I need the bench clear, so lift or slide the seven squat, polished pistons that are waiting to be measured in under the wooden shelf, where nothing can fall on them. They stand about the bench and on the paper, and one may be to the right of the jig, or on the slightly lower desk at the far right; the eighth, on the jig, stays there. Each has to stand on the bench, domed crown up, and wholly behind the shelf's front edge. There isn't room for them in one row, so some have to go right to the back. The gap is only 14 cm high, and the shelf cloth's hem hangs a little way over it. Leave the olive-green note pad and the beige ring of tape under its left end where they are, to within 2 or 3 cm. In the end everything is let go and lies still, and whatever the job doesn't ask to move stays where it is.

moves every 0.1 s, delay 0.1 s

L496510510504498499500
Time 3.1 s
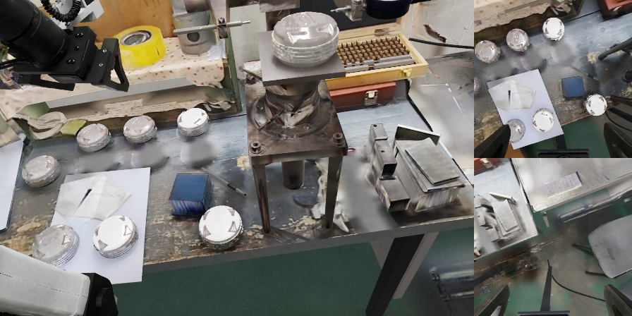C546 R612568309515588545596499470094 L440570357513589543597498475094

L493521521507496498500
L490527529511495497500
L489521536516494497500
L489514541521494497500
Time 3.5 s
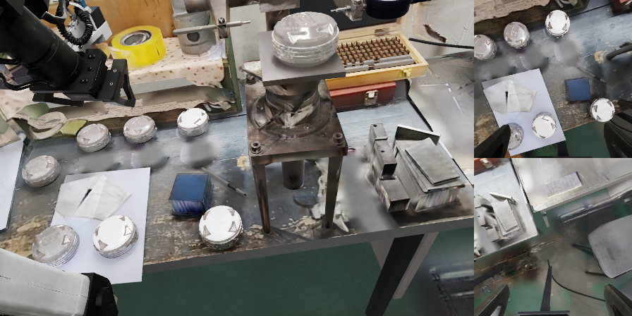C546 R612568309515588545596499470094 L437582362512589543598497479094

L491511543523494496500
L490510544523494496500
L490509545523494496500
L490508545523494496500
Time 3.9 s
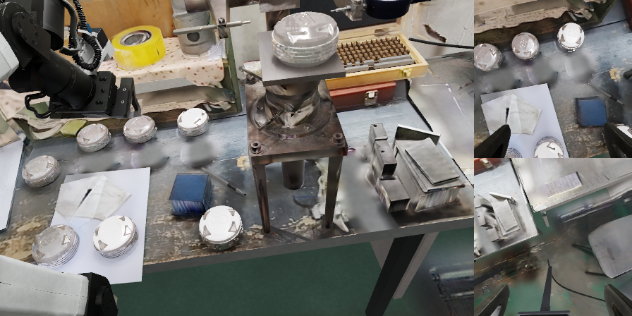C546 R612568309515588545596499470094 L434594371509583555599499484094

L490508545523494496500
L489509546523494497500
L489511547522494497500
L488514548521493497500
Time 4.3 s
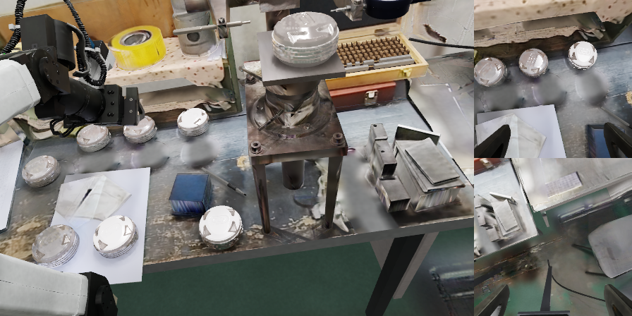C546 R612568309515588545596499470094 L431601379507575565599499489094

L487515547521493498500
L485513547522492499500
L483511547523492500500
L482509547523492500500
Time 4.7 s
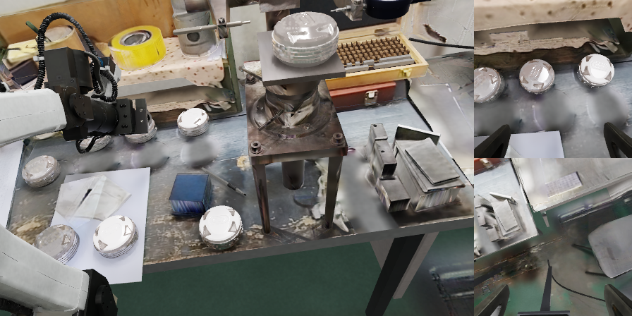C546 R612568309515588545596499470094 L429613389505567574600499494094

L482506544523492501500
L486497535520493501500
L487493531518494501500
L488491528517494501500
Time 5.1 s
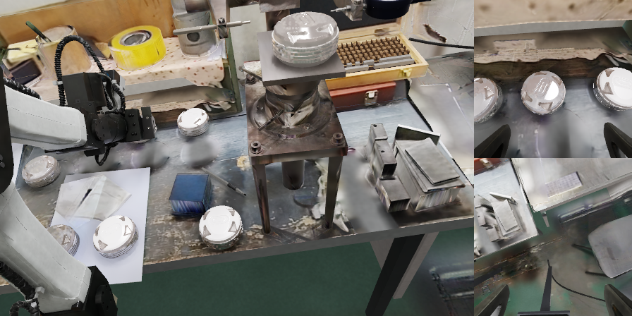C546 R612568309515588545596499470094 L426622398501558581600500500094

L489496525515495500500
L490499520512495500500
L490498517511496500500
L491496515510496500500
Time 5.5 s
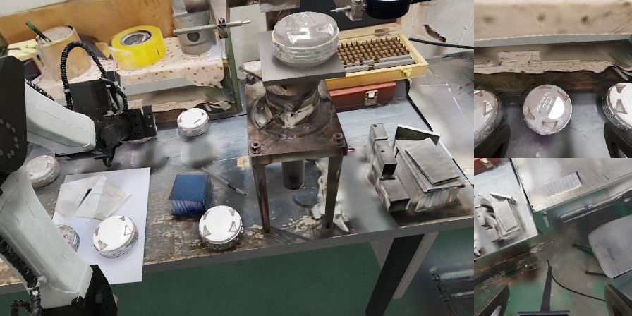C546 R612568309515588545596499470094 L424624404498551586600500503094

L491496513509496500500
L491497512508496500500
L492498511508496500500
L492498511508497500500
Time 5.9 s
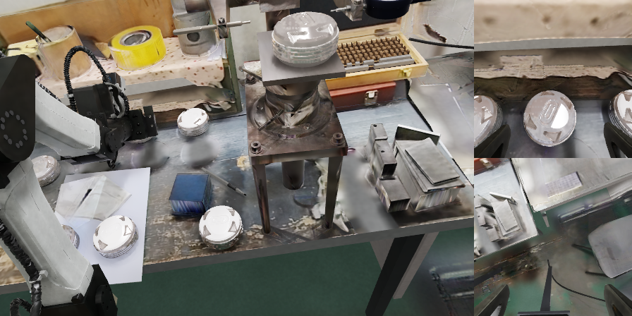C546 R612568309515588545596499470094 L423625407496547588600501505094

L493496509507497500500
L494494507506498500500
L494492506505498500500
L495494505505498499500
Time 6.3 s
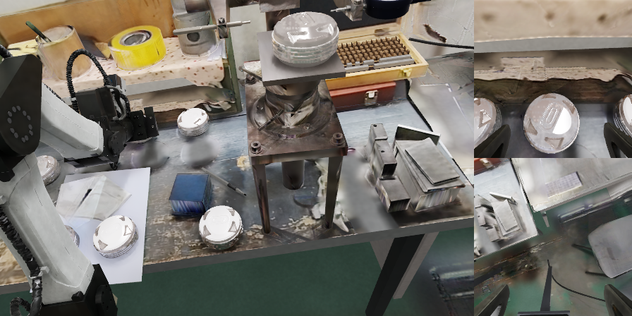C546 R612568309515588545596499470094 L423626408495545589600501505094

L495494504504498499500
L495494504504498499500
L495496503503498500500
L496498502
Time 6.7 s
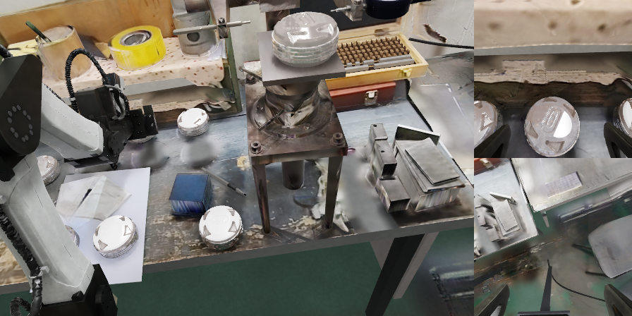C546 R612568309515588545596499470094 L422625409494543590600500506094

L498499501
hold
hold
hold
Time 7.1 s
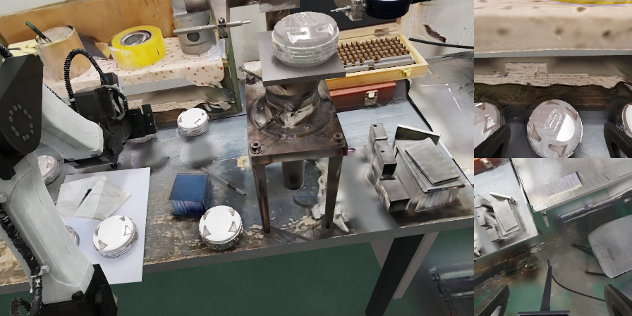C546 R612568309515588545596499470094 L422625409493541591600500507094

hold
L499515505496500499500
L497529510492500499500
L497533512492500499500
L498528515492501499500
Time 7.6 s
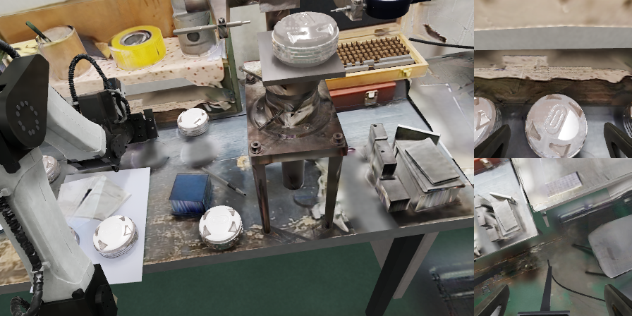C546 R612568309515588545596499470094 L421631410493545589600500508094

L500524515493501499500
L500518513494501500500
L501516508494501500500
L501510503495501500500
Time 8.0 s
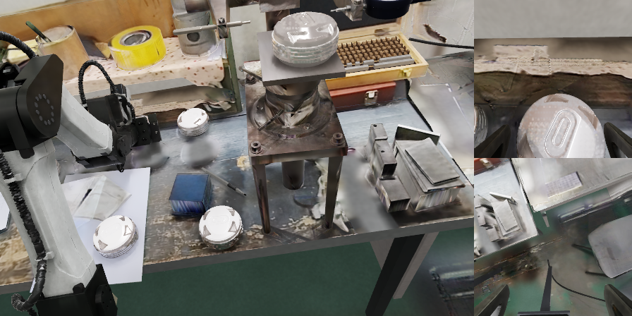C546 R612568309515588545596499470094 L420638414493549587600500508094

L502505502496501500500
L502503502497501500500
L502503502497501500500
L502503502497501500500
L502503502497501500500
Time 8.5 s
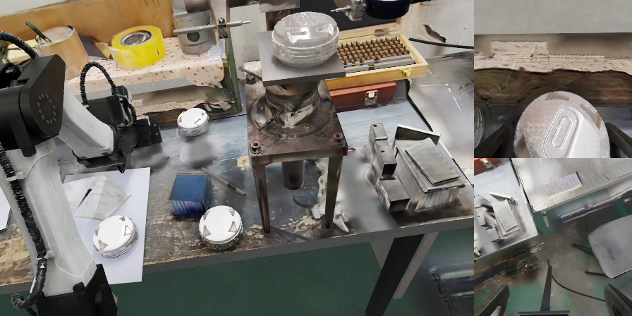C546 R612568309515588545596499470094 L420639415493551586600500508094

L502503501497501500500
L502504500
L502504499
L501502499
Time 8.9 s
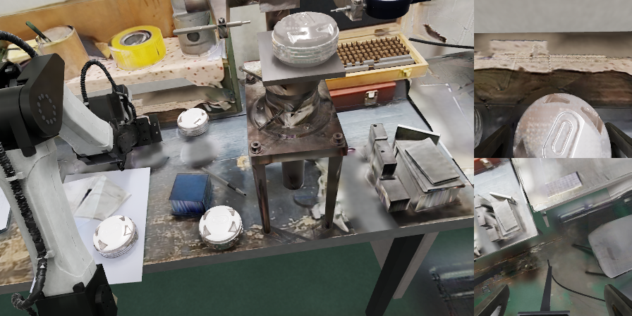C546 R612568309515588545596499470094 L420640415493552585600500508094

L501500500500501500468
L501499501501501500468
L501498501501500500481
L501498501501500500481
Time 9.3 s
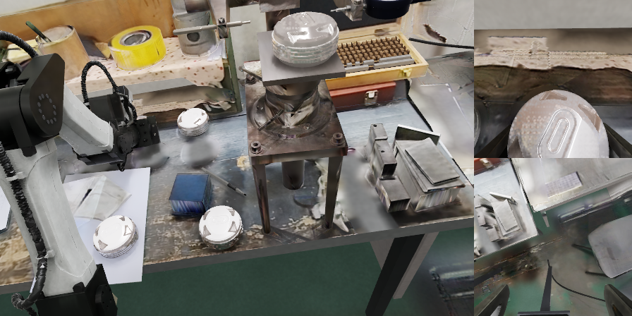C546 R612568309515588545596499470094 L420640415493553584600500508083

L501498501501500500480
L502481500
L503464499
L515464490501503500490
L526465483502505500490
L527467487506505501490
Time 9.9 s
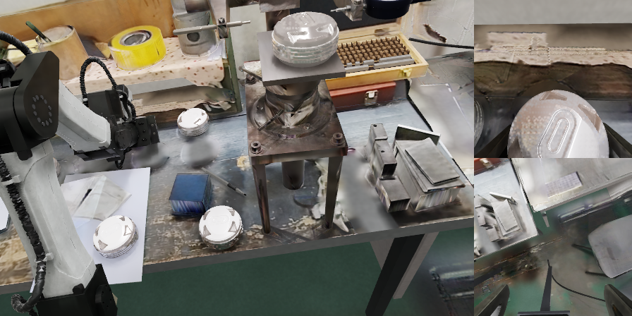C546 R612568309515588545596499470094 L421639412494557582600500508083

L526486493507505500490
L519500501508503500490
L511497505509502500490
L508497507509501500490
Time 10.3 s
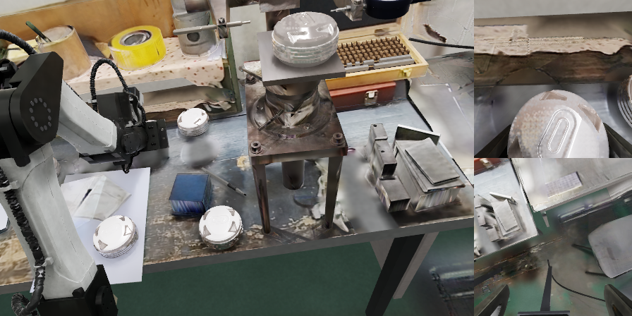C546 R612568309515588545596499470094 L428640409498558581600500502083

L506499504506501500490
L505499502505501500490
L505499500504501500490
L504499499503500500514
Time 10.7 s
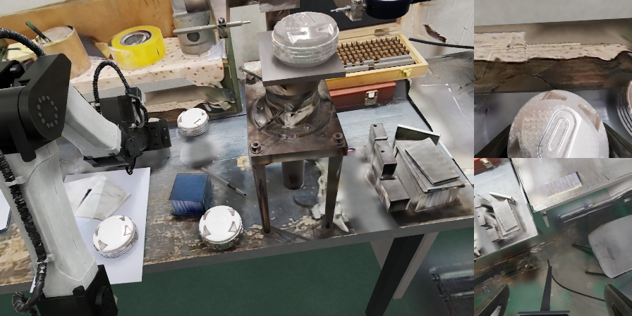C546 R612568309515588545596499470094 L429640411498555584600500502083

L504499498503500500512
L505499498503500500510
L505499497
L504501497
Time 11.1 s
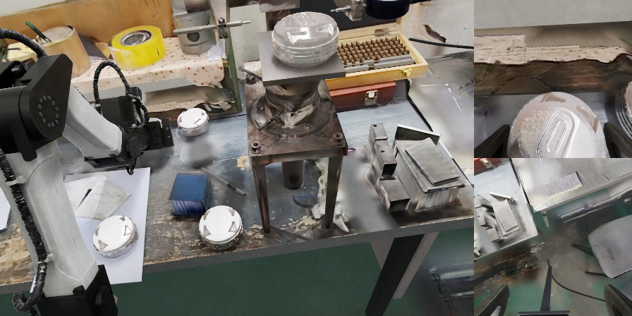C546 R612568309515588545596499470094 L430640411499553585600500501094

L501501498
L500496485497500499500
L500493470493500499500
L500490469492500499500
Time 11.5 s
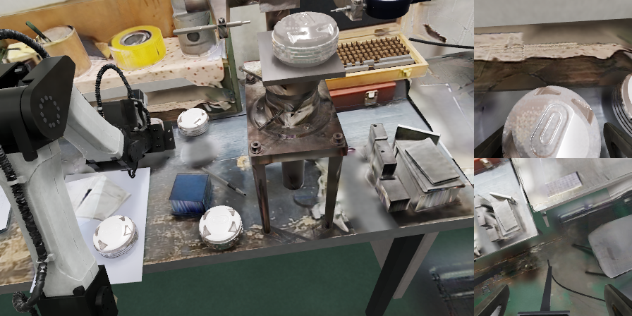C546 R612568309515588545596499470094 L430642408499554584600501501094

L500481470493500499487
L500481470492500499487
L500493472491500499474
L500500480492500499480
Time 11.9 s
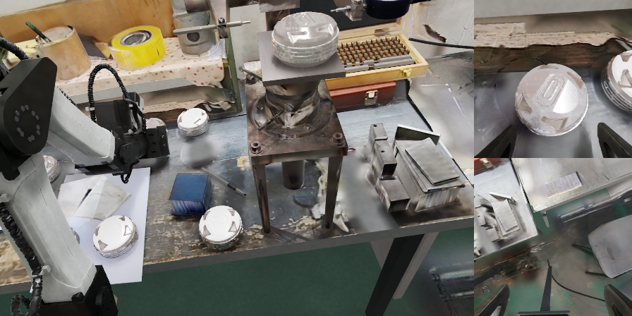C546 R612568309515588545596499470094 L430637399499559581600501501072

L499507489494500499481
L499508492496500499490
L499507509498500500495
L498506525500499500500
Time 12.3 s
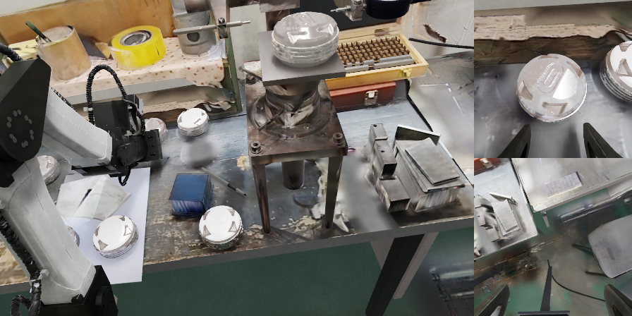C546 R612568309515588545596499470094 L430638397499561579600501501053

L498503526
L499492536505500499491
L499487542508500499491
L500487546510500499474
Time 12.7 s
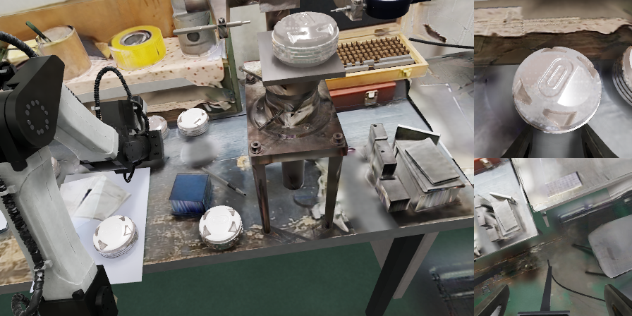C546 R612568309515588545596499470094 L430643404498563578600501502046

L500487542510500499478
L500488529508500499476
L500489522506500499487
L500489513504496492485
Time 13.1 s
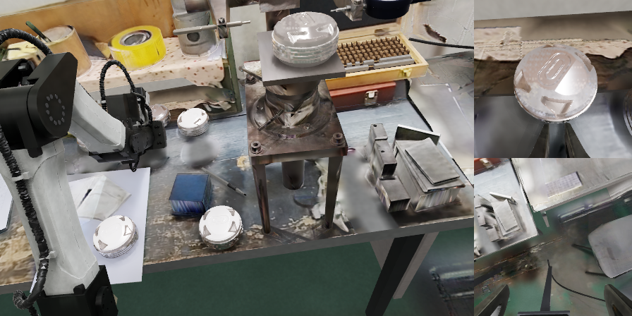C546 R612568309515588545596499470094 L430643413498558582600501502013

L500489508504491485491
L500489507504479467500
L500490507504469451500
L500490506504461439500
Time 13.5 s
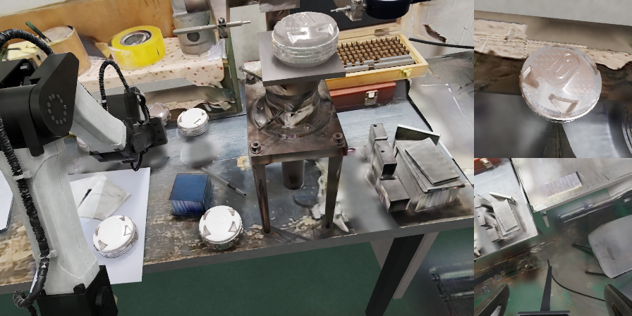C546 R612568309515588545596499470094 L429643414497557582596478518000

L500490506504457433500
L500491506503455429500
L500491506503454428500
L500491513504464442500
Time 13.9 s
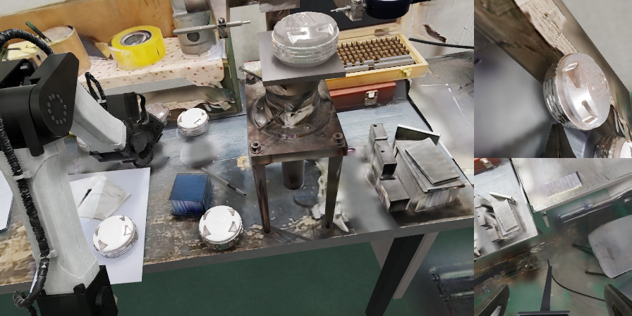C546 R612568309515588545596499470094 L429642415497556583558434547000

L500491519505474457500
L500491532507485474500
L500490540509492485500
L500488545510497492500
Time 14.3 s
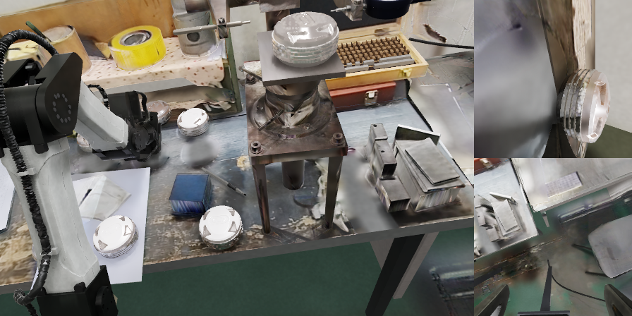C546 R612568309515588545596499470094 L429643419497555584513417555000

L500487544510499496500
L500486533508500498500
L500488529507500499500
L500491525505501499500
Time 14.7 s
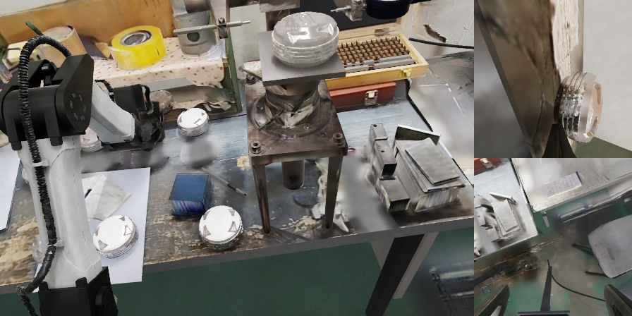C546 R612568309515588545596499470094 L429642430497549587508413549000

L500491526506501499500
L500491523505501499500
L500492518504501499500
L500493516504501499500
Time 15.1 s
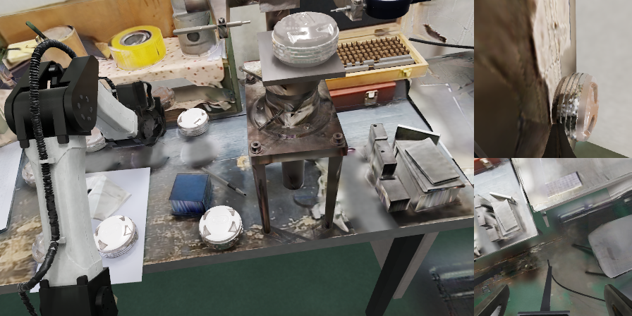C546 R612568309515588545596499470094 L429641436497545589508411545000

L500494515503501499500
L500494516503501500500
L500495516503501500500
L500495514
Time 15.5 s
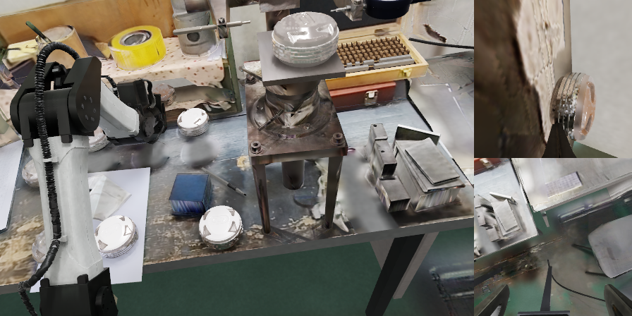C546 R612568309515588545596499470094 L429641439497543590508410543000

L500496511
L501496508
L500496507
L500497506
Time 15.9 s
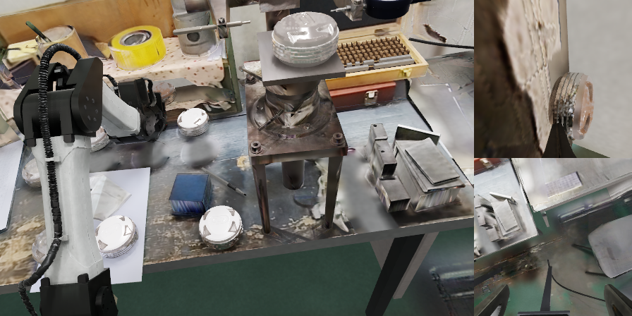C546 R612568309515588545596499470094 L429641440497542591508409542000

L501497506
L500497506
L500497505
L501498503
L501499501
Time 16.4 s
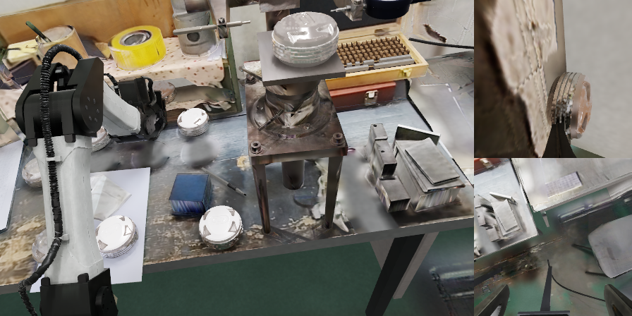C546 R612568309515588545596499470094 L429640442497540591508409541000

hold
L500502499
L500502499
L500502499
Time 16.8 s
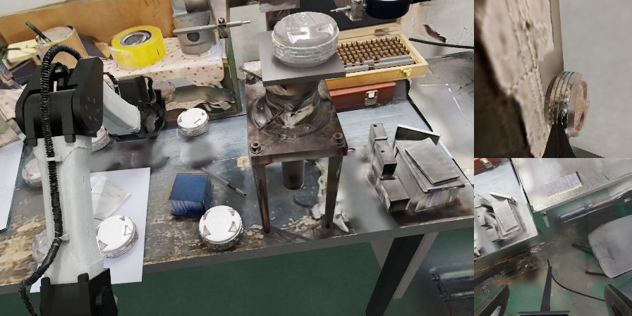C546 R612568309515588545596499470094 L429639442497540592508409540000

L499502499
hold
hold
hold
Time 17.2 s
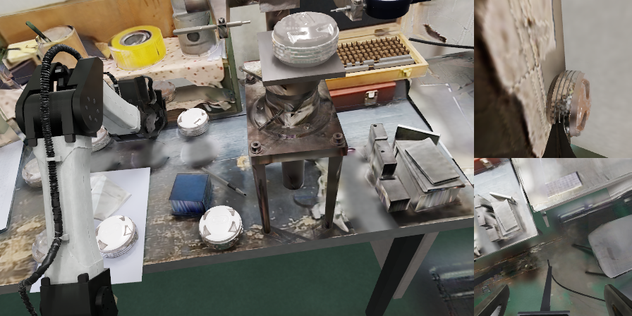C546 R612568309515588545596499470094 L429640442498541591508409541000

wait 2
L500497485499503507514
L501494470497506514508
L501490457495509519510
L501485452494510522500
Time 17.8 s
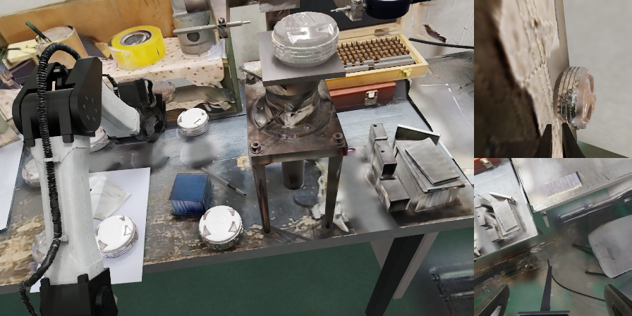C546 R612568309515588545596499470094 L429641438498543590516411543010

L501480455496512523510
L502475458497512524507
L505474464499513524512
L507475469500513525508
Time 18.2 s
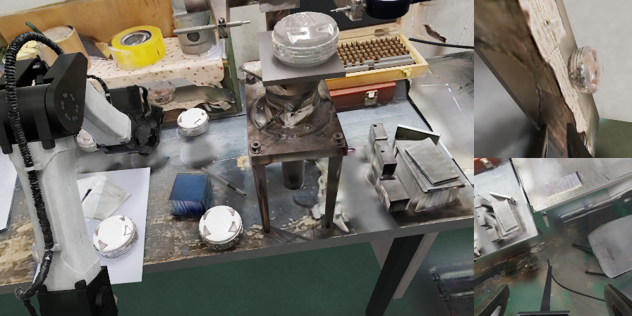C546 R612568309515588545596499470094 L430639422498550586542422546024

L512477475501514525513
L516480477501514525509
L519480482502513525514
L518480484503512525510
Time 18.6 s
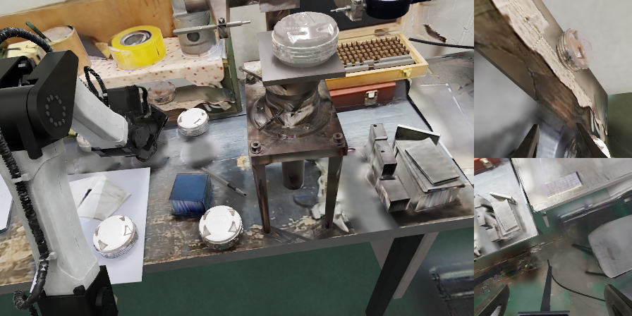C546 R612568309515588545596499470094 L434636416501551586563433539038

L518480488504511526515
L517480489505511526510
L517480491506510526515
L516479492506510525510
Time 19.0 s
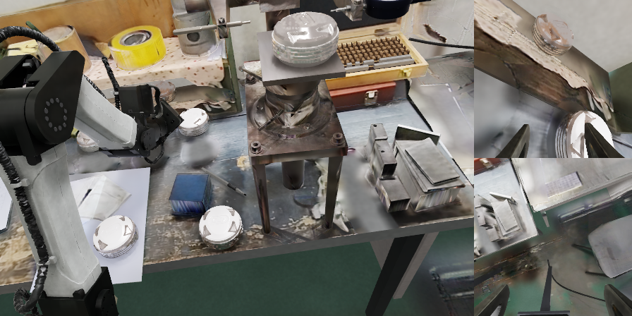C546 R612568309515588545596499470094 L442634414503551586582450527058

L516476493507510525515
L516474494508510525510
L509476495508506518505
L508477495507505517510
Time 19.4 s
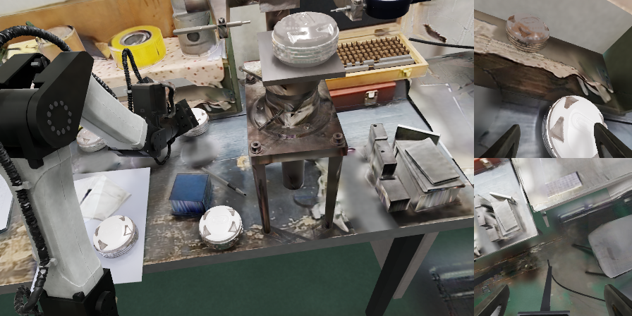C546 R612568309515588545596499470094 L450633412504549587595472512074

L507477496508504516510
L509475496508504515506
L506476497508503511500
L504476497508502509510
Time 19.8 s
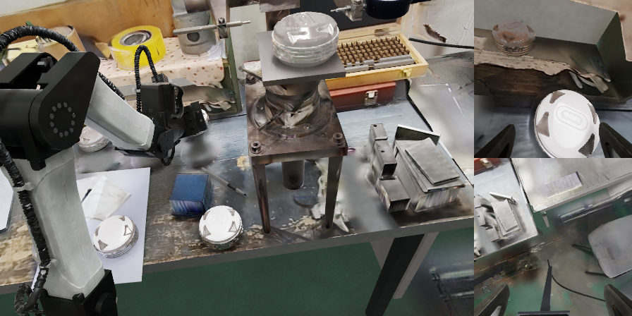C546 R612568309515588545596499470094 L453632411503549587599484506084

L502476498508501508510
L505475497508501509505
L507474497508502509500
L507473498509502509500
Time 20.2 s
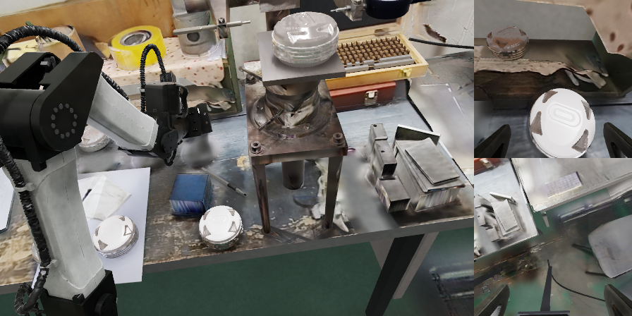C546 R612568309515588545596499470094 L455632411503549587600493501094

L503474498508501506500
L500475499508499503500
L498476499508498501500
L498476499508498500500
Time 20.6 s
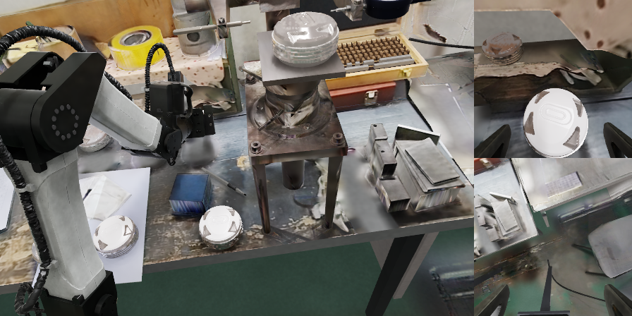C546 R612568309515588545596499470094 L456632411503548588600500497094

L498476499508497499500
L499476499508497499500
L499479500507498499500
L499486501505499499500
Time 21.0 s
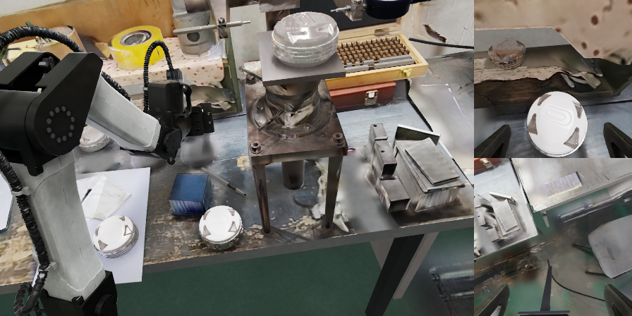C546 R612568309515588545596499470094 L456628410501545590600501498094

L499495500
L499501499
L499503499
hold
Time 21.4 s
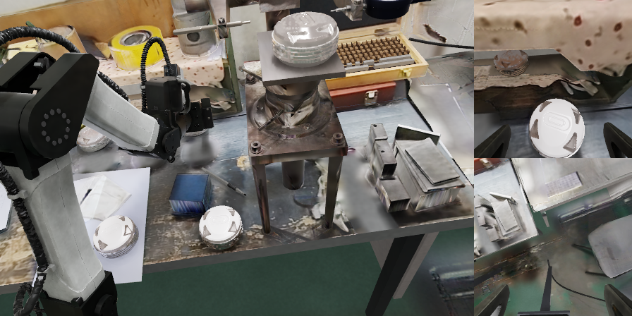C546 R612568309515588545596499470094 L456625411501541591600500499094

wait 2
L500515506496499500500
L501529511492499500500
L501533513491499500500
L500542515489499500500
L499546512487499500500
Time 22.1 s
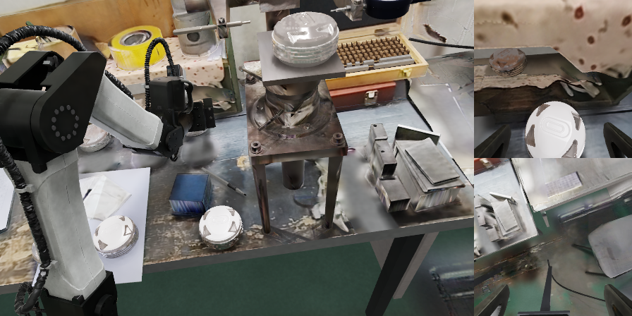C546 R612568309515588545596499470094 L457628413501543590600500499094

L500542509488500500500
L498536506489500500500
L497527503491499500500
L497523502492499499500
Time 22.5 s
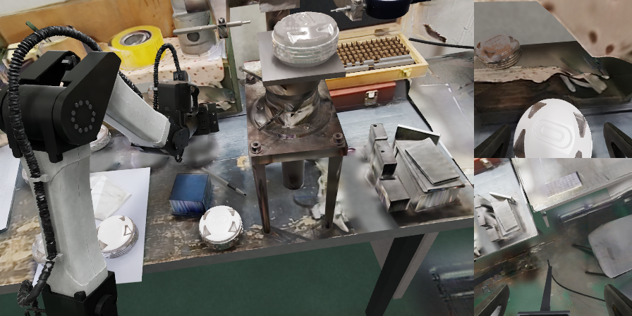C546 R612568309515588545596499470094 L458634416500547588600501499094

L496521502493499499500
L496522501493500500500
L496522501493500500500
L496522501493500500500
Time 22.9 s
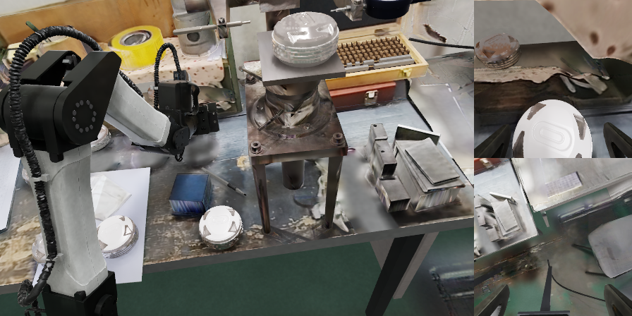C546 R612568309515588545596499470094 L458635416500548588600501500094

L497520499493500500500
L499513498495500499500
L501505499
hold
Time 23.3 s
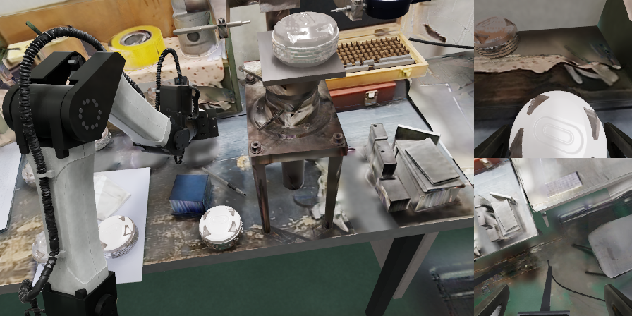C546 R612568309515588545596499470094 L457640416499553585600501500094

L500499501501500500469
L500500501501500500469
L500500501501500500481
L500500501501500500481
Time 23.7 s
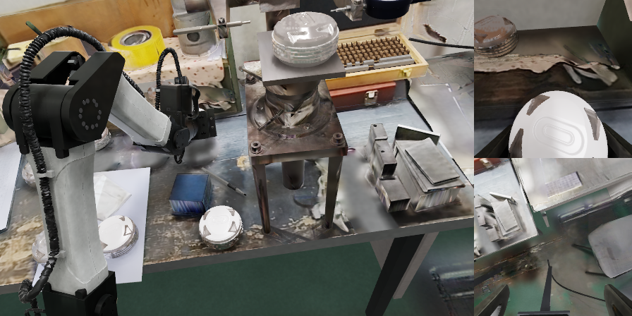C546 R612568309515588545596499470094 L457640416500553585600500500083

L500500501501500500481
L499483500
L499467499
L489466490501506500490
L480466481501511500490
L478482484504512500490
L485496493506512501490
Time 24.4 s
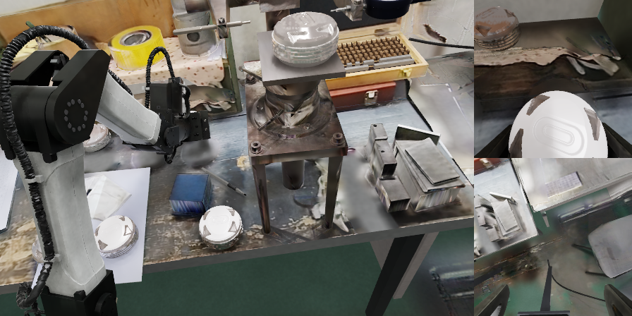C546 R612568309515588545596499470094 L452639412504558581600499496083

L499498501508510501490
L506500502507508501490
L507500501505506501490
L506500498503505501490
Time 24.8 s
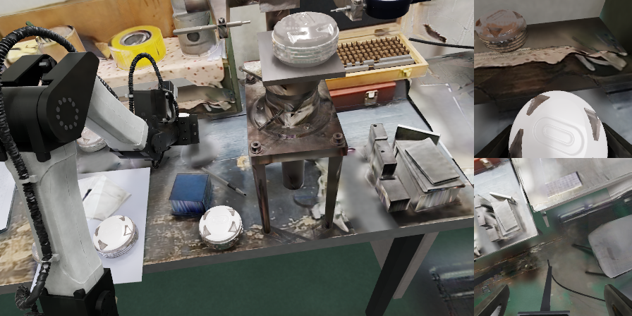C546 R612568309515588545596499470094 L449640412508555583600500490083

L505500497502504500514
L504500496502503500513
L504500496502503500511
L503499496
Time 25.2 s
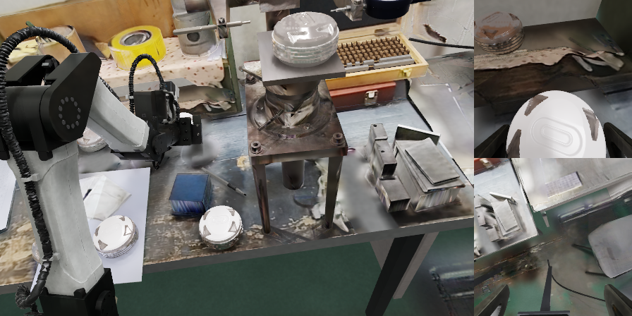C546 R612568309515588545596499470094 L449640412510554584599500488094

L502499497
L501498498
L499494485498501501500
L497491471494500501500
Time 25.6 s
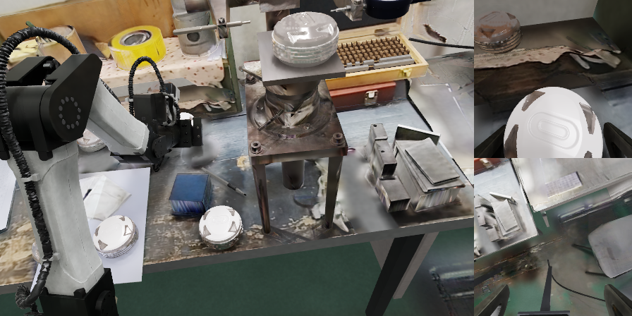C546 R612568309515588545596499470094 L450641411511554584599500487094

L496487470494500501500
L497479472494500501487
L496481470492500501487
L497493473492500502474
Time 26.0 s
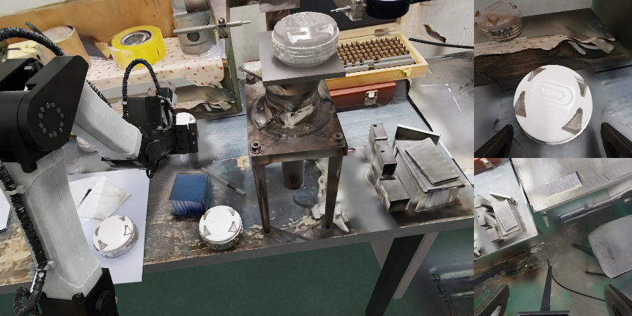C546 R612568309515588545596499470094 L448638403511557581599500486085

L498501480493500501480
L499508489494500501481
L500509493495500501490
L502507510497500501495
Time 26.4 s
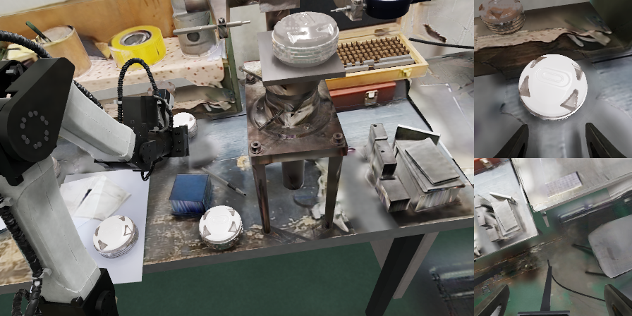C546 R612568309515588545596499470094 L448637399511560579599500486055

L504508525499500500500
L504505525
L505498532503500500491
L506493537506500499491
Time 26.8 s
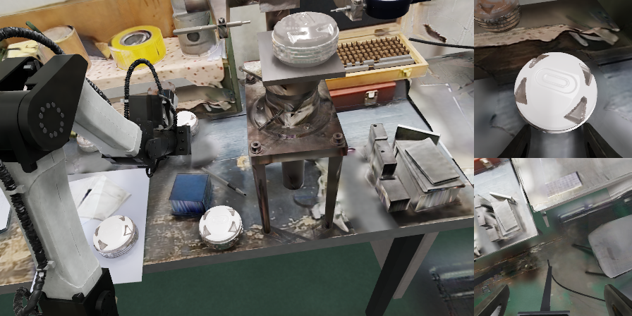C546 R612568309515588545596499470094 L449641404511561578599500486051

L506492542507500499474
L505492539508500499478
L504491528506499499476
L502490521505499500487
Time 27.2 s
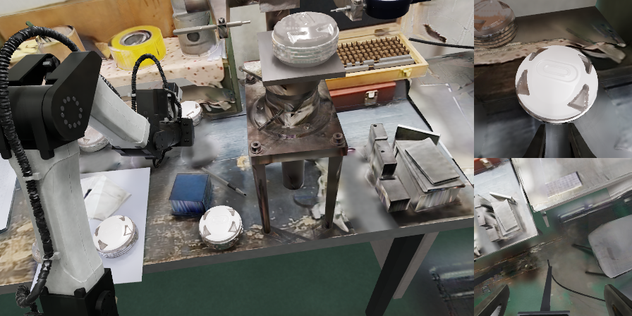C546 R612568309515588545596499470094 L450642413511558580599500486020

L501490513503495493485
L501490509502490486491
L501490508499477467500
L500491507496466451500
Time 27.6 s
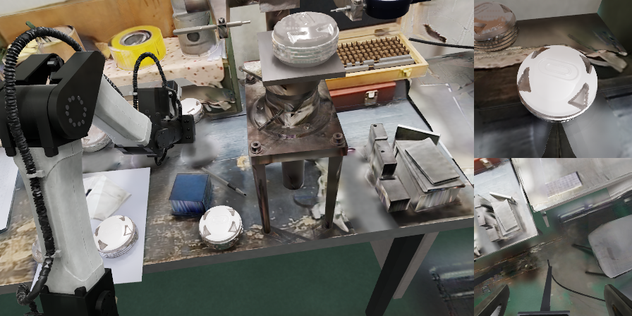C546 R612568309515588545596499470094 L450642415512557581599493490000

L500492507494459439500
L500492507493455433500
L500492507493453430500
L500492506492452428500
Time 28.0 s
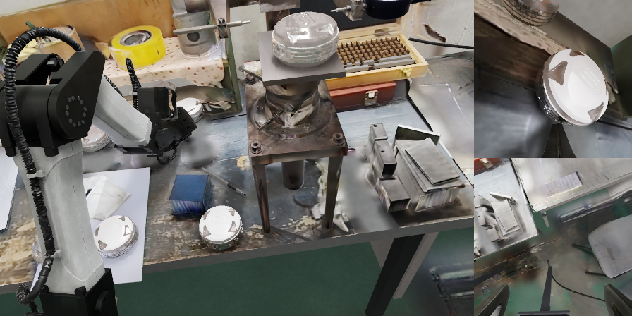C546 R612568309515588545596499470094 L450642415511557582579445527000

L501492513495462442500
L502493519498472457500
L503493532502483473500
L505492542506489484500
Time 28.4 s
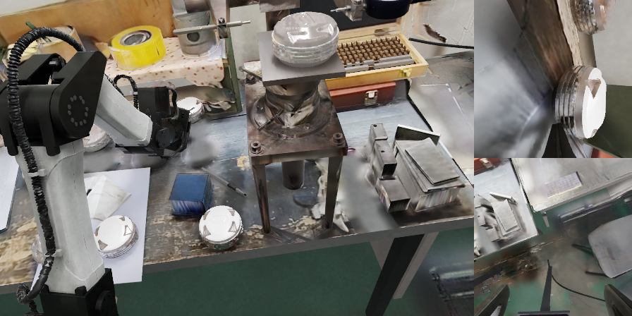C546 R612568309515588545596499470094 L450642418512556582529419551000

L505489547509494490500
L505488545509496494500
L503488533507497496500
L503488529507498497500
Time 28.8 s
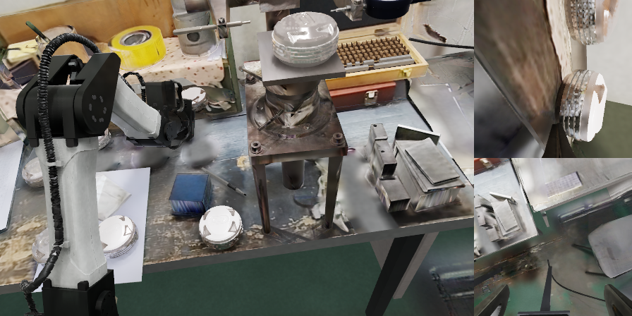C546 R612568309515588545596499470094 L452642431512550586518414547000

L502490526506498498500
L502491527506498498500
L502491524505498498500
L501491520505498498500
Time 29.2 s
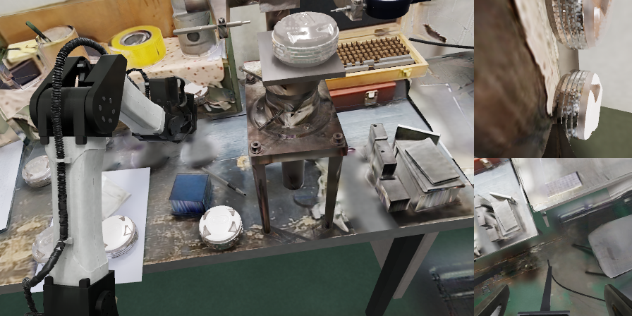C546 R612568309515588545596499470094 L453642436512547588517412544000

L501491518504498498500
L501492517504498498500
L501492517504498498500
L501493516504498498500
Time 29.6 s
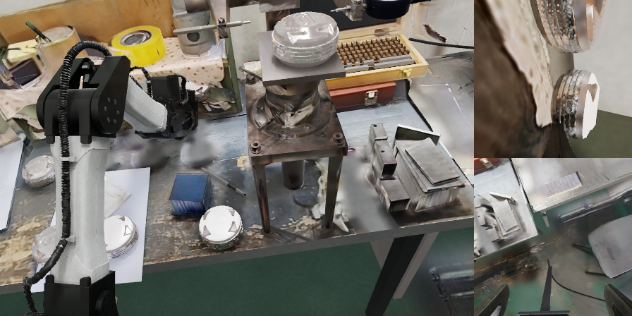C546 R612568309515588545596499470094 L454641439513544589517411542000

L500493515503498498500
L500493513503498498500
L500494510502498498500
L499495508
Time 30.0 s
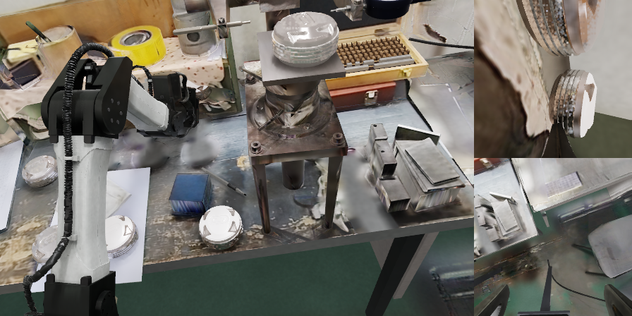C546 R612568309515588545596499470094 L454641441513543590516410541000

L499495507
L499495508
L499495508
L499495506
L499496503
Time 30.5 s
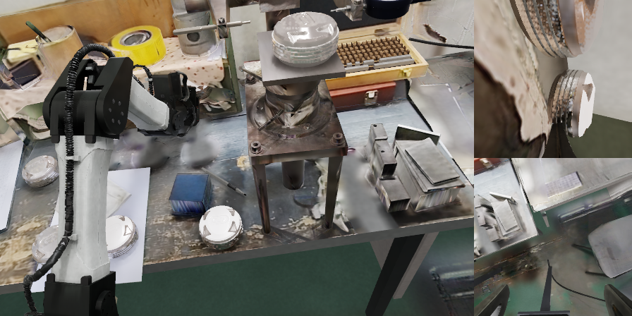C546 R612568309515588545596499470094 L454640443513541590515409539000

L498498501
hold
hold
hold
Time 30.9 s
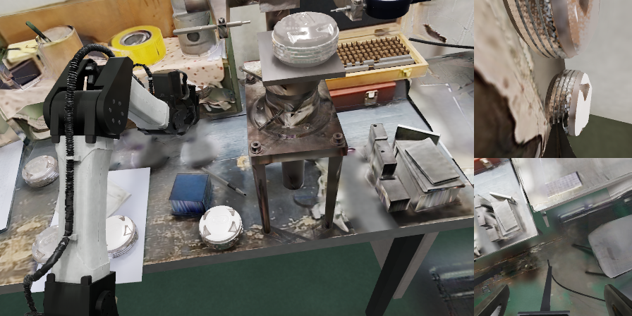C546 R612568309515588545596499470094 L454639443513541590514409539000

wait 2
L497497485499503508514
L495495471498506515508
L494492457498509522510
L493483451498511525500
L493478453500512526510
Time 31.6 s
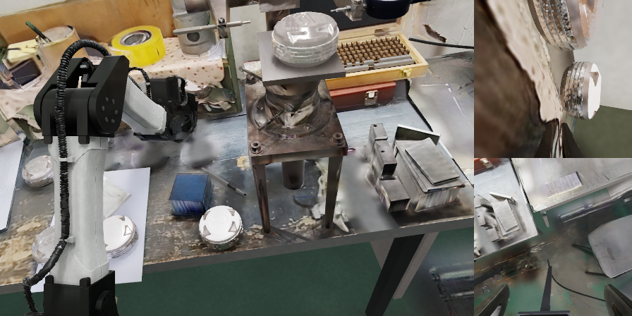C546 R612568309515588545596499470094 L453641435512546588526413542012

L494475454500513526507
L496479467501510520500
L497482465500510520508
L498487459498510520508
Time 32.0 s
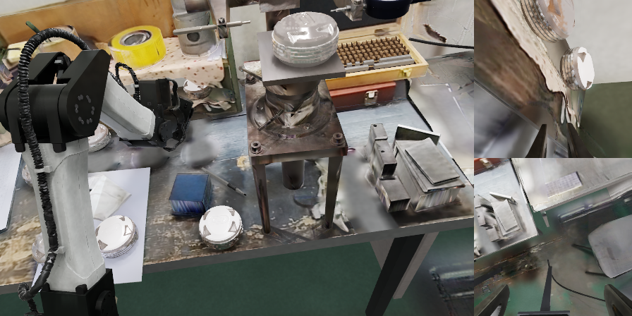C546 R612568309515588545596499470094 L451636424512548587547420537022

L499490458497509519500
L501486457498510518509
L504485455498510518509
L507487448497511518505
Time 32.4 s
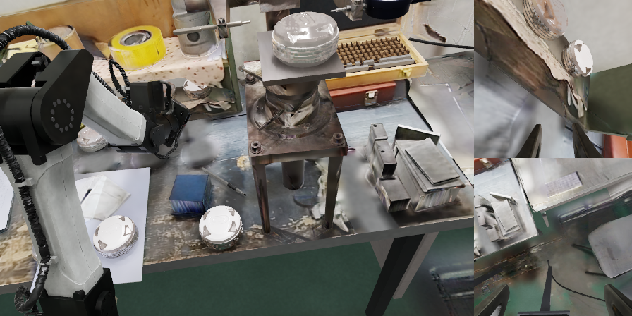C546 R612568309515588545596499470094 L449632412510551585563430534036

L509488446497511518509
L508489446497511518509
L507492445497511518505
L505497458497508514500
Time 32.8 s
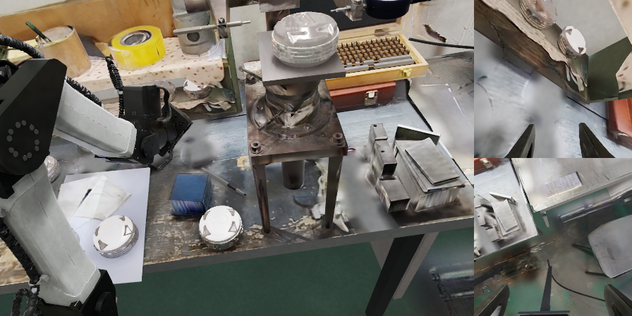C546 R612568309515588545596499470094 L452627400511552584574439528044

L504499458496509514508
L503501454496511514508
L504502447496513515500
L505501445497515516508
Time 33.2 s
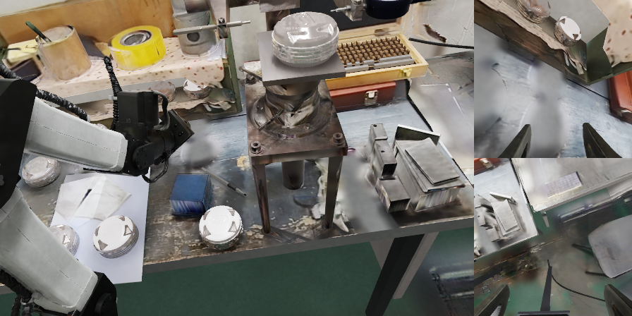C546 R612568309515588545596499470094 L453624389512554583582447522052

L506503445497517516508
L504507450497516515500
L505509449497517515508
L507510446496518516508
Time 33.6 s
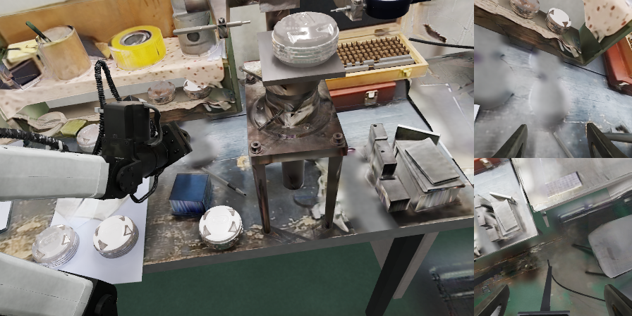C546 R612568309515588545596499470094 L454621376516554583590458511062

L508511449496517514500
L512512449495515515509
L515517448493513516509
L516520444492512518505
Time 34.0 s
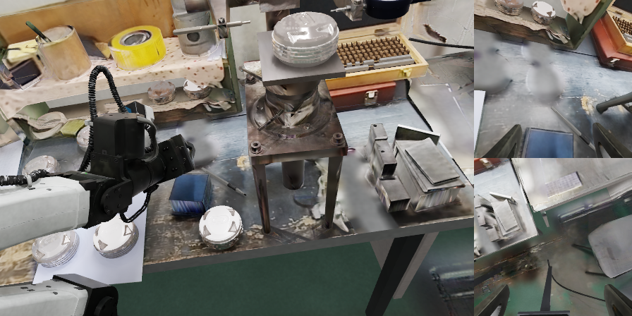C546 R612568309515588545596499470094 L460618362523555580595469494076

L514522447492507519510
L513525451491501519510
L511526457490497519505
L500518470493493515500
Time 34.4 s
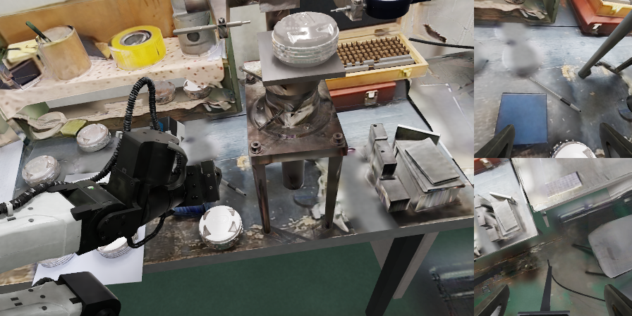C546 R612568309515588545596499470094 L470621349526561575597481483085

L497509480496491512509
L497505483498491510509
L500506482497494510505
L498506484497494509500
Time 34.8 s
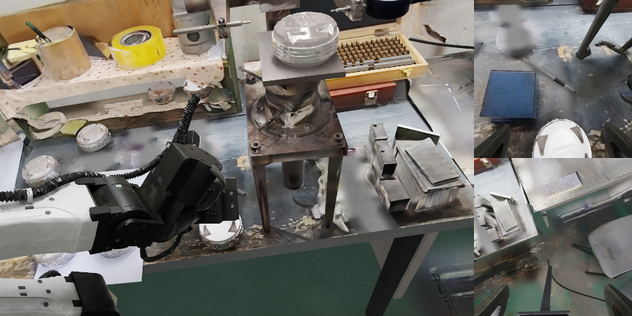C546 R612568309515588545596499470094 L475624342517567572598490486094

L494505487498494508500
L493505488498495508500
L493504489499496507500
L493504489499497507500
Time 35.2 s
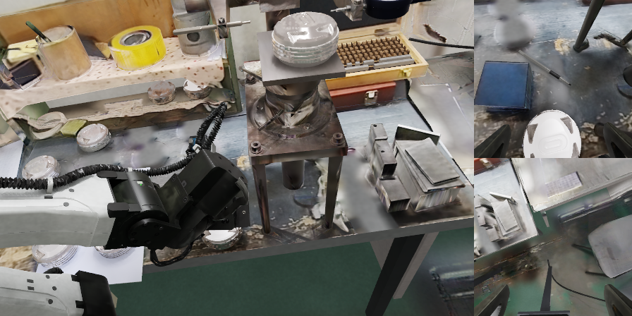C546 R612568309515588545596499470094 L478624339513569571599493489094

L493504489499498507500
L493504489499498508500
L492503492499498507500
L490503494499498507500
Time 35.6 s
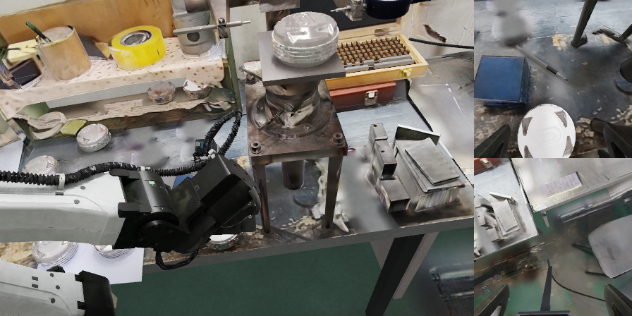C546 R612568309515588545596499470094 L480625337511570570599495489094

L488502495500498506500
L487503495500499506500
L488503495500499506500
L488502496500500506500
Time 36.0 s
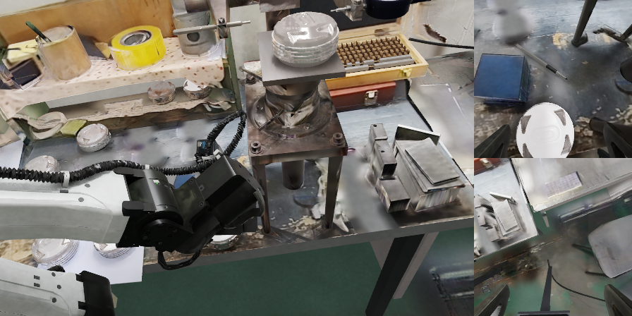C546 R612568309515588545596499470094 L480625337510571570599496491094

L489502496500500505500
L492501497500500504500
L495500498
L497500499
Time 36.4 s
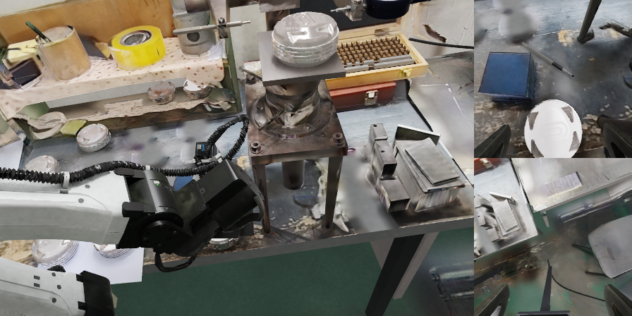C546 R612568309515588545596499470094 L477626336506571570600501491094

hold
hold
hold
hold
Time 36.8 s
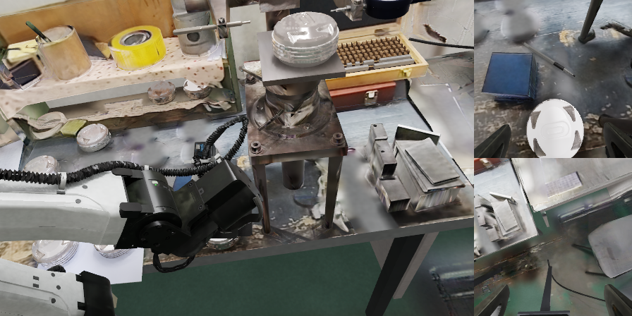C546 R612568309515588545596499470094 L477625336506571570600501491094

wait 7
L499516499
L499531499501500499500
L500531499
L506528502502500497500
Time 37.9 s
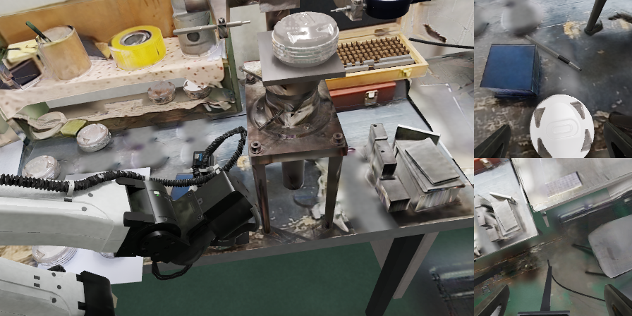C546 R612568309515588545596499470094 L474633335503572569600504491094

L511523504503500496500
L508521503503500497500
L506516502
L507505503503500497500
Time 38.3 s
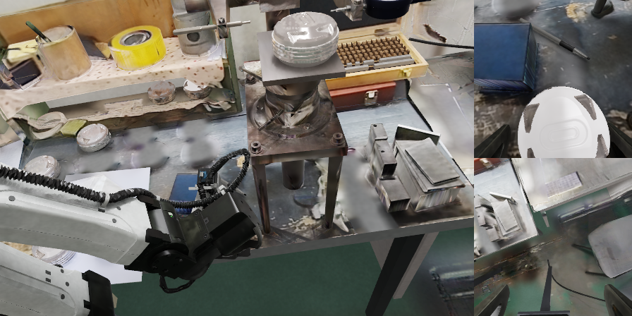C546 R612568309515588545596499470094 L475640335504571570600503491094

L508501504502500497500
L506500503502500497500
L505501502
L504501502
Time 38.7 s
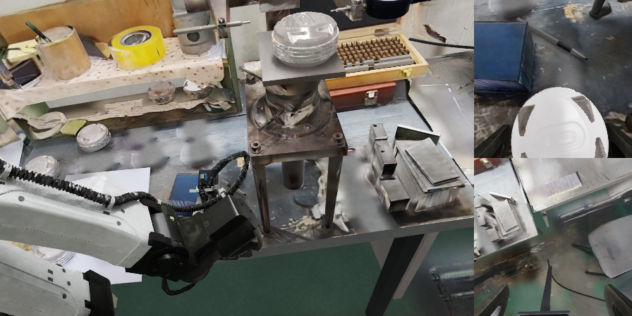C546 R612568309515588545596499470094 L475640335506570571600501491094

L504501502
L503501501
L502500501
hold
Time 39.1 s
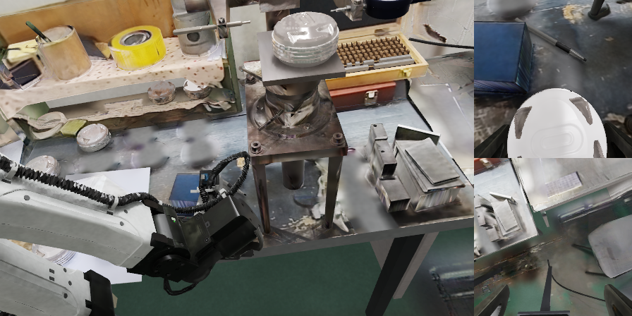C546 R612568309515588545596499470094 L476640335506570572600500491094

hold
L500500500500500501469
L500500500500500501469
L500501499499500501481
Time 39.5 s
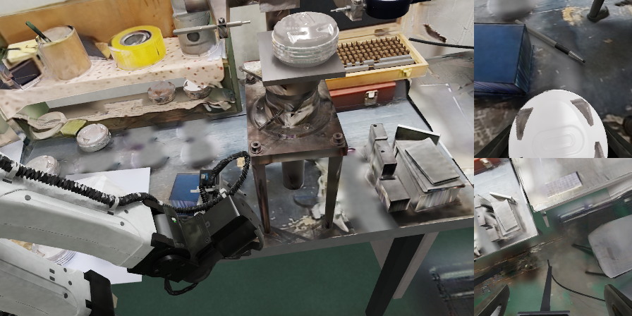C546 R612568309515588545596499470094 L476640336506569572600500491083

L500501499499500501481
L500501499499500501481
L499479497499501500490
L497457496499502500490
L487441490500507499490
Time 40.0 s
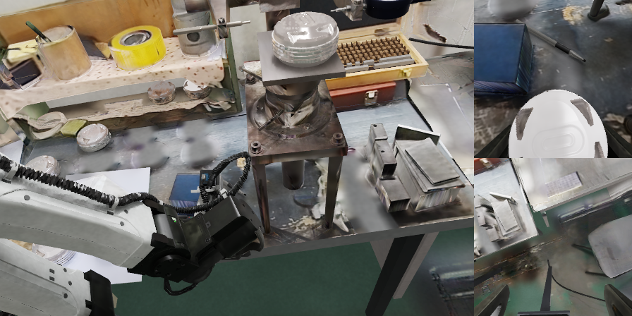C546 R612568309515588545596499470094 L476639335505570571600502491083

L480433487501511498490
L475454502500508501490
L474477520499503506490
L479489535498499506490
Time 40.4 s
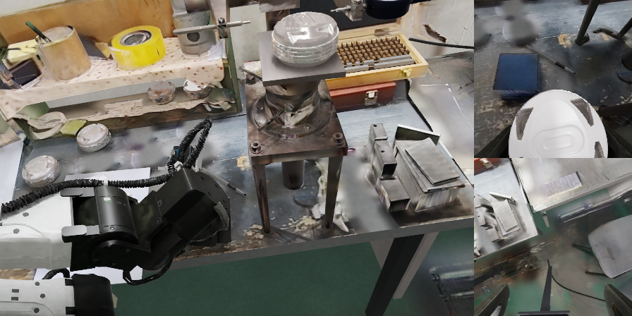C546 R612568309515588545596499470094 L469622335512569572599497487083

L489488540500499503490
L500481545502501498490
L508474552506501493490
L510470557509500491490
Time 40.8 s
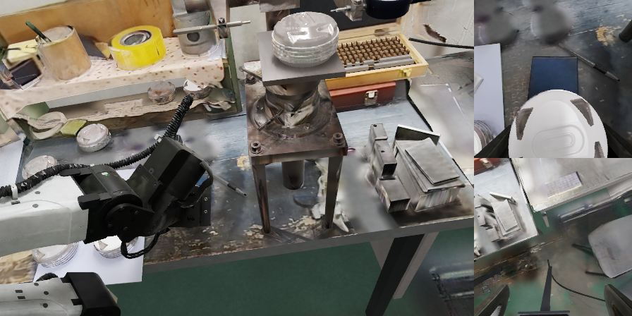C546 R612568309515588545596499470094 L460626343498575566599508493083

L510469559510500491490
L509469560511499491490
L507469562512499491490
L505471563512499491490
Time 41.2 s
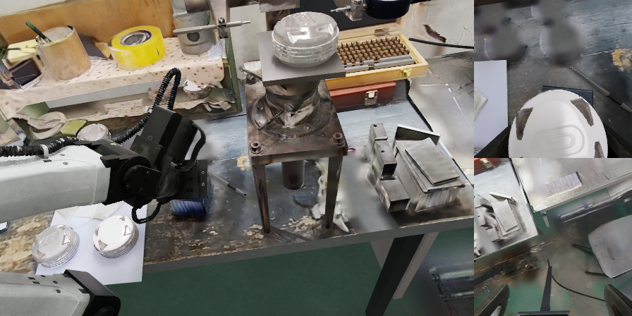C546 R612568309515588545596499470094 L457626356495577564600508499083

L504472563512499492490
L503475563513499492490
L502477564513500492490
L500479564513500493490
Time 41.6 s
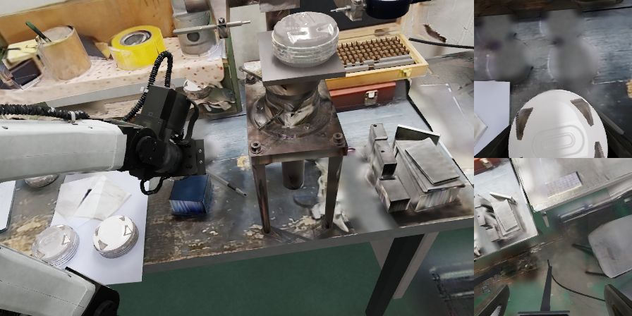C546 R612568309515588545596499470094 L455627370492577563600507504083

L499481564514501493490
L499482565515502493490
L498483565515502494490
L498483566514502494490
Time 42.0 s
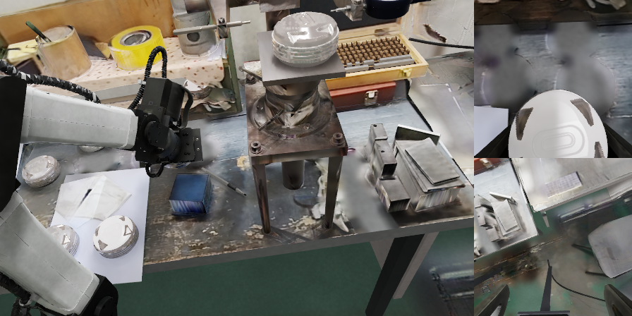C546 R612568309515588545596499470094 L451632382490578562600506508083

L497482567515502494490
L496481567515502494490
L497489562515502495490
L498496557514502495490
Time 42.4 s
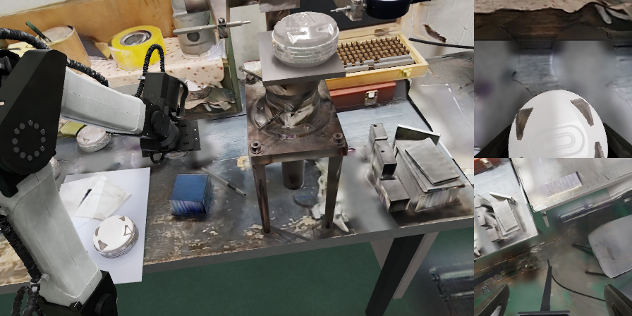C546 R612568309515588545596499470094 L448637395490577562599505509083

L500500552514502496490
L500498541512503496490
L500499527509503497490
L500499516505503498490
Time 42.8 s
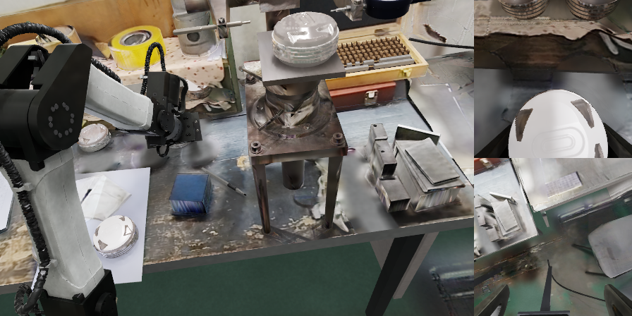C546 R612568309515588545596499470094 L447640408491572569599502510083

L500499511504503498490
L500499510503503498514
L499499509503502498513
L499499509503502498511
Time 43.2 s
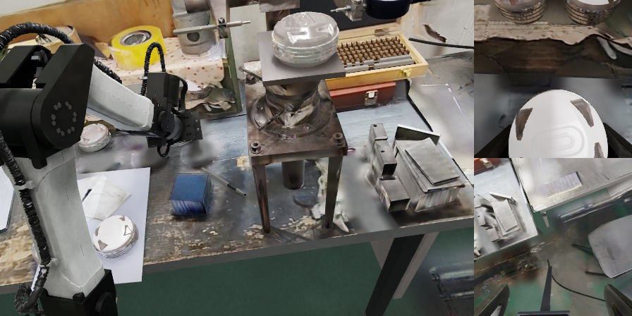C546 R612568309515588545596499470094 L447641408491571569599502510094

L499495510504502498500
L500493509504502498500
L501493508503502498500
L504489492505502499500
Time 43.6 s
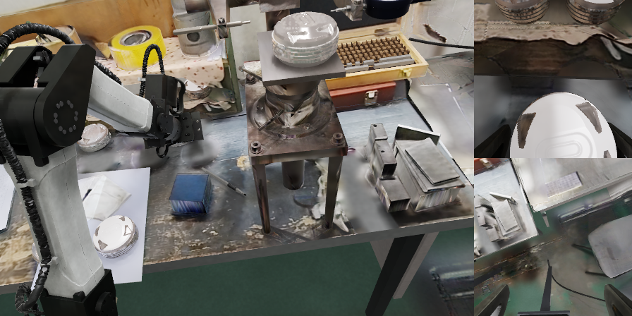C546 R612568309515588545596499470094 L446641409492570571600501509094

L505484477507501500500
L504484470506500500500
L504478467508500500487
L507473471512500500487
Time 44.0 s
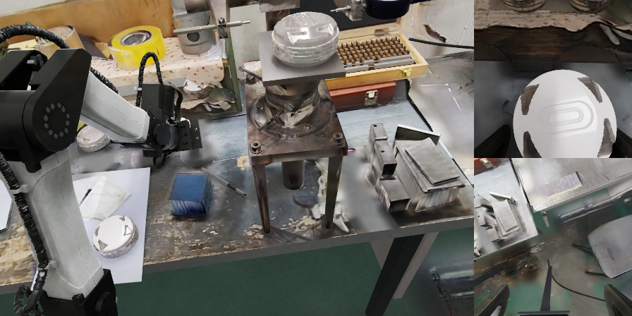C546 R612568309515588545596499470094 L446642403494569572600501508091

L505481477510499500473
L504490487508498501480
L501493498506497500481
L500497500505497500491
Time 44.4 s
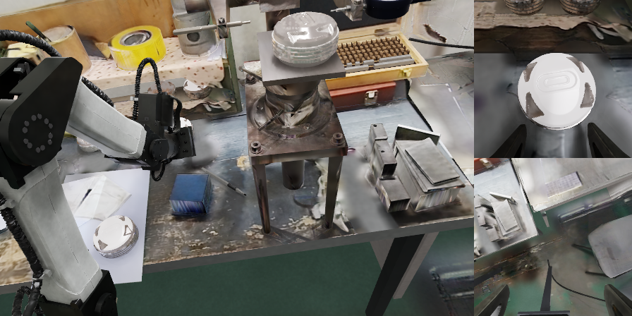C546 R612568309515588545596499470094 L448639397495565576600500506060

L499499512506498501495
L498500524509498501500
L496499536512498502500
L496495543515498502500
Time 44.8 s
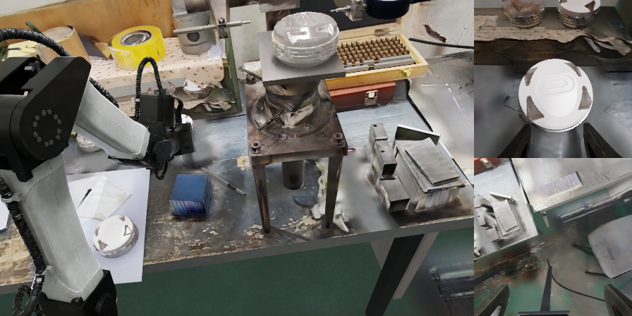C546 R612568309515588545596499470094 L448640403495559581600500506053

L495488535515498502500
L494484536517498501489
L494483535518498501489
L495484537518498501494
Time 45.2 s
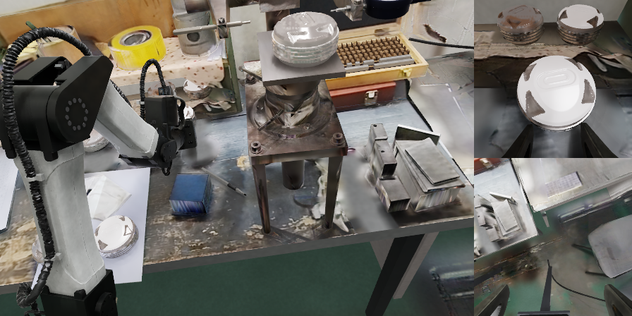C546 R612568309515588545596499470094 L448641412495551586600500506045

L496484526514498501500
L497485521512498501480
L496488519511498501480
L496491520511498501490
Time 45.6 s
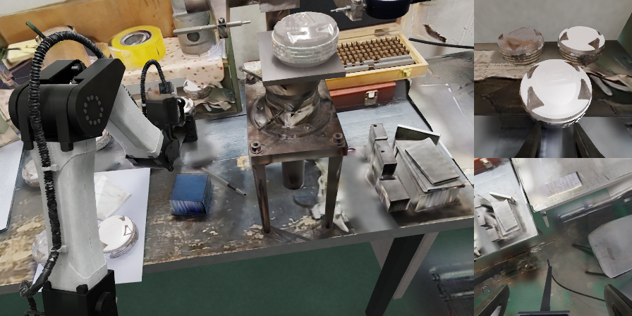C546 R612568309515588545596499470094 L447640419494541591600500506028

L495493517510498501500
L495492513509498500500
L496492512508498500500
L496492512507498500500
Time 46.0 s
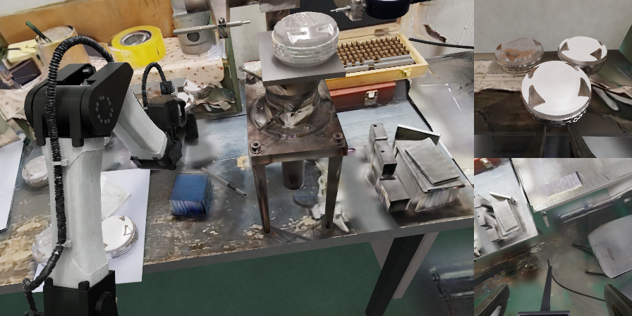C546 R612568309515588545596499470094 L447641424494534594600500506023

L496493512507498500500
L496494510506498500500
L496494507505498500500
L497493505504498500500
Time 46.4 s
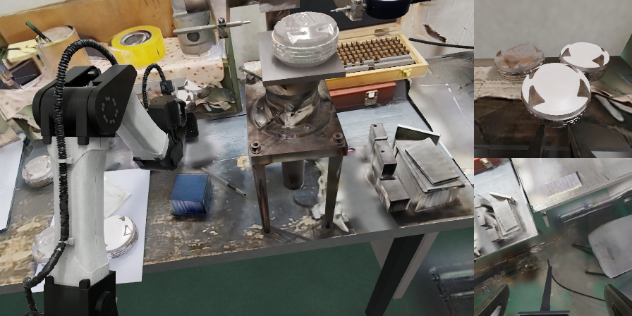C546 R612568309515588545596499470094 L446641427494530595600500507023

L497493504503498500500
L497494503503498500500
L497494503503498500500
L497494503503498500500
L498494503503498500500
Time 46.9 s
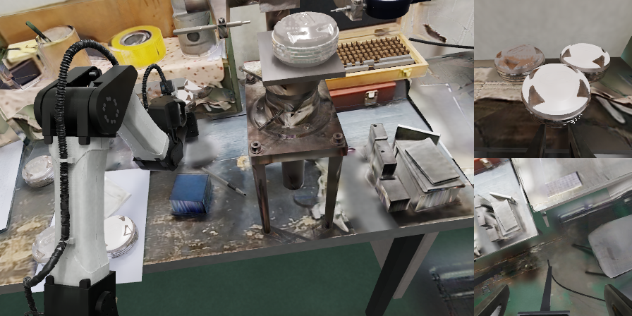C546 R612568309515588545596499470094 L446641427494529595600500507023

L498494502
L498496501
L499498500
hold
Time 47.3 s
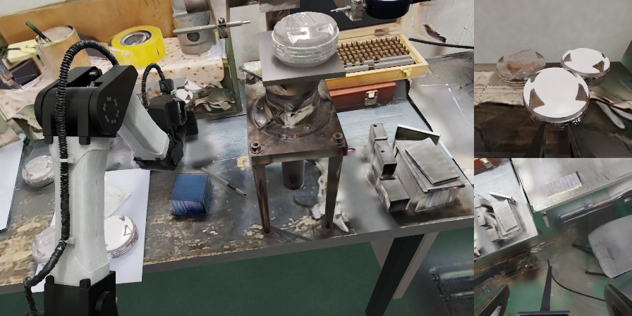C546 R612568309515588545596499470094 L446639428493527596600500507023

hold
hold
L500502499
L500502499
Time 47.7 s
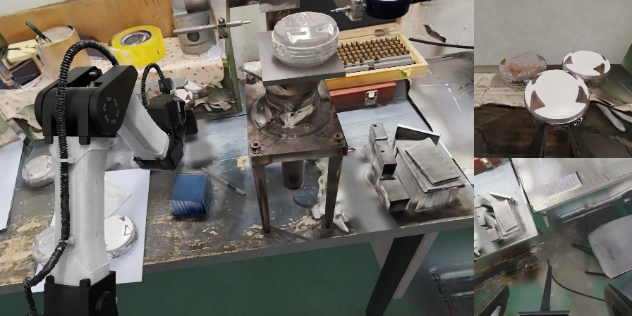C546 R612568309515588545596499470094 L446639428492526596600500508023

L500503499
L500503499
L500502499
L500502499
L500502499
L500502499
L500502499
L500502499
L500502499
L500502499
L499495486494500500508
L498488473489500499508
L497481463486500499500
L486471467490498498513
L475473473493496497513
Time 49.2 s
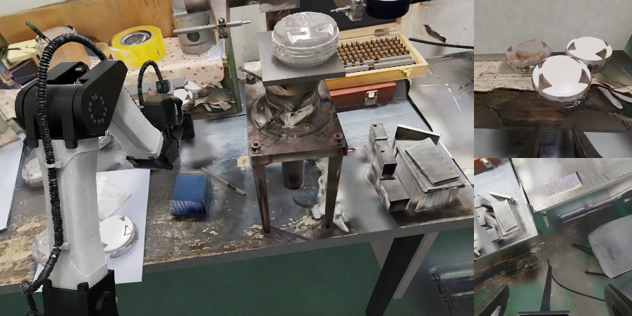C546 R612568309515588545596499470094 L444637421491536593600502508033

L466487474492495497507
L459497476492494497514
L460497480495495497514
L463493484498497497507
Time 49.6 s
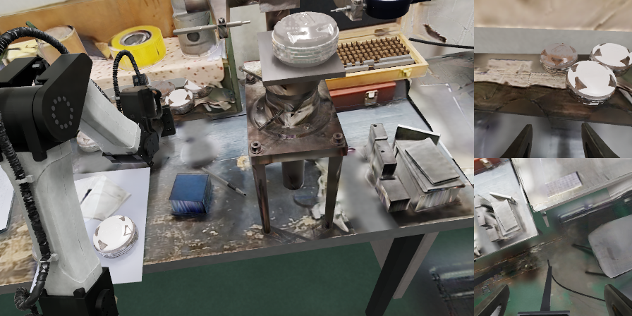C546 R612568309515588545596499470094 L432632415483540590598503517053

L464490486499498497513
L464487487500498498513
L466485488501499498506
L466486487501499499513
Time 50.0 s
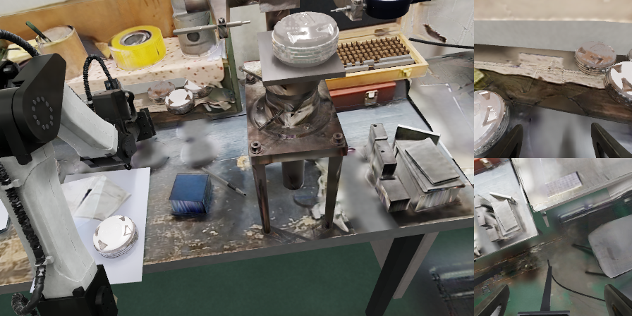C546 R612568309515588545596499470094 L417631412476542587597501526069

L467487487500500499513
L470487488500500499507
L482489491
L487489492501502499513
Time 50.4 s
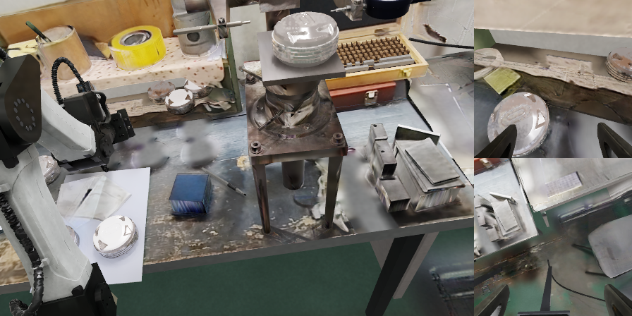C546 R612568309515588545596499470094 L403629409470542585595501533081

L491488494501503499513
L489487494501503499507
L490486495501502499500
L493485497502503499500
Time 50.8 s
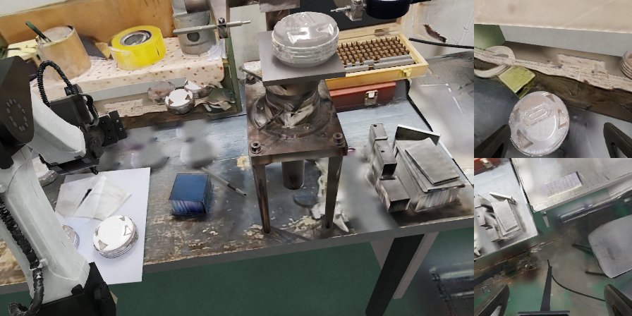C546 R612568309515588545596499470094 L396630407468544584594501535094

L496484499503503499500
L497482500503503500500
L497482500503503500500
L497481500503503500500
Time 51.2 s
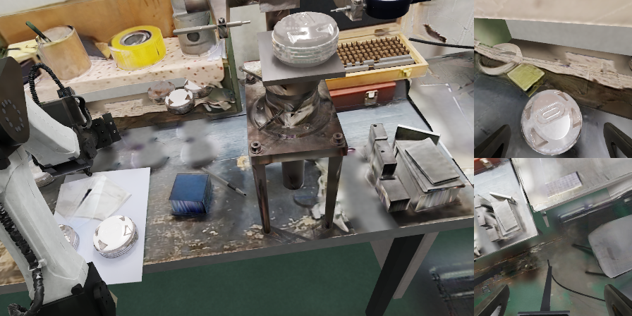C546 R612568309515588545596499470094 L393630406467545583593502536094

L496480501504503500500
L498480502504503500500
L501479503504504500500
L504480504504504500500
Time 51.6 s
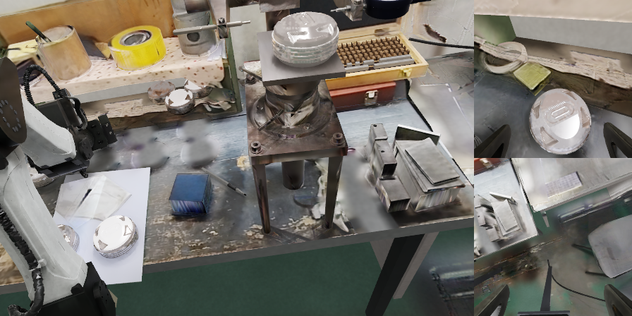C546 R612568309515588545596499470094 L391631405466545582593502537094

L505479505504504500500
L504479505505504500500
L504479505505504500500
L503481504504503500500
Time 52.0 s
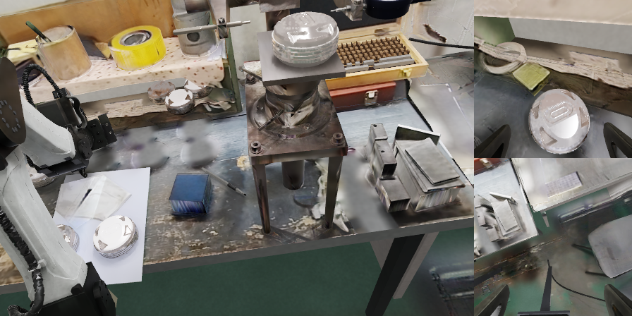C546 R612568309515588545596499470094 L392628406468544584593501535094

L502488503503502500500
L501497501
L501503499
L500504499
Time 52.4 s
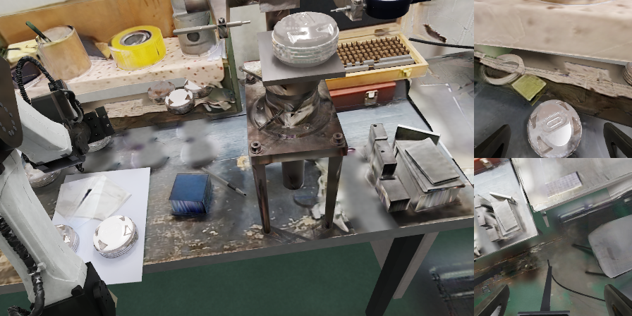C546 R612568309515588545596499470094 L392624407469541586594500534094

L500504499
L500504499
L499504499
L500504499
L500503499
L500504499
L500503499
L500503499
L500503499
L500503499
L500503499
L500503499
L500503499
L500503499
L497517504496500499500
L495531509493500498500
L493535511492500498500
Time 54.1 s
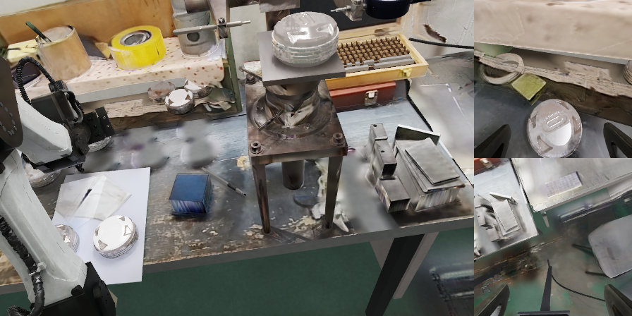C546 R612568309515588545596499470094 L392627407470543585594500534094

L493533513492500498500
L494527514493500498500
L495519512495500498500
L497515508496500498500
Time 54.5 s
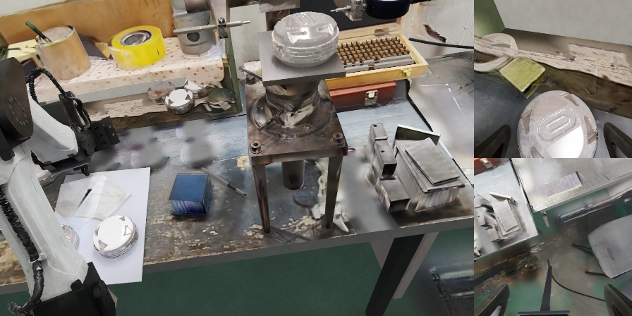C546 R612568309515588545596499470094 L390637410470550581594500534094

L498509504
L499506504
L499504504
L499503503
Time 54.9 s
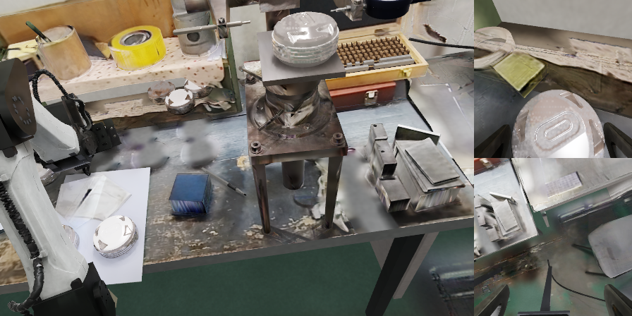C546 R612568309515588545596499470094 L390639411471552580594500534094

L499503503
L499503503
L499503503
L499503501
hold
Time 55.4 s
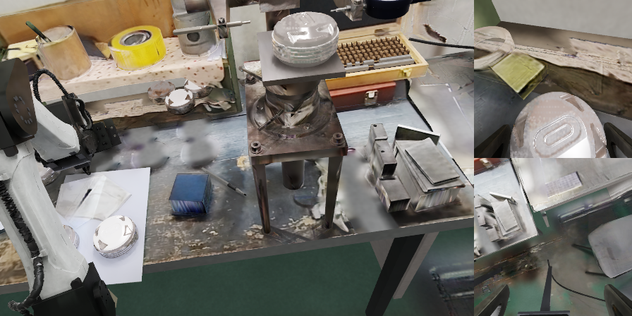C546 R612568309515588545596499470094 L390640412471553580594500534094

hold
L501499500500500500469
L501499501500500500469
L501499501500500500481
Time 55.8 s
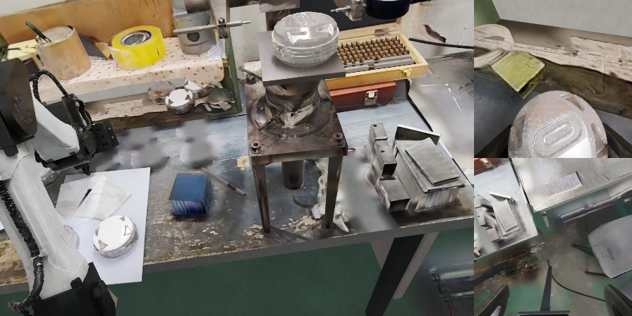C546 R612568309515588545596499470094 L389640412471553580594500534083

L500499501500500501481
L500499500500500501481
L509479498500502500490
L517459497501504500490
L531461493500507500490
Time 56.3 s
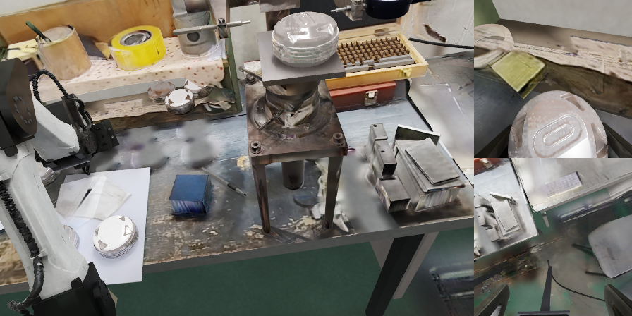C546 R612568309515588545596499470094 L390640411471555579594500534083

L542464493503509501490
L552470494506512502490
L542476496507510502490
L534485501508508502490
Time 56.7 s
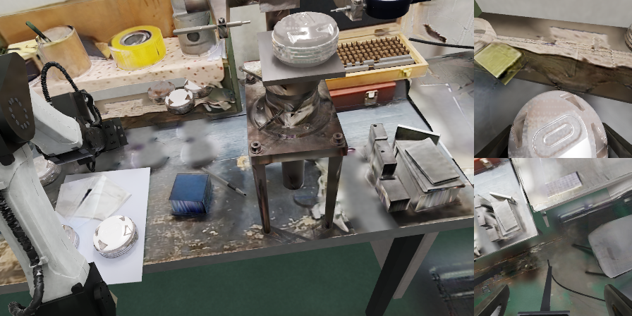C546 R612568309515588545596499470094 L401638407479560577596500527083

L528489507510507502490
L528495508511507502490
L523497509510506502490
L514499508508504502490
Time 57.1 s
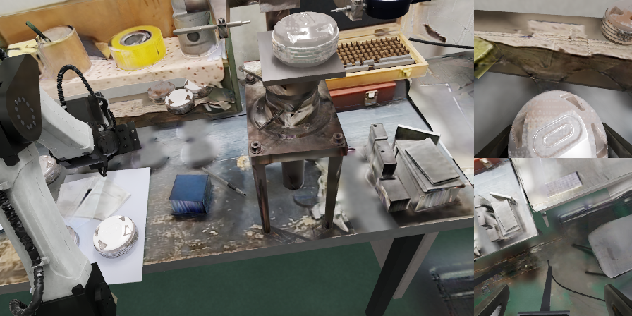C546 R612568309515588545596499470094 L408640407483558579598500521083

L508499505506502501490
L507499502505502501490
L507499501504502501514
L507499500503502501513
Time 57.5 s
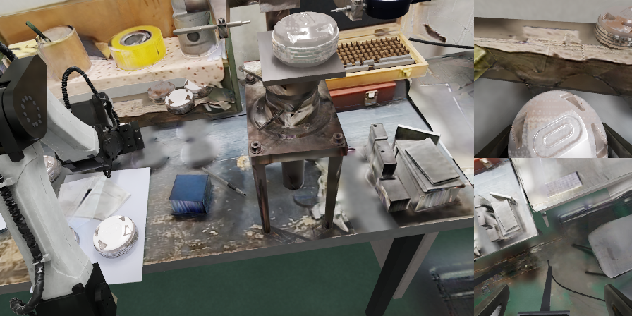C546 R612568309515588545596499470094 L409640409483555582598500520083

L507498499503502501510
L507498499503502501500
L507498499503502501500
L507499499
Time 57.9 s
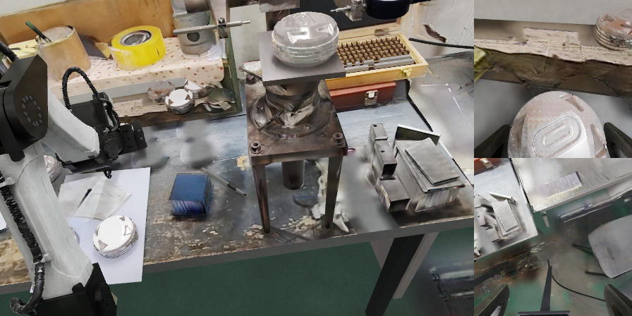C546 R612568309515588545596499470094 L410640409484554583598500519094

L507496485498501500500
L507492471494501499500
L506490470493501499500
L506481471493501499487
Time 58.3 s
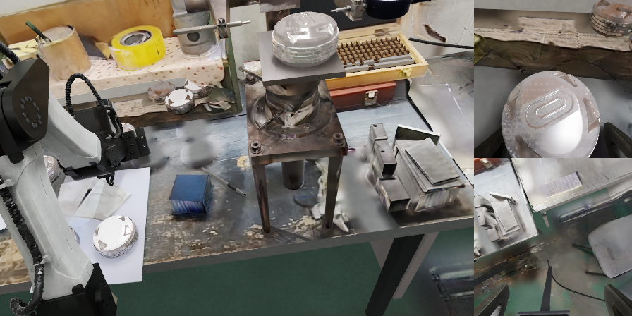C546 R612568309515588545596499470094 L412642403485557581598500518094

L506482470492501499487
L506494472491500498474
L504502479492500498480
L503508489494500499481
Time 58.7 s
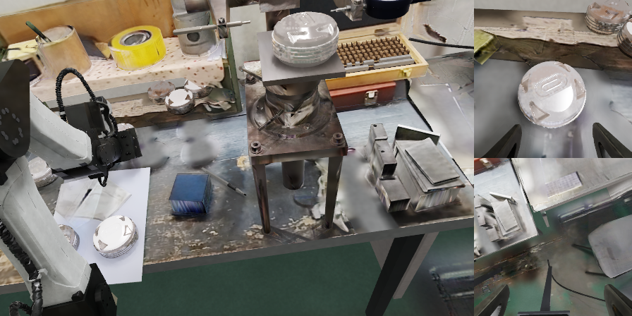C546 R612568309515588545596499470094 L413637397485560579598501518062

L502509492495500499490
L499507509498500499495
L496507524500500500500
L495505524
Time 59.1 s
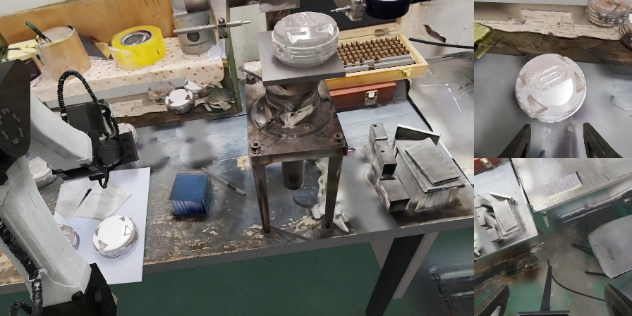C546 R612568309515588545596499470094 L413639397486562577598501518053

L493495535505500501491
L492488541508500501491
L492488545509500501474
L492487541510500501478
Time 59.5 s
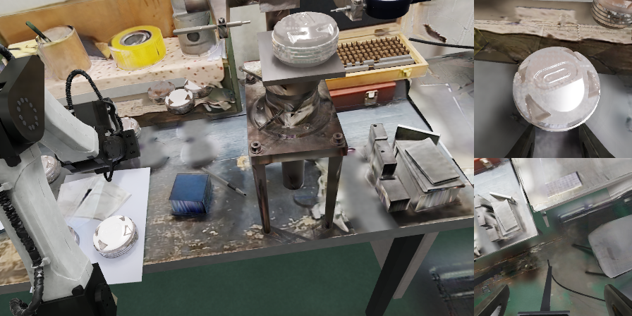C546 R612568309515588545596499470094 L412643405485561578598501518039

L494488529508500501476
L495489521506500501487
L496489513505495494485
L497489508506491487491
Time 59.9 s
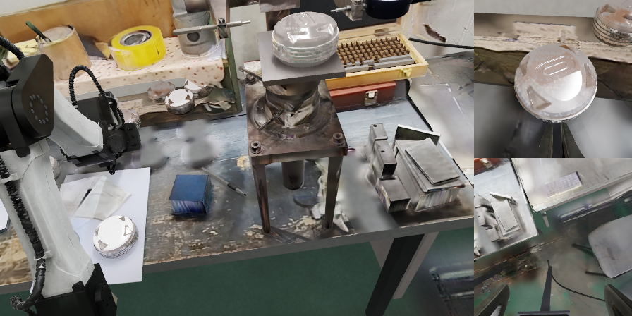C546 R612568309515588545596499470094 L411643412485558580598500518001

L497489507509478468500
L497490507512467452500
L497490507514459440500
L497490507515455434500
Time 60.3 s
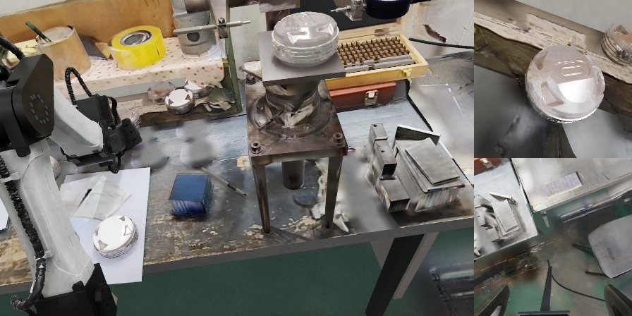C546 R612568309515588545596499470094 L411642412485557581589472536000

L497491506515453431500
L497491506515452429500
L496491513513462443500
L495492519512472458500
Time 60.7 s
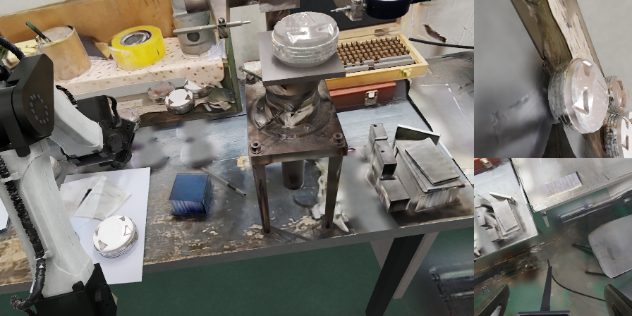C546 R612568309515588545596499470094 L410642413485557581534426558000

L493492531511483475500
L491491539511490486500
L490489544511495493500
L490488543511497497500
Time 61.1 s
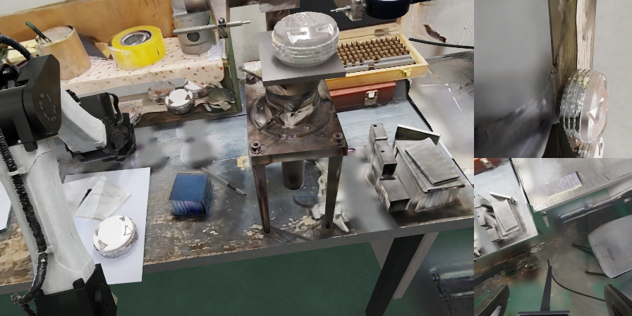C546 R612568309515588545596499470094 L409642420484554583503416555000

L492488533508498498500
L492488528507498499500
L493489525507499499500
L493490525506499500500
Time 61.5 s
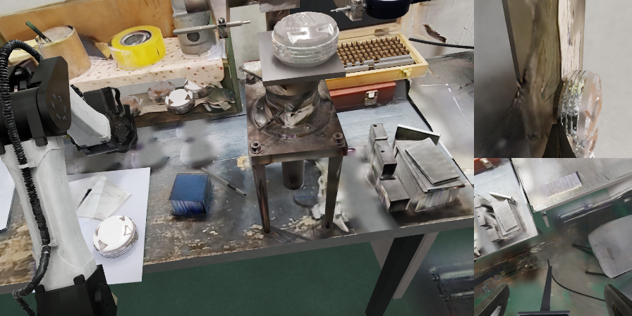C546 R612568309515588545596499470094 L408642429484548586502413549000

L493491523506499500500
L494491519505499500500
L494491517505499499500
L494492515504499499500
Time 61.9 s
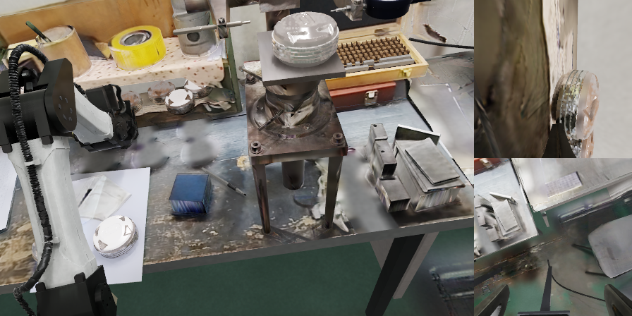C546 R612568309515588545596499470094 L407641434484545588502411546000

L494492515504499499500
L494492516504499500500
L494493515504499499500
L495493512503499499500
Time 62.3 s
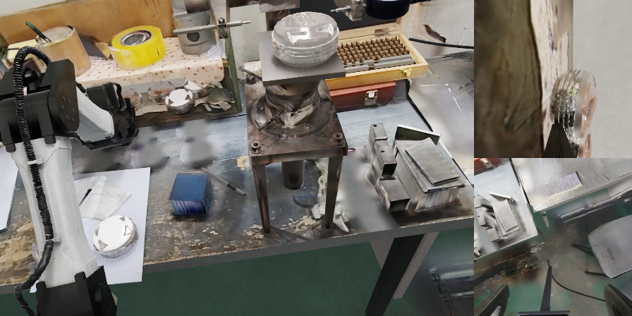C546 R612568309515588545596499470094 L406641437484543589502410544000

L495494508
L495494506
L496494506
L495494506
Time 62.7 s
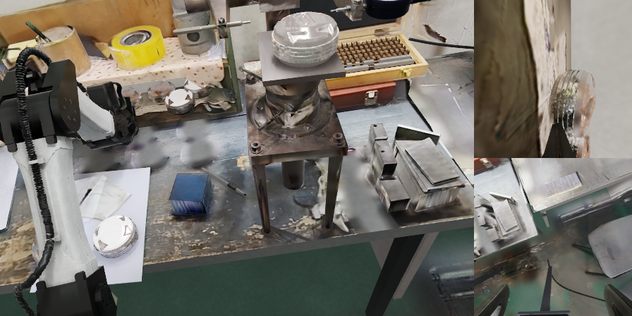C546 R612568309515588545596499470094 L406641438484543589502410544000

L496495506
L497496504
hold
L499502499
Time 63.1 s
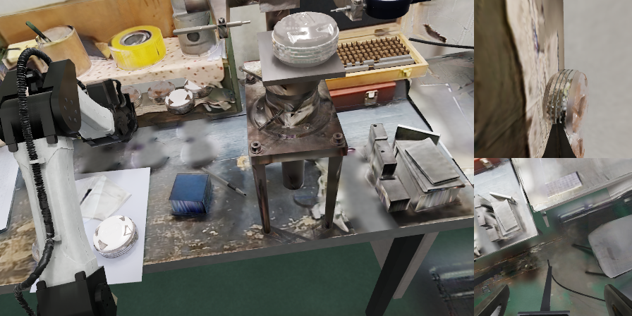C546 R612568309515588545596499470094 L406639440484541590502409541000

L499502499
L499502499
L499502499
L499502499
L499502499
L499502499
L499502499
L500502499
L499502499
L499502499
L499502499
L499502499
L499502499
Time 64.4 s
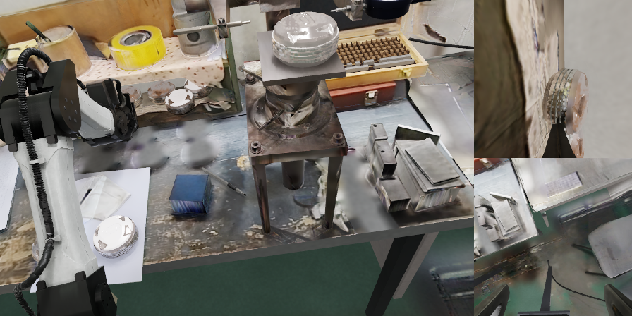C546 R612568309515588545596499470094 L406639440484541590501409542000

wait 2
L502498485497503507514
L505495470494506514508
L505494471494506513505
L506485466494508517504
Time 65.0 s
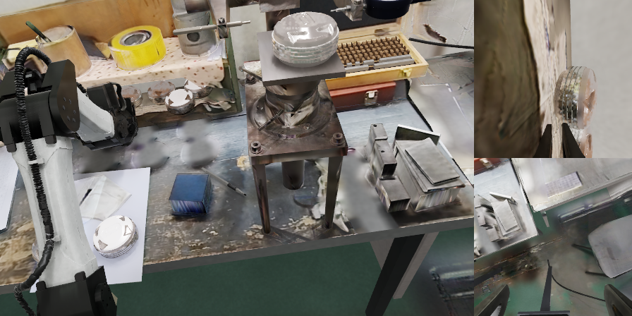C546 R612568309515588545596499470094 L407641436484544588507411545009

L506480463494510520507
L506479468495508517500
L505476468495509518507
L504474466496511520507
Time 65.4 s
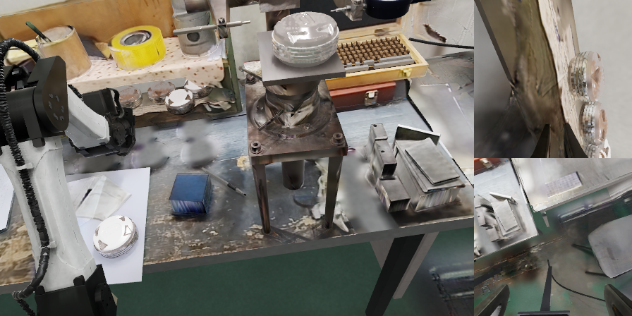C546 R612568309515588545596499470094 L408641426485549586522417552015

L501472458494514523511
L496469459494515525508
L487468464495517525513
L483471465494518525509
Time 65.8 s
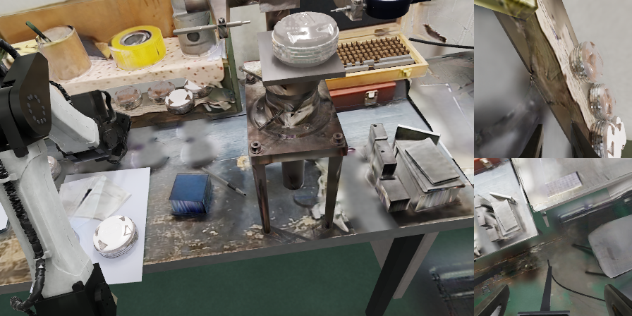C546 R612568309515588545596499470094 L408636415485553583543428554030

L478475465494520524514
L476477466493521523509
L487482475495517517505
L488484476496518517510
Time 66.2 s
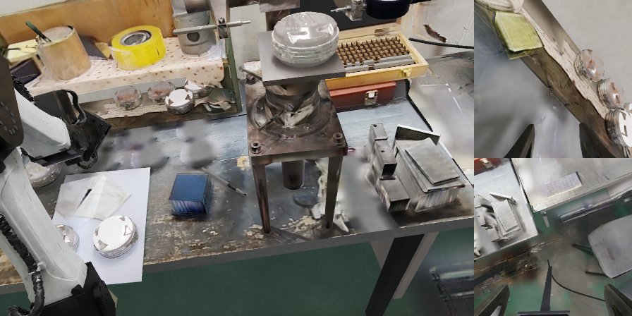C546 R612568309515588545596499470094 L397630406485555582564442551045

L487485474495519518510
L491485477497516515505
L484483475498515517510
L483483475498517518510
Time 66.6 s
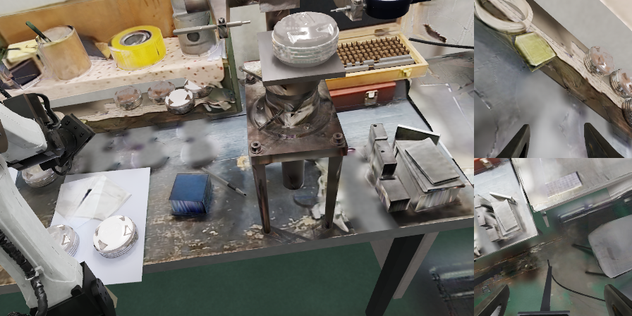C546 R612568309515588545596499470094 L389629399487558581577454545057

L487486478498516516506
L482486476498516517511
L482484477498518519511
L486482482500516517505
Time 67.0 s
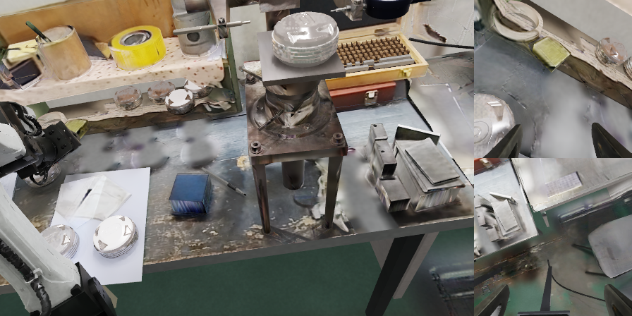C546 R612568309515588545596499470094 L381629392489560579587467538072

L483479483501517518510
L483480485501517518510
L482482485500516517505
L490483491501513513500
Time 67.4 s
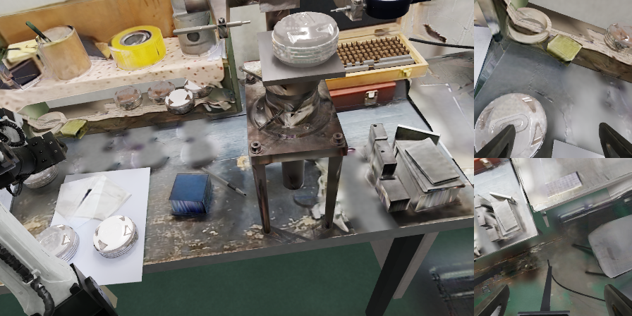C546 R612568309515588545596499470094 L371628385489561578595482527084

L496486494501512511510
L499489494501512509510
L496490493501510509505
L495490493501509508500
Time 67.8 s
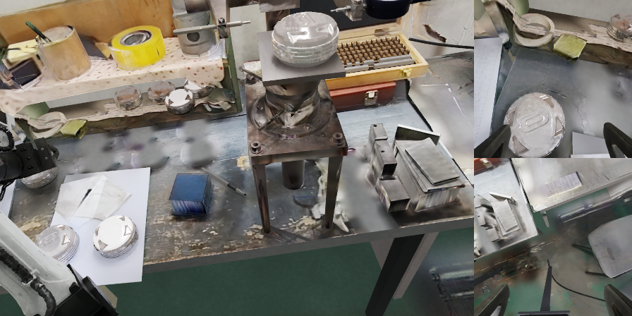C546 R612568309515588545596499470094 L369628382491561578598490520094

L497491495501509507500
L499493496500508506500
L499494497500508505500
L499496496500507504500
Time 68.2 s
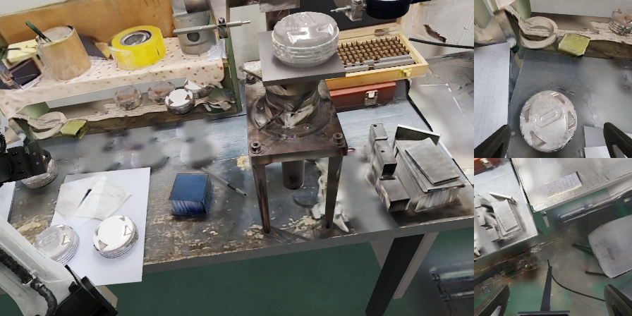C546 R612568309515588545596499470094 L365626380490561579599497514094

L500497497500506503500
L503498498500505502500
L505498500500505501500
L505497500501504500500
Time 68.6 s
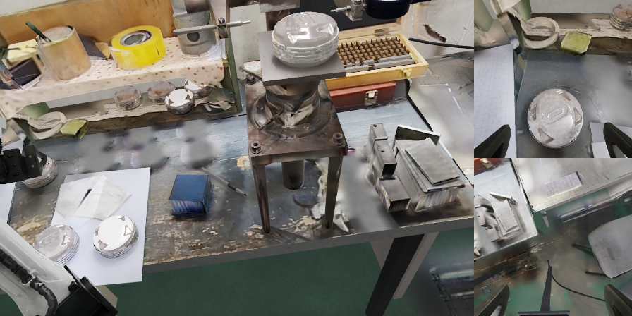C546 R612568309515588545596499470094 L364626379491561579599500512094

L505497501501504500500
L505497500501503500500
L505498501
L503498500
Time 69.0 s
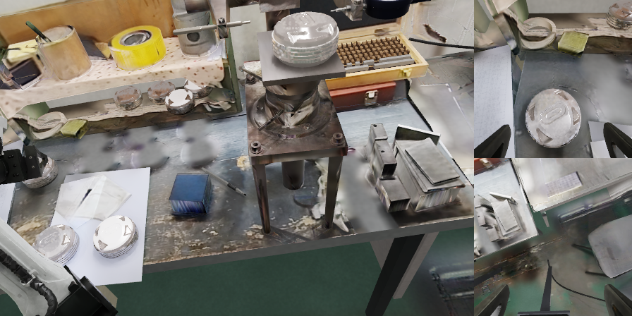C546 R612568309515588545596499470094 L364626379492561579600500510094

L502498500
L502498500
L501498500
hold
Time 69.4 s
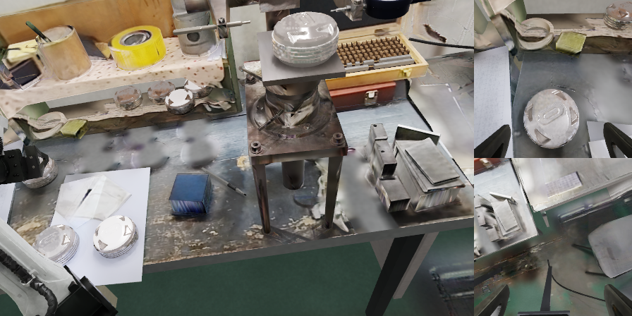C546 R612568309515588545596499470094 L365626379493561579600500508094

L501498500
hold
L500498500
L501498500
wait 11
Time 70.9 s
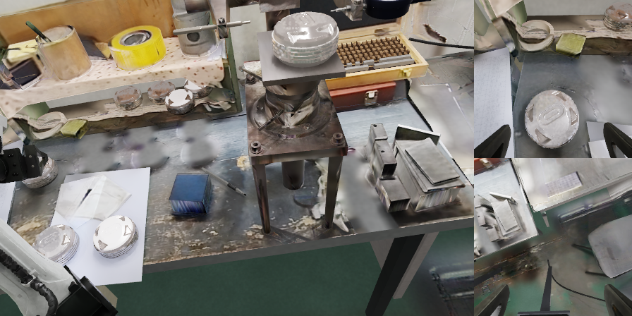C546 R612568309515588545596499470094 L365625379493560579600500508094

L497515504497500499500
L493529510493500499500
L491534511492500499500
L492541514491500499500
L495540514491500499500
L495532513492500500500
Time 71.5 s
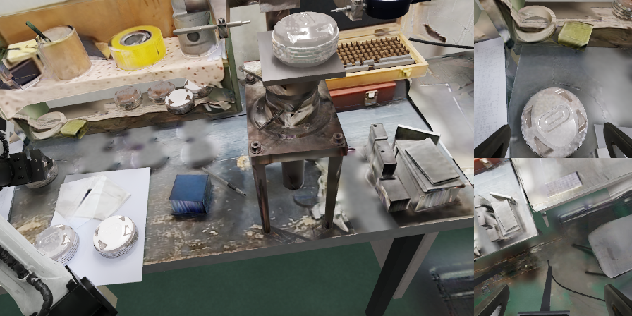C546 R612568309515588545596499470094 L364633382494565576600499509094

L494525511494500501500
L494517507496500501500
L495514505496500501500
L496513504497500501500
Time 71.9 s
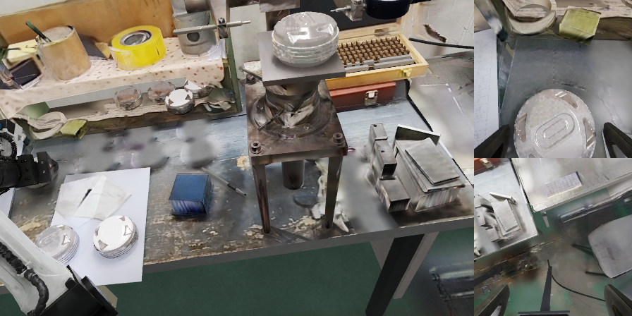C546 R612568309515588545596499470094 L363637384494567574600499509094

L497513504497500500500
L498514504497500500500
L498514504497500500500
L498512503
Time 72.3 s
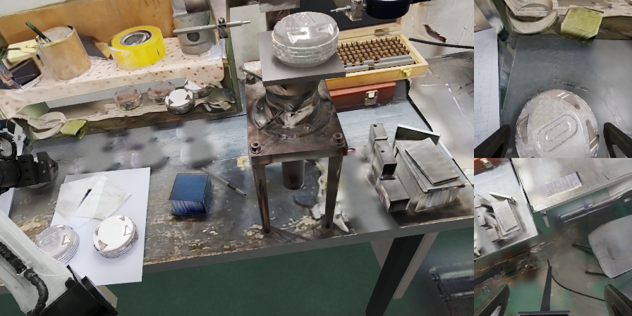C546 R612568309515588545596499470094 L363638384494568573600499509094

L498506502
L498501502
hold
L500500501500501500469
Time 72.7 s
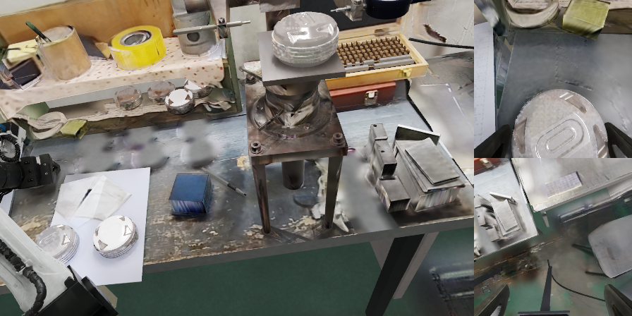C546 R612568309515588545596499470094 L362640385494569572600500509094

L501501500500501500469
L500501500500500500481
L500501499500500500481
L500501499500500500481
L504481502
L507461505
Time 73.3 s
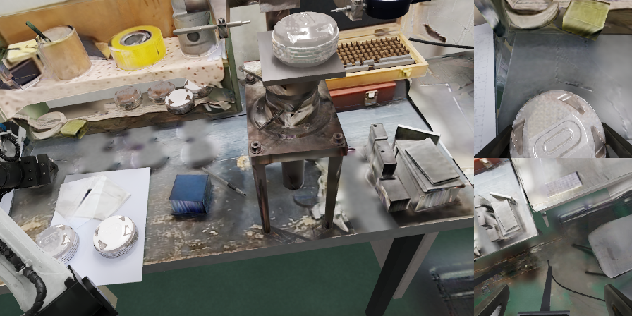C546 R612568309515588545596499470094 L362640385494569572600500509083

L518461515
L528461524
L529462530505499502490
L529461530507498502490
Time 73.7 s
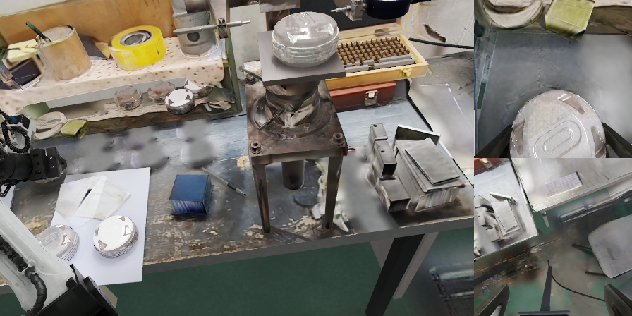C546 R612568309515588545596499470094 L370639388498574567600498506083

L527460527508496503490
L525460524509495503490
L527465523509495503490
L529471523509495503490
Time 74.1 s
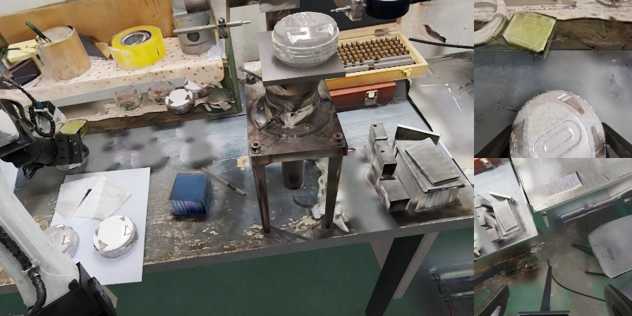C546 R612568309515588545596499470094 L382637395499576565600497504083

L527475523510495503490
L520484526511495504490
L513492528512495504490
L506498526512494503490
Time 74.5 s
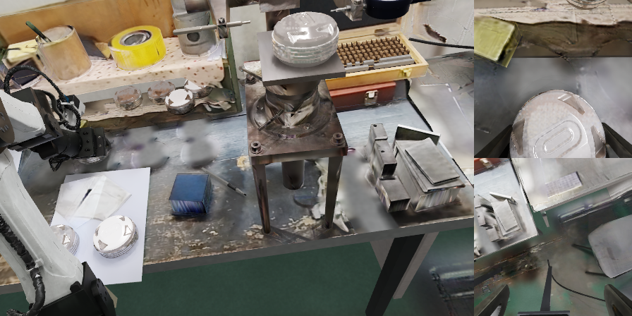C546 R612568309515588545596499470094 L394639400499576565600498504083

L499501520510494502490
L496502513508495501490
L495501506505495501490
L496501502504496500490
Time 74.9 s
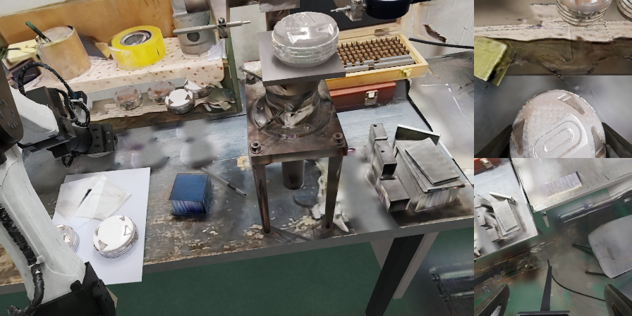C546 R612568309515588545596499470094 L395640406496572570600500505083

L497501500503496500514
L497501500503497500512
L497501499502497500511
L498501499502497499500
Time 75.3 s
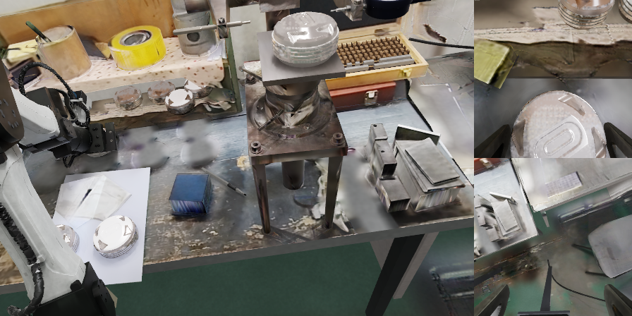C546 R612568309515588545596499470094 L395640406496570571600501506094

L498502499501497499500
hold
L500493486503499500500
L502488472506500501500
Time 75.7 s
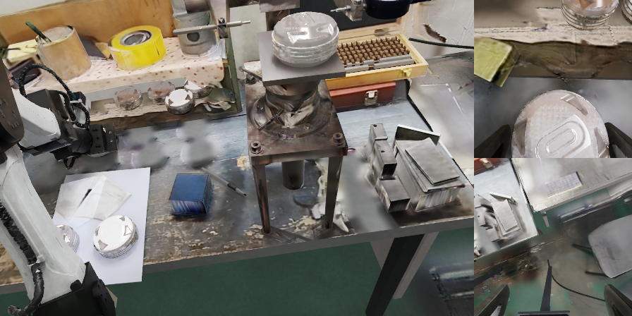C546 R612568309515588545596499470094 L395640406494570572600500508094

L502483469506500501500
L499471473510500501487
L497470476512501501487
L497476484511502501473
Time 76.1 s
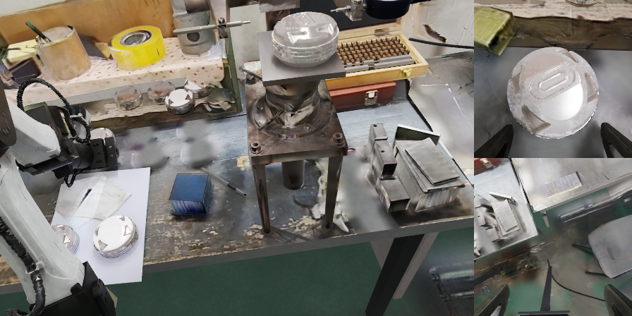C546 R612568309515588545596499470094 L397642393493569572600499510081

L498481496510502502480
L497484507509503502481
L498487509508503502491
L498489521509503502495
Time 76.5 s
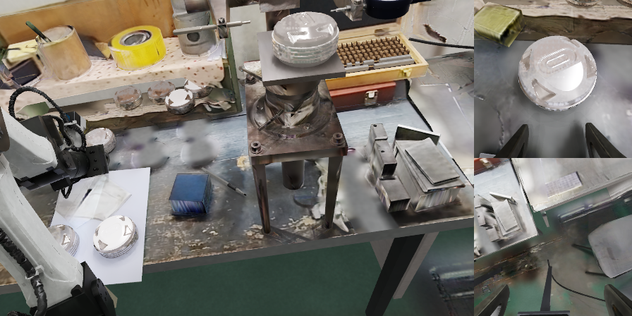C546 R612568309515588545596499470094 L396641391492565576599500510053

L497490533511503501500
L497490544514503501500
L496482555519503502500
L498477547518503502500
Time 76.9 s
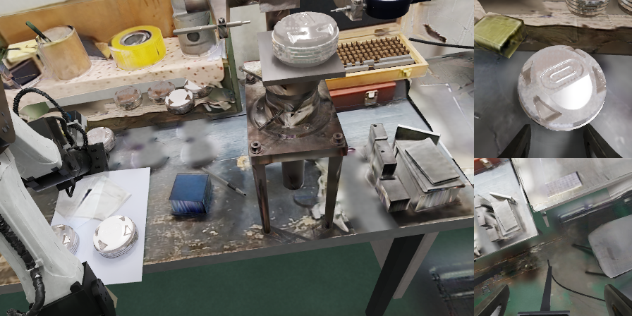C546 R612568309515588545596499470094 L395643398492560579599500511053

L498477544519502502489
L498477542519502502489
L498477544520502502495
L499477534516503502500
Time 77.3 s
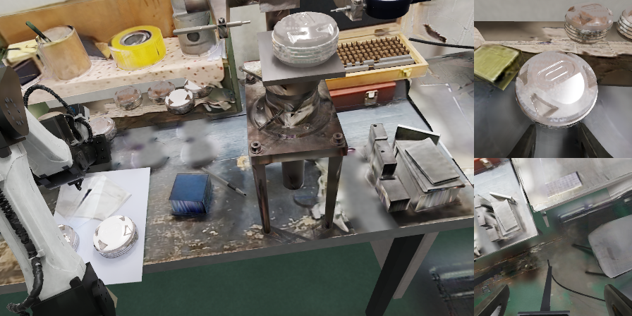C546 R612568309515588545596499470094 L394643408491549587599500511042

L499479529514503502480
L499480527513502502480
L499482528513502502490
L500483525512502502500
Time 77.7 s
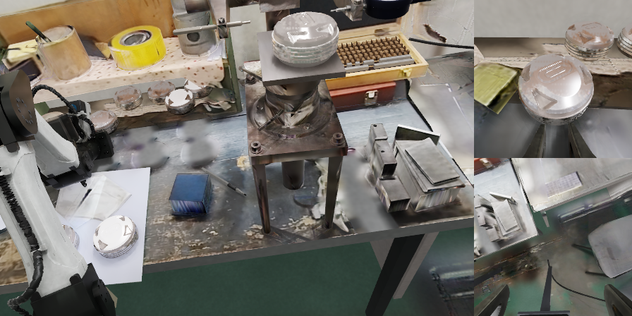C546 R612568309515588545596499470094 L393643415491541591599499511023

L500483523511502502500
L500483521510502502500
L500484521510502502500
L500485520510502502500
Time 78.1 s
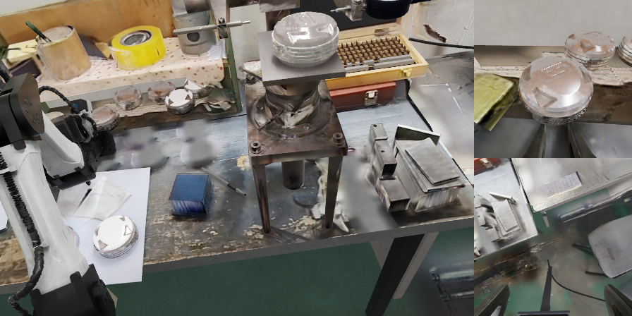C546 R612568309515588545596499470094 L393643419491535593599499510023

L500485519509502502500
L501486515507502502500
L501487512505502502500
L501488510504502502500
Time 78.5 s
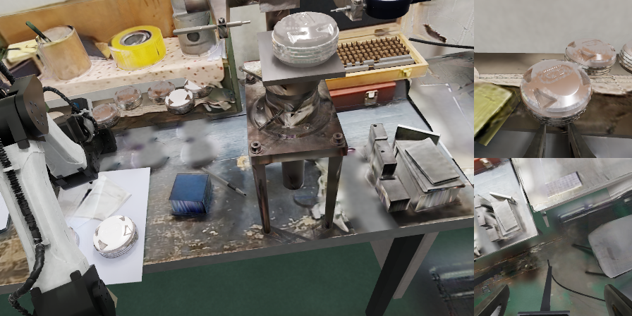C546 R612568309515588545596499470094 L393642421490531594599499510023

L501488510504502502500
L501488510504502502500
L501488510504502502500
L501489508504502502500
L502493505503502501500
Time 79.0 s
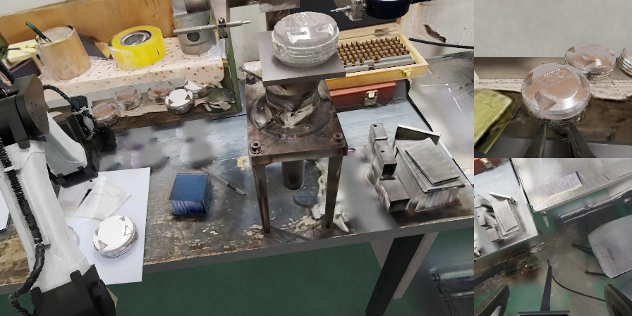C546 R612568309515588545596499470094 L393641423491529595599500510023

L502496502
L502499501
L502499500
hold
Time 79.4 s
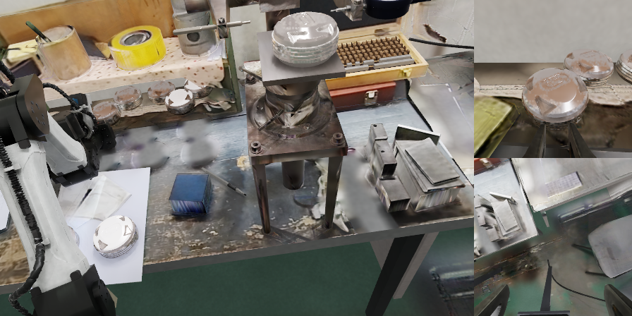C546 R612568309515588545596499470094 L393639423491527596600500509023

hold
hold
hold
hold
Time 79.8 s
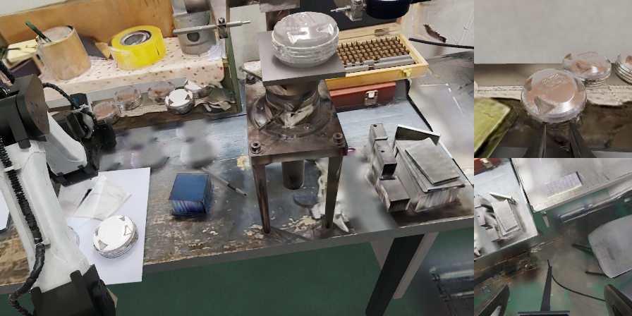C546 R612568309515588545596499470094 L393639424492527596600500508023

hold
L501495486495500500507
L502488473490500499507
L502483460486500499500
L500479467489499500500
L497482464490499500509
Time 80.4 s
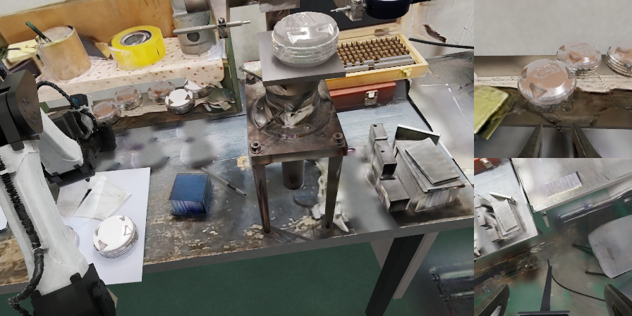C546 R612568309515588545596499470094 L396636418494533594600500507029

L495495455487499499509
L496503444483499498505
L495500456487499498500
L497498457489500499510
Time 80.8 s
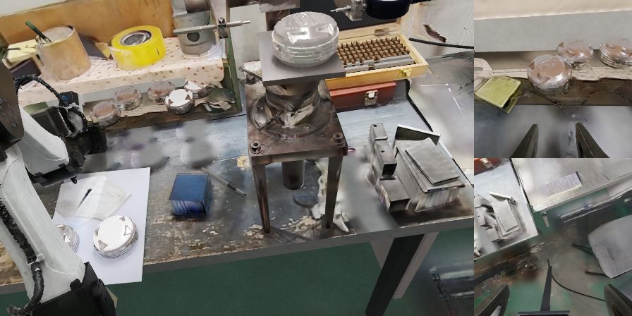C546 R612568309515588545596499470094 L395632408494540591600500506038

L499502453489500498510
L500505443487500498505
L499503455490500498500
L500501456491501499509
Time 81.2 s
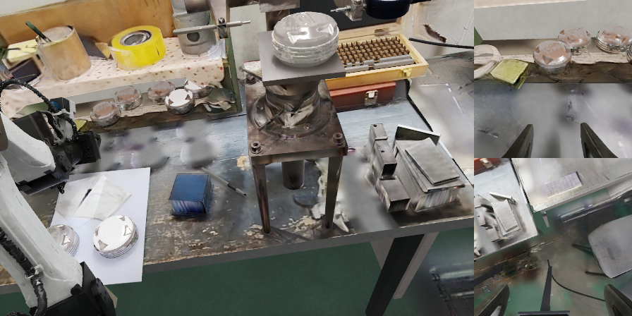C546 R612568309515588545596499470094 L395630396494546588600501506048

L502504452490501498509
L503505442488501498505
L503503454490501498500
L504504454490502498510
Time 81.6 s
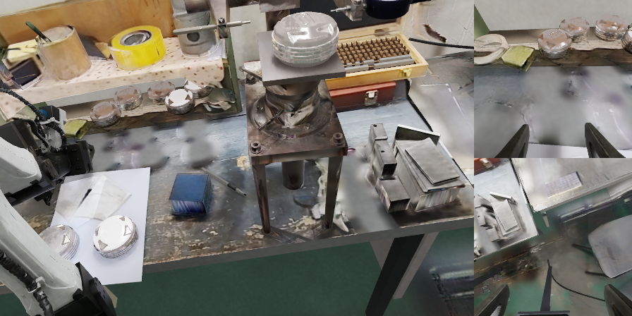C546 R612568309515588545596499470094 L393627384494551586600502506056

L506508450488502497510
L507510441487501496505
L508509452489501496500
L510510452489502496510
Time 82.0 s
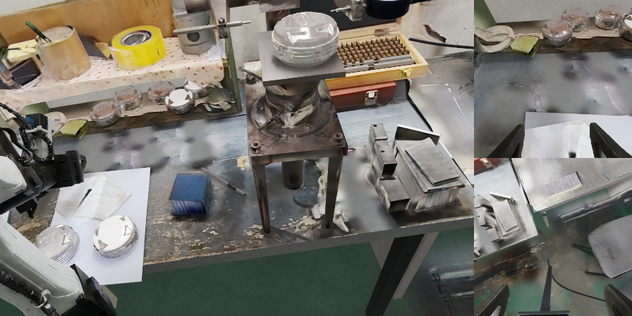C546 R612568309515588545596499470094 L392625373494555584600504505066

L511512448487503495510
L511512440487502495505
L513511451489503495500
L517514451488504494510
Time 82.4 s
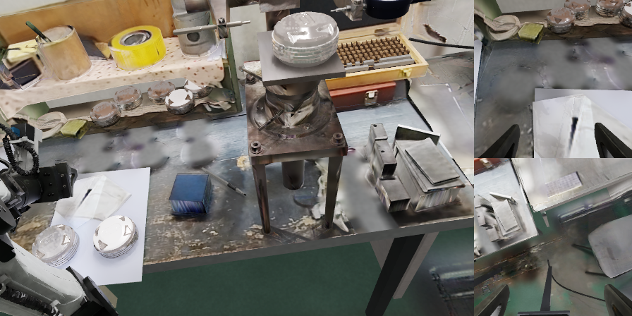C546 R612568309515588545596499470094 L391623363493559581600505505075

L519515448487504493510
L518512443487503493505
L519510452489503493500
L522511458490504492510
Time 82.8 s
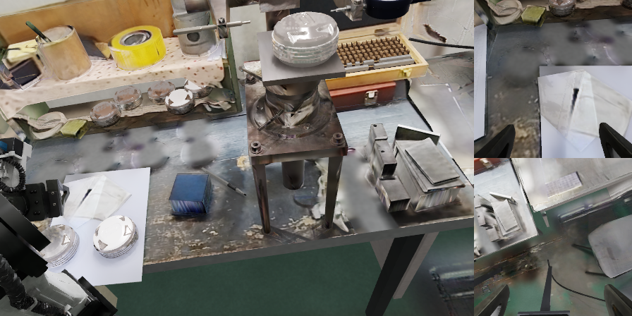C546 R612568309515588545596499470094 L390623351493564576600506504085

L522510463491504492510
L519506466493503493505
L518503471494503494500
L517501476495503494500
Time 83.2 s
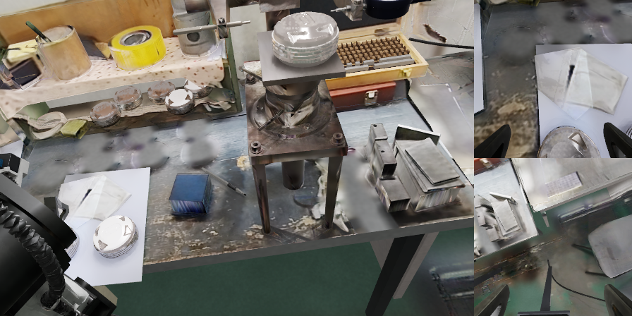C546 R612568309515588545596499470094 L391626341495569572600504503094

L516499479496503494500
L515498481497502494500
L515498483497502494500
L516498484498502494500
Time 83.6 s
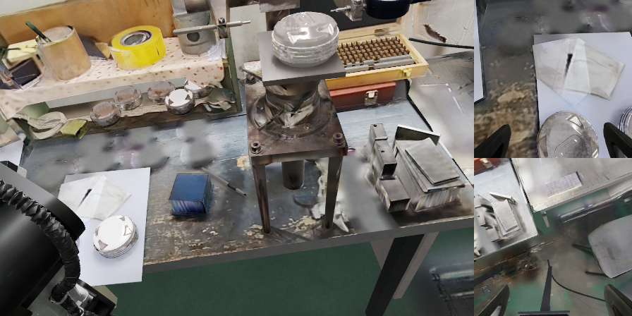C546 R612568309515588545596499470094 L391626337497572570600504501094

L516497484498501495500
L515497486498501495500
L515497489499501494500
L515498492499501494500
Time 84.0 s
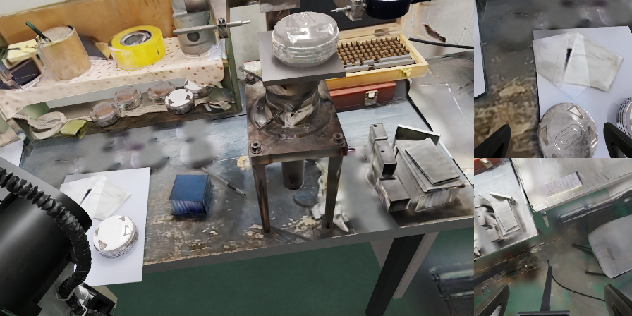C546 R612568309515588545596499470094 L391625334497572569600505499094

L515498493499500494500
L515499493499500493500
L515499494499499493500
L513499494499499494500
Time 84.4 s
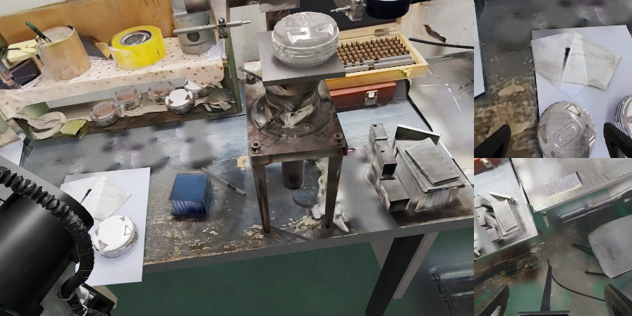C546 R612568309515588545596499470094 L392625334497572569600505499094

L511500495499500495500
L509502496499499495500
L507502497499500496500
L504502499
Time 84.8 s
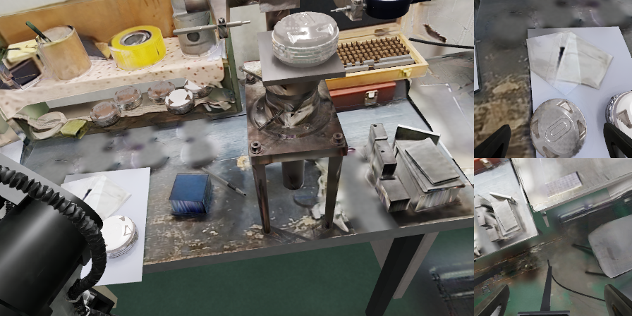C546 R612568309515588545596499470094 L395625333500573569600501499094

hold
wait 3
L499515500501500500500
L498530500503500500500
L499534499
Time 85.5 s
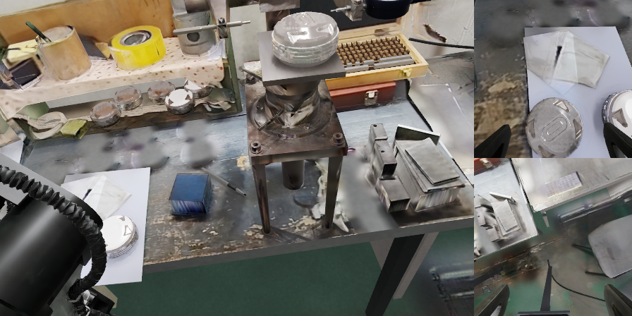C546 R612568309515588545596499470094 L395626332501573569600499499094

L498535500503500501500
L494528503505501504500
L493523503504501505500
L496518502503501504500
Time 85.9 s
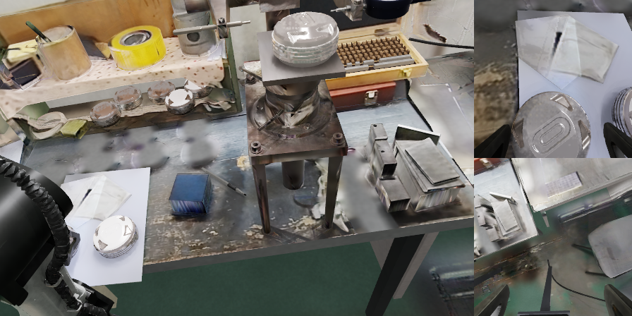C546 R612568309515588545596499470094 L396636332503571570600496500094

L496510503503501504500
L497507502502500503500
L499506501
L501507500
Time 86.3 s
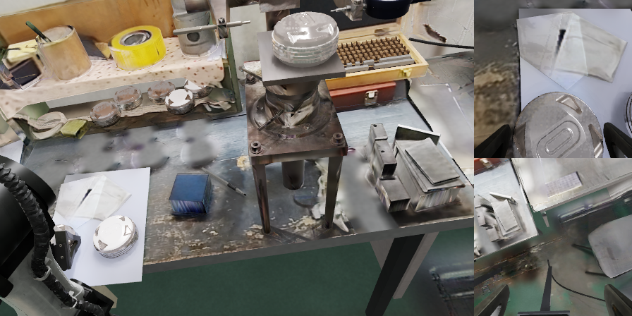C546 R612568309515588545596499470094 L394638332501570571600499499094

L502507499
L503507499
L503506499
L501503500
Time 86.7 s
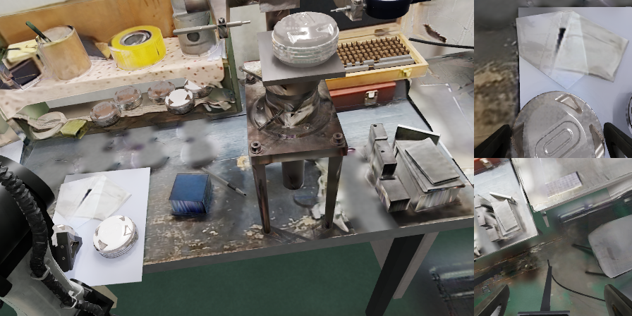C546 R612568309515588545596499470094 L395639332501570572600499499094

hold
hold
L501501500500500500469
L501501500500500499469
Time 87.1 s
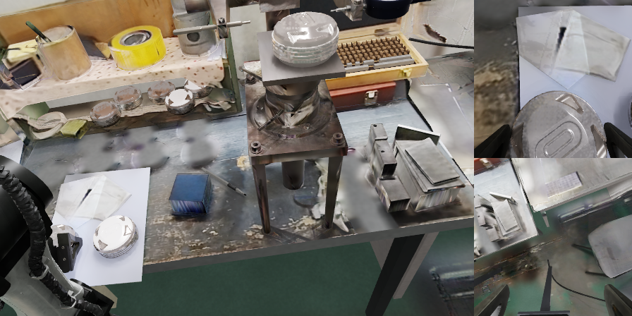C546 R612568309515588545596499470094 L395639332501570572600500499088

L501501500500500499481
L501501499500500499481
L501501499500500499481
L502479506
L503458513
L503455526500498500490
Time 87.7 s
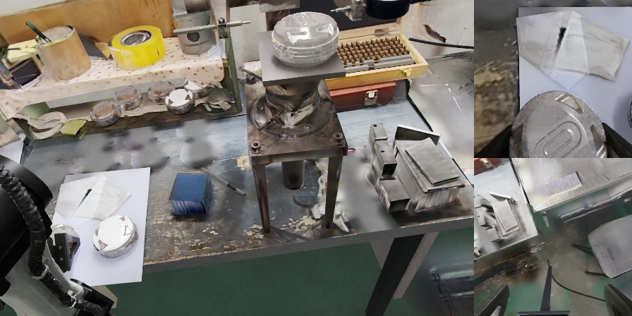C546 R612568309515588545596499470094 L395638333501570572600498500083

L501459539501497502490
L502473544500495500490
L495481533500493501490
L486478538503491505490
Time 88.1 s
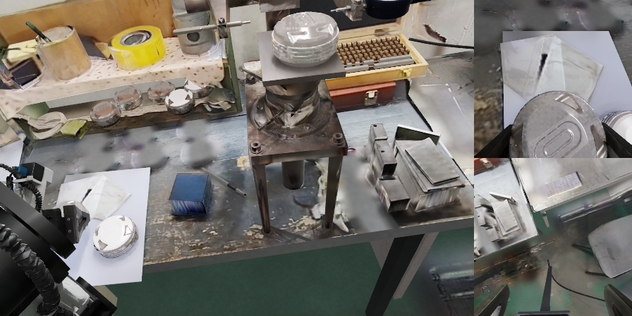C546 R612568309515588545596499470094 L402632342507572569600494496083

L483475546505491508490
L487473556506493509490
L484471548508493509490
L484471549509492509490
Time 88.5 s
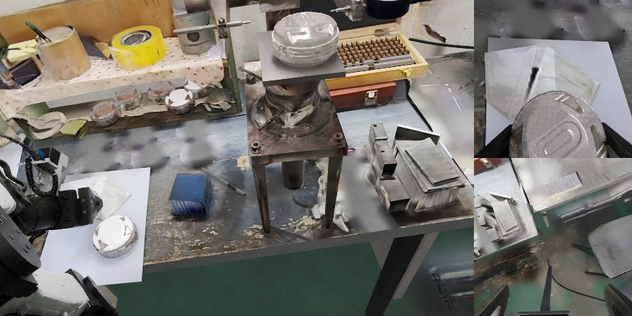C546 R612568309515588545596499470094 L405633351507575565600491499083

L487471553510492510490
L494472560510494510490
L491470552511494509490
L489468554512493509490
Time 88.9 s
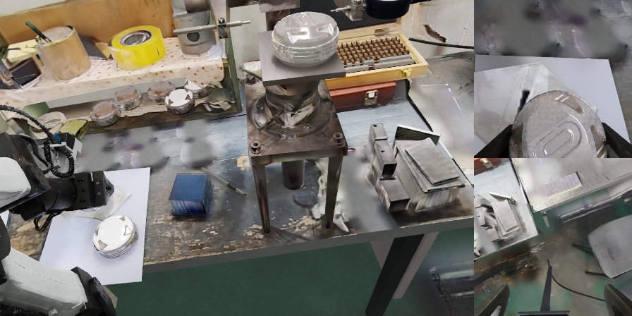C546 R612568309515588545596499470094 L409634360506577564600492500083

L492468557513493509490
L499469564513494509490
L496468555513495509490
L495468556514494509490
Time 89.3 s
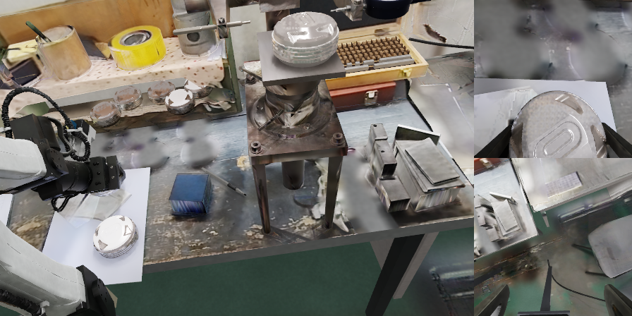C546 R612568309515588545596499470094 L413635371505578563600493502083

L496468560514493509490
L502470567514494508490
L500468558514495507490
L498469558515494507490
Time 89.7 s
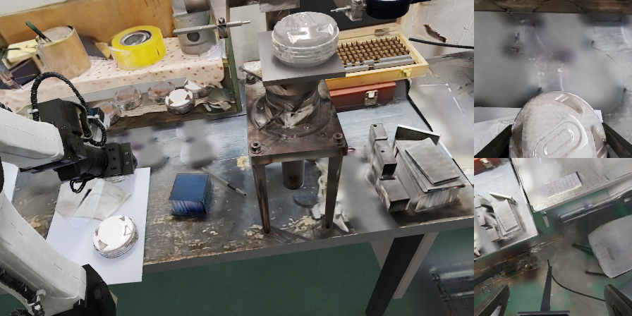C546 R612568309515588545596499470094 L416636381503578562600494503083

L498472560515494507490
L503476567514494507490
L502473558515495506490
L499479554516495506490
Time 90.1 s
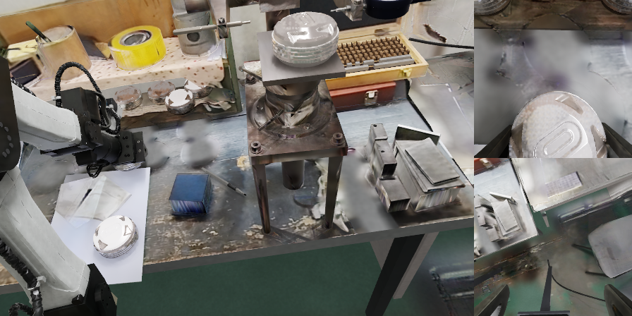C546 R612568309515588545596499470094 L420639393501579562600496504083

L496488552515495506490
L497497555514495506490
L498499544511496505490
L498499528508496504490
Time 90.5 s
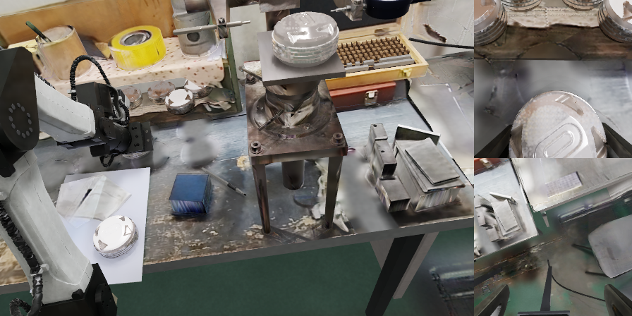C546 R612568309515588545596499470094 L421640403499573568600497505083

L497500515505496503490
L498500511503496503490
L498500510502497503514
L498500508502497503513
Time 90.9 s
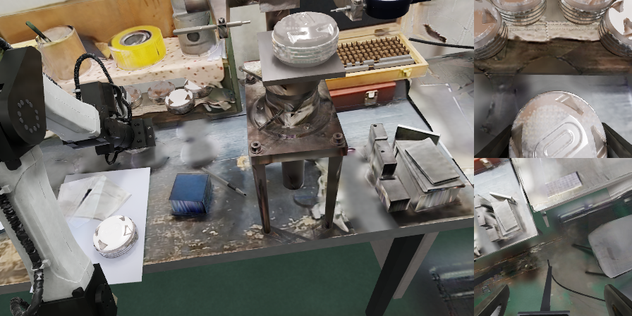C546 R612568309515588545596499470094 L420640406497571571600498506084

L498500508502497502510
L498494510503497503500
L498491510504498503500
L497490510504498503500
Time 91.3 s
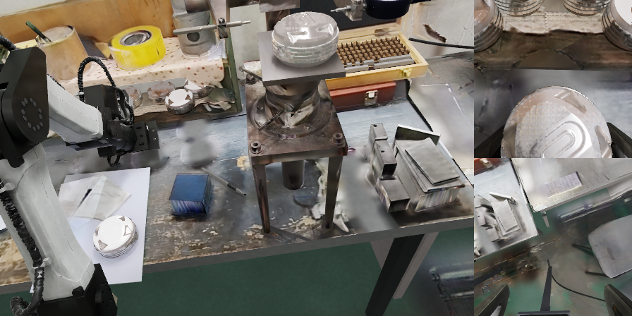C546 R612568309515588545596499470094 L421642406497572569600498507094

L498485495507498502500
L500482479508499501500
L502483471507500501500
L503478468509500501487
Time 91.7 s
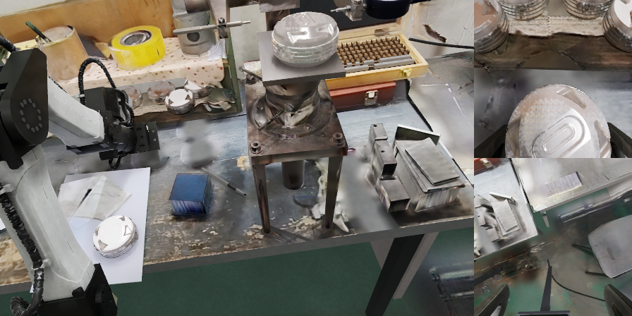C546 R612568309515588545596499470094 L421642403494570571600500508094

L502473473513500501487
L501482479510500501474
L500491489508500501480
L499495500506500501481
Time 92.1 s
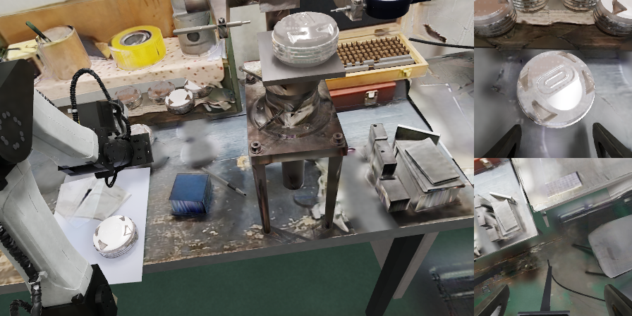C546 R612568309515588545596499470094 L422639394494566575600500508067

L500499500504501500490
L499501512506501500495
L498503524508501500500
L496501536511500501500
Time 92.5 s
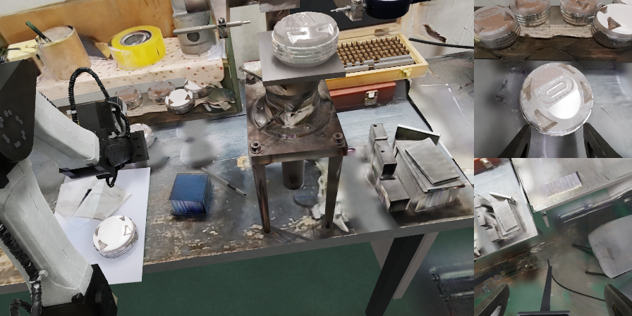C546 R612568309515588545596499470094 L421638397493560580600500509053

L496497542514501501500
L497490534514501501500
L498484536517501501489
L498483535518501501489
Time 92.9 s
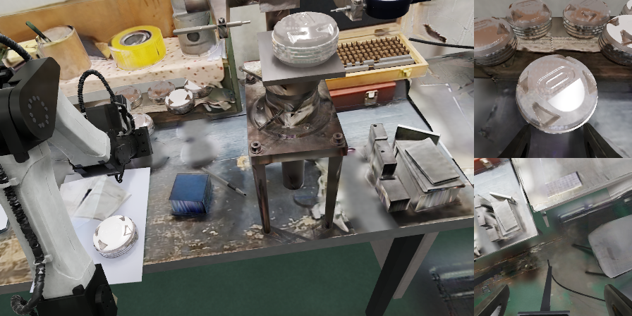C546 R612568309515588545596499470094 L420641408492554584600501509050

L498484537518501501494
L499485525514501501500
L500485521513501501480
L500487519512501501480
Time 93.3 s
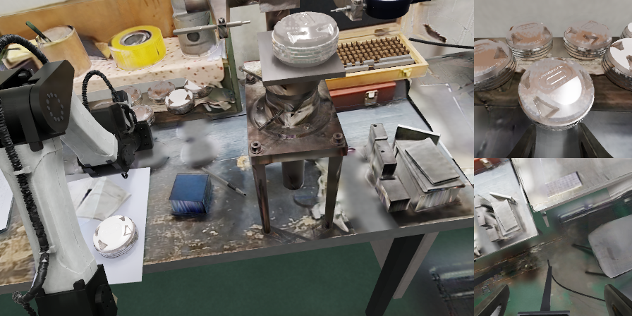C546 R612568309515588545596499470094 L419641416491543590600500510033

L500489520512502501490
L500491517510502501500
L501492514509501501500
L501492513508501500500
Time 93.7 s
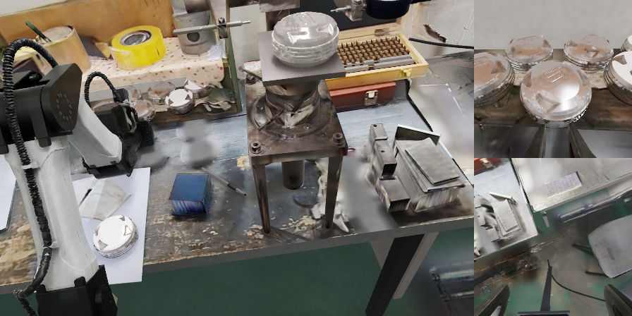C546 R612568309515588545596499470094 L418641421491536593600500510023

L501493512508501500500
L501493512507502500500
L501493510506502501500
L502493507505502501500
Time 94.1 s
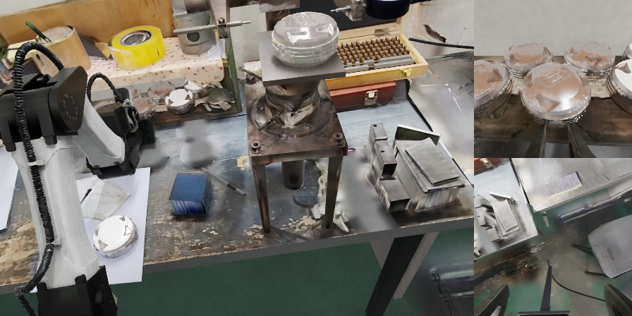C546 R612568309515588545596499470094 L418641424491532594600500510023

L502493504504502501500
L502493503504502500500
L502493503504502500500
L502493503504502500500
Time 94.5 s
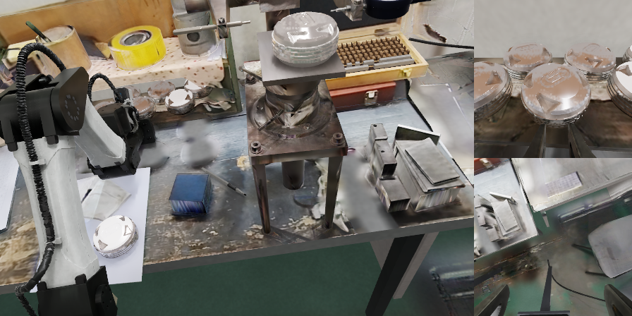C546 R612568309515588545596499470094 L418641425491530595600500510023

L502493503503502500500
L502494502
L502496502
L501498501
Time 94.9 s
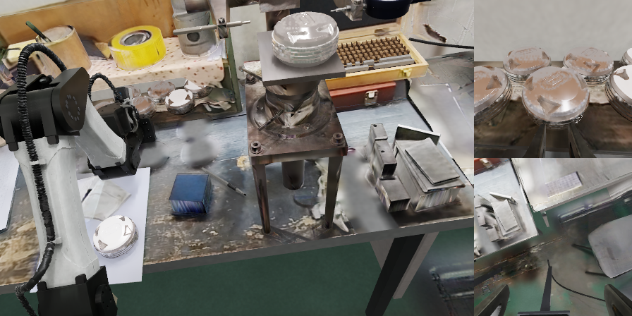C546 R612568309515588545596499470094 L418640425491528596600500509023

hold
hold
hold
hold
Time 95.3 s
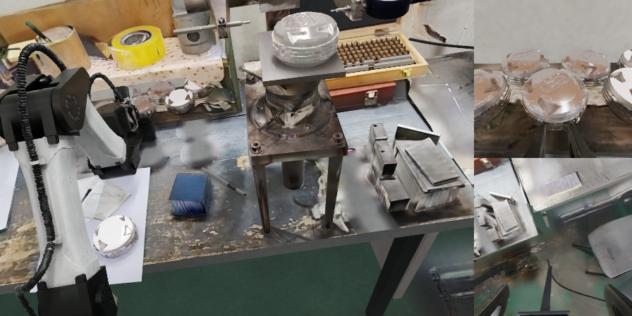C546 R612568309515588545596499470094 L419639426492527596600500508023

L500494486495500500507
L502488473490500500507
L503483459485500499500
L502483466487500500500
L502490463486501500509
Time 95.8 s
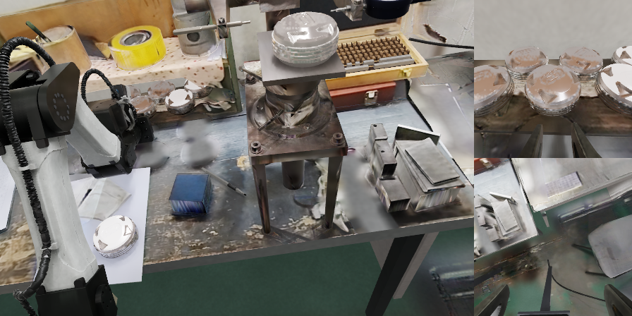C546 R612568309515588545596499470094 L420634420493532595600499507029

L503505455481501500509
L503513442477502499505
L501510454481501500500
L499508454483502500510
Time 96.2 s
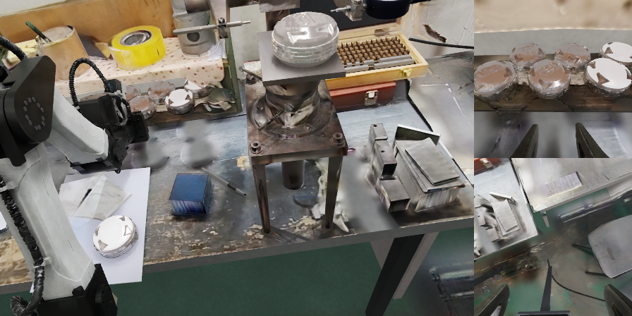C546 R612568309515588545596499470094 L422629411496540591600499505038

L499513449481503500510
L499516439479503500505
L499513451483503500500
L501513450483503501510
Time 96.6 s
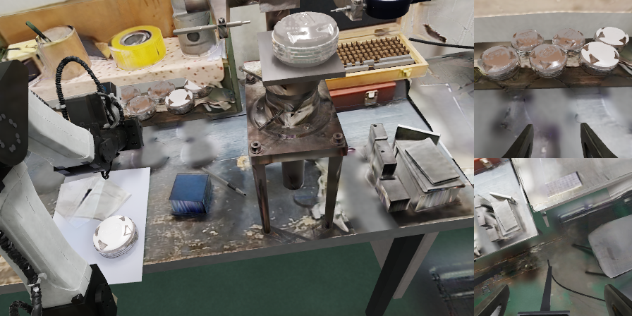C546 R612568309515588545596499470094 L422627400499549587600499502047

L502516445481504501510
L502516436478504500505
L501514448482503500500
L502516447481503500509
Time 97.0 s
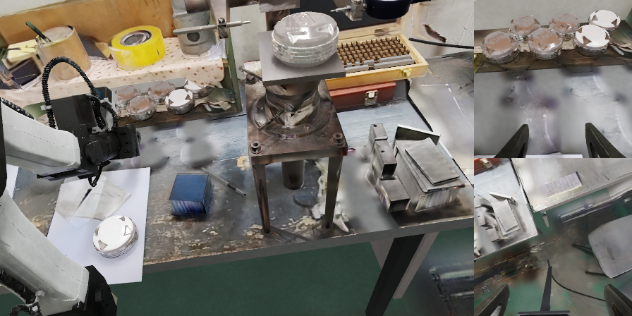C546 R612568309515588545596499470094 L422625390501557582600500498057

L504521440479504500509
L504520431477504500505
L503518443481503500500
L505519443480504500510
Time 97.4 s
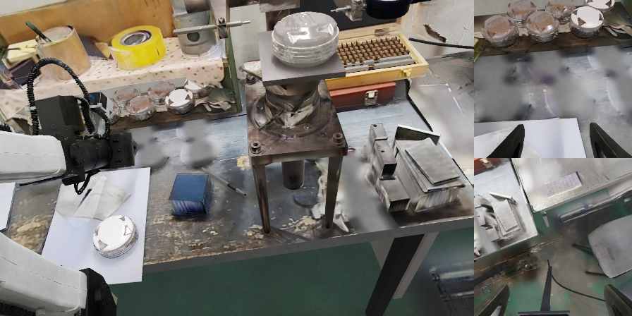C546 R612568309515588545596499470094 L422623379503564577600501495066

L506523438478504500510
L506521429476504500505
L505520440480504500500
L506522438479504499510
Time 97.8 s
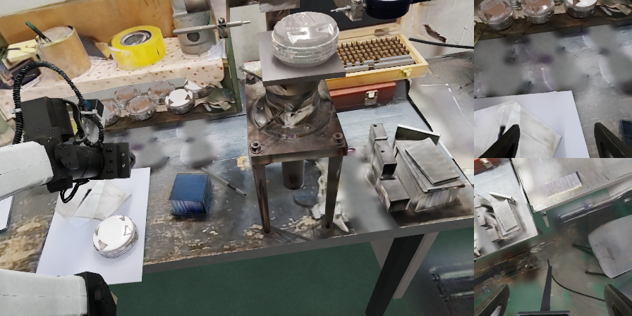C546 R612568309515588545596499470094 L422622368504571570600502492075

L507524434477505499510
L508521430476505499505
L509519439479504499500
L509520443480504499510
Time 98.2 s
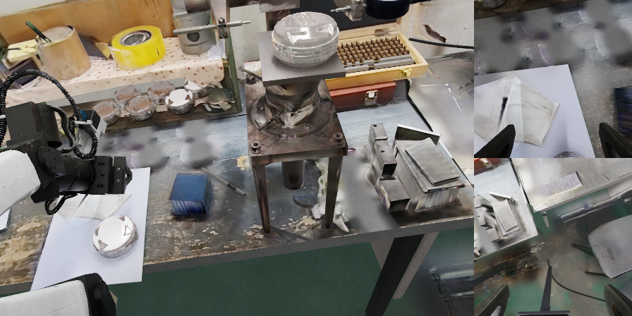C546 R612568309515588545596499470094 L422622357505578562599503488085

L508518447481503499510
L507515450483503499505
L507514455484503499500
L506513459485502499500
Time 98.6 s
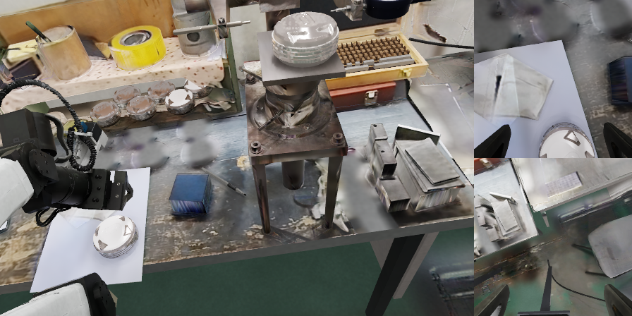C546 R612568309515588545596499470094 L423623348506584554599503485094

L506511463487502499500
L505509466488501499500
L505508468489501499500
L505508469489501499500
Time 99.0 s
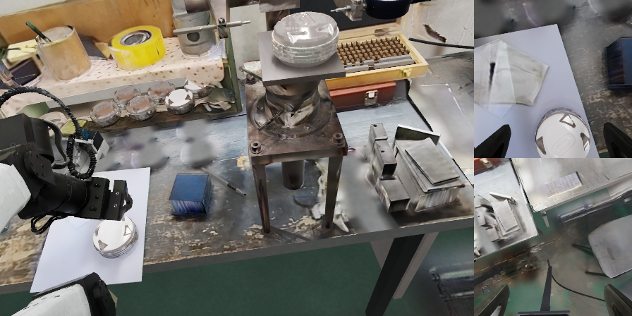C546 R612568309515588545596499470094 L424624343507587550599502483094

L504507469490501499500
L503506472491501499500
L504506476491500499500
L505506478492500498500
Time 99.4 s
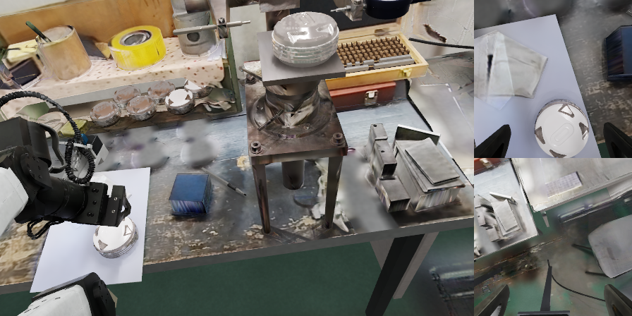C546 R612568309515588545596499470094 L424624340507588547598502482094

L505506480492500498500
L505505481493500498500
L505505481493500499500
L504505483493500499500
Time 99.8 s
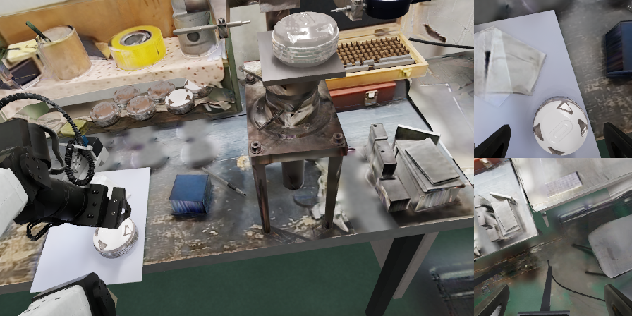C546 R612568309515588545596499470094 L424624339507589546598501482094

L503505485494500499500
L502505489495500499500
L501503492496500500500
L500502496
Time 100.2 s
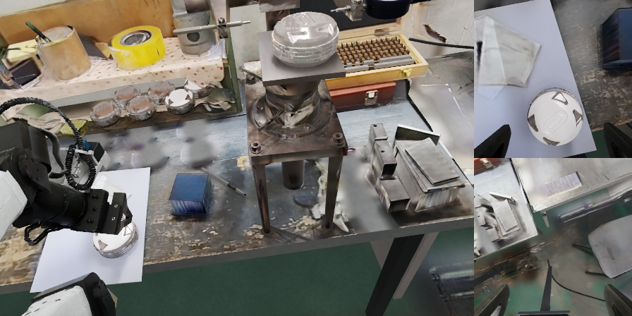C546 R612568309515588545596499470094 L425625335508590542598499482094

hold
hold
hold
hold
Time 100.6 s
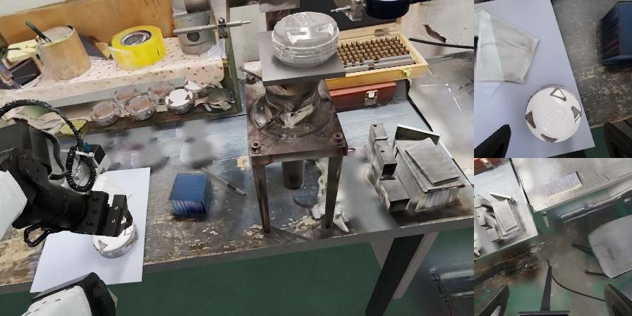C546 R612568309515588545596499470094 L425625334508591541598499482094

hold
hold
hold
L499514502503500499500
L498529502504500499500
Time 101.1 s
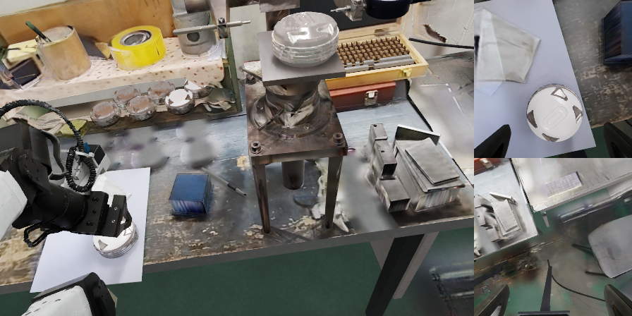C546 R612568309515588545596499470094 L425625334508591541598500482094

L499532501504500499500
L501532503505501498500
L501527508508501499500
L501522509508501499500
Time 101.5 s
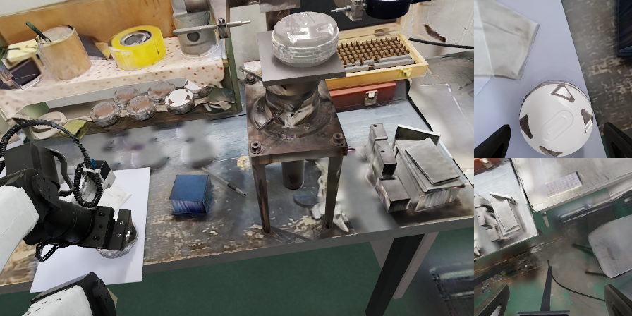C546 R612568309515588545596499470094 L424634333507591540599500483094

L502517507506501498500
L501508508506501498500
L502506507505501498500
L503506503503501497500
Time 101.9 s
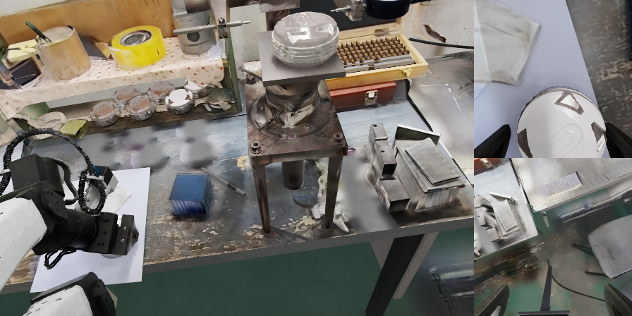C546 R612568309515588545596499470094 L424638334506589544598502483094

L504507501502501497500
L505507500501501497500
L505507500501500497500
L504506500
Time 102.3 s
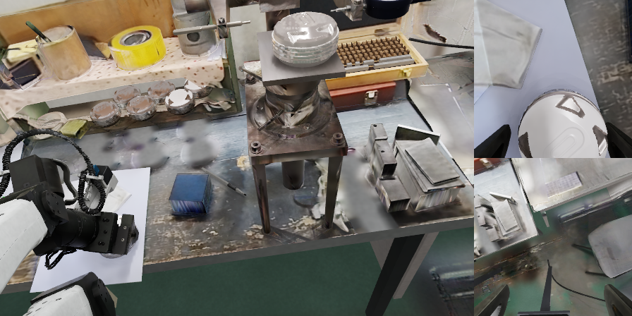C546 R612568309515588545596499470094 L424638335507589546598502482094

L503503501
L501501501
hold
L500501500500500499469
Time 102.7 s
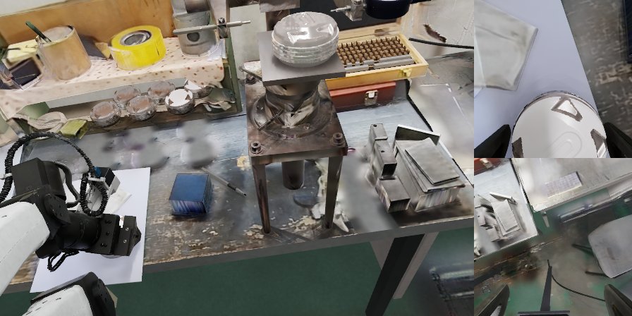C546 R612568309515588545596499470094 L425639335508588547598501481094

L500501499500499500469
L500501499499499500481
L500501498499500500481
L500502498499500500481
L502480503
L504458508
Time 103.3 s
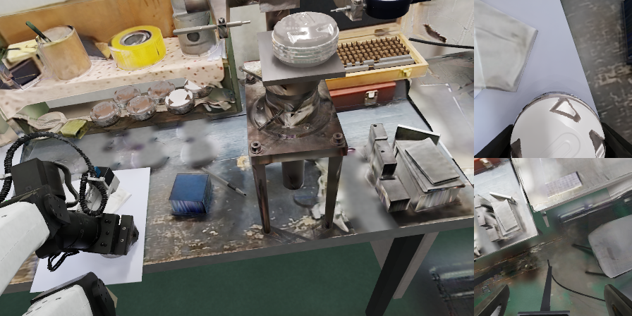C546 R612568309515588545596499470094 L425639335509588547598500482083

L509453520
L511454534
L513466539
L512475539500496501490
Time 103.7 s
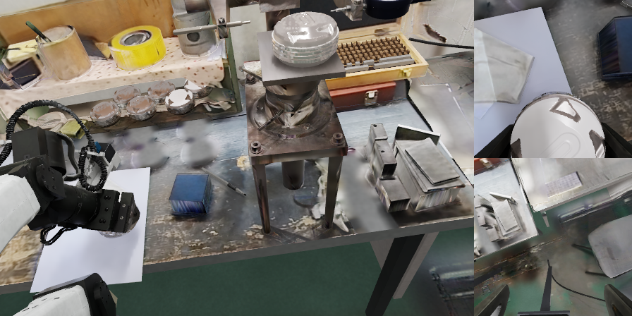C546 R612568309515588545596499470094 L429629341511588545598498479083

L511473544503495502490
L510467552507495503490
L505469545509496503490
L506471547510496503490
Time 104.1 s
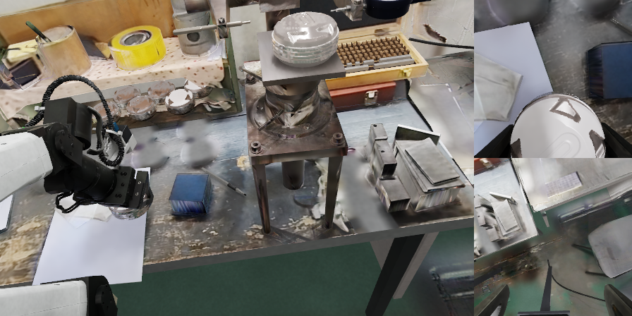C546 R612568309515588545596499470094 L434627349512592538598496479083

L508474549509496503490
L514473556508498503490
L509473548510498502490
L510476549511497502490
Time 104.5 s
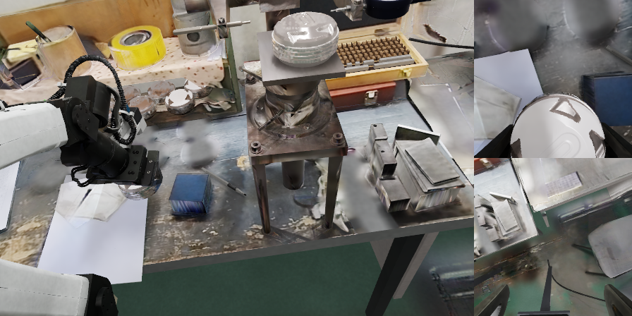C546 R612568309515588545596499470094 L438625359511592537598496481083

L512481549510497502490
L517484557509497502490
L512482548510498502490
L514482549511497502490
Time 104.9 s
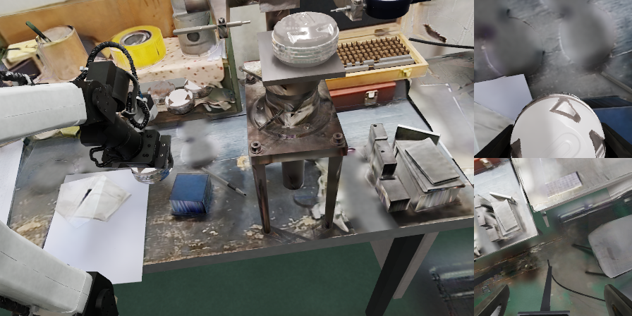C546 R612568309515588545596499470094 L442626369510592537598497482083

L517485549511496502490
L523489555510496502490
L517487546510496501490
L519486544511495501490
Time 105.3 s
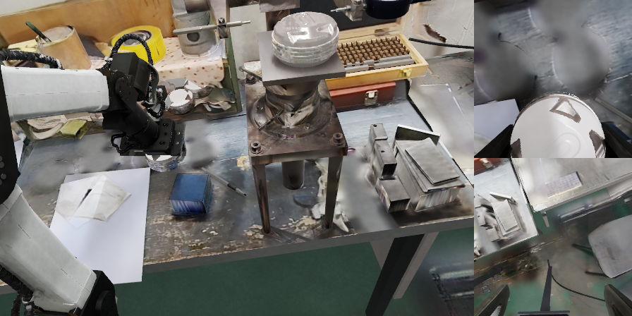C546 R612568309515588545596499470094 L449628379509592538599497483083

L523487544511494502490
L532490549510494502490
L525488542510495501490
L524488540510493501490
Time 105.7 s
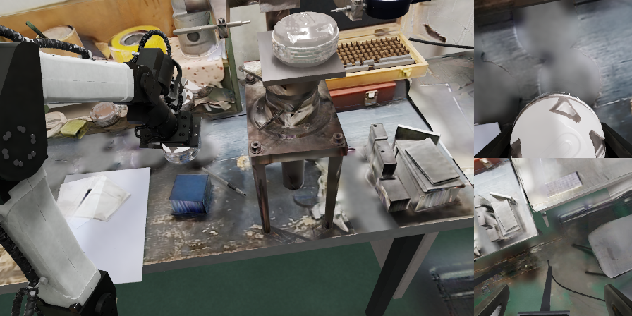C546 R612568309515588545596499470094 L456631386508592538599498486083

L525489540510492501490
L532493545510491501490
L527491536509494501490
L521498534509494501490
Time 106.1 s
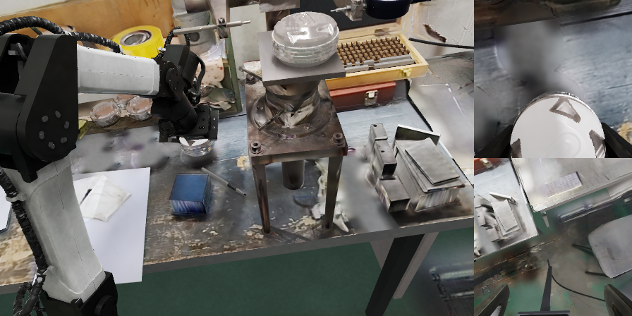C546 R612568309515588545596499470094 L464634393506592539600498491083

L516505536509494501490
L517510540509494502490
L515506534510496501490
L511502525508497501490
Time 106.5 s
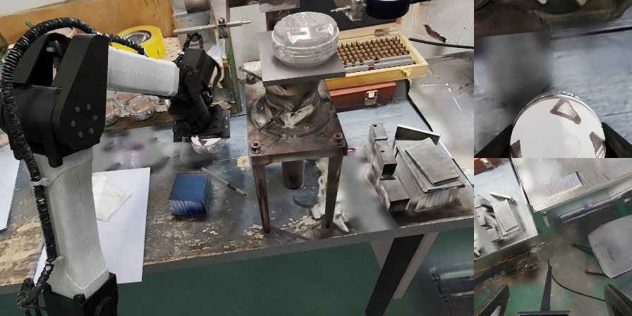C546 R612568309515588545596499470094 L468639400503591542600499495083

L506502514505498501490
L505503512504499501490
L505503511504499501514
L505503510503499501513
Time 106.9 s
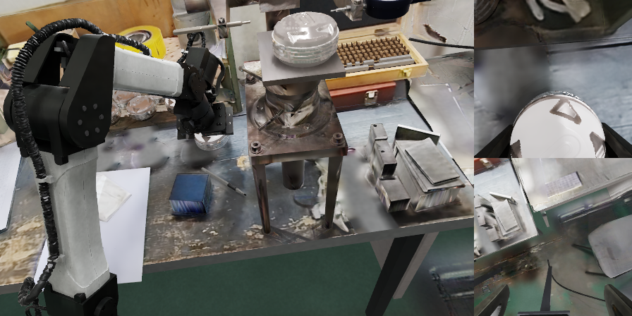C546 R612568309515588545596499470094 L469639402503589545600498497084

L505503509503500502510
L504501507
L504498507503500502500
L502495507
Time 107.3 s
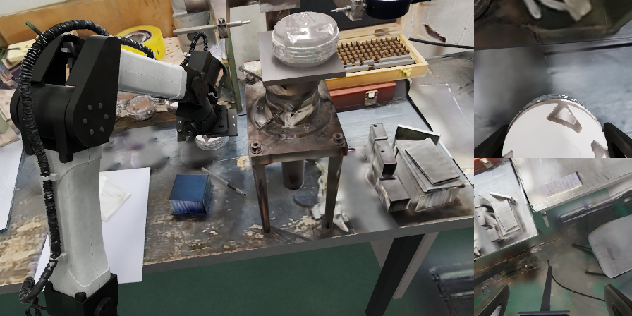C546 R612568309515588545596499470094 L470641403503589545600499497094

L500488498508499501500
L499484488512499500500
L498483477515500500500
L499476475519500499500
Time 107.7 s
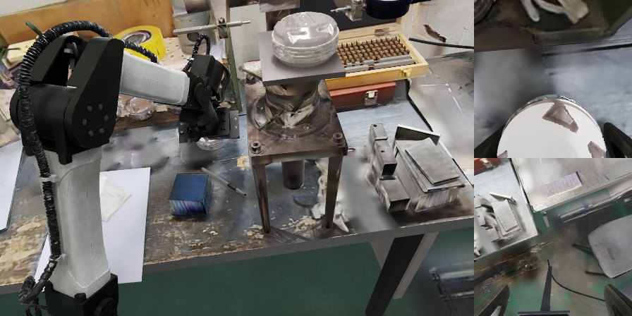C546 R612568309515588545596499470094 L470642401501587550600501497094

L500471484522499498494
L500474489523499497494
L499476491522498497489
L499476490522498497492
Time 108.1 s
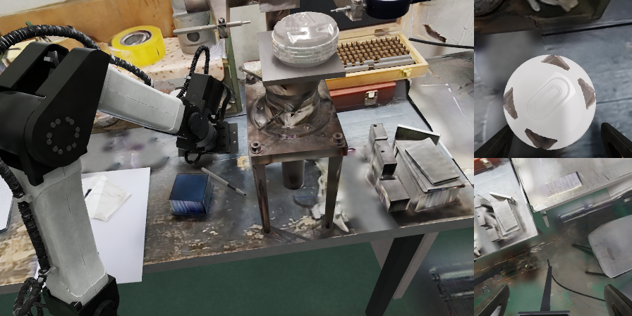C546 R612568309515588545596499470094 L470641392501578562600502496086

L499481496517498497477
L500487501513499497481
L499490506510499497481
L498496504506499498490
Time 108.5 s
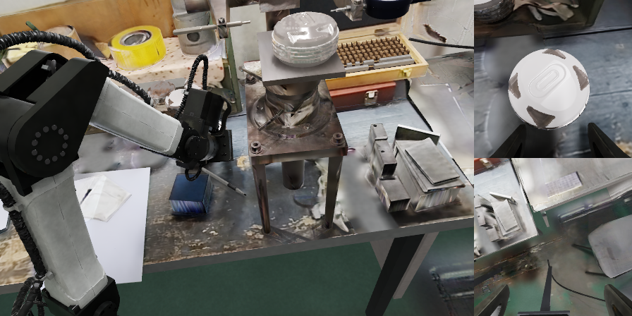C546 R612568309515588545596499470094 L471639390502570571600501496060

L498499515506498499495
L499501528506497499500
L501499540510496499500
L502490549515496499500
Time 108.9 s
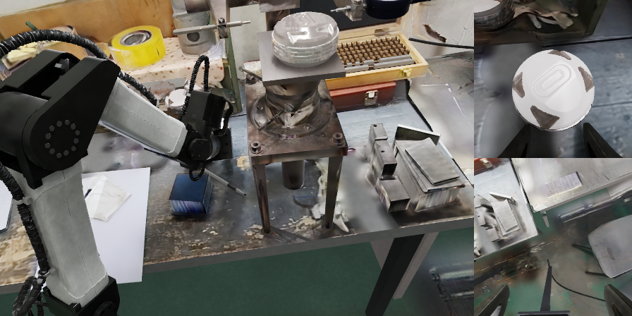C546 R612568309515588545596499470094 L472641395501567574600501498053

L498486539514496499500
L496485541516496500500
L495486544518495501500
L495487539516496501500
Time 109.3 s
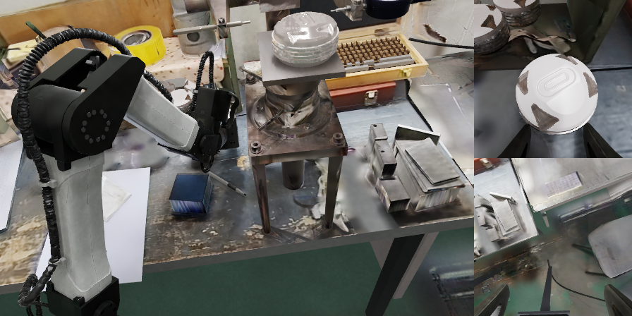C546 R612568309515588545596499470094 L474641406500559581600499501053

L494486539517495501485
L492484537518495501485
L493483539518495501492
L493484529514496501500
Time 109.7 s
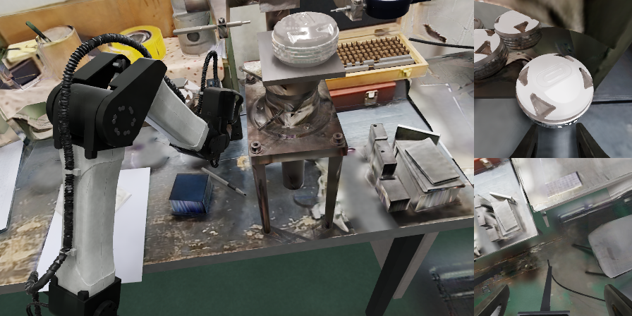C546 R612568309515588545596499470094 L475642416496548588600500505038

L492484524513497501484
L492487522512498501484
L492490522511499501492
L492492520510499501500
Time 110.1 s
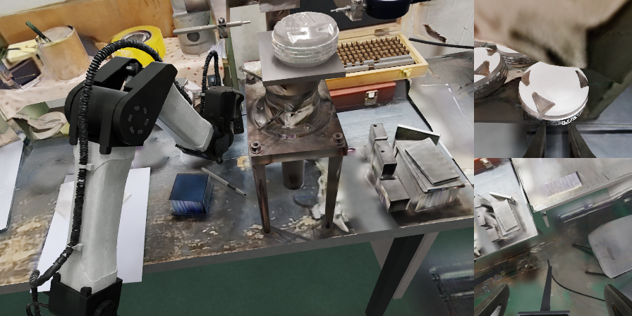C546 R612568309515588545596499470094 L475641423494539592600499507023

L491492517508499501500
L491492516508499501500
L491492515507499501500
L491493514507499501500
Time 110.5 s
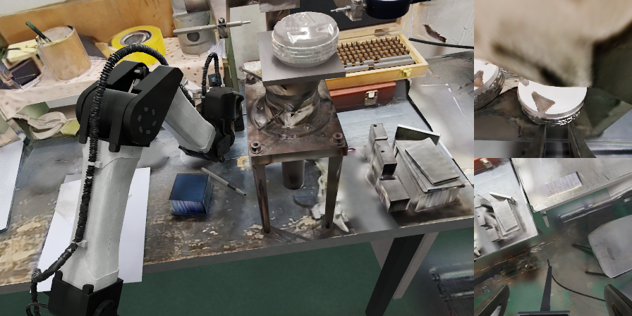C546 R612568309515588545596499470094 L475641427494533594600499507023

L491494512506500501500
L491494509505500502500
L491494507504500502500
L492494506503500501500
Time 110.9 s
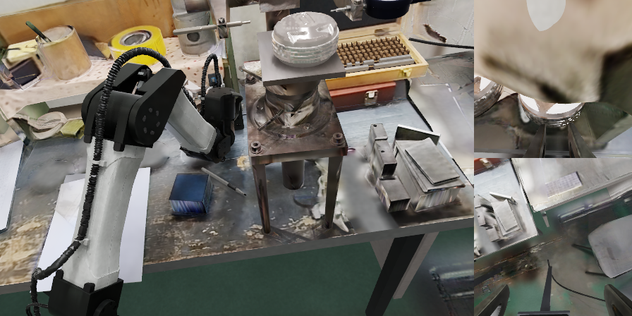C546 R612568309515588545596499470094 L475641429493530595600499507023

L492494506
L492494506
L493494505
L494495504
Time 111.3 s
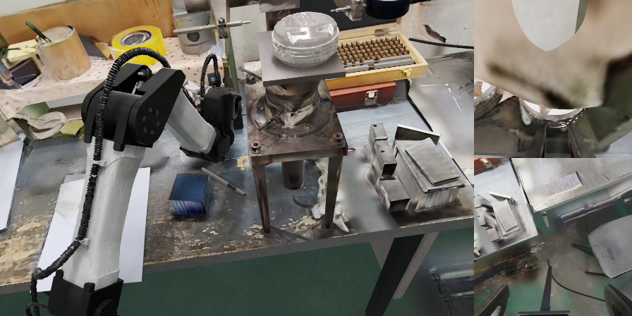C546 R612568309515588545596499470094 L474640430493529596600500508023

L497497503
hold
hold
hold
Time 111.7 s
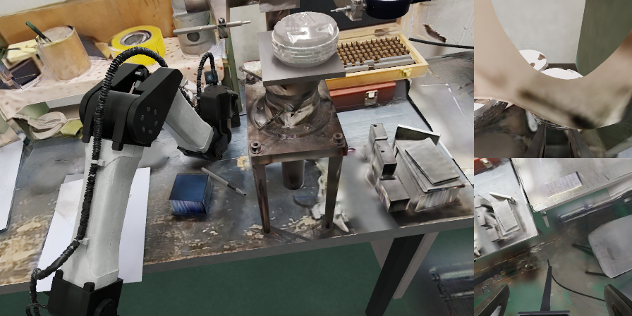C546 R612568309515588545596499470094 L473639430492527596600500508023

hold
L501502499
L501502499
L501502499
L501502499
L500502499
L500502499
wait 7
L500495486495500500507
L500488473490500500507
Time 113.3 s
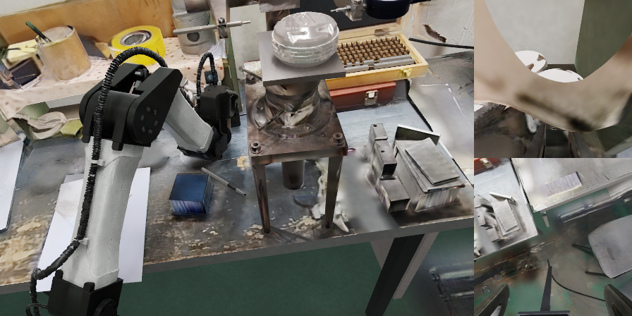C546 R612568309515588545596499470094 L473639430493527596600500508024

L500484465488500499500
L493469464491499498515
L490463464494500497515
L488471464494500498507
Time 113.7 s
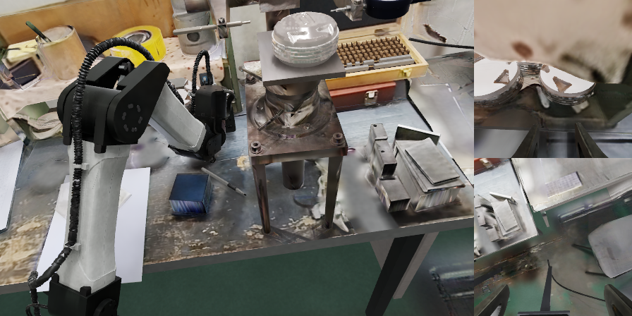C546 R612568309515588545596499470094 L469637422491537593600502509040

L480480466495500499517
L474484468497500499517
L470486471498500499509
L466481473501500499518
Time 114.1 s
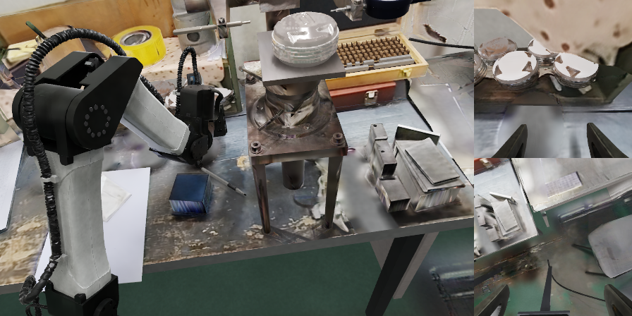C546 R612568309515588545596499470094 L464633411492542591600502508060

L469475476503501499517
L473472478505501499508
L483472487506502499500
L487474490506502499517
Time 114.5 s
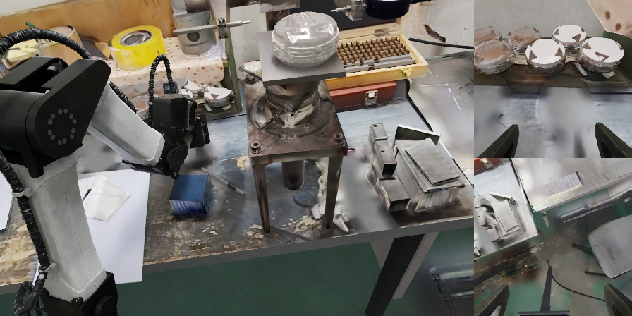C546 R612568309515588545596499470094 L452632403490544589599501510077

L489476490506502499517
L487477489506502499509
L488477490506501499500
L491477492506501500500
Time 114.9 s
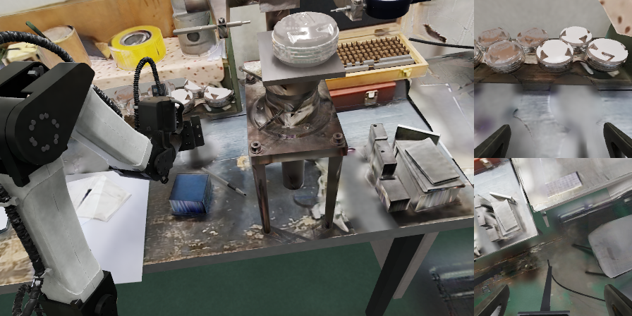C546 R612568309515588545596499470094 L448631400491544589600501509094

L493478493506501500500
L494479494506502500500
L493479494505501500500
L493479493505501500500
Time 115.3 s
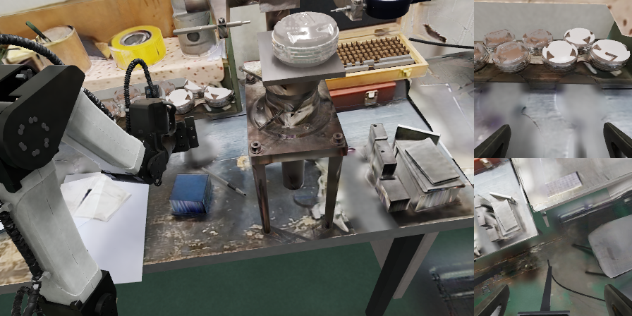C546 R612568309515588545596499470094 L445630399492543590600501509094

L494479494505501499500
L496482495505501500500
L498484496504501500500
L500485496504501500500
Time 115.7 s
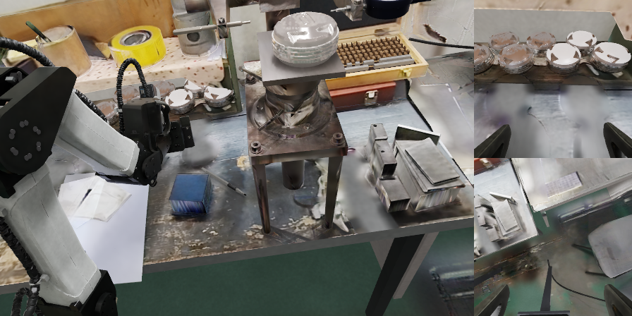C546 R612568309515588545596499470094 L444628398492543590600501509094

L500484497504501500500
L499484497504501500500
L499484497504501500500
L499486498504500500500
L500492499
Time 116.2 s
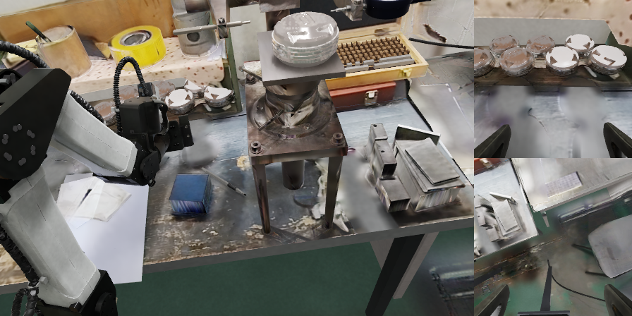C546 R612568309515588545596499470094 L444626397493541591600500508094

hold
hold
hold
hold
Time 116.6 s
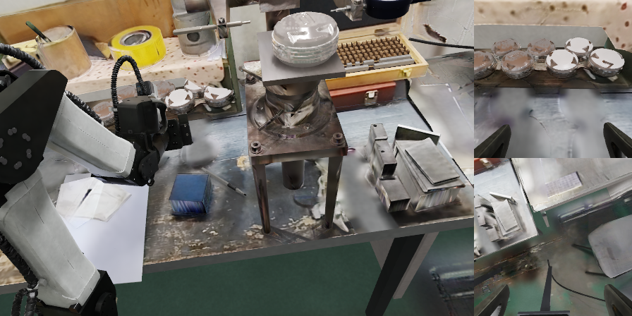C546 R612568309515588545596499470094 L444625397493540591600500508094

hold
hold
hold
hold
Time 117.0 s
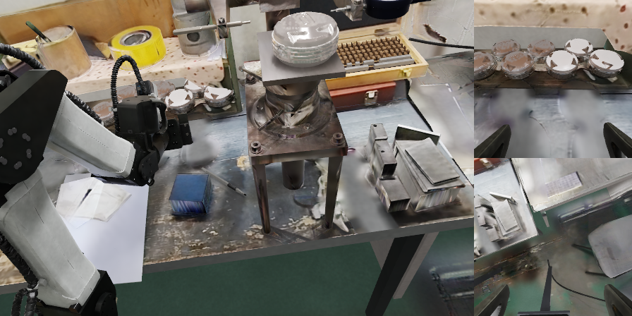C546 R612568309515588545596499470094 L444624397493539592600500508094

hold
hold
hold
hold
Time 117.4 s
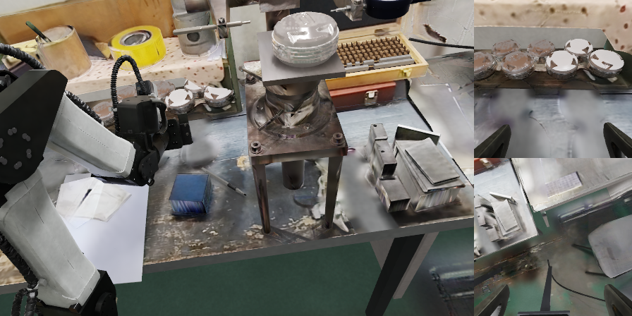C546 R612568309515588545596499470094 L444624397493539592600500508094

hold
hold
hold
hold
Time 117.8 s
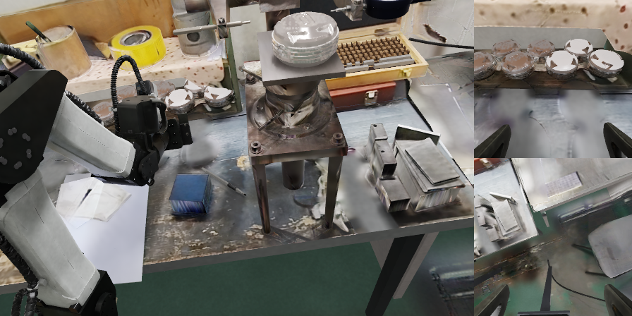C546 R612568309515588545596499470094 L444624397493539592600500508094

hold
hold
hold
hold
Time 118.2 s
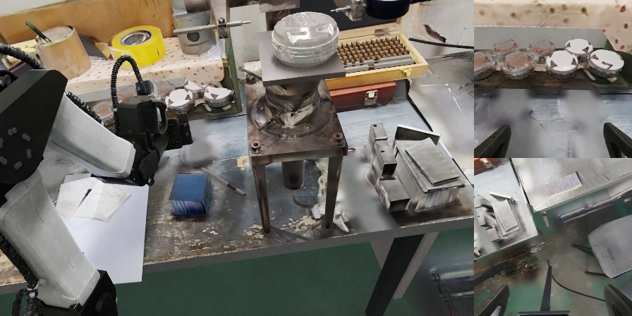C546 R612568309515588545596499470094 L444624397493539592600500508094

done
